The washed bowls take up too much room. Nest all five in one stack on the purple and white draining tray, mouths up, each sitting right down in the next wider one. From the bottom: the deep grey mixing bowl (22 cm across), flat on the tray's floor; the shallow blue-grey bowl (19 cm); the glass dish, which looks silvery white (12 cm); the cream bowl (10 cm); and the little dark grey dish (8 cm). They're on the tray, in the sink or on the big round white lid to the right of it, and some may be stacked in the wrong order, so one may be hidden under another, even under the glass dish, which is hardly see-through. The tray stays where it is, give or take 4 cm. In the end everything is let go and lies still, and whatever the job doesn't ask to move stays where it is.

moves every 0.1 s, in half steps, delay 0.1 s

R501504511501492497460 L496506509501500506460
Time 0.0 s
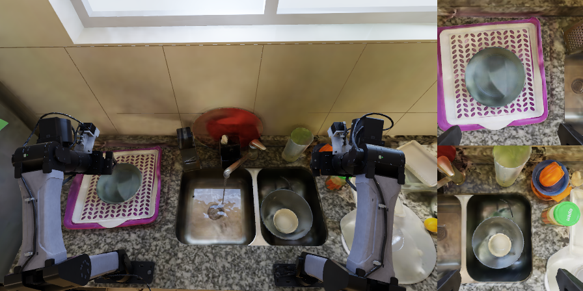C556 R582662338502589546600500497092 L405665343503589545600498498092

R503508523502486495460 L493512517503502514460
R502524539499474489462 L499534521497506521460
R502540553495464489483 L509550522494512528477
R501558555490458489491 L517564516489518532487
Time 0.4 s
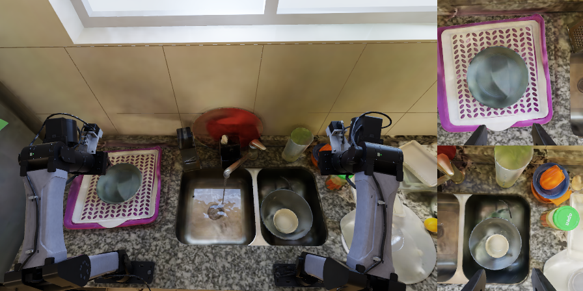C556 R583664340501589545600497503041 L406669344499591542600503496038

R498568555488452490500 L521572510487520533500
R494552541492460493500 L511552508492514529500
R489554537489456496500 L511552504491516531500
R487560533487452497500 L513554500490520534500
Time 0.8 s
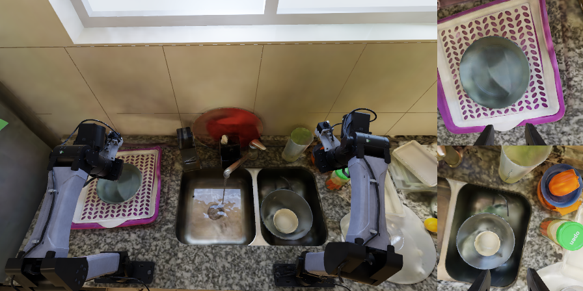C556 R584674347499593537598493520036 L411680344491594534598515484031

R486550525488460499500 L511546499491516527500
R484560521487458500500 L509548496492518529500
R480564519486454503500 L510552497491520531500
R478578520482448504500 L516570492487528538500
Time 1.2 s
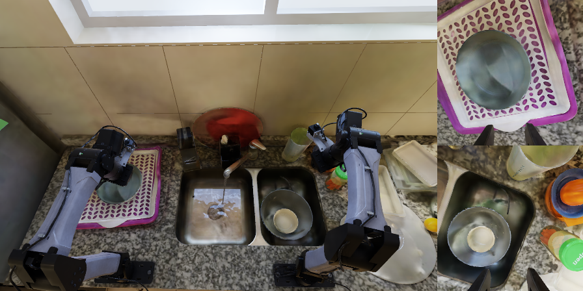C556 R584683351495595529592493538036 L414689343483594530593525474031

R478590518479444506500 L521572492487532538500
R476590514478442509500 L511574495491530536500
R474588511480440510500 L505572497494528532500
R473588509482440513500 L496566497495522525500
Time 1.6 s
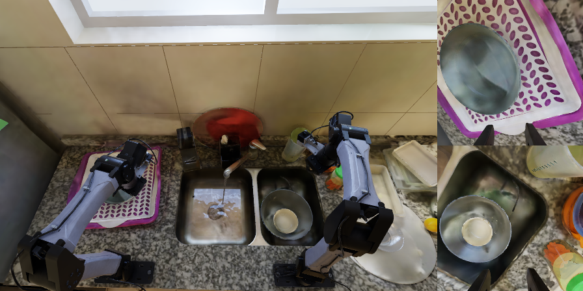C556 R584696354489598516581500558036 L418701339473593525582536456031

R473590504481440516500 L491558500495518521500
R472592503482440518500 L488544504496512515500
R471594501485440519500 L487532504497508513500
R473566495489456519500 L491518504498506510500
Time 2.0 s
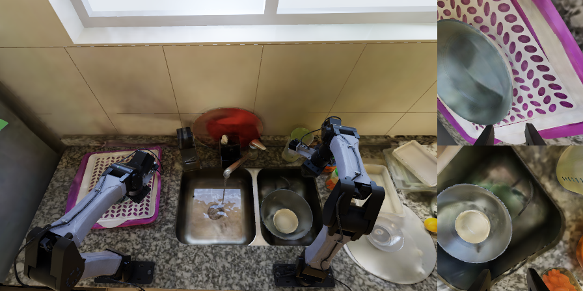C556 R583710356483599503563509577036 L418711338468592524576540449031

R474566497492458520500 L490510503500504509500
R476570501494458519500 L491508500499502507500
R477570498494464519500 L489508496497502508500
R479580495491466518500 L491506496496502506500
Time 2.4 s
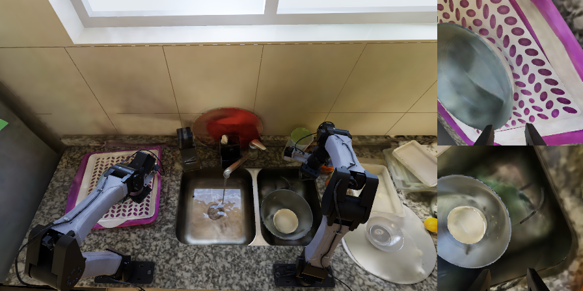C556 R582723357479598495545514588036 L418712339467591525575541448031

R480576496494470519500 L491504496496502506500
R484572499495474518500 L491504496496502506500
R483568493495480516500 L493506495496502506500
R484556490495484516500 L493504495496502506500
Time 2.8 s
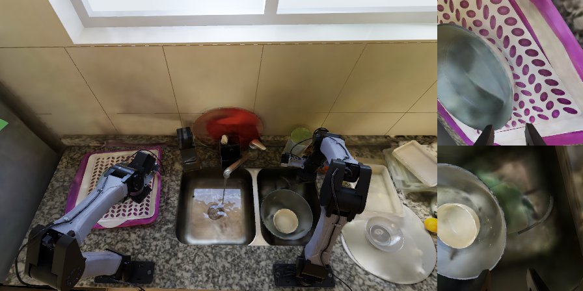C556 R581732359476597491534517592036 L418712339467591525575542448031

R482546487494488514500 L493504495496502506500
R482538487494490514500 L490506494496502506500
R482536478491492513500 L492506493496502506500
R480532474489494514500 L492504493496502506500
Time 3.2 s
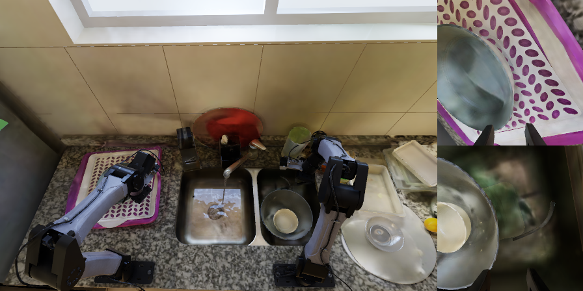C556 R581739360476597492529516595036 L418712339467591526575542448031

R480528474489496514500 L493504495496502506500
R479528477488498512500 L491504496496502506500
R480526474488498512500 L491504496496502506500
R480524472488498512500 L493502495496502506500
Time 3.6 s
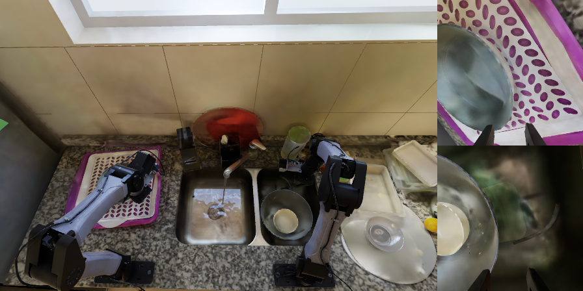C556 R581741360475596491528516595036 L418712339467591525574542448031

R480518472488498512500 L493504495496502506500
R479514475490498512500 L493504495496502506500
R479512477490498512500 L491504496496500506500
R479512477488498512500 L491504496496500506500
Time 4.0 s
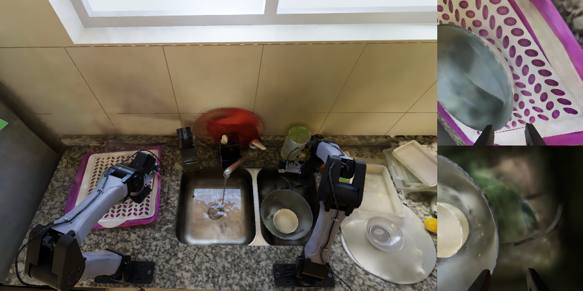C556 R581742359475596491527516595036 L418712339467591526574542448031

R481510476488498512500 L493504495496500506500
R481510476488498512500 L493502495496502506500
R482508478490498512500 L493502495496502506500
R480508478490498512500 L491502496496500506500
R479508477490498512500 L491502496496500506500
R479508477490498512500 L493502495496500506500
R481508476488498512500 L493502495496502506500
R481506476488498512500 L493502495496502506500
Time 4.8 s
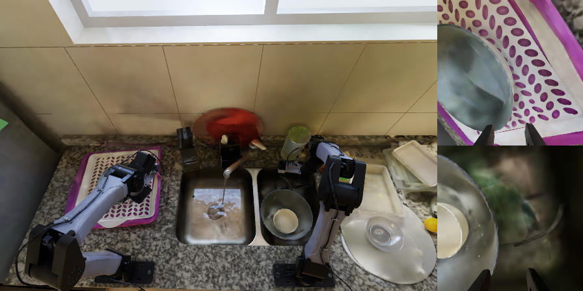C556 R581743359475596491527516595036 L418712339467591525574542448031

R481506476488498512500 L491502496496500506500
R481506476488498512500 L491502496496500506500
R470516466484498517508 L490510503499502507500
R458524456479498521508 L487518511502504508500
R459542462484500517505 L483538511501504506500
R465554470490502512500 L478552509497504504500
R469558478493502508500 L476558505496502502500
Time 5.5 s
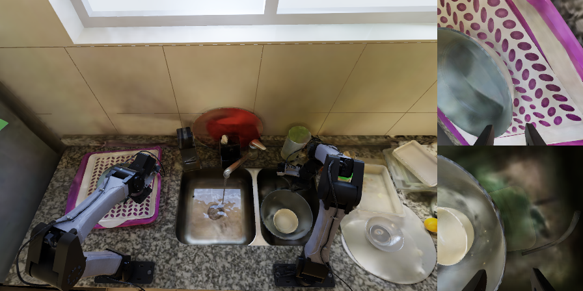C556 R578748355470595486526522594044 L416717340467591526574542447031

R469556482495502507500 L479556508496502500500
R471546483495502507500 L485546505
R472538480492504506500 L489538505495502498500
R477526485492504506500 L494526501
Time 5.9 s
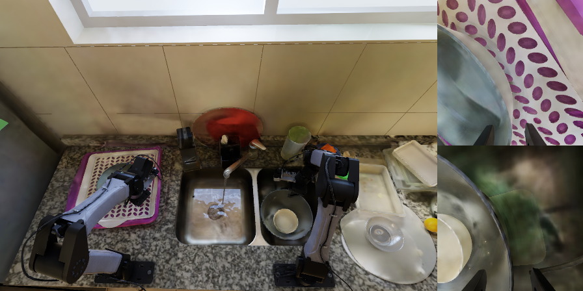C556 R576755354470594486525522594044 L413724340466591524574542447031

R479518484492504506500 L496518500
R481512485492504506500 L497514495
R480508483492504506500 L497510495
R491506491495502503460 L496506496496502502469
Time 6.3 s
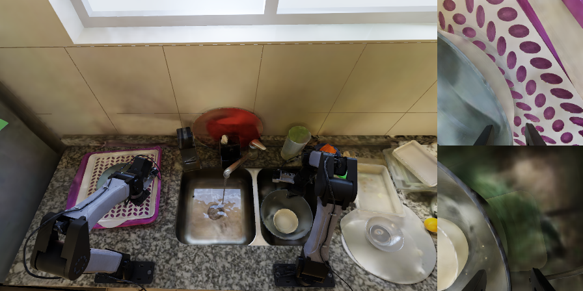C556 R576757354470594486525522594044 L413725341466591525574542447031

R498504496500502500460 L490502498500500504469
R498504496498502501477 L490502498499500503489
R498504496500500500494 L490502498
R498502492498500501494 L491502496497500504500
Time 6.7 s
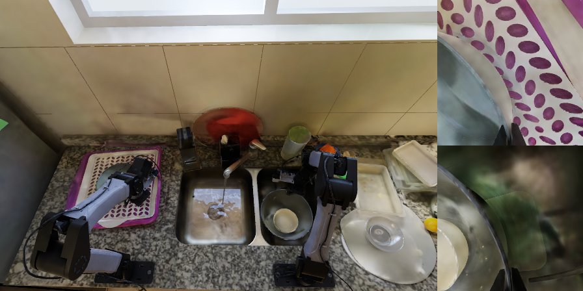C556 R575757354470594486526522594006 L413725341466591525574542447005

R497502490496500502494 L492502493496500504500
R486478480487502506494 L496482491
R474452470481504512494 L501462488496504502496
R476434470478504513494 L515442486496506502496
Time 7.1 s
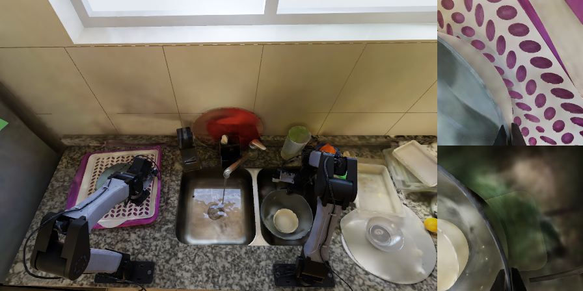C556 R575756353470594485527524593006 L412725341466591524574541446005

R480422472478502513495 L526424485500508500496
R482404473477502512495 L554410482503520501496
R482390469473502513495 L569406472504526498496
R482376460470506512495 L576424460500532500496
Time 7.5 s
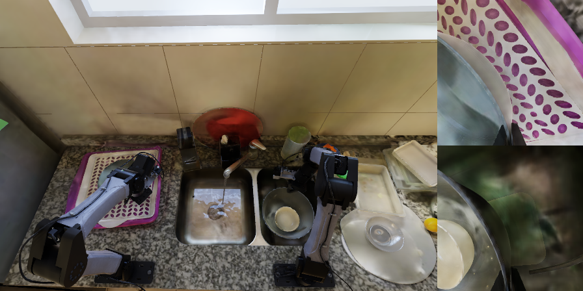C556 R576751355469593483526526593006 L419717341469591527569541441005

R482368460470510512495 L572442451496532502496
R483374457472512512495 L555460453495526503496
R480374456476516510495 L552470447494528505496
R480374454479518508495 L553472445496530504496
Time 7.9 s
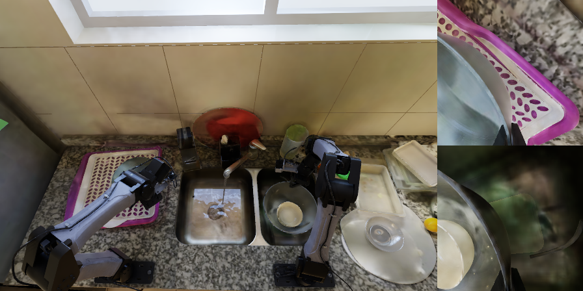C556 R576741357468592479527530592006 L432711335476592532556540427005

R480384454481520507495 L545472451497526504496
R472384453485524505495 L543476447497528504496
R466388450487528504495 L540482442496530504496
R465400448485526505495 L534484447498526505496
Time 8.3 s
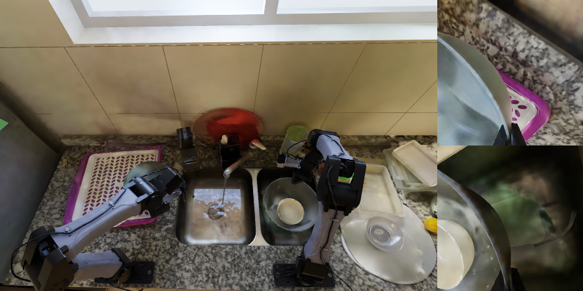C556 R576729356469593483534528590006 L443711327481592533538538416005

R457404441487532506495 L532486439498528505496
R449410434487536506495 L529488432498530505496
R448424436486532507495 L517488440498524505496
R440426438490534507495 L512492434496526506496
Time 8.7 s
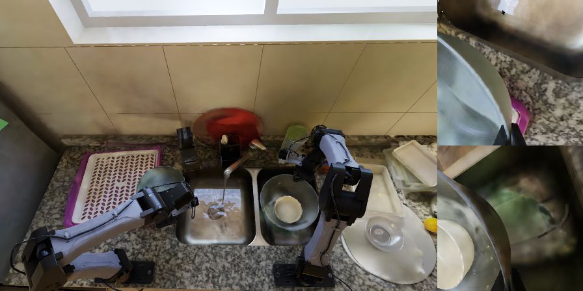C556 R573719353470595489546524585006 L453710318489593536520538409005

R433434437489538510495 L509496428497528508496
R438446439487532511495 L503496438498524510496
R433446446492534511495 L503498434497528508496
R428450444492536511495 L499498431499530507496
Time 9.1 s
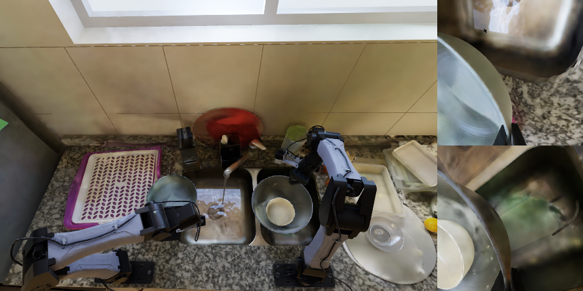C556 R568714348470595492555525580006 L458710310493593536506537407005

R436458447492532511495 L491498442499524507496
R430456450494532514495 L492498435499528507496
R430460450495536513495 L489502434500530509496
R441466458495530513495 L484502445500526509496
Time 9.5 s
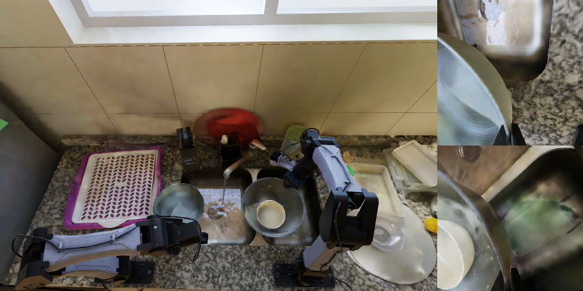C556 R561711342470595495565525572006 L462711300500593536489536407005

R437464453496528515495 L483502444502528508496
R438464455497530517495 L481502440504530507496
R433468446497530517495 L485506425505542506496
R430464445496530520495 L485506425504544504496
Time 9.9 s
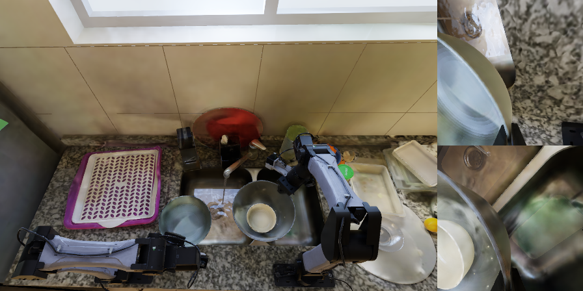C556 R554710336469595498572525565006 L464713288506594534469534412005

R439466454498526519495 L489506432506542499496
R450470462498524519495 L497504435507542492496
R461476475498518519495 L500500460507526492496
R468478480498514519495 L509498469506522486496
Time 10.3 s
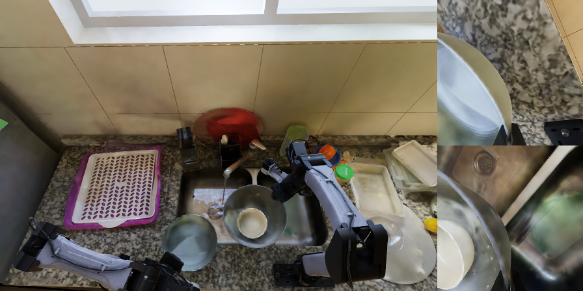C556 R548708330467594501577526558006 L463715274513594532445534424005

R470478484500510518495 L516496474507518483496
R470476484502508517495 L516498470506520481496
R471474486502506517495 L513492482505512484496
R471474487501504515495 L512496492505506484496
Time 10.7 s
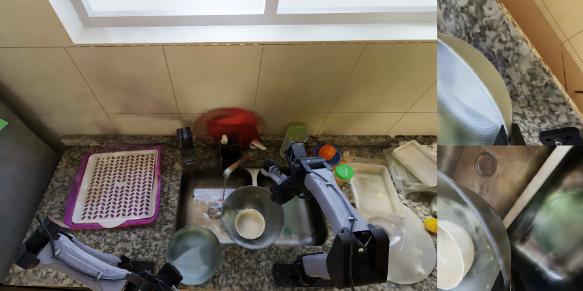C556 R547708329466594502579527555006 L464717267522593529436536432005

R472476489501504515495 L512498496506506486496
R472476489501504515495 L509502496506506486496
R475476490501504515495 L510500497506506486496
R475476490501504515495 L509500500507504487496
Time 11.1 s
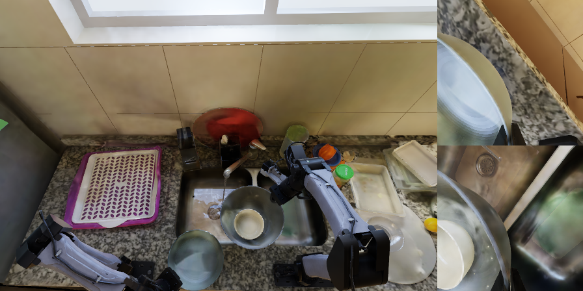C556 R547708328466594501579528554006 L465719265525593528434538435005

R477476489501502515495 L507502505505502488496
R477476489501502515495 L506502508506500490496
R477476489501502515495 L505500511506498490496
R477476489501502515495 L504496509506498490496
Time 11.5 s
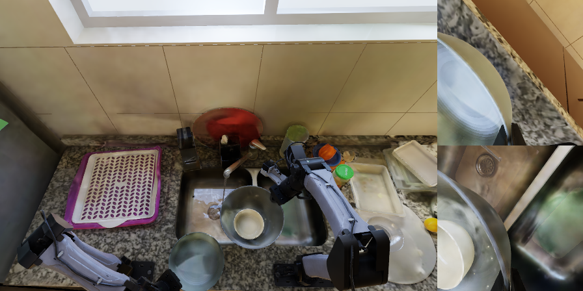C556 R547708328466594501580528554006 L465721264527592528433538437005

R477476489501502515495 L507494510506498490496
R477476489501502515495 L505492511507498492496
R478478491501502515495 L505490511507498492496
R482486491499502512495 L505490511507498492496
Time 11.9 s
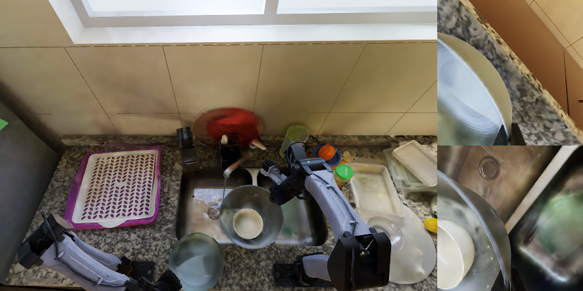C556 R545706328464593503579529554006 L465721264527592528433539437005

R489492492497502508495 L505490511507498492496
R493498495 L505490511507498492496
R495498494 L504490512507496492496
R495498494 L504490512507496492496
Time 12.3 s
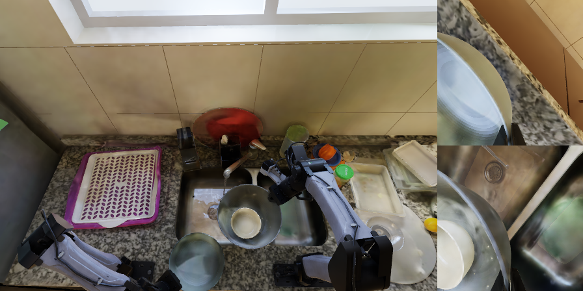C556 R544705328461592504578531554006 L465721264528592528433539437005

R495498494 L504492512505498493496
R495498494 L503492510504498496496
R495498494 L503492510504498496496
R496498496 L503492510504498496496
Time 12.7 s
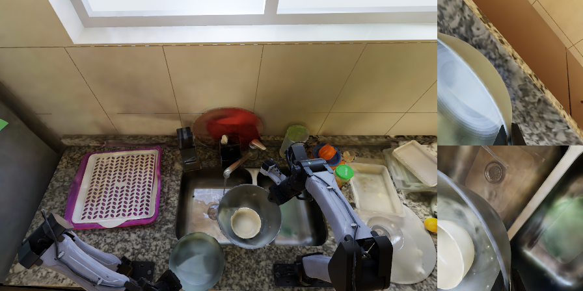C556 R544705328461592504578531554006 L465721264528592529433540437005

R497498495 L503492510504498496496
R497500495 L503492510504498496496
R500500496 L503492510504498496496
R500500496 L502492508
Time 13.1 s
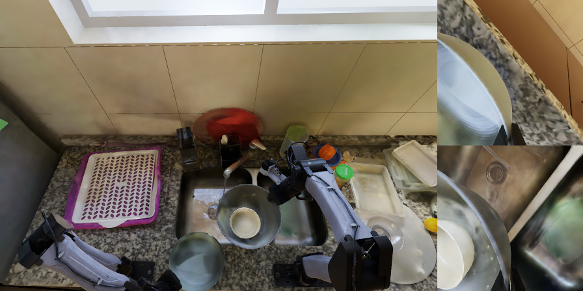C556 R544705328460592503578532553006 L465721264529591529434541437005

R500500496 L501494506
R500500496 L499496503
R500500496
R500500496
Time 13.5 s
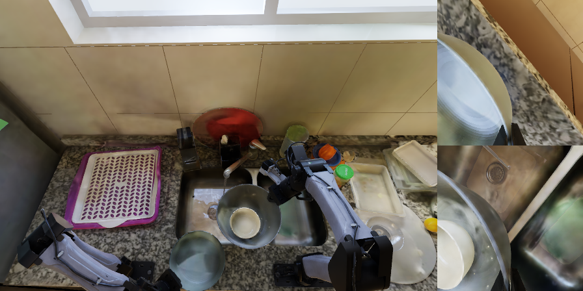C556 R544705328460591503578532553006 L466720265530590531435543438005

R500500496
R500500496
R500500496
R500502496 L501512493494500505496
L505526482488502508496
L503540483487502511496
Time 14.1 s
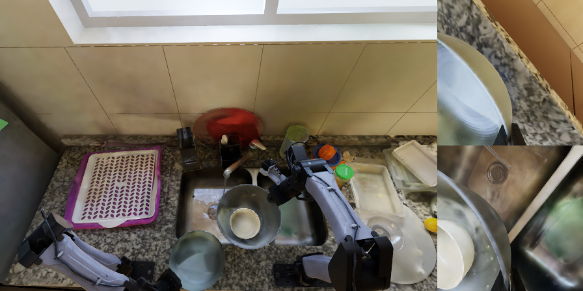C556 R544705327460591503578533553006 L466720265530590530435543437005

L501552484490504512496
L495554489493504513496
L496546491495506512496
L497534490496504509496
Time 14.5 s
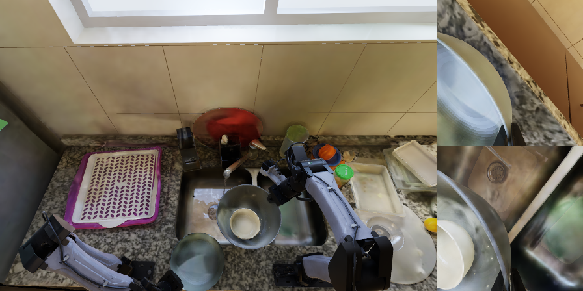C556 R544705327460591503578533553006 L465726264527592529434539436005

L498526492495504507496
L498522492495504507496
L495520494496504509496
L488520495495504512514
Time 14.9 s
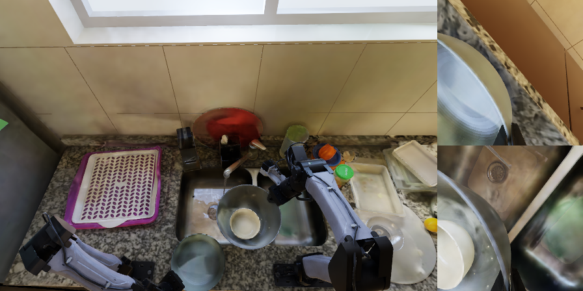C556 R544705327460591503578533553006 L466727264527592528434539436005

L483522493494504514508
L481522494495504516505
L478522495495504516500
L475506495496502515500
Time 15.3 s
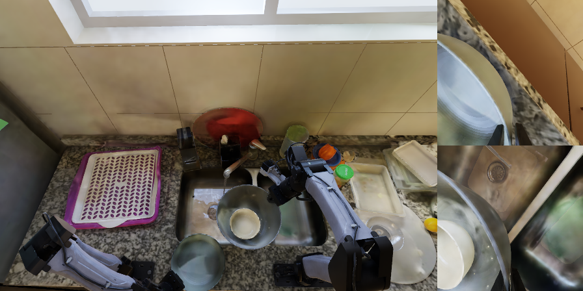C556 R544705327460591503578533553006 L466727264527592528434539436012

L471490492496500515500
L470474488497502517500
L469458486495502518500
L481444489495504522524
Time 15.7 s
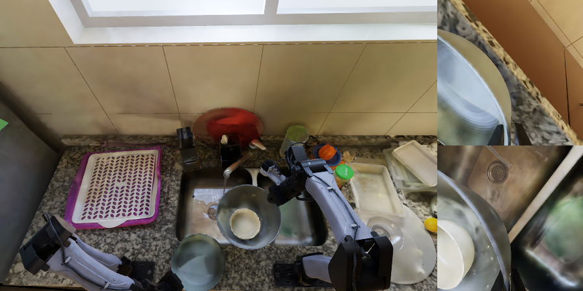C556 R544705327460591503578533553006 L465725263526592529433539436012

L486442498497506530524
L501436506496508533513
L512438516495510536500
L524444526495512534500
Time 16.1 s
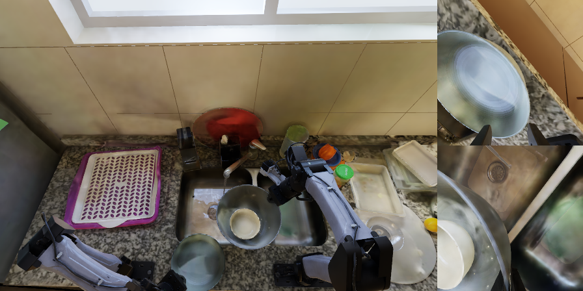C556 R544705327460591503578533553006 L469713263524593528433537436035

L531446531491516531500
L535452539492520529500
L539456539490524525500
L540458540488526521500
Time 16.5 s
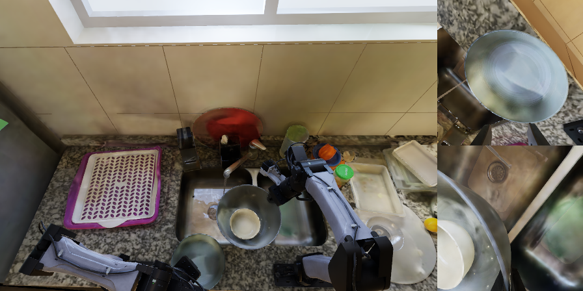C556 R544705327460591503578533553006 L480700273520594528431534436035

L546460542487528518500
L543464541487528513500
L543470537487530509500
L533482526487528509500
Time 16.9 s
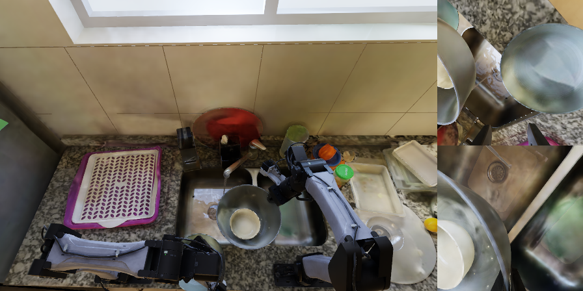C556 R544705327460591503578533553006 L488692282522594527429534439035

L535488525487526506500
L535494525487522504500
L536498522487520502500
L530502512487518502500
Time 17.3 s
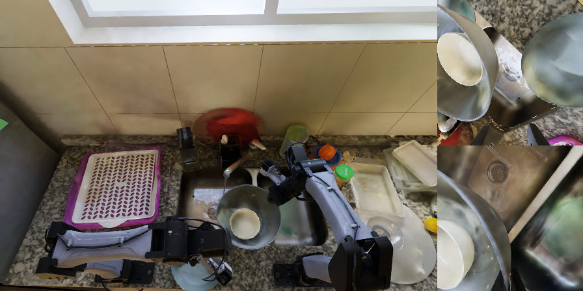C556 R544705327460591503578533553006 L493687290524594526426535443035

L528508506487516502500
L530512505487514500500
L532514506487512497500
L534514505487512495500
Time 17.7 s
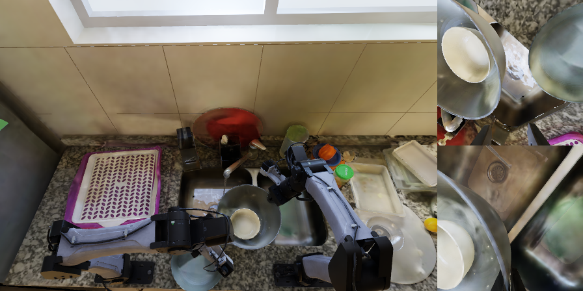C556 R544705327460591503578533553006 L494687295524594525424534445035

L535512498488512495500
L532518497487512497500
L530522494487510497500
L527528496487510500500
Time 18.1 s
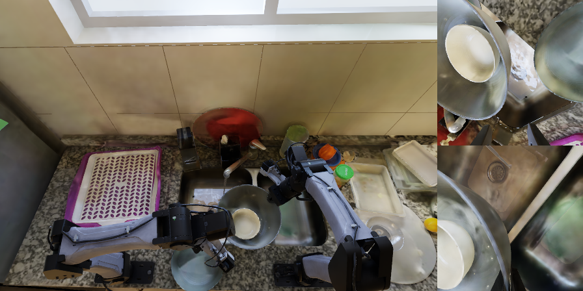C556 R544705327460591503578533553006 L495687296525594525424535446035

L525526492487510500500
L521528489487510502500
L519530488487508502500
L518530487486508503500
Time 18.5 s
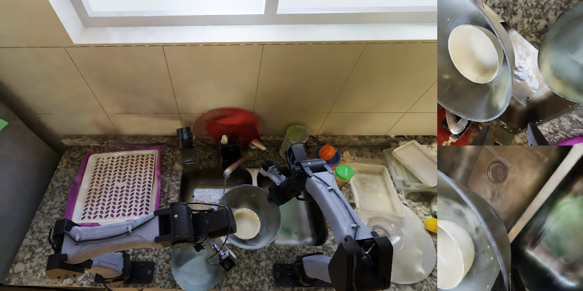C556 R544705327460591503578533553006 L496688297526593525424536446035

L516530488486508503500
L516528488486508503500
L516528488486508503500
L515528486486508503500
L515528486486508503500
L515528486486508503500
L515528486486508503500
L515528486486508503500
L513524487488508504500
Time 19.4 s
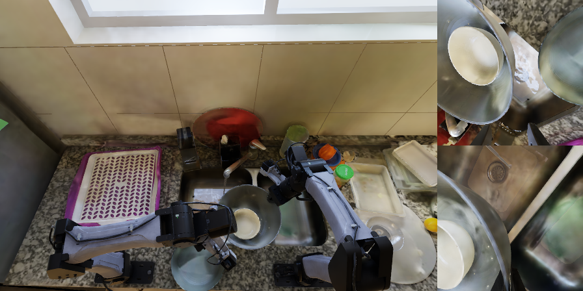C556 R544705327460591503578533553006 L497689297526594523423535446035

L510514488491506500500
L505504493495504498500
L502500495
L500500496
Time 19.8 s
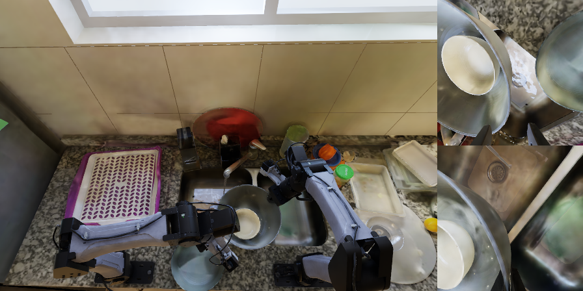C556 R544705327460591503578533553006 L498691296526595520422532447035

L500500496
L500498496
L500496496
L500496496
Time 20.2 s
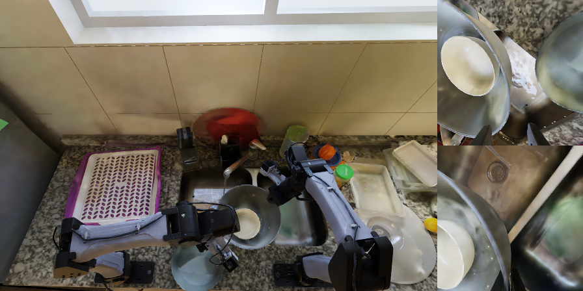C556 R544705327460591503578533553006 L498692296526595519422532447035

L500496496
L500496496
L501496497
L499496498
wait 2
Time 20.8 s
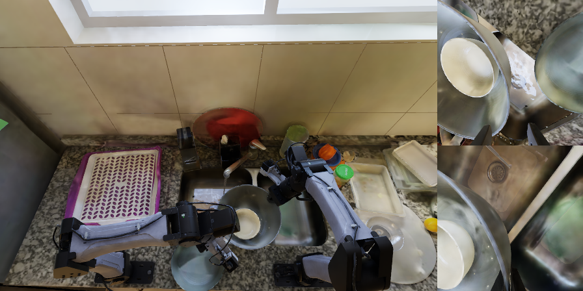C556 R544705327460591503578533553006 L499692296526595518422532447035

hold
L510500502500500496500
L519504502499502494500
L526520503
L527536505
L520538504
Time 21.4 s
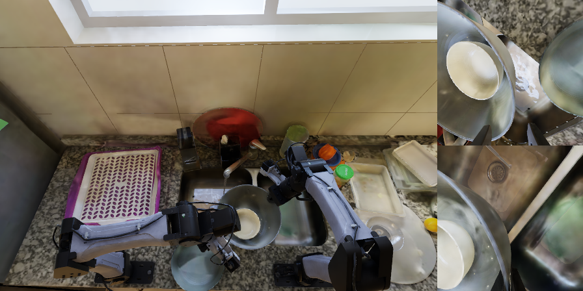C556 R544705327460591503578533553006 L500692296528594518422534447035

L518538505499500503500
L516534505
L514534506
L509530504
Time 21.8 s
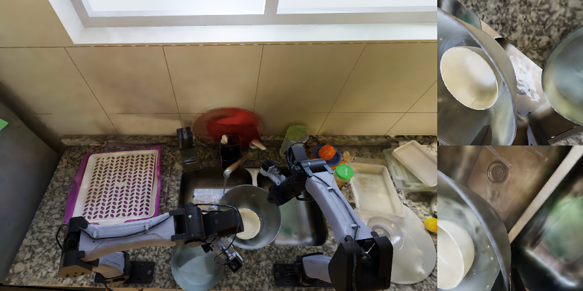C556 R544705327460591503578533553006 L502697296528594518422533447035

L509526504499500503500
L508524503
L506528504498500505500
L504526503
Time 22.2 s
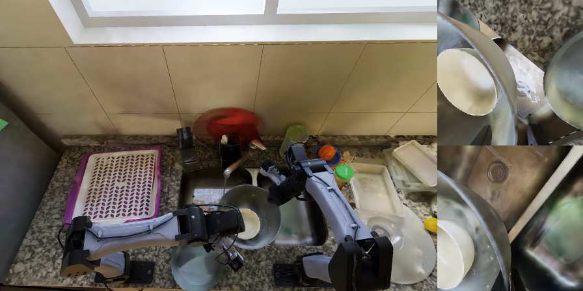C556 R544705327460591503578533553006 L503700297528595518422533447035

L501522502
L501518502
L500514500
L500512500
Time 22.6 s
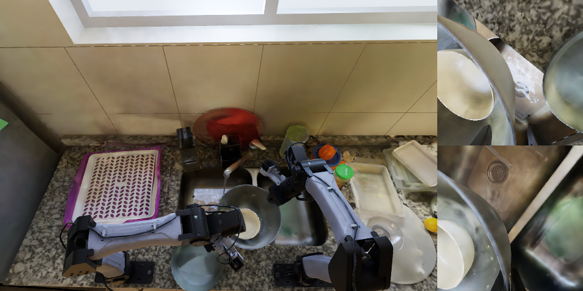C556 R544705327460591503578533553006 L503702297526595517421531447035

L500512500499500503464
L498514501500498504464
L498514501500498504486
L504508504
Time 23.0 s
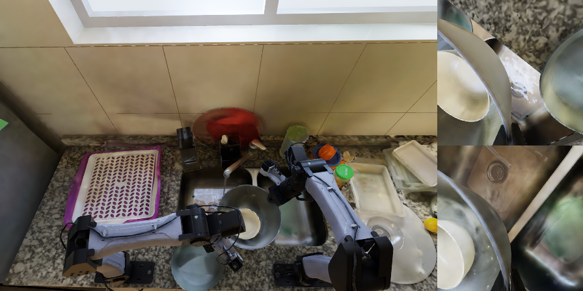C556 R544705327460592503578533553006 L502703297525595516421530447005

L503508505
L503508505
L503508505
L503508505
L503508505
L503508505
L502506504
L502506504
L502506504
L502506504
L502506504
L501506502
L501506502
L501504502
L501504502
L501504502
L501504502
R506502499500498496531 L501504502
R513504500500496491531 L501504502
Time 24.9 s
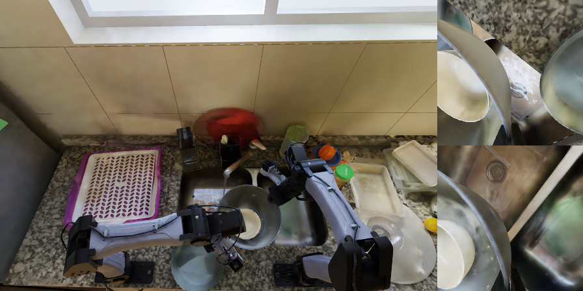C556 R544705327460592503578533553009 L503703297525596516420530447005

R520498499500496491523
R532494502502496486500 L506482504503500492496
R541482506504496485500 L508472503504502489496
R548470512505498484500 L507472501503504492496
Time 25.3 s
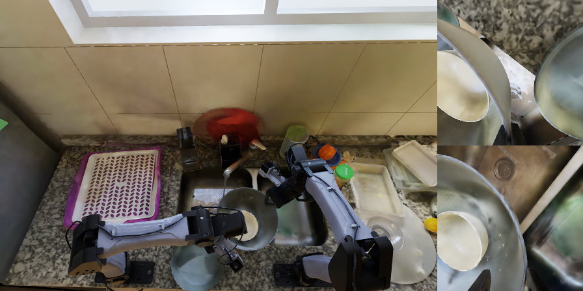C556 R543703325457590499577537552036 L502708296520597515420525446005

R566464525505506484490 L497466499501506493496
R581464529504512485490 L489458496500510491496
R598474532501522484494 L474444497498514492496
R605488531497526486500 L460432495498518492496
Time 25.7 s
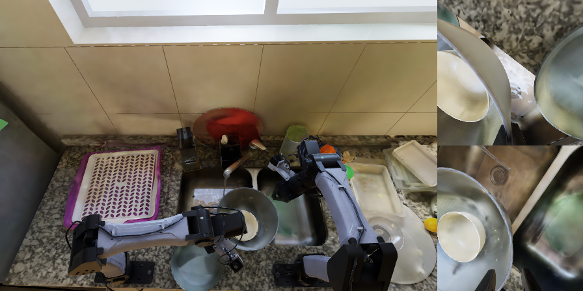C556 R550696328457590505580536547026 L501707297520597515419525446005

R591500522495522485500 L455430495496518493496
R589506516496522487500 L441426494496518491496
R591508513494526487500 L430426494494518492496
R591510513494526487500 L428430494495518494496
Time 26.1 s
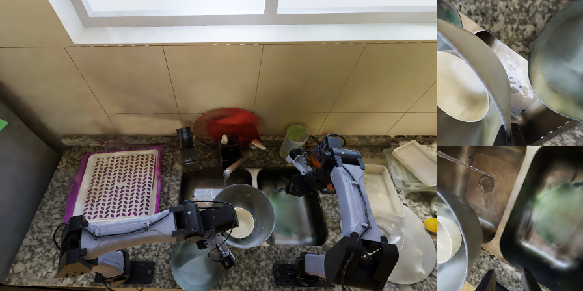C556 R561694331457590511587538532026 L496701298522596514418527449005

R589514509494526487500 L420434495495514494496
R588518506492524488500 L414442494495512494496
R590520502492526488500 L406446495495508494496
R572518500492518488500 L428456491496510496496
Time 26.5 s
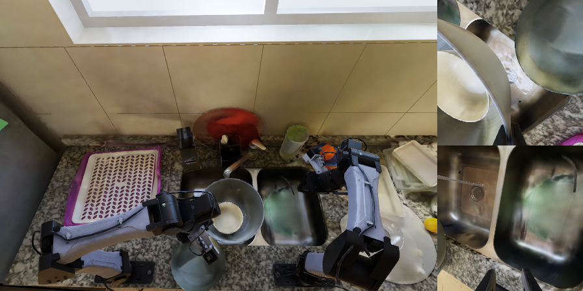C556 R572694332458589517590540515026 L485693301525596513418528450005

R572518498492518488500 L429462493497504495496
R578518495490522489500 L426470494495500494496
R589520491489528492500 L412472499496494493496
R594522487487532493500 L403472502497486495496
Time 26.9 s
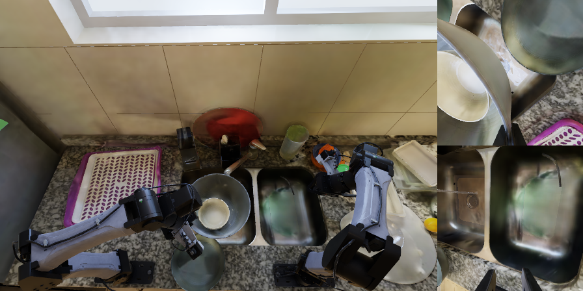C556 R580695332459588522591542502026 L474689303524596514420528446005

R594520482488534495500 L404478501499484494496
R587520481487530493500 L419486498497484495496
R590522475487532495500 L420494500496480497496
R597524470485536496500 L422498501498474496496
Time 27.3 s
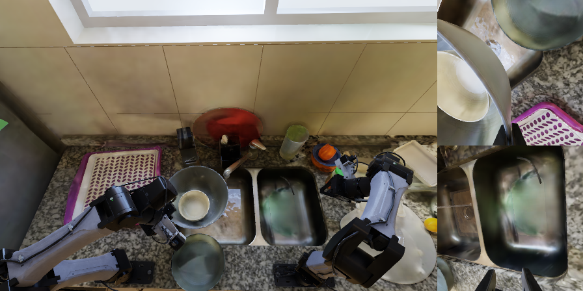C556 R592696330460587528588545485026 L459688306522596518430529435005

R586524471485530496500 L437498498497480495496
R587524464485532496500 L438498497500476496496
R589524458485532496500 L440498501500472496496
R581522462485530496500 L451500500500476496496
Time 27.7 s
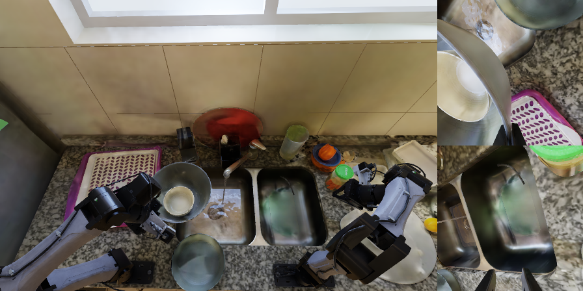C556 R604698325463586534581548465026 L448690309518596521442528423005

R584524454484532499500 L450500503500470496496
R584526449485532501500 L451502504502466495496
R576524451485530501500 L455500504502470495496
R579526443485532501500 L454498507504468496496
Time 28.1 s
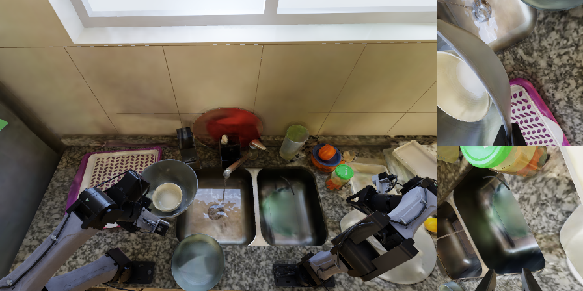C556 R613699321466586539572550452026 L440691311514596523456527414005

R577524439485532501500 L457498512506466495496
R570524443485528501500 L463498512506470495496
R571526436486532503500 L462496519507468496496
R568526430487532504500 L463494529511466495496
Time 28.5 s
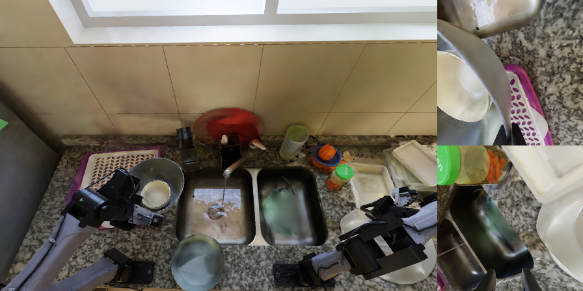C556 R622701314471585545560552439026 L433693313509597524472526407005

R564526435486528503500 L470494529511470495496
R565526428487530504500 L468496538513468496496
R563528424487532504500 L468496547515466495496
R558526429487530504500 L471494550515468495496
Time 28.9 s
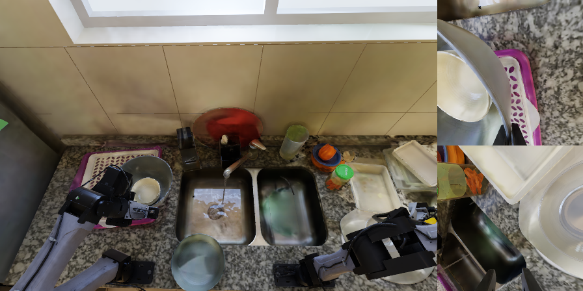C556 R630702306476583550546555430026 L427695316504597526490526404005

R558530420487532504500 L466498557516466496496
R558532420488532504500 L461500562517466498496
R556532423487530502500 L464500558517470498496
R557538418487532500500 L454504561518468500496
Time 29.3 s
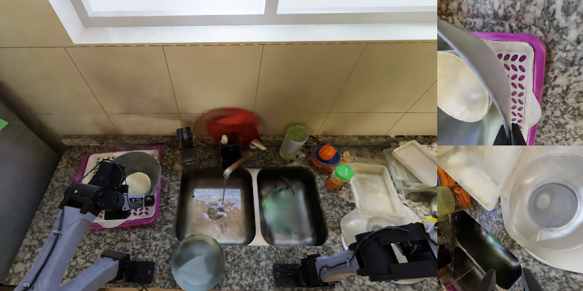C556 R637703296483582555529557423026 L420697322498596527509527404005

R560542414487532497500 L449510563518466500496
R554540424487526497500 L458506554518472500496
R546546435486522498500 L459512552516474501496
R535548449487516500500 L462512546516478501496
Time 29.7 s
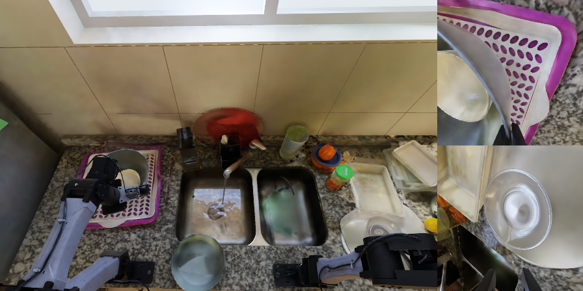C556 R643706287492581558514559420026 L412701327492596527525528407005

R529548454487512500500 L465512542513480500496
R519552462486508503500 L470512535512484501496
R511554468485506505500 L478510531512490501496
R505552475485502505500 L480508528513490503496
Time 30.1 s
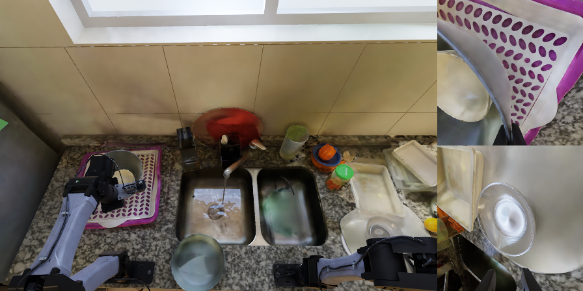C556 R645707284496581559509559420026 L407705330489596526535528410005

R505548475485502505500 L484502526513494503496
R505544475486500503500 L488500521512496501496
R504542476486500503500 L490500521512496501496
R504542476486498503500 L491500518512498501496
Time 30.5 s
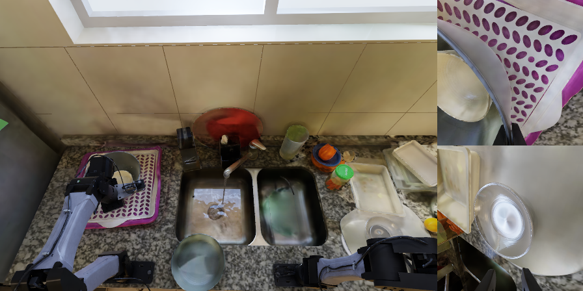C556 R645709284496581559507559420026 L405708331488596525538528412005

R502538477485498505500 L495498516510498502496
R502536477485498505500 L495496516510500502496
R504530476484498504500 L495490518510500502496
R504524476485498501500 L495490518510500502496
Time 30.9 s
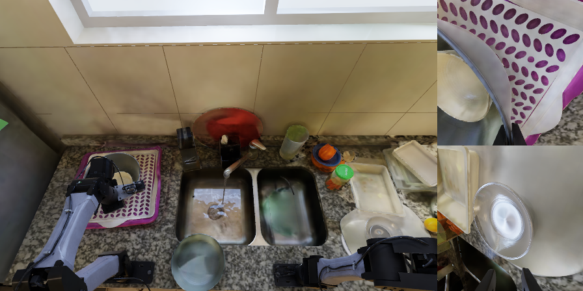C556 R645710284496581559507559420026 L405710330488596525539528412005

R504524476485498501500 L495488518510500502496
R504524476485498501500 L495488518512500501496
R504524476485498501500 L495486518512500501496
R504524476485498501500 L495486518512500501496
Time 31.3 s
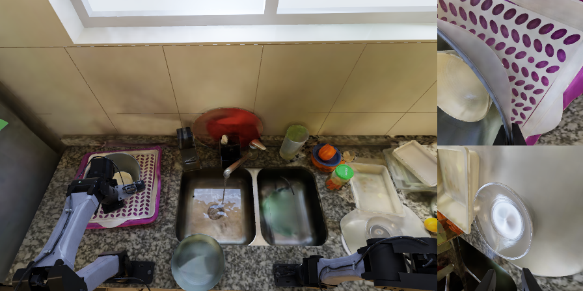C556 R645710284496581559507559420026 L405710330488596525539527412005

R504524476485498501500 L497486517510500502496
R504524476485498501500 L497486517510500502496
R502524477485498501500 L497486517510500502496
R501522479486498503500 L497486517510500502496
R498518483490498503500 L497486517512502501496
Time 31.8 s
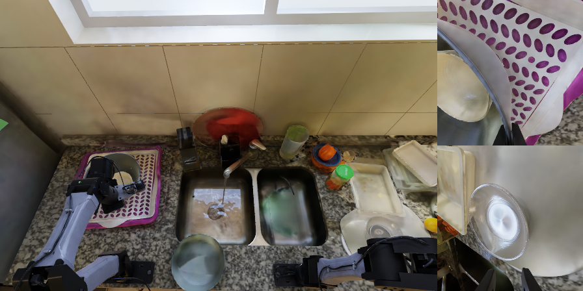C556 R646710283497582557507557418026 L405711331488596525539528412005

R498514487493500504500 L496486515510502502496
R499512489493500504500 L498486514510502502496
R499512489495500503500 L497488513510502502496
R499512489495498503500 L497488513510502502496
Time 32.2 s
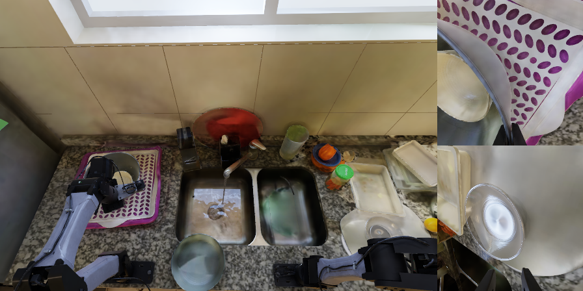C556 R646711282496583556507556417026 L405710331488596526539528412005

R499510489495498503500 L497488513510502502496
R499510489495500503500 L497488513509502500496
R500508491494498501500 L498488510507502501496
R500508491494498501500 L498488510507502501496
R500508491494498501500 L500488509507502501496
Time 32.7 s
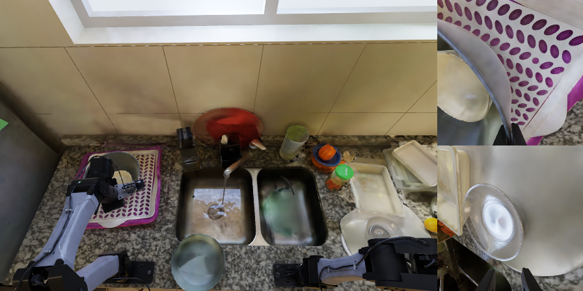C556 R646712282496583556507556417026 L404710332488596526539529413005

R500508491494498501500 L500488509507502501496
R500508491494498501500 L499488507507502501496
R499508494 L499488507507502501496
R500506496 L499488507507502501496
R501502497 L500488509507502501496
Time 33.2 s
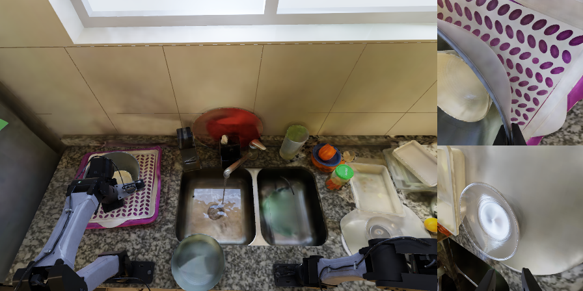C556 R645712282495584554507554416026 L404710332488596526539529413005

L499488507507502501496
L499488507507502501496
L499490507507502501496
L499490507505502502496
R510508506501500497500 L504490513511506499496
R518516513503500492500 L511490517513510496496
R516534523504500494500 L512508514508510494496
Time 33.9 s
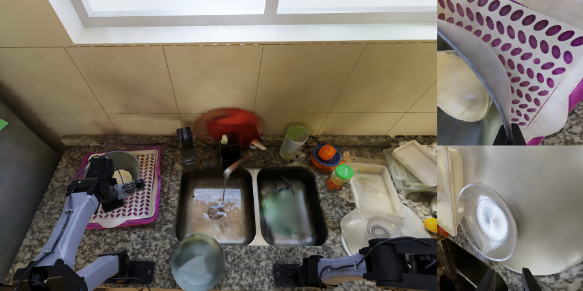C556 R647713281497585553508553416026 L404710332487595528539530413005

R509548531505502497500 L513526509503510492496
R501554542508500503500 L513532505501508493496
R498552546511500504500 L513530503499506494496
R498538541510502502500 L510518506502506495496
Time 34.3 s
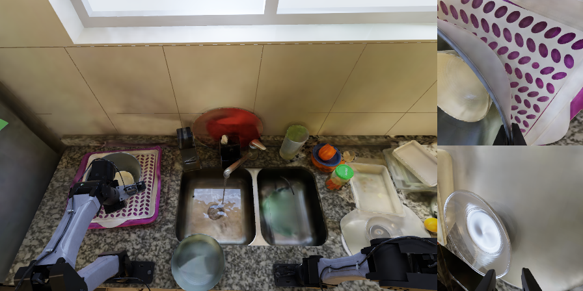C556 R647720284496585553508553416026 L405714332489596527538530413005

R496528538510502502500 L509510509502506495496
R497516530509502500500 L510508506502506495496
R497508526509502500500 L512506505500506496496
R497504521507502501500 L514514488492506493518
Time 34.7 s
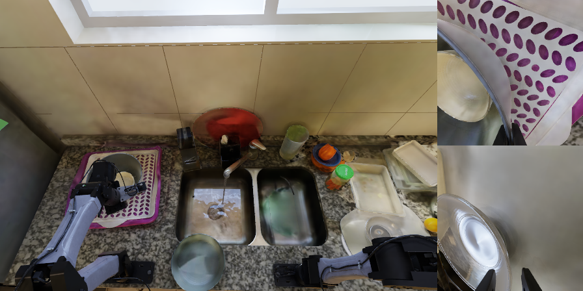C556 R646725287495584554508554416026 L405715332489595528538530413005

R496500520508502503500 L518522473484506490518
R496502511504502503474 L518524469482506491514
R496506500499502503474 L519526462479506490500
R496504500499502503490 L522510455479506490500
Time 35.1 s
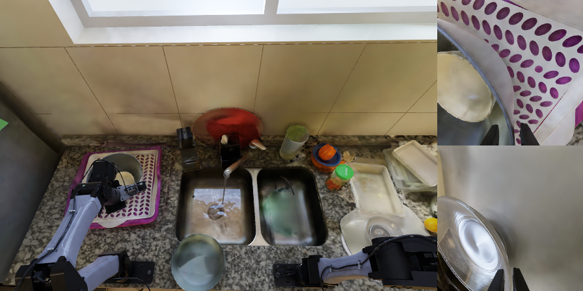C556 R646725287496584554508554416007 L405715333489595529538532413022

R495508498 L526494449479506488500
R490508498 L524484446473502487500
R488508499498502505500 L523474446470498484500
R487478511503500505498 L521460461470496479500
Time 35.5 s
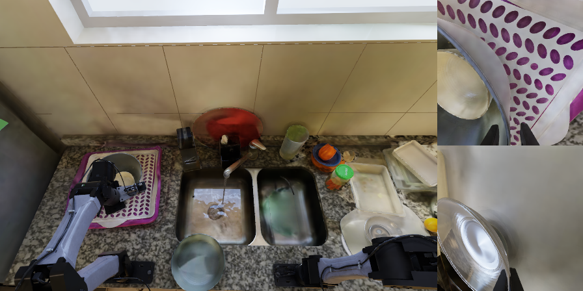C556 R646725288496584555508555417003 L405713332489595528538530413022

R487450522509500504498 L521458465465494475500
R481428534508496503498 L512466479460490469506
R475408544510492502498 L510472488458490465506
R467394559510486497498 L507486492458490465500
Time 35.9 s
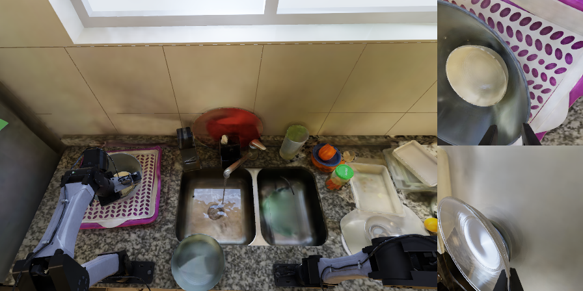C556 R646723289494583555508555417003 L403705336493597523544523413026

R461388566511484495498 L510492493462494463500
R458392568511484495498 L512496488464494464500
R449402572511480495498 L508498494466494463500
R442410576511478495498 L505500502471494463500
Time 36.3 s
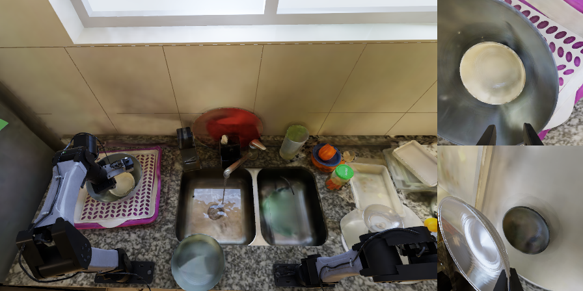C556 R643712297492584554519555418002 L399702343501599515553512416027

R440420572510478497498 L505502502471494465500
R435424572510476497498 L503506505475492463500
R432430570507476496498 L499506512478490464500
R432436565507476496498 L499508512480490463500
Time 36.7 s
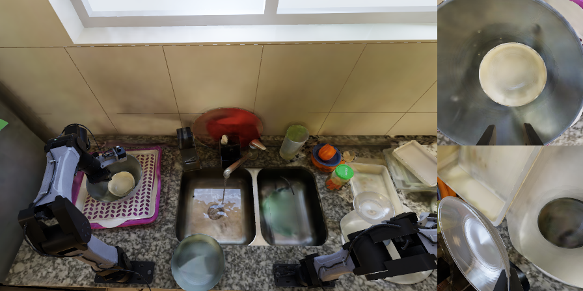C556 R636705307487584553532554422002 L393702350509599512559505420027

R425438564507474496498 L497514513482490464500
R422442559505474497498 L496520511483490466500
R419444558505474497498 L495524513486490467500
R415448553504472500498 L502530508485492470500
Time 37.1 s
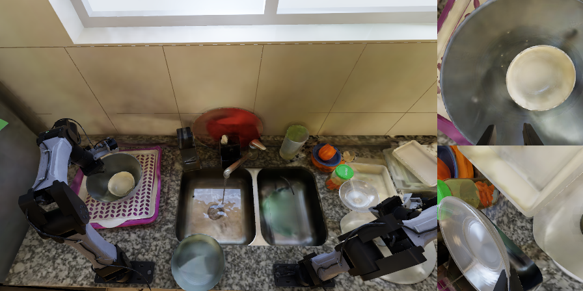C556 R626700317480584550545554429002 L386703359514598514566501424027

R413450550504472500498 L508532503487492473500
R411452546503472501498 L510534502489494474500
R433456531503482501498 L514524497491494478500
R430460526502482499498 L520522495491496478500
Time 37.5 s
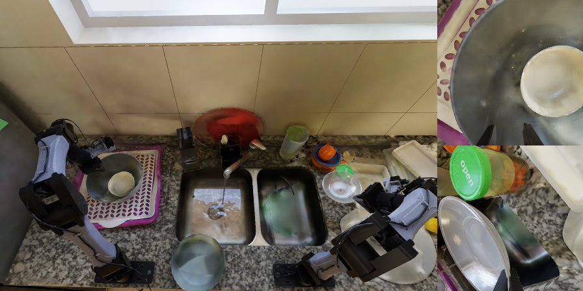C556 R613697326470584545558554438002 L381708362518597513569497427027

R425464524502478499498 L527522491489498479500
R412464530500472500498 L530526489488498477500
R401468529499468503498 L531528487487498478500
R402472522499470503498 L532526484487498478500
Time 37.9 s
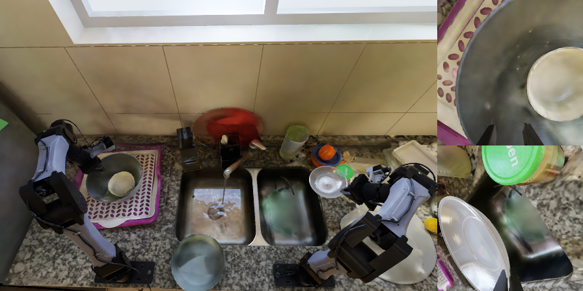C556 R604696331465585540565553446002 L381709363518597514569497428027

R408472517499472503498 L533524481487498478500
R408474512499472503498 L534522479486498480500
R403478508497470504498 L532522475485498478500
R409478505496472502498 L534524474483500479500
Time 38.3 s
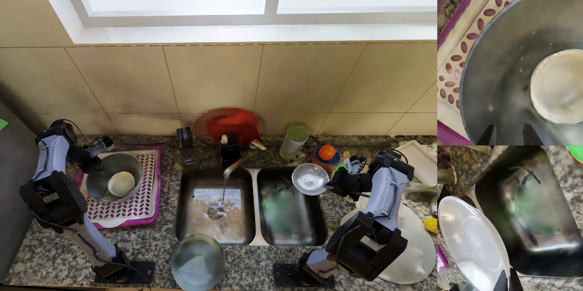C556 R591696336458585530574552457002 L380709364518597515569498428027

R406480500496472502498 L530520474484500481500
R404482496496472502498 L527518473485500483500
R411482493496474502498 L525516474485498483500
R410484489496472502498 L525516474485498483500
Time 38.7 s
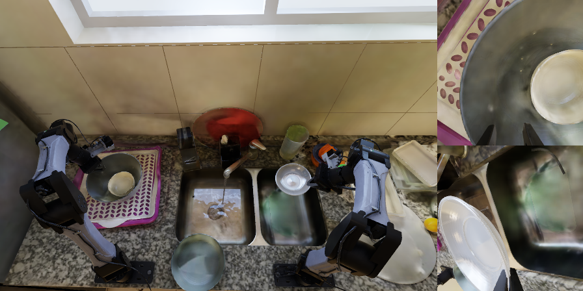C556 R577696338453586520581551471002 L380709364518597515570498428027

R410486485496470502498 L525516474485498483500
R416488484496472502498 L525516474485500483500
R412488481496472500498 L525516474485500483500
R412490479496472500498 L525516474485500483500
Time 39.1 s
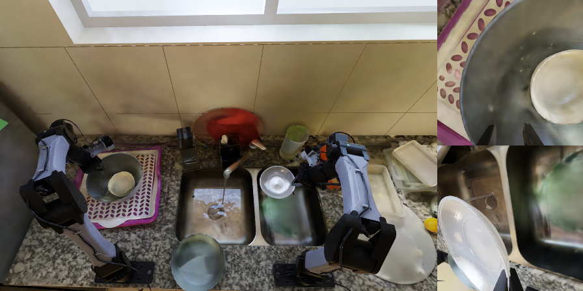C556 R563697338451587510586550485002 L380709364518597515570498428027

R418492478496474500498 L525516474485500483500
R420492477496472502498 L525516474485500483500
R420494477497472499498 L524512472486500485500
R422494478498474501498 L522506476489500487500
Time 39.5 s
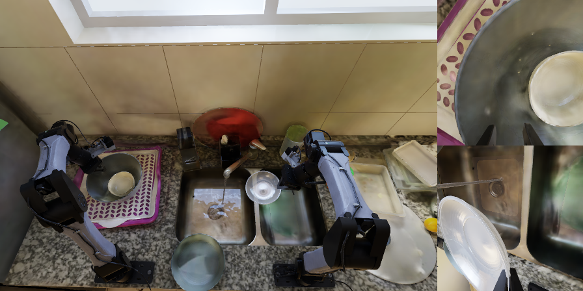C556 R549697335452588498588548502002 L382711363522597513570494429027

R419494476498472501498 L517500480492500493500
R420494477500472500498 L513500482493500495500
R423494480503474501498 L512500483493500495500
R422492478505472502498 L512500483493500495500
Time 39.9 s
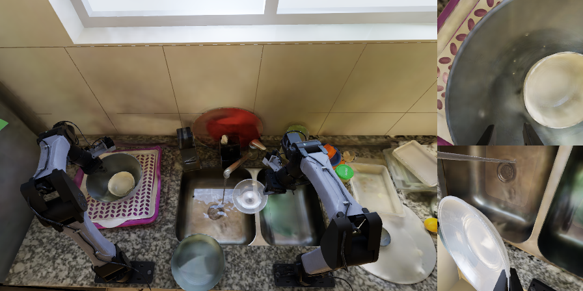C556 R537699330454588488587547514002 L382711363523597512570493429027

R420490477508472503498 L512500483493500495500
R421490477508474503498 L512500483493500495500
R420492473508472503498 L510500484493500495500
R420492470506474504498 L509500487496500496500
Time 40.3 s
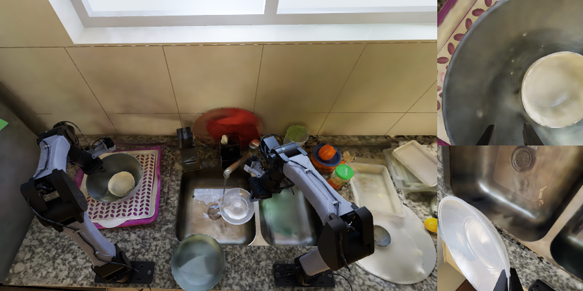C556 R526700324458589480583546530002 L383711362524597511570491429027

R420492470506474504498 L507500487
R420494466507474505498 L506500490
R421496461507474505498 L506500490
R420498460508474507498 L506500490
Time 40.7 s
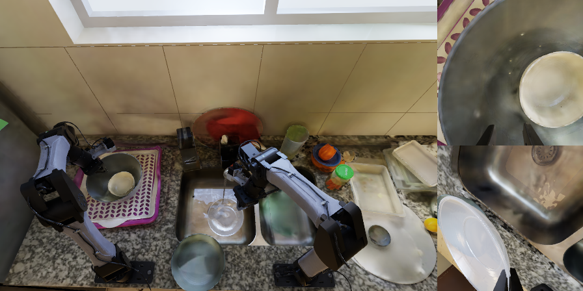C556 R514701317463589474577545544002 L383711362524596511570490429027

R420500455508474507498 L506500490
R421502454508474507498 L506500490
R422504451508476507498 L506500490
R439500468506484508498 L506500490
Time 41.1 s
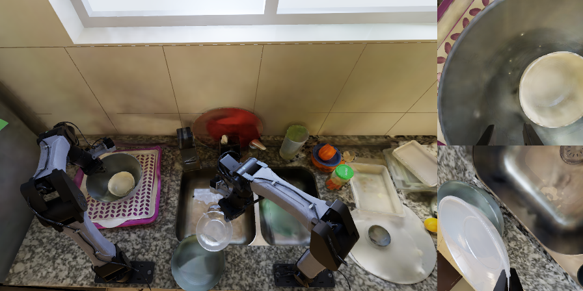C556 R502705307469590469567544559002 L383711362524596511570490429027

R443502466506484508498 L506500490
R443508461504484507498 L504498491
R440512452504482507498 L505498493
R451508460504486507498 L505498493
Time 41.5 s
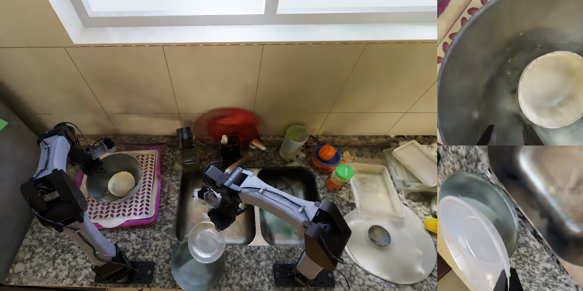C556 R495708300472590466560544567002 L383712362525596510570490429027

R462508468504490507498 L504498494
R471512474501492506498 L504496494
R474518470500492504498 L504496494
R478522469498492501498 L504496494
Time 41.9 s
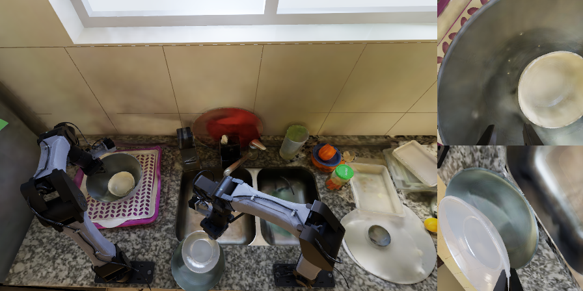C556 R491709296473590466556544571002 L383712362525596510570490429027

R482516473498494501498 L504496494
R486514480 L504496494
R492512484 L504498494
R494514483498498501498 L502498495
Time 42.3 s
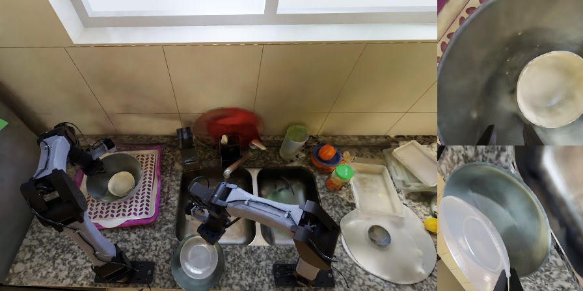C556 R489712292475590464553544573002 L383712361525596510570489429027

R493514481 L501498497
R492512484 L501498497
R496512487 L501498497
R496506491 L501498497
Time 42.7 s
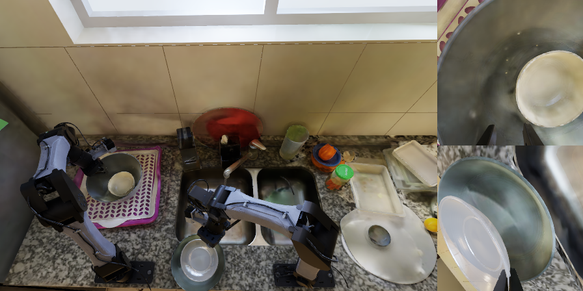C556 R489714291476590464553543573002 L383712361525596510570489429027

R494502492
R494500492
R494500492
R496500491
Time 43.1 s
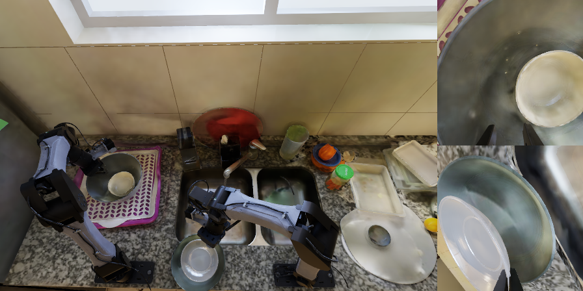C556 R489715291476590464553543573002 L383712361526596509570488429027

R496500491 L502496499
R496500491 L502496499
R496500491 L500496500
R496500491 L500496500
R496500491 L501494502
R497498495 L501494502
R496496497 L501494502
R496496497 L501494502
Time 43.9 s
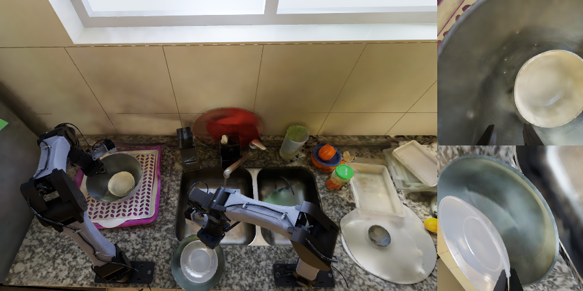C556 R489716290476590464553543573002 L384712360526596509570488429027

R498496496 L501494502
R498496496 L501494502
R498496496 L501494502
R498494496 L501494502
R498494496 L501494502
R498494496 L501496502
R498494496 L499494503
R486500498494498510498 L501490520512500505500
R475504499489496519498 L503486538521500510500
R477524498486496521498 L512506537520500508500
R481542498486496516498 L519528538518500505500
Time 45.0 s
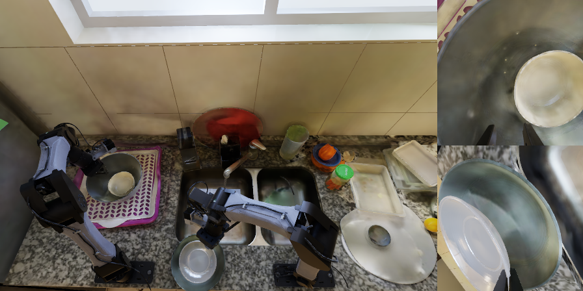C556 R488716290473589463552546572002 L384711361525596511570490429027

R489550501488498512498 L520556530510500502500
R490548503492498511498 L516570528504500500500
R492534502494498510498 L512562528
R492526502496496509498 L509556527504500500500
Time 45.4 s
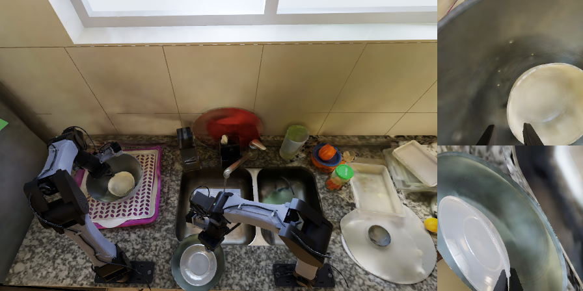C556 R488725289472587458551550570002 L388718361526596511569490428027

R493516504496496509498 L505548524
R495510503495496507498 L501540524
R495504503496498506498 L500534522
R496500502496498506498 L499532521
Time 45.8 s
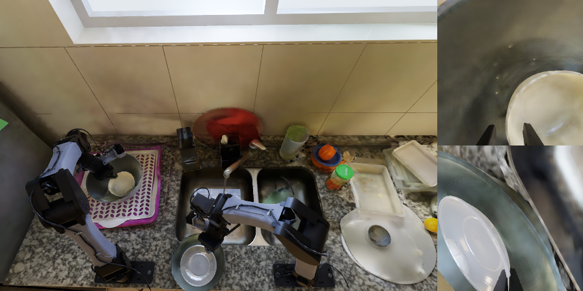C556 R487728289472586458551551570002 L389721361526596512569490428027

R499500503496498504514 L498532510497500499473
R503502501496498502511 L499532498492500497473
R504502500496498502508 L499532498492500497490
R507502501 L499532498492500497500
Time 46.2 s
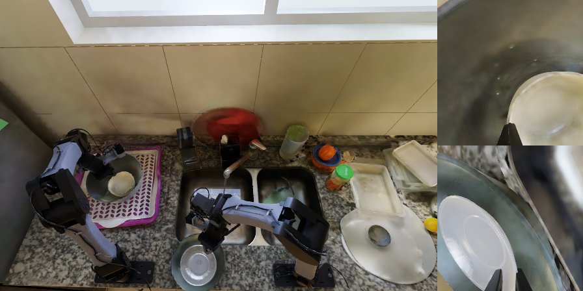C556 R487728289471586458550551570013 L389721362526596512569490428000

R510484502 L501532497491500496500
R513464505 L504530494491500496500
R519444515 L507504501494500496500
R526426525 L511476508499498498500
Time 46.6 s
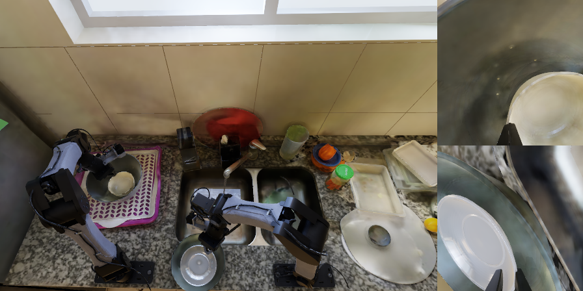C556 R488728289472586457551551569013 L389721362526596512569490428000

R537404548507504505540 L513450507498492496500
R553396565513510505540 L511428508501488497500
R567406567513514500540 L518410509503484496500
R575422565513516496540 L525400505505482497500
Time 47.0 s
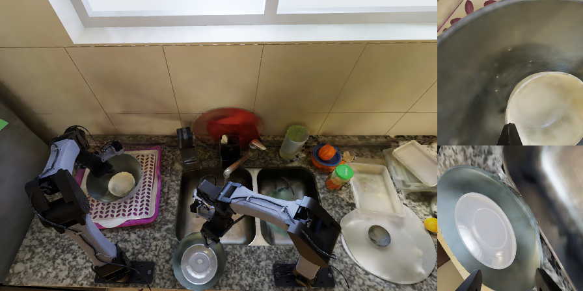C556 R493715299466586463554550567061 L390714362527596512572488432000

R574440555513516494531 L528400506507482496500
R579452550509518491512 L539412507506482495500
R580454554509520491500 L548422507505484493500
R580458554509522491500 L554434509503486492500
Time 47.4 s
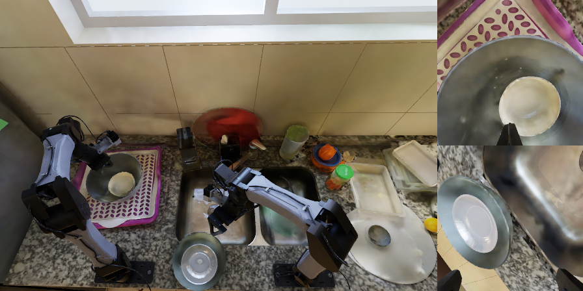C556 R501709307464588469562548562091 L394701363527595517577489437000

R582462553511522490500 L565444510503492492500
R587466549510524488500 L573452513503496492500
R588468548508524489500 L578460513503500492500
R591472544507526487500 L583466515503504492500
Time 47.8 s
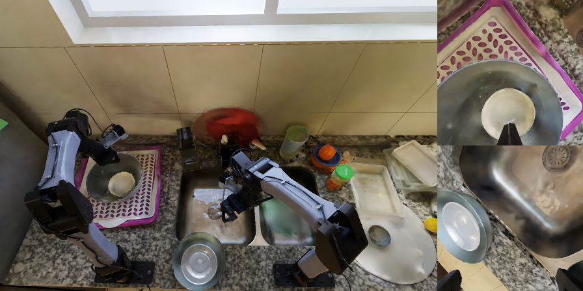C556 R512706316462590477573544552091 L404695363531594517577486438000

R594474541506526486500 L586470515504506494500
R594474536505524484500 L589474514504508494500
R596476531504524485500 L590474511504512496500
R594478527503524483500 L589472509506514495500
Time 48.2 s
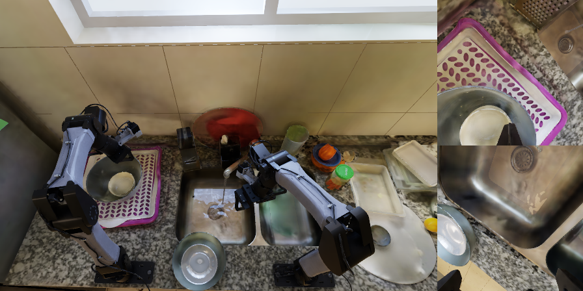C556 R526705324464592485584539537091 L421693364535593512572481433000

R595478524501524484500 L589470507507514496500
R572478514502516486500 L564476508507510496500
R572480511502516486500 L564476504507512496500
R578484508500518487500 L570478501510514497500
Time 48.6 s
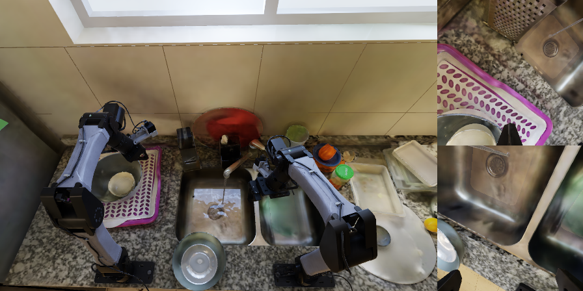C556 R536705329466593488590535526091 L432691363537592509566480427000

R590484511499524485500 L582476499510518497500
R574484506500518487500 L570478501510516497500
R572484500498516487500 L566478498510518497500
R576484500498518487500 L568482493510520497500
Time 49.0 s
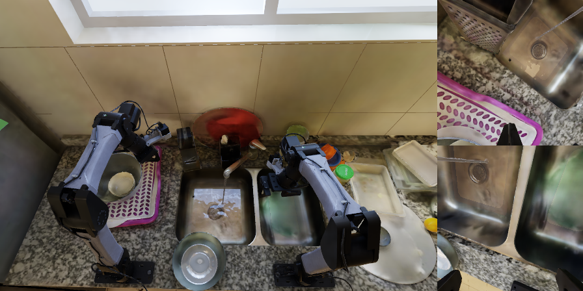C556 R546705331469595491594532513091 L444690360539592505558480421000

R591484504496524487500 L581484487510524497500
R573484499497518486500 L565486492510520497500
R572486496496516487500 L561490488509522500500
R579490492493520486500 L563494482509524500500
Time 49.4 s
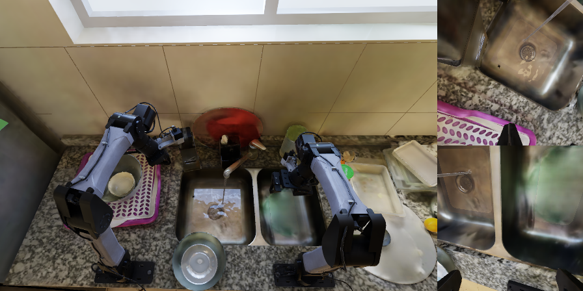C556 R557705334472596495596528499091 L455689356540592500547480414000

R590490493493524486500 L569498477508528503500
R601492492491528487500 L573506468508534503500
R601494488490528485500 L565514465507536505500
R598496485488526486500 L556520468507536505500
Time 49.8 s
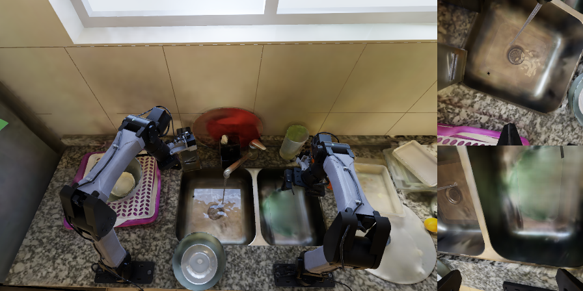C556 R569704335475597499596525484091 L465689350539592495535480408000

R598498481488526486500 L549526464506536508500
R598496476489528487500 L545532460504538509500
R597496474488528488500 L541534462504538509500
R597496470488528488500 L538534459505538511500
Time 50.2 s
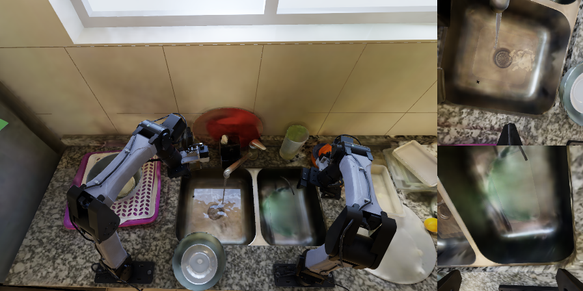C556 R585705334479598501591520464091 L475691341537592487516480403000

R596498468488526488500 L535534458507538510500
R595500462488526488500 L532536457507538510500
R596498459489528487500 L530532456506538508500
R595500457489528487500 L530526456510538506500
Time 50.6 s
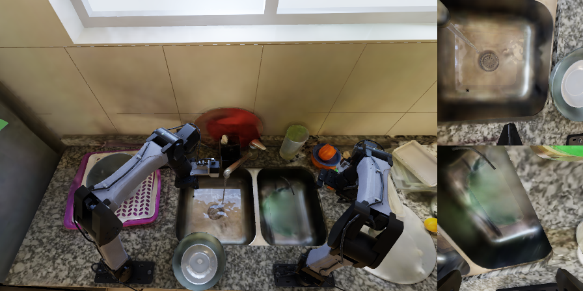C556 R598706331482598502585516450091 L480695333531593481501480402000

R597500456489528487500 L530522456509538504500
R569498468491518491500 L520518472511528504500
R571500467493518490500 L518512473510528502500
R575500463494520487500 L515512468512530501500
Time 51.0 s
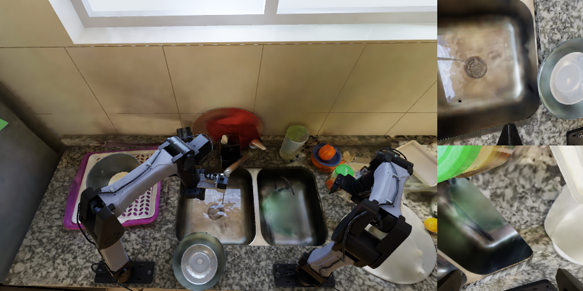C556 R609707326485599501576513436091 L485697324526593476485479403000

R592500456493524486500 L519512457512536501500
R581500464496518487500 L517510467511530499500
R578500464495518485500 L515508468511530499500
R580502458495520485500 L512510465509530500500
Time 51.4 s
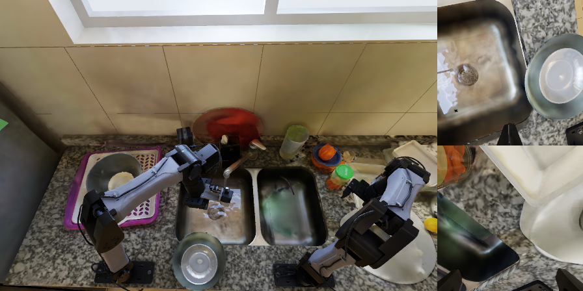C556 R619708321488599502567510427091 L487698316522594472472479406000

R592504447495524485500 L513512454509534500500
R579504456495520485500 L513510462509530500500
R575506454495518485500 L508512458508532498500
R576508451495518485500 L505516455506534499500
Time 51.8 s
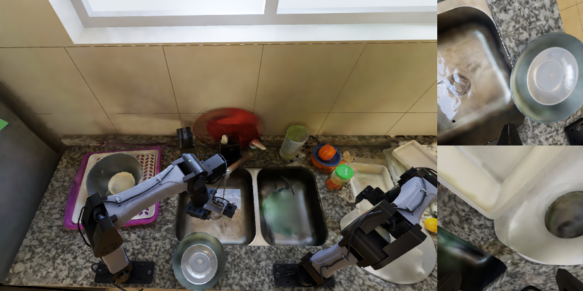C556 R629710314492600503557507418091 L489700308517594469459478411000

R579512443493522486500 L503518447507536501500
R574520438491522487500 L506522439506540499500
R561522447492516488500 L505526442506538499500
R548520456493512490500 L503526452506532499500
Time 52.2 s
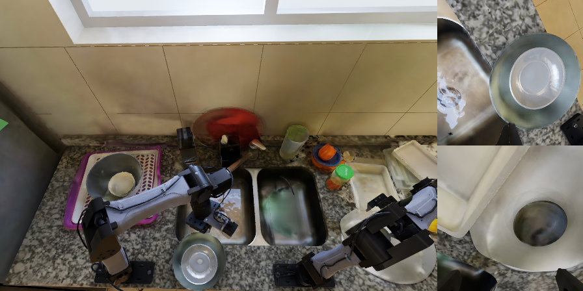C556 R638712307497600503547504412091 L489702297510593465445476420000

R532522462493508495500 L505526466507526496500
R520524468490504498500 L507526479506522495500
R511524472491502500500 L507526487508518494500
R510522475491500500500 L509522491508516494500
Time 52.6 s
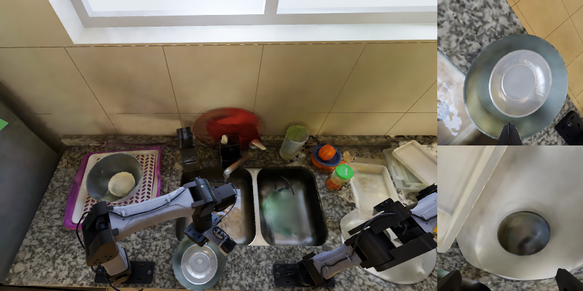C556 R642714304499600504542504409091 L487706289502593463438472427000

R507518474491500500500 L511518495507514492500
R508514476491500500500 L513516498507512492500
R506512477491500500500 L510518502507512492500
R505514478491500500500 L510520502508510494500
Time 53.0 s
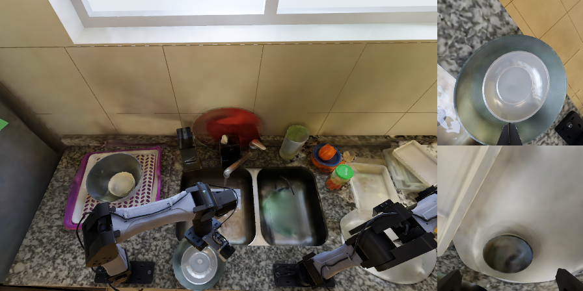C556 R643715304499600504542504409091 L487708287500592462435471430000

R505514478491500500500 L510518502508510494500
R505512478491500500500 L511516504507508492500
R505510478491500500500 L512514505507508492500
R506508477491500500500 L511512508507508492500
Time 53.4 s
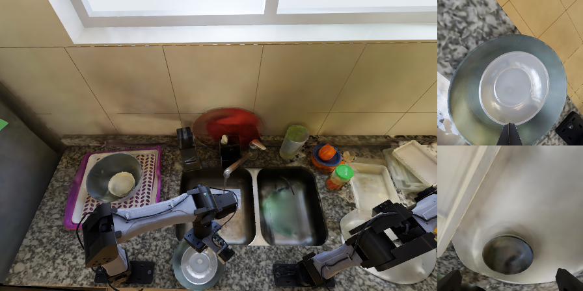C556 R642716304499600503541503409091 L486710286499592462434470431000

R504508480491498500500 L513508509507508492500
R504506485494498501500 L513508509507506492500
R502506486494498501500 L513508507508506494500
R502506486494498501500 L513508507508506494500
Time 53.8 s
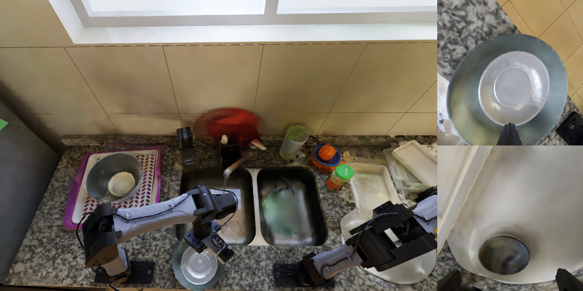C556 R643716303499600502541502409091 L486710286499592462434471431000

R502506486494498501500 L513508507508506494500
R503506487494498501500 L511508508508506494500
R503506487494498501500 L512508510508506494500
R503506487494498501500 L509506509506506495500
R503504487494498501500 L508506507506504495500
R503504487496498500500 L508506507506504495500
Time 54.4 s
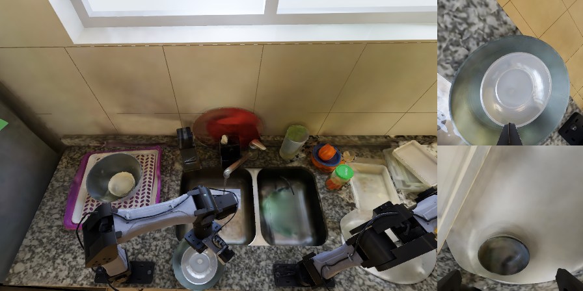C556 R643717303499600502541502409091 L487711286500593462433472432000

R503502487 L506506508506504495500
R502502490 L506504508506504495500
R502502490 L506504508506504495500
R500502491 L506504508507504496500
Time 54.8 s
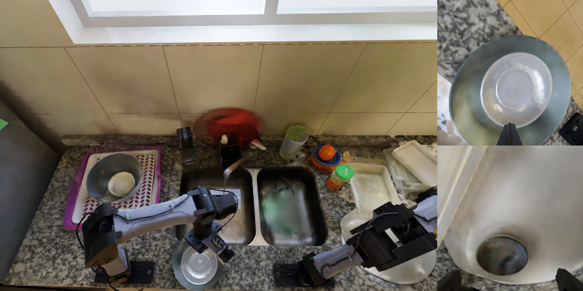C556 R643717302499600501541501409091 L487711286500593462433472432000

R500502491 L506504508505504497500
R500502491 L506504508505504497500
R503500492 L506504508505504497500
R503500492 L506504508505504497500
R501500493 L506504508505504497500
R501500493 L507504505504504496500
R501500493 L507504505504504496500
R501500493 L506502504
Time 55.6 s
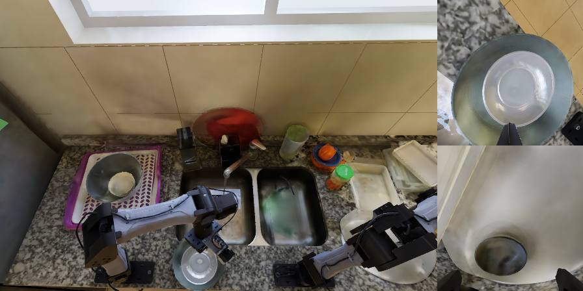C556 R643717302499600501541501409091 L487711287500593464432474432000

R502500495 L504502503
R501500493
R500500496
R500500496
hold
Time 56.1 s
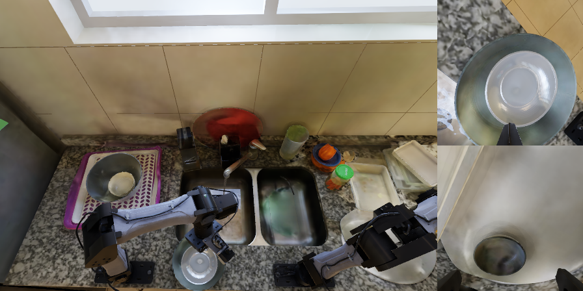C556 R643717302499600500542501409091 L487711287501593465431475432000

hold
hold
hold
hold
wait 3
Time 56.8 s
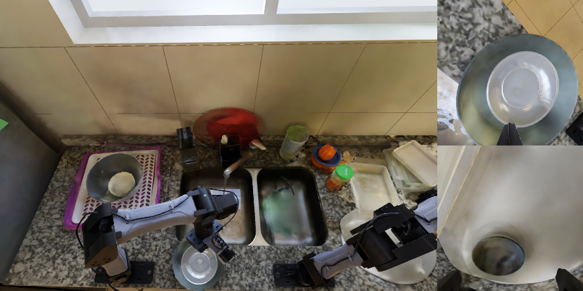C556 R643717301499600500542500409091 L488711287501594465431475432000

hold
R491496500 L494498510499496503528
R480492501498502501500 L489496523499492503528
R472486503 L478492549499482503519
R465478506 L468490571499474503500
R470472508503502496500 L469490564500476504500
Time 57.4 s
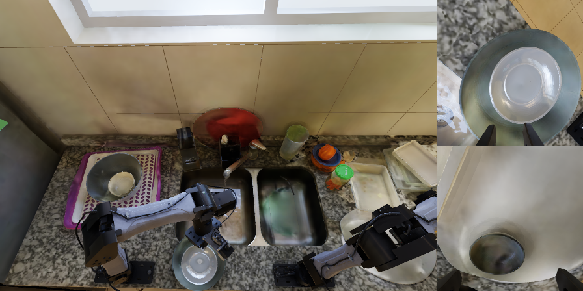C556 R641718300498600499542500409091 L486711293504594465435476428027

R469474509 L464486563500476504500
R470482508 L459482561499476503500
R468488507502502499500 L451478573499472503500
R476488510 L458480554499478503500
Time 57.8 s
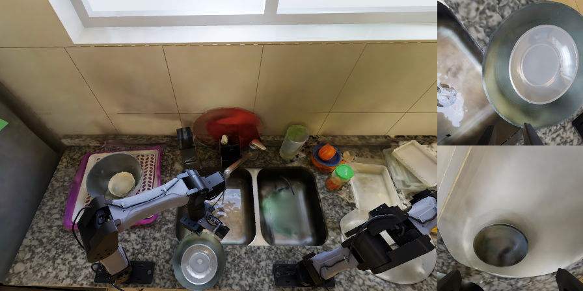C556 R638717300499600499542500409091 L482711303508594467444477420027

R482490509 L458480550497478504500
R488490508 L455478554499476503500
R488494508 L448474566499470503500
R494492510502502495500 L457474553501476502500
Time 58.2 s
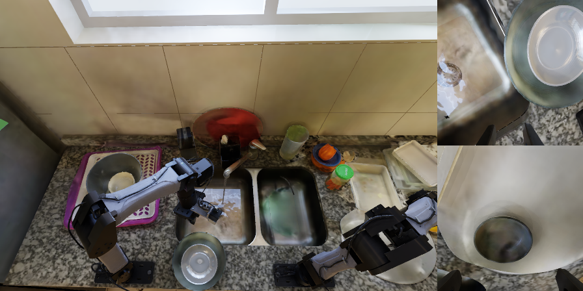C556 R636718300497600498543500410091 L476711313512594469456477413027

R497488513504502494500 L457474548500478500500
R500486513504502494500 L451474549500478500500
R499488512504504494500 L442474562500472500500
R499488512504504494500 L452474548500476500500
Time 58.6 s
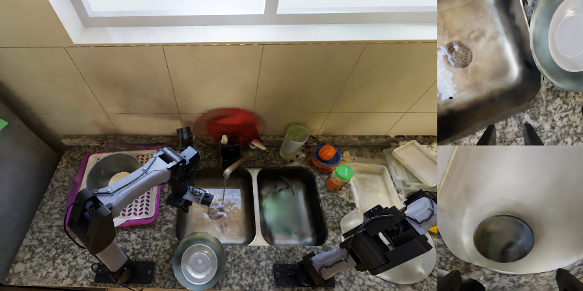C556 R635719300497600498543500410091 L468709324518595473470479407027

R501488511504504494500 L451476545500478500500
R501486511504504494500 L446478545500476500500
R501486511504502494500 L436476556500472500500
R501486511504502494500 L446476545500476500500
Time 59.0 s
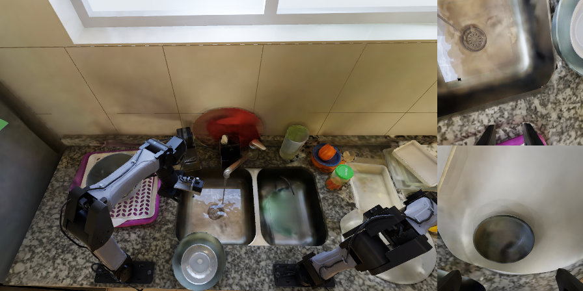C556 R635719300497600498543500410091 L462708331522595477480481404027

R501486511504502494500 L444478541500478500500
R501486511504502494500 L441482538498476501500
R501486511504502494500 L428482549498472501500
R500486509504502494500 L442484540498476501500
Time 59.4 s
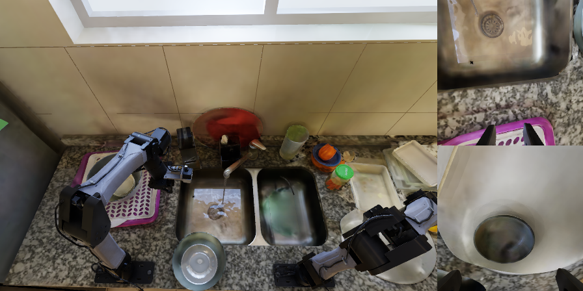C556 R635718300498600498543500410091 L452705341526595484495485401027

R499490507 L442488536496476502500
R500496504 L436494534495476503500
L425496542496472502500
L435500535494476501500
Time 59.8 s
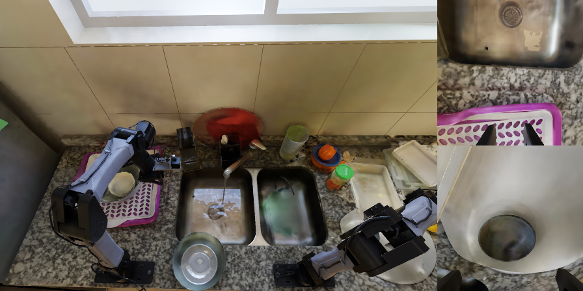C556 R635717301500600499542500409091 L442702348528596492509489401027

L435504530492476502500
L433506531492476502500
L419504536494470501500
L433506527491476500500
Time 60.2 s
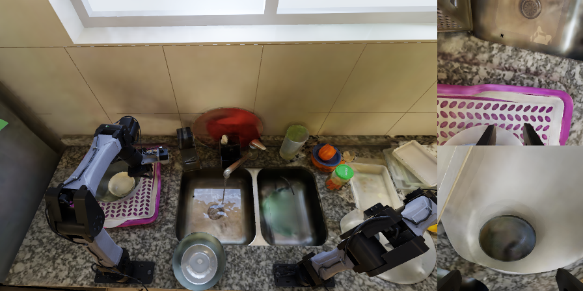C556 R635717301500600499542500409091 L433702353529596496520490402027

L433508522491476500500
L428510522491476500500
L416510524491470500500
L429508519491476500500
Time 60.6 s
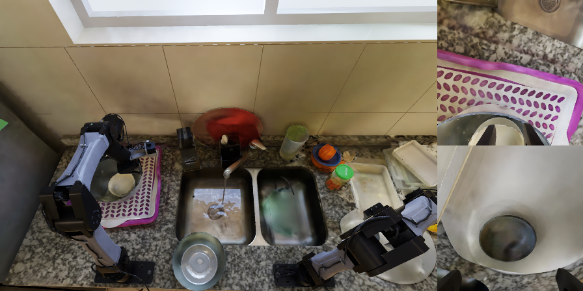C556 R635717301500600499542500409091 L422702357529596501533491406027

L429510515491476500500
L426512512490474498500
L412514512490470498500
L425514511490474498500
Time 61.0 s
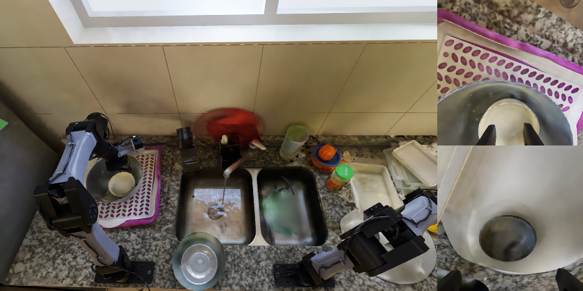C556 R635717301500600499542500409091 L410702360528596506545492411027

L429518506490474498500
L430520503492474497500
L424522504492472497500
L431522505494474496500
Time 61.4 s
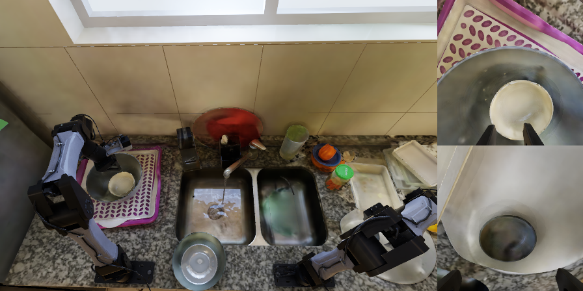C556 R635717301500600499542500409091 L399704361527596508555492417027

L445524507494478496500
L457526508495480498500
L460528509495482498500
L462528510496482497500
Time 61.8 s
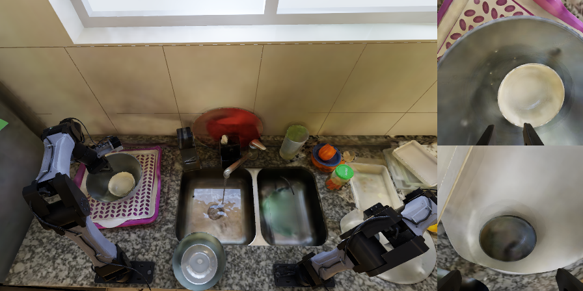C556 R635717301500600499542500409091 L391705360527596510562490422027

L464530509496482497500
L472532507495484498500
L479538504494486496500
L485542501491488496500
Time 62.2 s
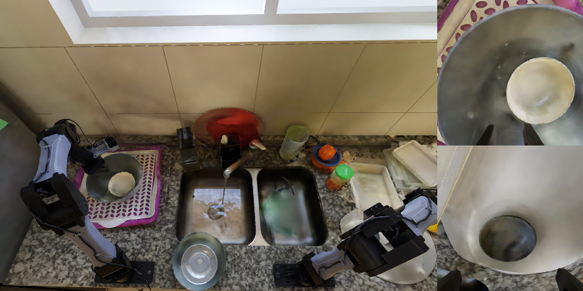C556 R635717301500600499542500409091 L388706361526596512565492425027

L487540500491488496500
L487536502491490496500
L489534501491490496500
L489532501491490496500
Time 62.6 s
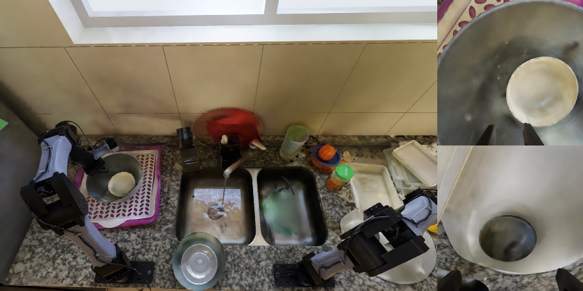C556 R635717301500600499542500409091 L387708360526596511566491425027

L489530501492490497500
L489528501494490496500
L489526501494490496500
L489524501494492496500
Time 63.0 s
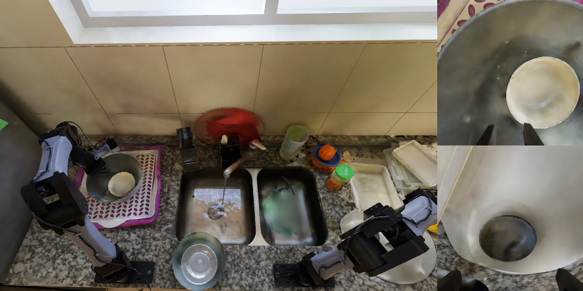C556 R635717301500600499542500409091 L387709360526596511566490426027

L489522501494492496500
L489522501494492496500
L489522501494492496500
L489522501494492496500
L490520503494492496500
L495512503496494497500
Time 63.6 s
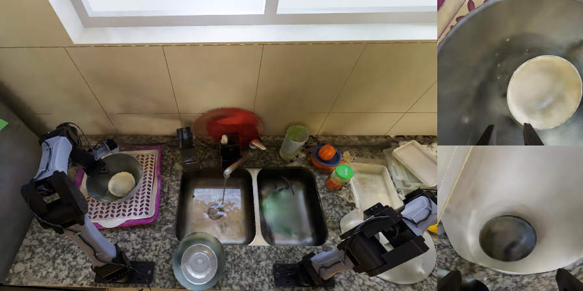C556 R635717301500600499542500409091 L387711360527596509567488427027

L497504504
L499498503
L499496503
L499496503
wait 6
R505516502 L504502513505500502508
R510534506 L509506522510500502508
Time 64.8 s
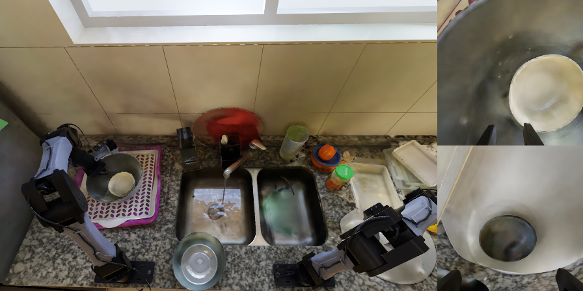C556 R635717301500600499542500409091 L386712360527596509569487429029

R507552505499502503500 L516530523507502501505
R503566505 L523552515
R499564503 L530562507
R499556503500502500500 L532564506499504498500
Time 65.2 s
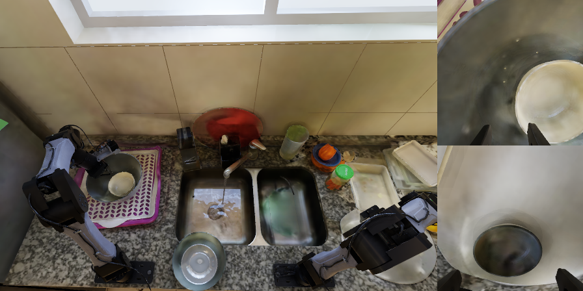C556 R634725301498600498542499409091 L387717362526596511570489429035

R504544503 L526552507501502497500
R504538503500500500500 L524544508501502497500
R504528503 L521532505
R503520501 L518524505
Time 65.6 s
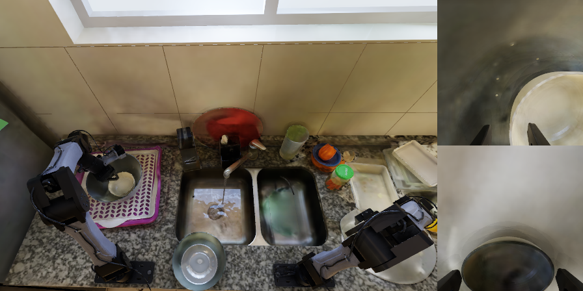C556 R633731301497600498542499409091 L389724361527596510569488429035

R503512501 L517516503
R500508500 L516512501
R500508500 L510510497498502496464
R500508500 L503510496497502499464
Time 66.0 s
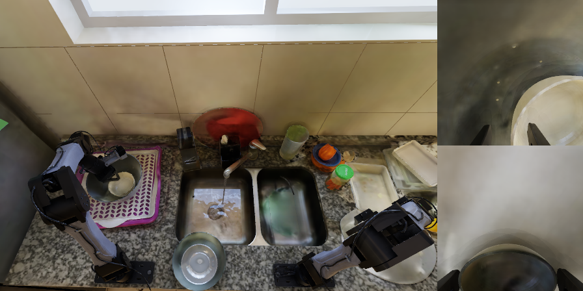C556 R634732301498600498542499409091 L389725362526596510570488429025

R503498501500500500460 L504510496497502499486
R504490503501500497460 L505510497
R504490503501500497460 L508510494496502497500
R504492503501500497460 L509510491495502498500
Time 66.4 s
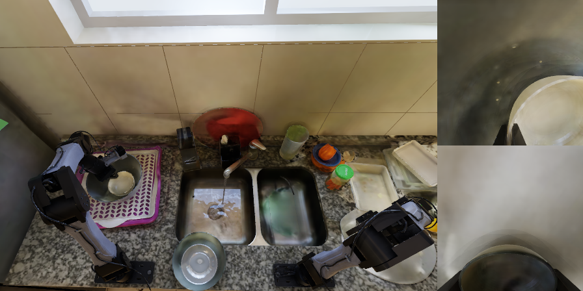C556 R634732301498600499542499409077 L389725362527596510570488429005

R503492501501500497460 L518484491496502496496
R500490500 L528456488496504493496
R497484499500500500490 L533428486496500488496
R492478497499500503490 L535402485499494485496
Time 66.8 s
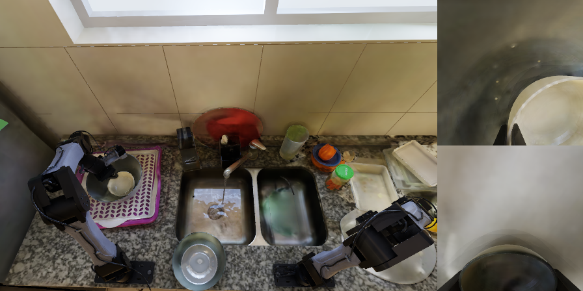C556 R634732301498600499542499409077 L390723361527596509570487430004

R492468497 L543386483502492486497
R492456497 L548376480505492487497
R496448497 L550374480505494488497
R504434503 L569378477506498490497
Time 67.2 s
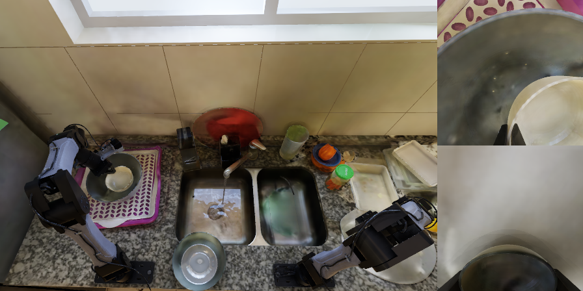C556 R633731301496600498542499409077 L392710362530595513573486433004

R506426504503500496490 L585388473504502491497
R504432503 L605412468503512492497
R500442500501500497490 L612432469501518493497
R496454497 L599452471499520494497
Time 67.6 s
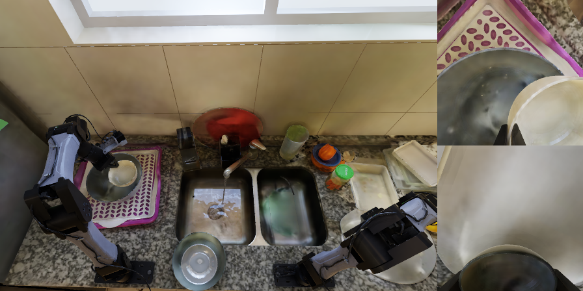C556 R635724302499600499542499409077 L402700361531594514571487430004

R495464498 L596466468498522496497
R496468497 L597472465498526496497
R497470499 L599474462499530498497
R500470500 L601478452499532498497
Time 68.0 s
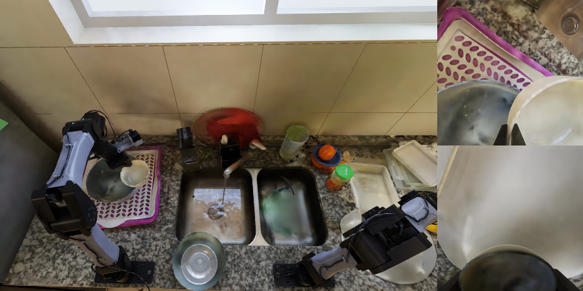C556 R634723302498600498542499409077 L416698360532594509561487422004

R501470502 L597482447497532499497
R503470501 L593484445497534499497
R500472500 L566482454500524500497
R500472500 L562484449498524501497
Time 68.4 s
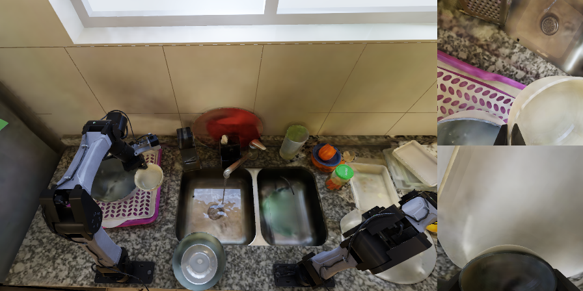C556 R635722302498600498542499409077 L431698356533594503546486412004

R500472500 L566486445498528501497
R500472500 L575486440498534501497
R500472500 L582490430499538503497
R500474500 L577492426499538503497
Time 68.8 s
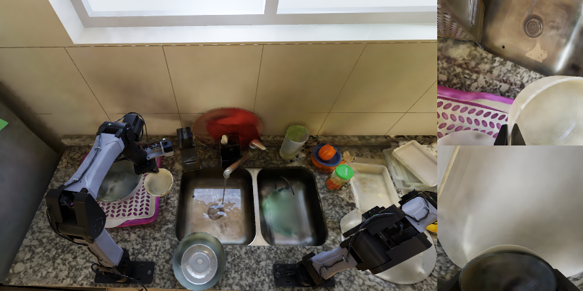C556 R634722302498600498542499409077 L443698352533594497533485407004

R502472499 L569490428499538503497
R500476500 L565490430499538503497
R500482500 L562494427500540504497
R500484500 L556496423500540504497
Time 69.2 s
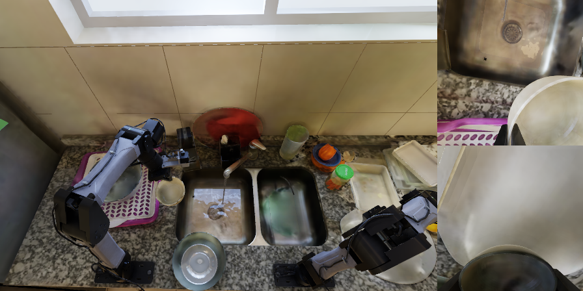C556 R635721302498600499542499409077 L457699343531594489514484402004

R500484500 L553498418500542504497
R500484500 L551496419499542503497
R500484500 L546494421501540502497
R500486500 L545494420501540502497
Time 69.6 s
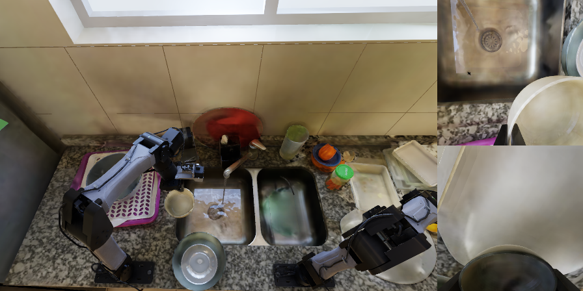C556 R635720302498600499542499409077 L467701334527595482497482402004

R500490500 L540496415499542503497
R499496498 L538496419501540502497
L536498415501542502497
L532500412501542502497
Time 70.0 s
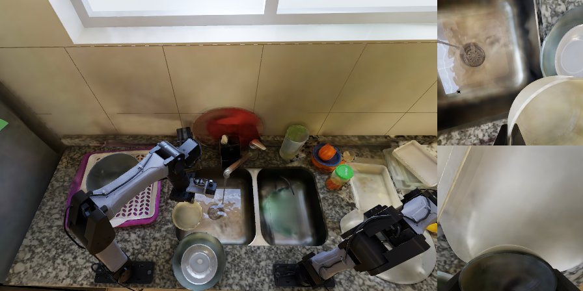C556 R635719302499600499542499409077 L476702323522595476478481404004

L531498418501542502497
L530500416503542501497
L528502417502542499497
L526506418502540499497
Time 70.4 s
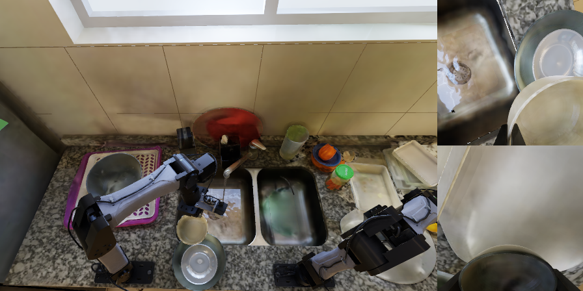C556 R635719302499600499542499409077 L483704310515595472460480410004

L524510419503540496497
L524514423504538496497
L523514429504536494497
L515506454504526494497
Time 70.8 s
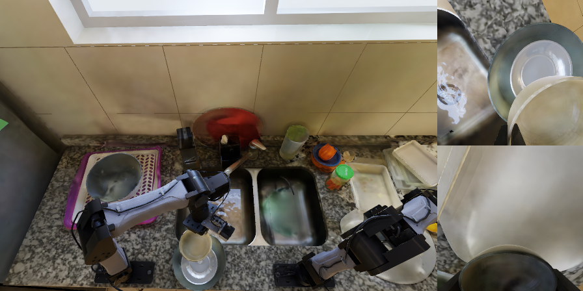C556 R635719302499600499542499409077 L488706297509595469444479419004

L509508464504522494497
L505512466503520496497
L503516465501520497497
L502514463501520497497
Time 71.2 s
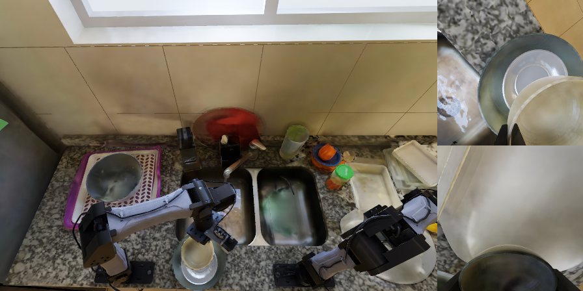C556 R635719302499600499542499409077 L490708292508595469438480424004

L502512472501518497497
L498514479501514497497
L497514481501514497497
L495518480500512500497
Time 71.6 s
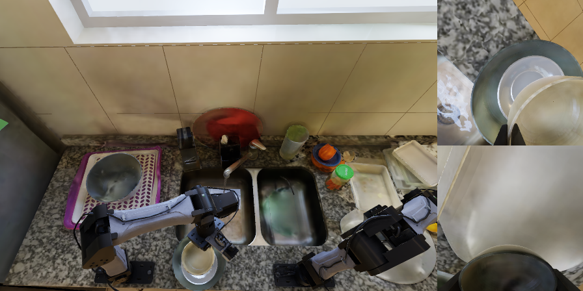C556 R635719302499600499542499409077 L490710289506595469434480427004

L495514480500512500497
L494514483500512500497
L494512487500510500497
L495510489500510500497
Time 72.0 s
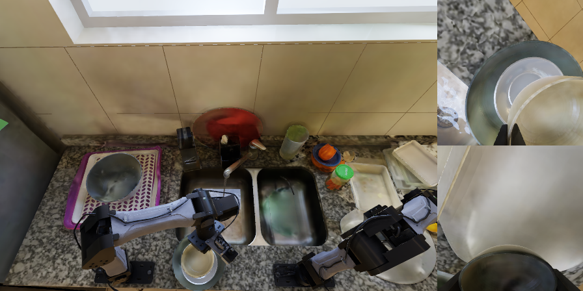C556 R635719302499600499542499409077 L490712287505595468433480429004

L495506489500508500497
L495506489500508500497
L495506489500508500497
L495506489500508500497
L495504489500508500497
L493504490500508500497
L493504490500508500497
L493504490500508500497
L495504489500508500497
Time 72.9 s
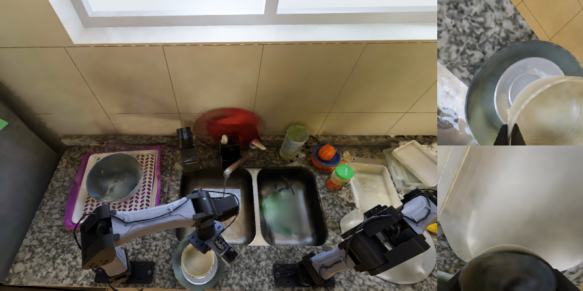C556 R635719302499600499542499409077 L490712287505595468433480429004

L495504489500508500497
L496502491500508500497
L496502493500508500497
L495502494500508500497
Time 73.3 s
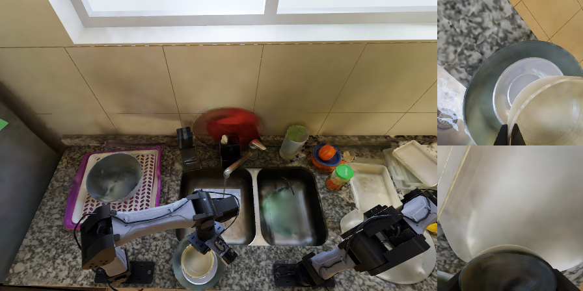C556 R635719302499600499542499409077 L490713287505595468432480429004

L496502493500506500497
L496502493
L496502493
L495502494
L495502494
L496500496
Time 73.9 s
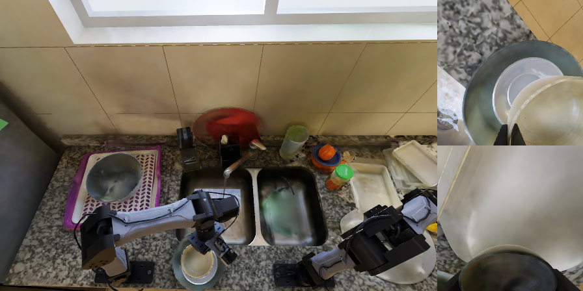C556 R635719302499600499542499409077 L490713287505595468432480430004

L497500495
L497500495
L497500495
L497500495
L496500497
L496500497
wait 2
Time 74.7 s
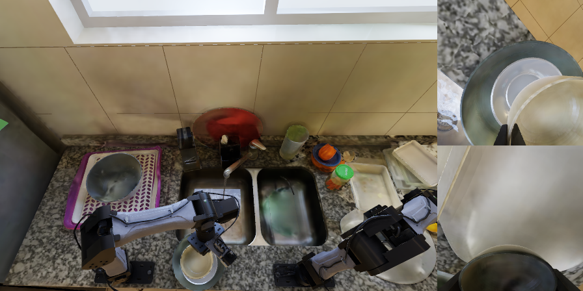C556 R635719302499600499542499409077 L490713286504595468431480431004

hold
R488496508500498500490 L505506502504502496497
R477492516498494501490 L514514506507502492497
R460484536498484501490 L511536508508500494497
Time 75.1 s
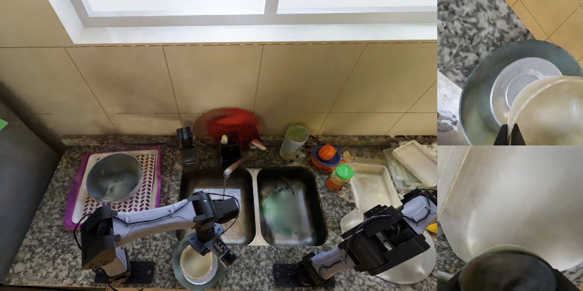C556 R634719302499600499543499409077 L490714286504595468430480431004

R442474549497478504490 L508552507506496499497
R447476537497482504490 L505546506504496500497
R441474534496480504490 L507538505504496500497
R437470536497478504490 L507536505
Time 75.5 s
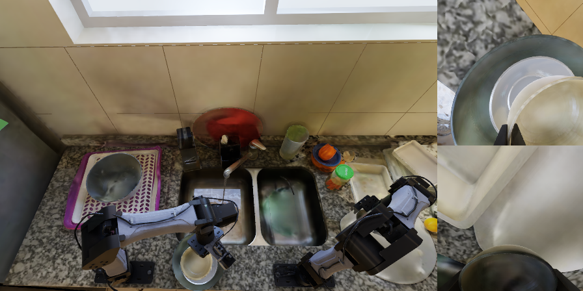C556 R628717310499600499553499415077 L489720286504595470429481432004

R430466544497474504490 L504538504502494504497
R424462545498472501490 L502536504500494504497
R424462540496472502490 L504532503500494504497
R425466533496474502490 L501526502500494504497
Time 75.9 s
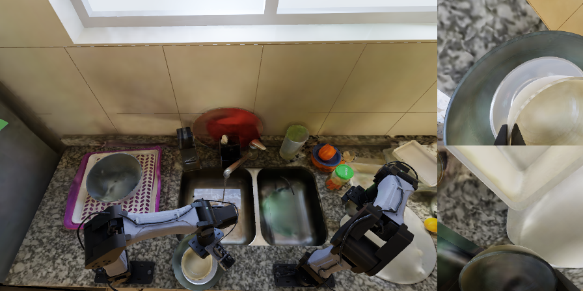C556 R618713319500600499566499425077 L489725286503595470429481432004

R422468528495474503490 L501520502502494504497
R419472525495472503490 L498518501500494504497
R423474520495474503490 L498516501500494504497
R419474518495472503490 L496514500500496504497
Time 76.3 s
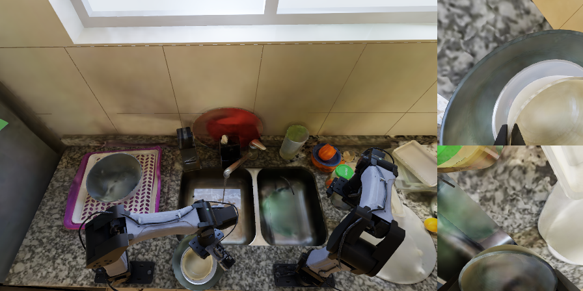C556 R606710326500600499578499437077 L489726286504596471430482431004

R418476514495472503490 L496514500500496504497
R423478511495474503490 L496514500500496504497
R421478508495474503490 L496514502500496504514
R418480505495472503490 L496514502500496504512
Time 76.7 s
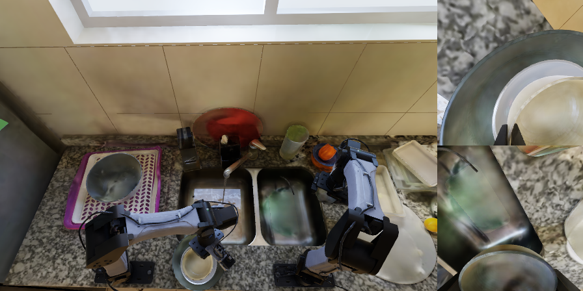C556 R593708330500600497587499452077 L489726286504596471430482431005

R423482502495474503490 L497514504500496504509
R421482499494472501490 L497510504500496504500
R420482497494472501490 L496510502501496506500
R426482494494474501490 L495510503501496506500
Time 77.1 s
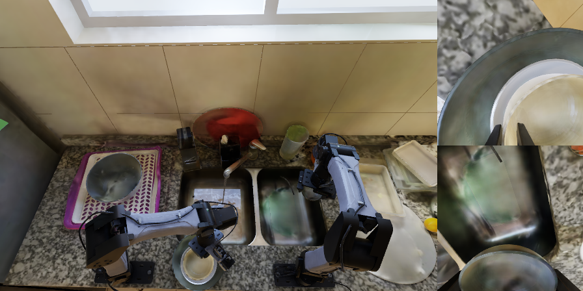C556 R579706333500600496595499469077 L489727286503595470430481431015

R421484490494474501490 L492496506501496506500
R420486488494472501490 L489482510501498506500
R427488487494474501490 L488474512501498506500
R425488484493472499490 L484462512504498507500
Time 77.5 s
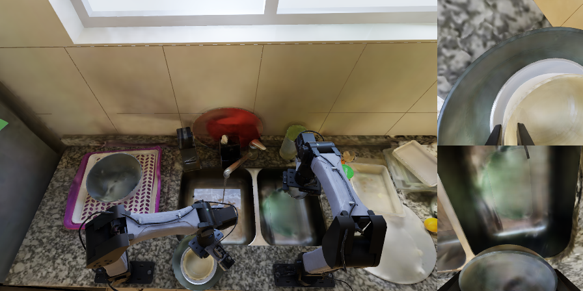C556 R567705334501600496599499484077 L488727286503596471430481431015

R424490482493472499490 L484452517504496509500
R428492482493474499490 L479450517506496508500
R427496478493474499490 L475442508512496510515
R426498477492474497490 L465438497515494513515
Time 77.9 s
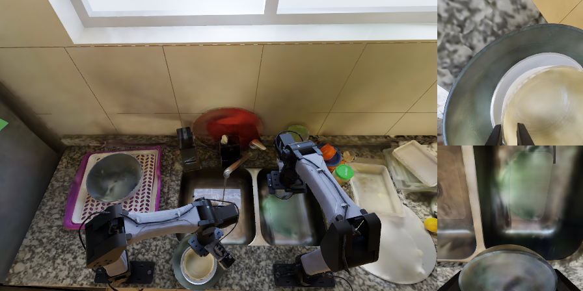C556 R555703333501600498600499502077 L488723287500596472430480431018

R428498476492474497490 L467436492518494513508
R424500473492472497490 L455442478523494515500
R425500470492472497490 L443450470529496517500
R429500468491474496490 L435458468529494517500
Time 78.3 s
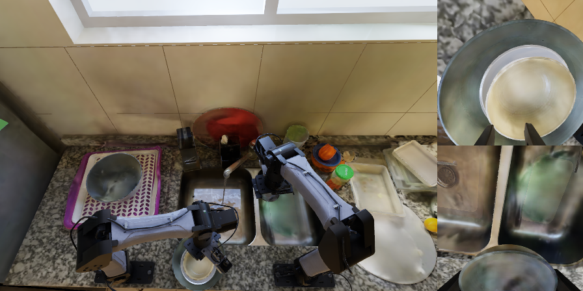C556 R541702331501600499598499518077 L484717284496598480430483431030

R429502464493474495490 L431466469529494514500
R429504461493474495490 L431474474533492513500
R430504459493472495490 L438476475533492508500
R429506457493472495490 L443476479532492502500
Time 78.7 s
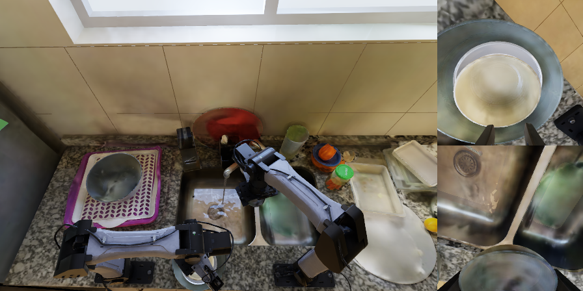C556 R528701326501600500594499535077 L477713277493600494427490432030

R431508452495472494490 L447476484532492497500
R432508449495472494490 L449478487533492495500
R431510447495474494490 L453480490531492491500
R434512448495474494490 L454482494528490488500
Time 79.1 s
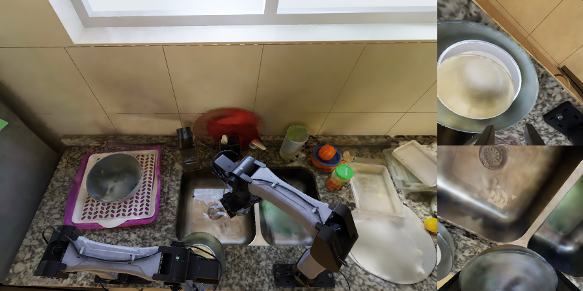C556 R516702318501600500586499551077 L471710270496600506424501435030

R435514445496474493490 L456482497527490487500
R455514460496482493490 L467484505521490489500
R455514460497482495490 L470486508521490488500
R451514455498482496490 L472488507521492483500
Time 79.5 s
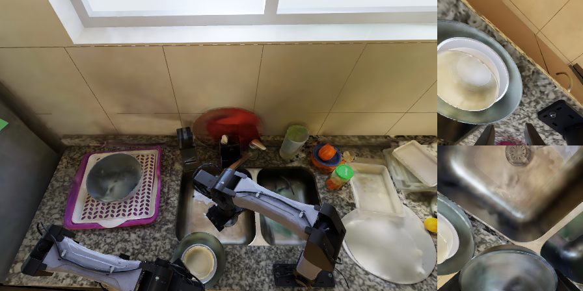C556 R505703310502600499578499563077 L466709266503599515423512437030

R439516445501476497490 L470488502521496479500
R448516454501480497490 L478486504517496480500
R447518457502482499490 L486488507513494478500
R445520456503482501490 L487490506513496476500
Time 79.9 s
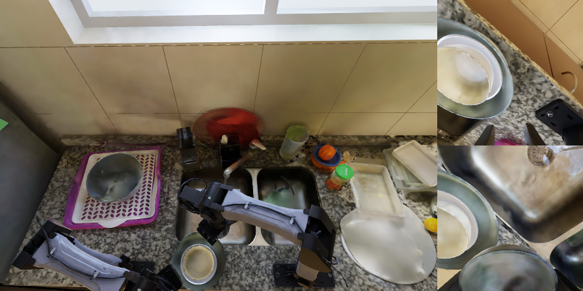C556 R498704301503600499569499573077 L462708264511597521422521441030

R436522447504480503490 L485494501511500472500
R444520454504482503490 L494490501508498471500
R446522455504482503490 L502496504505498470500
R448524454504484503490 L508502503503500470500
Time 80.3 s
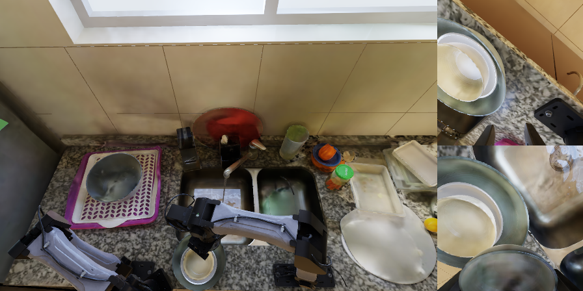C556 R491706292502600500560499580077 L458709263519595524421530446030

R446526449504482504490 L507506501501502470500
R454524458504486503490 L513500500500500473500
R463526469504488503490 L519500502499496476500
R469526478504492503490 L520504504498494479500
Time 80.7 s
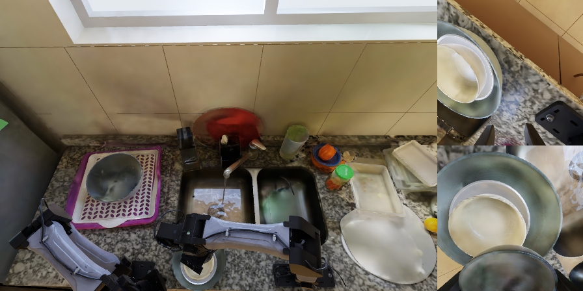C556 R485708284500600500552500586077 L455711263527593524420535451030

R472528476504492503490 L518506505499494480500
R477528476503492501490 L520502504497496481500
R482530482504494498490 L521498501497496481500
R489534487502496495490 L520500504498496483500
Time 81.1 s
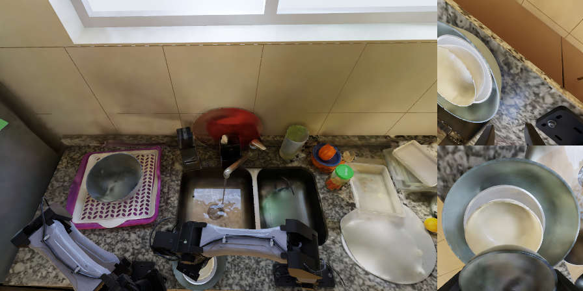C556 R481709280497600501548501588077 L455714263529593524421538451030

R495538489502498495490 L519500506499494485500
R497538490504498494490 L519502506500494487500
R500538491504498494490 L521498505500494487500
R502536495503498492490 L521496505500496487500
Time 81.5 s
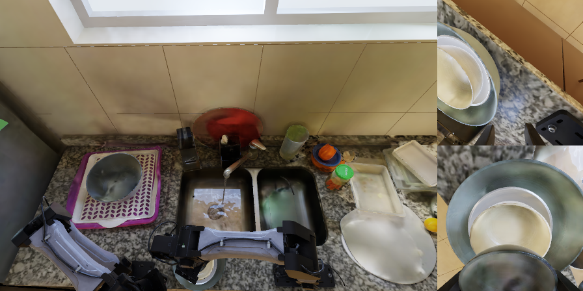C556 R480711278497600501547501588077 L455716264530592524421538451030

R504536498503498492490 L520494508500494487500
R504534500503500492490 L520494508500494487500
R504530500503500492490 L519492506500496487500
R504528500503500492490 L519490506500496487500
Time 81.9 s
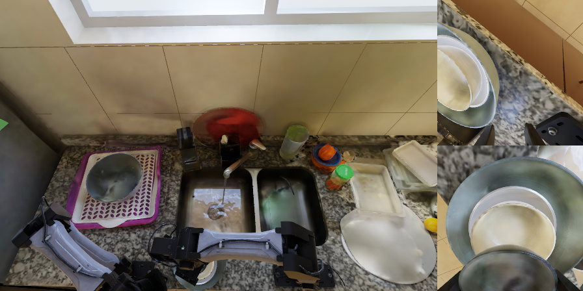C556 R480712278497600501546501589077 L455717264530592524422538451030

R504528500503500492490 L519488506501496488500
R504528500503500492490 L519488506501496488500
R504526500503500492490 L519488506501496488500
R504526500503500492490 L518488505501494488500
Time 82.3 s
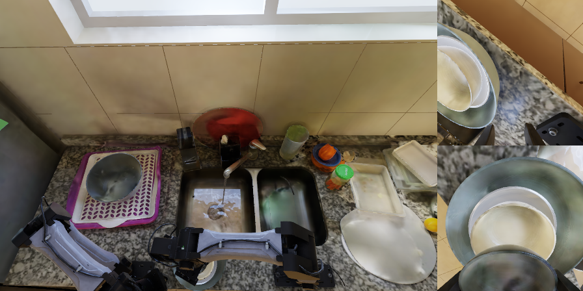C556 R480713278497600501546501589077 L455717264530592524421538451030

R504526500503498492490 L518488505501494488500
R504526500503498492490 L518488505501494488500
R504526500503498492490 L518488505501494488500
R504526500503498492490 L518488505501494488500
R504526500503498492490 L518488505501496488500
R504522500502498495490 L518488505501494488500
R504514503 L518488505501494488500
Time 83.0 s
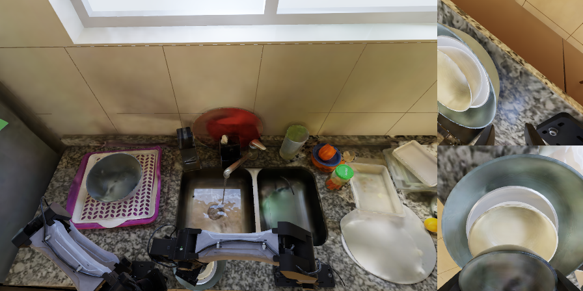C556 R481715278500600501546499589077 L455717264530592524421538451030

R501506502 L518488505501494488500
L518488505501494488500
L518488505501494488500
L518488505501494488500
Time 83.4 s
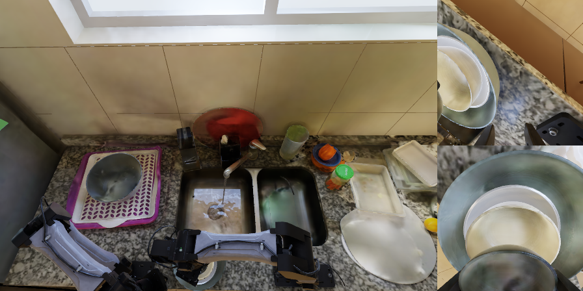C556 R481716278500600501546499589077 L455717264530592524421538451030

L518488505501494488500
L518488505501494488500
L517490503501496488500
L514492502499496489500
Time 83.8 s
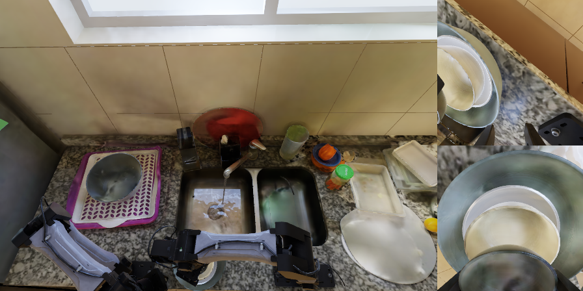C556 R481716278500600501546499589077 L456716265532591525422541452030

L510492502498496492500
L506494499497496495500
L504496500
L504496500
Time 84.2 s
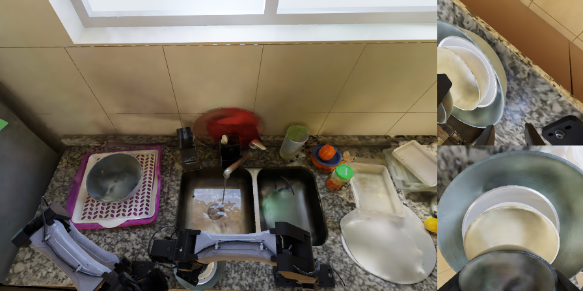C556 R481716278500600501546499589077 L457716265534591525423542452030

R494508505502502504490 L504496500
R489516510503502505490 L504496500
R491530513 L504496498
R494538514502500504490 L504496498
R497540513500500500490 L504496498
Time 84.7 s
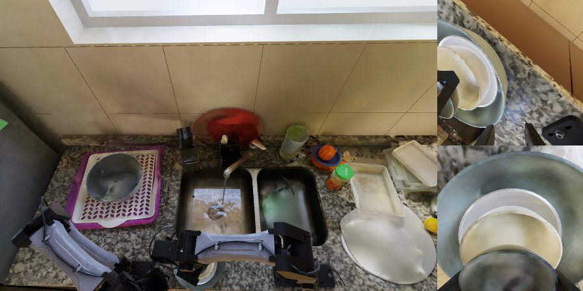C556 R481719278499600502546498589077 L457716265534591525424542451030

R498536510 L504496498
R497526508 L504496498
R498516510 L504496498
R496508509 L504496498
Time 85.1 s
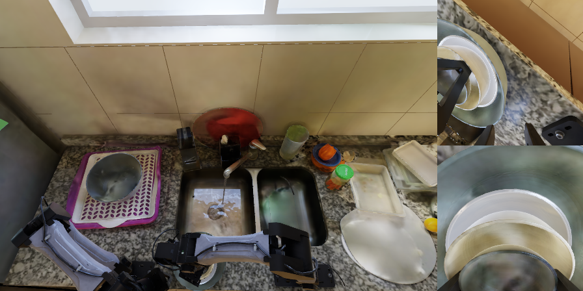C556 R482725278500600502545498589077 L457716265534591525424542451030

R496504509 L502496499
R498502510500500500514
R500500509499500498505
R503500510
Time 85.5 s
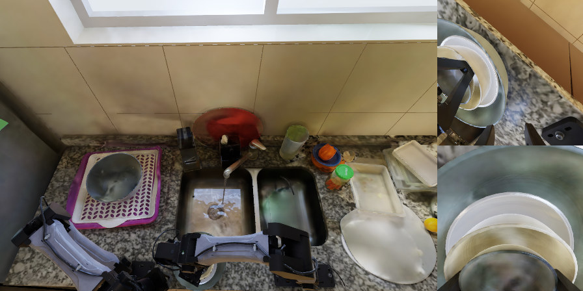C556 R481725278499600502545498589081 L457716265535590525425543450030

R506500508500502496500
R508482507
R513462507
R517444507499504494500
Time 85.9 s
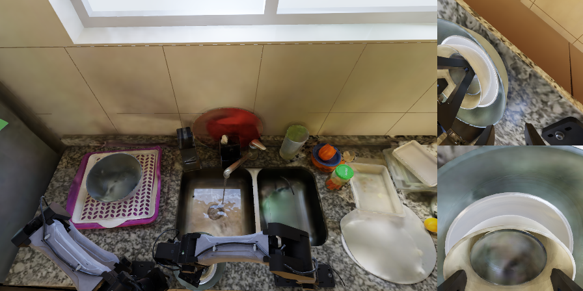C556 R481725278500600503545498589082 L457715265535590525425543450030

R518430509499504494500
R526416525500510496510 L504498498500502500500
R535410539500516496510 L506498495499504498500
R550412560501524497506 L509502491495506498500
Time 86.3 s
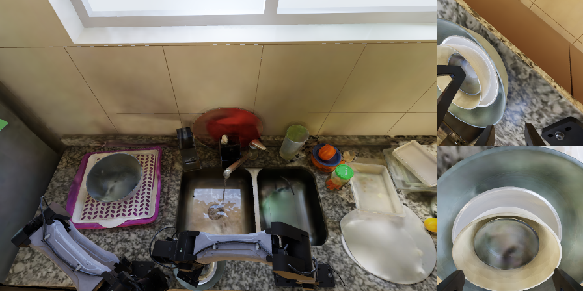C556 R482718280503600502547497588091 L458715265535590525425543450030

R558416572502530499500 L512506488490510498500
R557430565502528499500 L511508486489512501500
R562446563501530497500 L509520491492514502500
R567460563501532497500 L506530499496518504500
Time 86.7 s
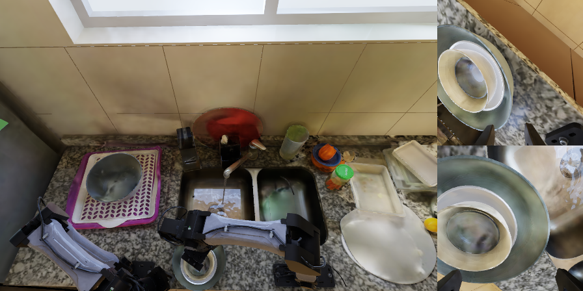C556 R488711291503600503558496582091 L460715264539590521426544449030

R575468565501534497500 L505538506496518504500
R580470567504536498500 L504540509498518505500
R579470566504538500500 L508540507497518504500
R573470562504536503500 L510540506497518504500
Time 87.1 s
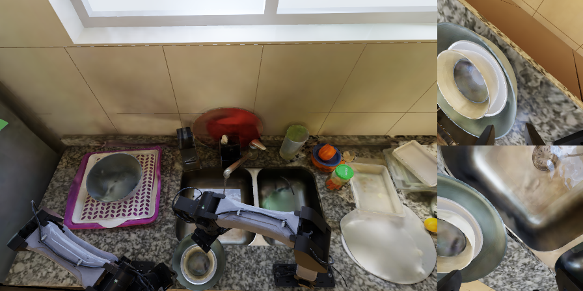C556 R496709301503600503569495572091 L461718267539590521425544450030

R577470560504538504500 L507544505498516505500
R579470559507538505500 L505548502497514508500
R574470555507538505500 L504550498498514510500
R574468555509538509500 L501546497498512510500
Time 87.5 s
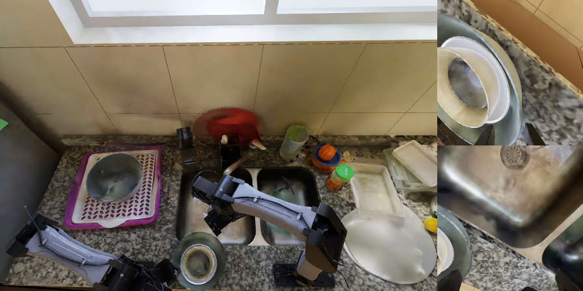C556 R509706313503600505583495556091 L463723271540589521424545452030

R573468553511538508500 L497542495498510510500
R571470549511536508500 L495538494498510510500
R571468549514538511500 L493534495496508511500
R575470548514538511500 L492530493496508509500
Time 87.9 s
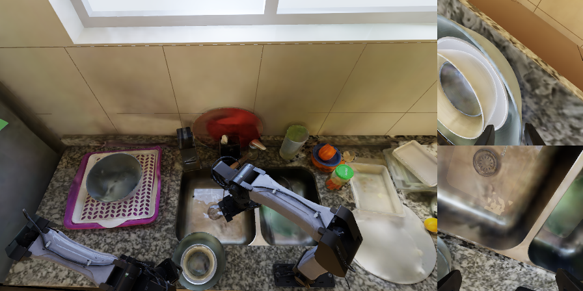C556 R518704320502600507590495542091 L464726272538590521423544453030

R562472539513534509500 L491526491496508509500
R558472536515532508500 L490524489497508508500
R556474532515530508500 L489522492497508508500
R554476527513528509500 L489518496501508506470
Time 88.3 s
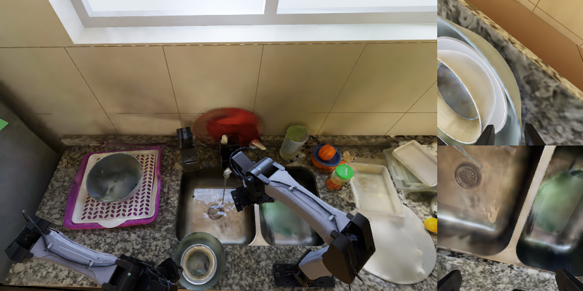C556 R529702326501599511596496527091 L464727272538590521423543453030

R546476524513526509500 L492514502504508504470
R526478516513518507500 L492514502504508504489
R517482512509512504500 L497508504505506502500
R509484509507510505500 L495508503505506502500
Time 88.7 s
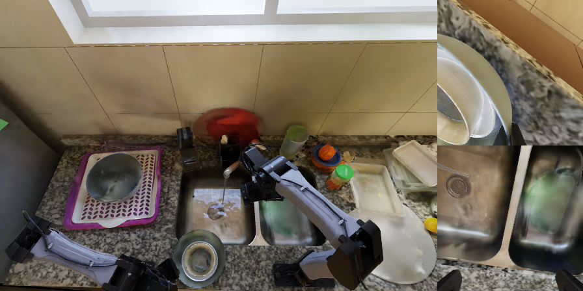C556 R535700328501599514598496518091 L463728272537591521422542454005

R508484507507508505500 L493508504504506503500
R506484508507508505500 L503486501502504499496
R505484506507508505500 L514466497499502494496
R505484506507508505500 L513452505500498496496
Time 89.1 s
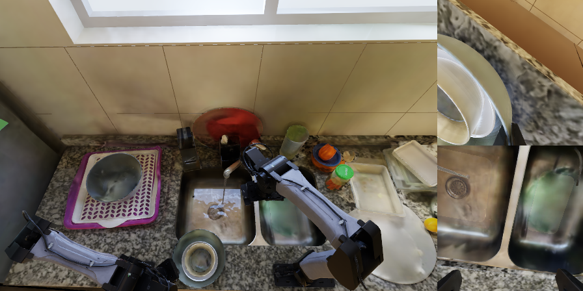C556 R535700328501599514598496517091 L463728272536591521421542454005

R505484506507508505500 L515440513499494494496
R505484506507508505500 L513432527501486493496
R505484506507508505500 L508430538503482496496
R504486504506506504500 L502432553503474501496
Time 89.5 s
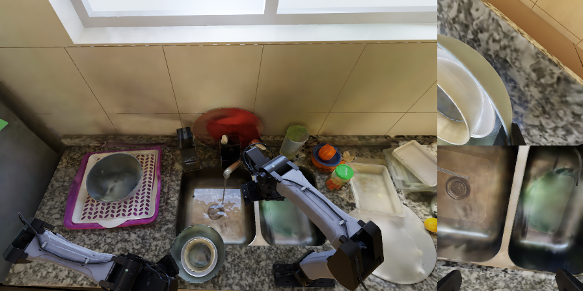C556 R536700329501599515599497516091 L463721274535591522425541449005

R502492504504504503500 L498434563504468504496
R502496504 L491440572504464507496
L484448575504462509496
L486466554504476507496
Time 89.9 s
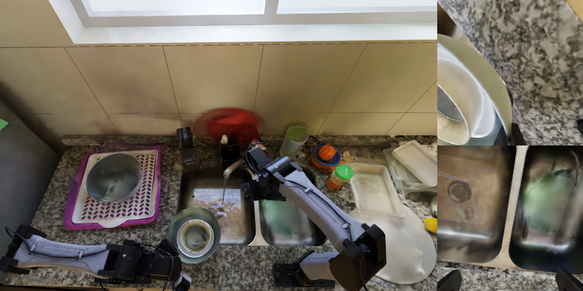C556 R536699329500599517599498514091 L462711287526592530440540431004

L481468552503476505496
L477468558501472506496
L486468549502478504496
L482466554502474504496
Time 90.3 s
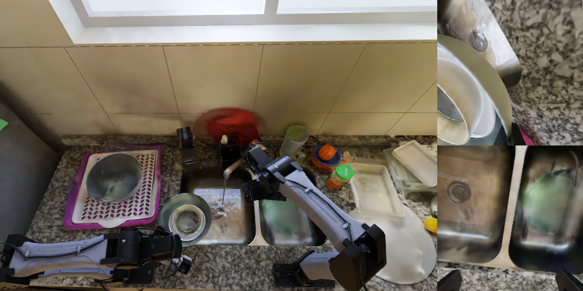C556 R536699329500599517599498514091 L458708294518593533451538422004

L478468555502472504496
L466464571500462504496
L459462574501458506496
L456460569500460504496
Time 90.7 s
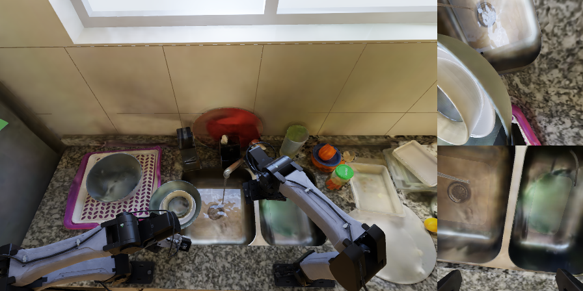C556 R536699329500599517599498514091 L451703305507593535472536411004

L457460566497462504496
L453460563496462502496
L453460563496462502496
L471472541498478501496
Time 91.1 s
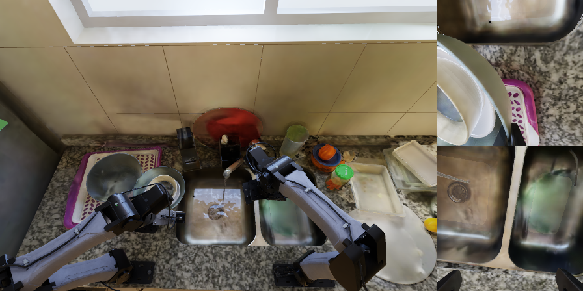C556 R536699329500599517599498514091 L444699315497594534494534406004

L469472540498478501496
L461472544497476499496
L468474538497480499496
L461474544499476498496
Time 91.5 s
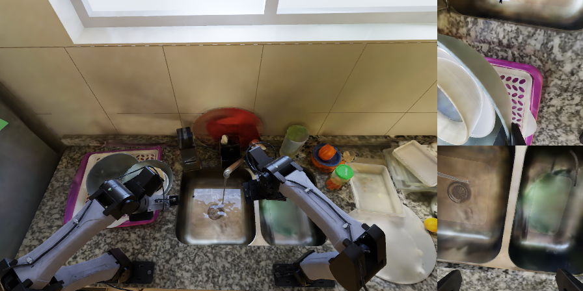C556 R536699329500599517599498514091 L436695322491595531512532406004

L457474544499476498496
L466478539499480498496
L457478544501478497496
L452478544501476497496
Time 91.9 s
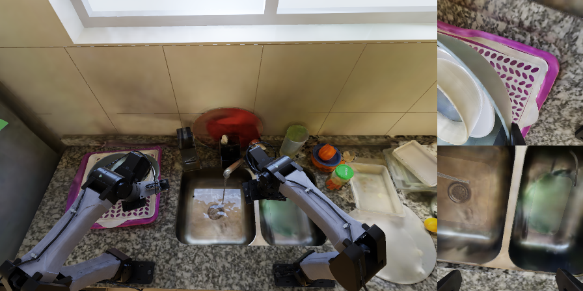C556 R536699329500599517599498514091 L429693328487595528528531409004

L458480541501480497496
L450484543501478497496
L449490541503478496496
L456492537503482496496
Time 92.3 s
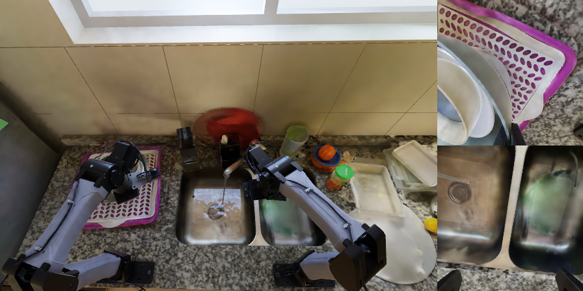C556 R536698329500598517599498514091 L420691333484596525544529415004

L460496536503484496496
L469498537505490497496
L471498537507490496496
L482496536510496497496
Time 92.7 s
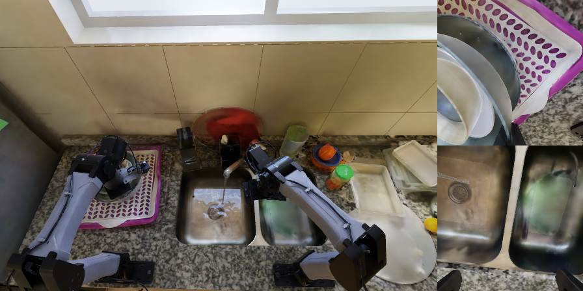C556 R536698329500598517599498514091 L412693334482596519555526421004

L486496536512498496496
L491500536512500496496
L489504537510498497496
L490506534508500498496
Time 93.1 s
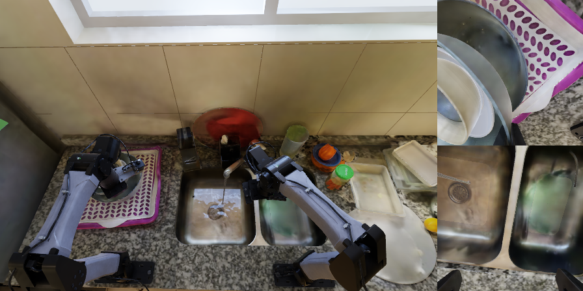C556 R536698329500598517599498514091 L408693335481596519559526424004

L495506531508502498496
L496508529508502498496
L496514524505504497496
L498516523505504497496
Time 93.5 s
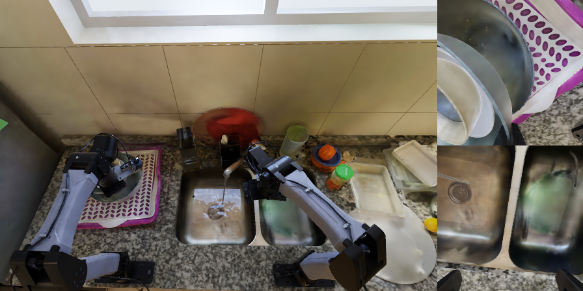C556 R536698329500598517599498514091 L407694336481596519561527426004

L499516521504504498496
L504514521504506498496
L504512522506506499496
L504510521506506499496
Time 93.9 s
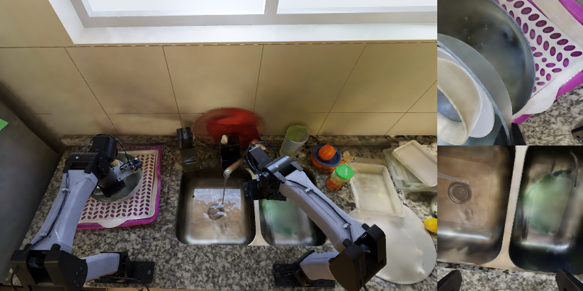C556 R536698329500598517599498514091 L406695336481596518562526426004

L504508521506506499496
L504504522506506499496
L504504522506506499496
L504504521506506499496
L504504521506506499496
L504504521506506499496
L504504521506506499496
L504504521506506499496
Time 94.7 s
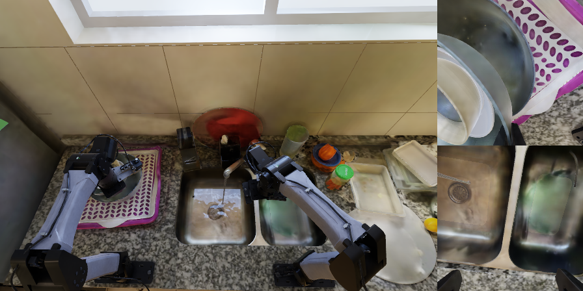C556 R536698329500598517599498514091 L406695336481597518562526426004

L504504521506506499496
L503504514
L503504510
L501504506
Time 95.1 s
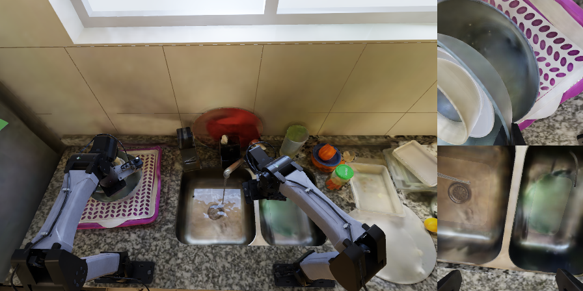C556 R536698329500598517599498514091 L407696338482596521561528425004

L502502504
L502502504
hold
hold
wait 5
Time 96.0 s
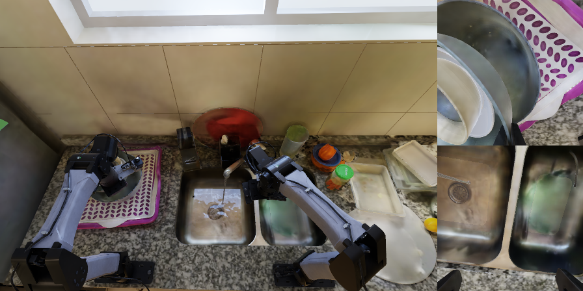C556 R536698329500598517599498514091 L407696339482596521560528425004

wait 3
L502518504
L504534509500498500496
L502552513499498503496
L497560517500496504496
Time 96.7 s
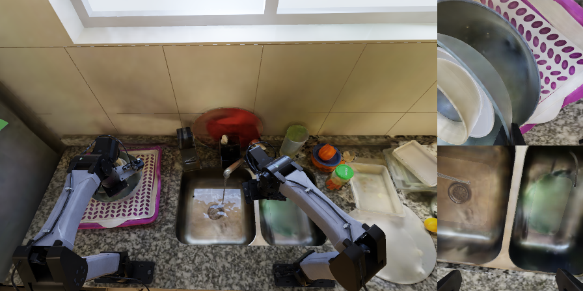C556 R536698329500598517599498514091 L407699339482596520560527425004

L496562515501496506496
L496562511503496505496
L494554505504496507496
L493548504504496507496
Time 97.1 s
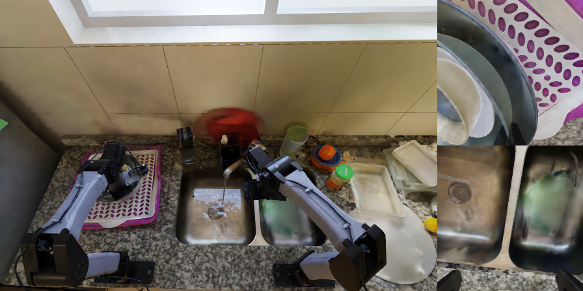C556 R536698329500598517599498514091 L407711339482597517560524423004

L493534504504496507496
L493526504503494505496
L492514502503494505496
L493510499501494506496
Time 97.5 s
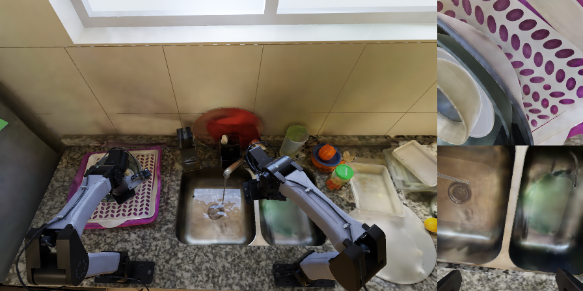C556 R536698329500598517599498514091 L407717339482597517559525423004

L493508495498494505496
L493508495498494505496
L496516479493494504514
L500524469485496501508
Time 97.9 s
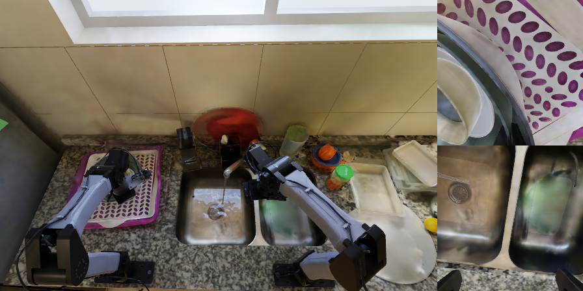C556 R536698329500598517599498514091 L407717339482597518559525424005

L500524464483496502506
L503524456479496499500
L502506454480496501500
L503488452482496500500
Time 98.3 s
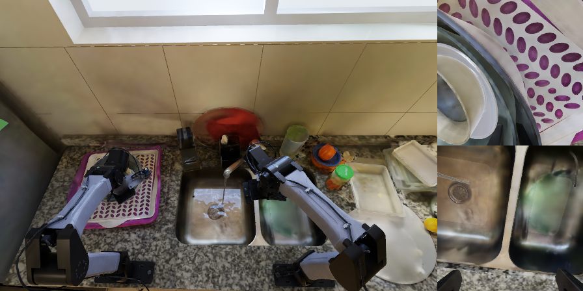C556 R536698329500598517599498514091 L407717340481596519560527424013

L505464466491496500500
L507440483500496500500
L512410505515498499540
L512390528530496497540
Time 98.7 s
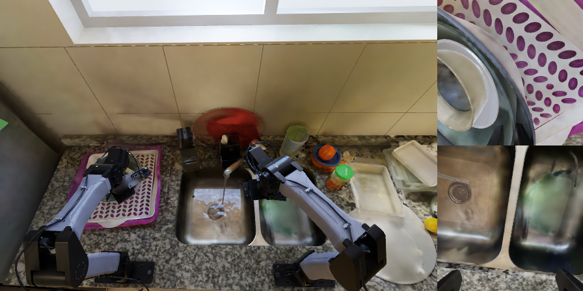C556 R536698329500598517599498514091 L407713340481596521559528424022

L510388533534496497540
L508400525531498496540
L507430510521498496531
L506446504516498496511
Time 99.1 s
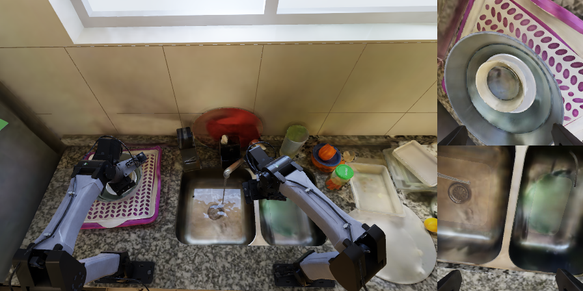C556 R536698329500598517599498514091 L408697349482590540559543432086

L505464497510498497500
L506472495507498496500
L505478493
L505480493
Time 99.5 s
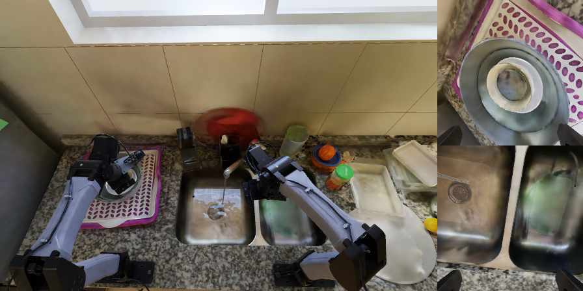C556 R536698329500598517599498514091 L408693350482588545559546434091

L505482493
L504482491
L506484490
L506484490
L504484491
L504484491
L504484491
L504484491
L504484491
L506488490
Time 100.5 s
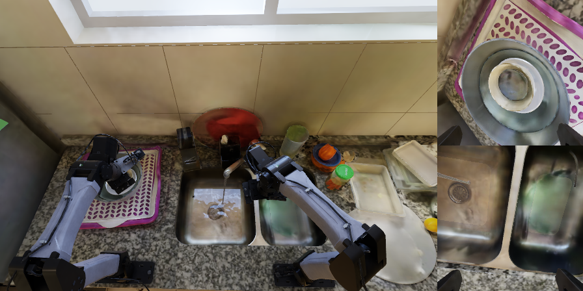C556 R536698329500598517599498514091 L408692350482587546559547435091

L505496488
L504504489
L501506488493498499500
L501506488493498499500
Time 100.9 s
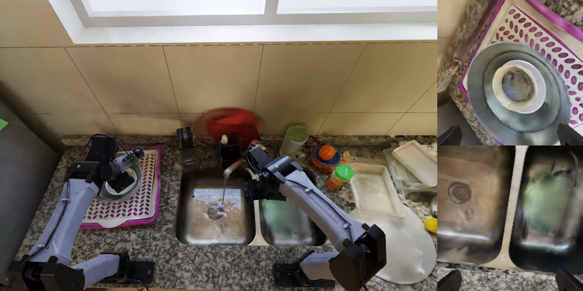C556 R536698329500598517599498514091 L409690350483586548560548436091

L501508488493498499500
L503510487493498499500
L502512486491498500500
L502512486491500500500
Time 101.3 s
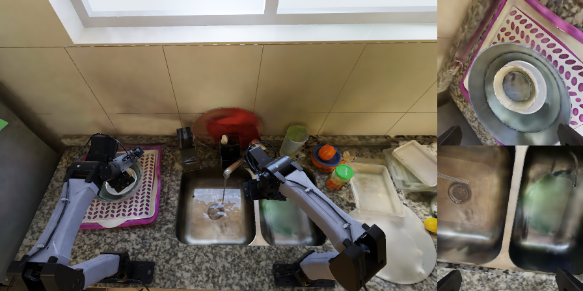C556 R536698329500598517599498514091 L409689351483585549560548437091

L500512487491498500500
L498512487491498500500
L498512487491498500500
L498512487491500500500
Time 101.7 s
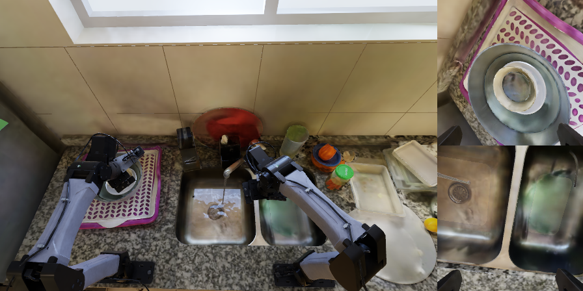C556 R536698329500598517599498514091 L409689351483585549560548437091

L498512487491500500500
L500512487491500500500
L500512487491500500500
L498512487491500500500
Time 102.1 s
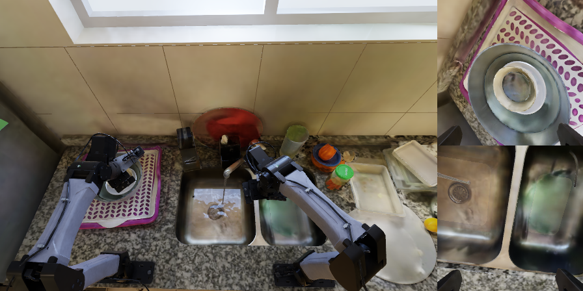C556 R536698329500598517599498514091 L409689351483585549560548437091

L498512487491500500500
L500512487491500500500
L500512487491500500500
L498512487491500500500
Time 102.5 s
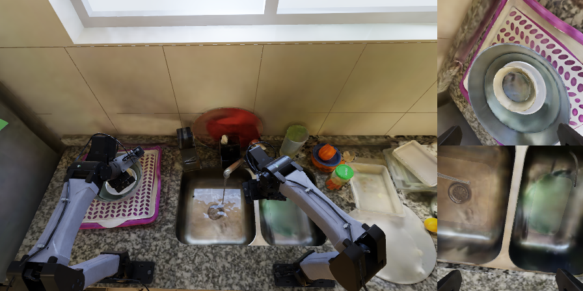C556 R536698329500598517599498514091 L409689351483585549560548437091

done
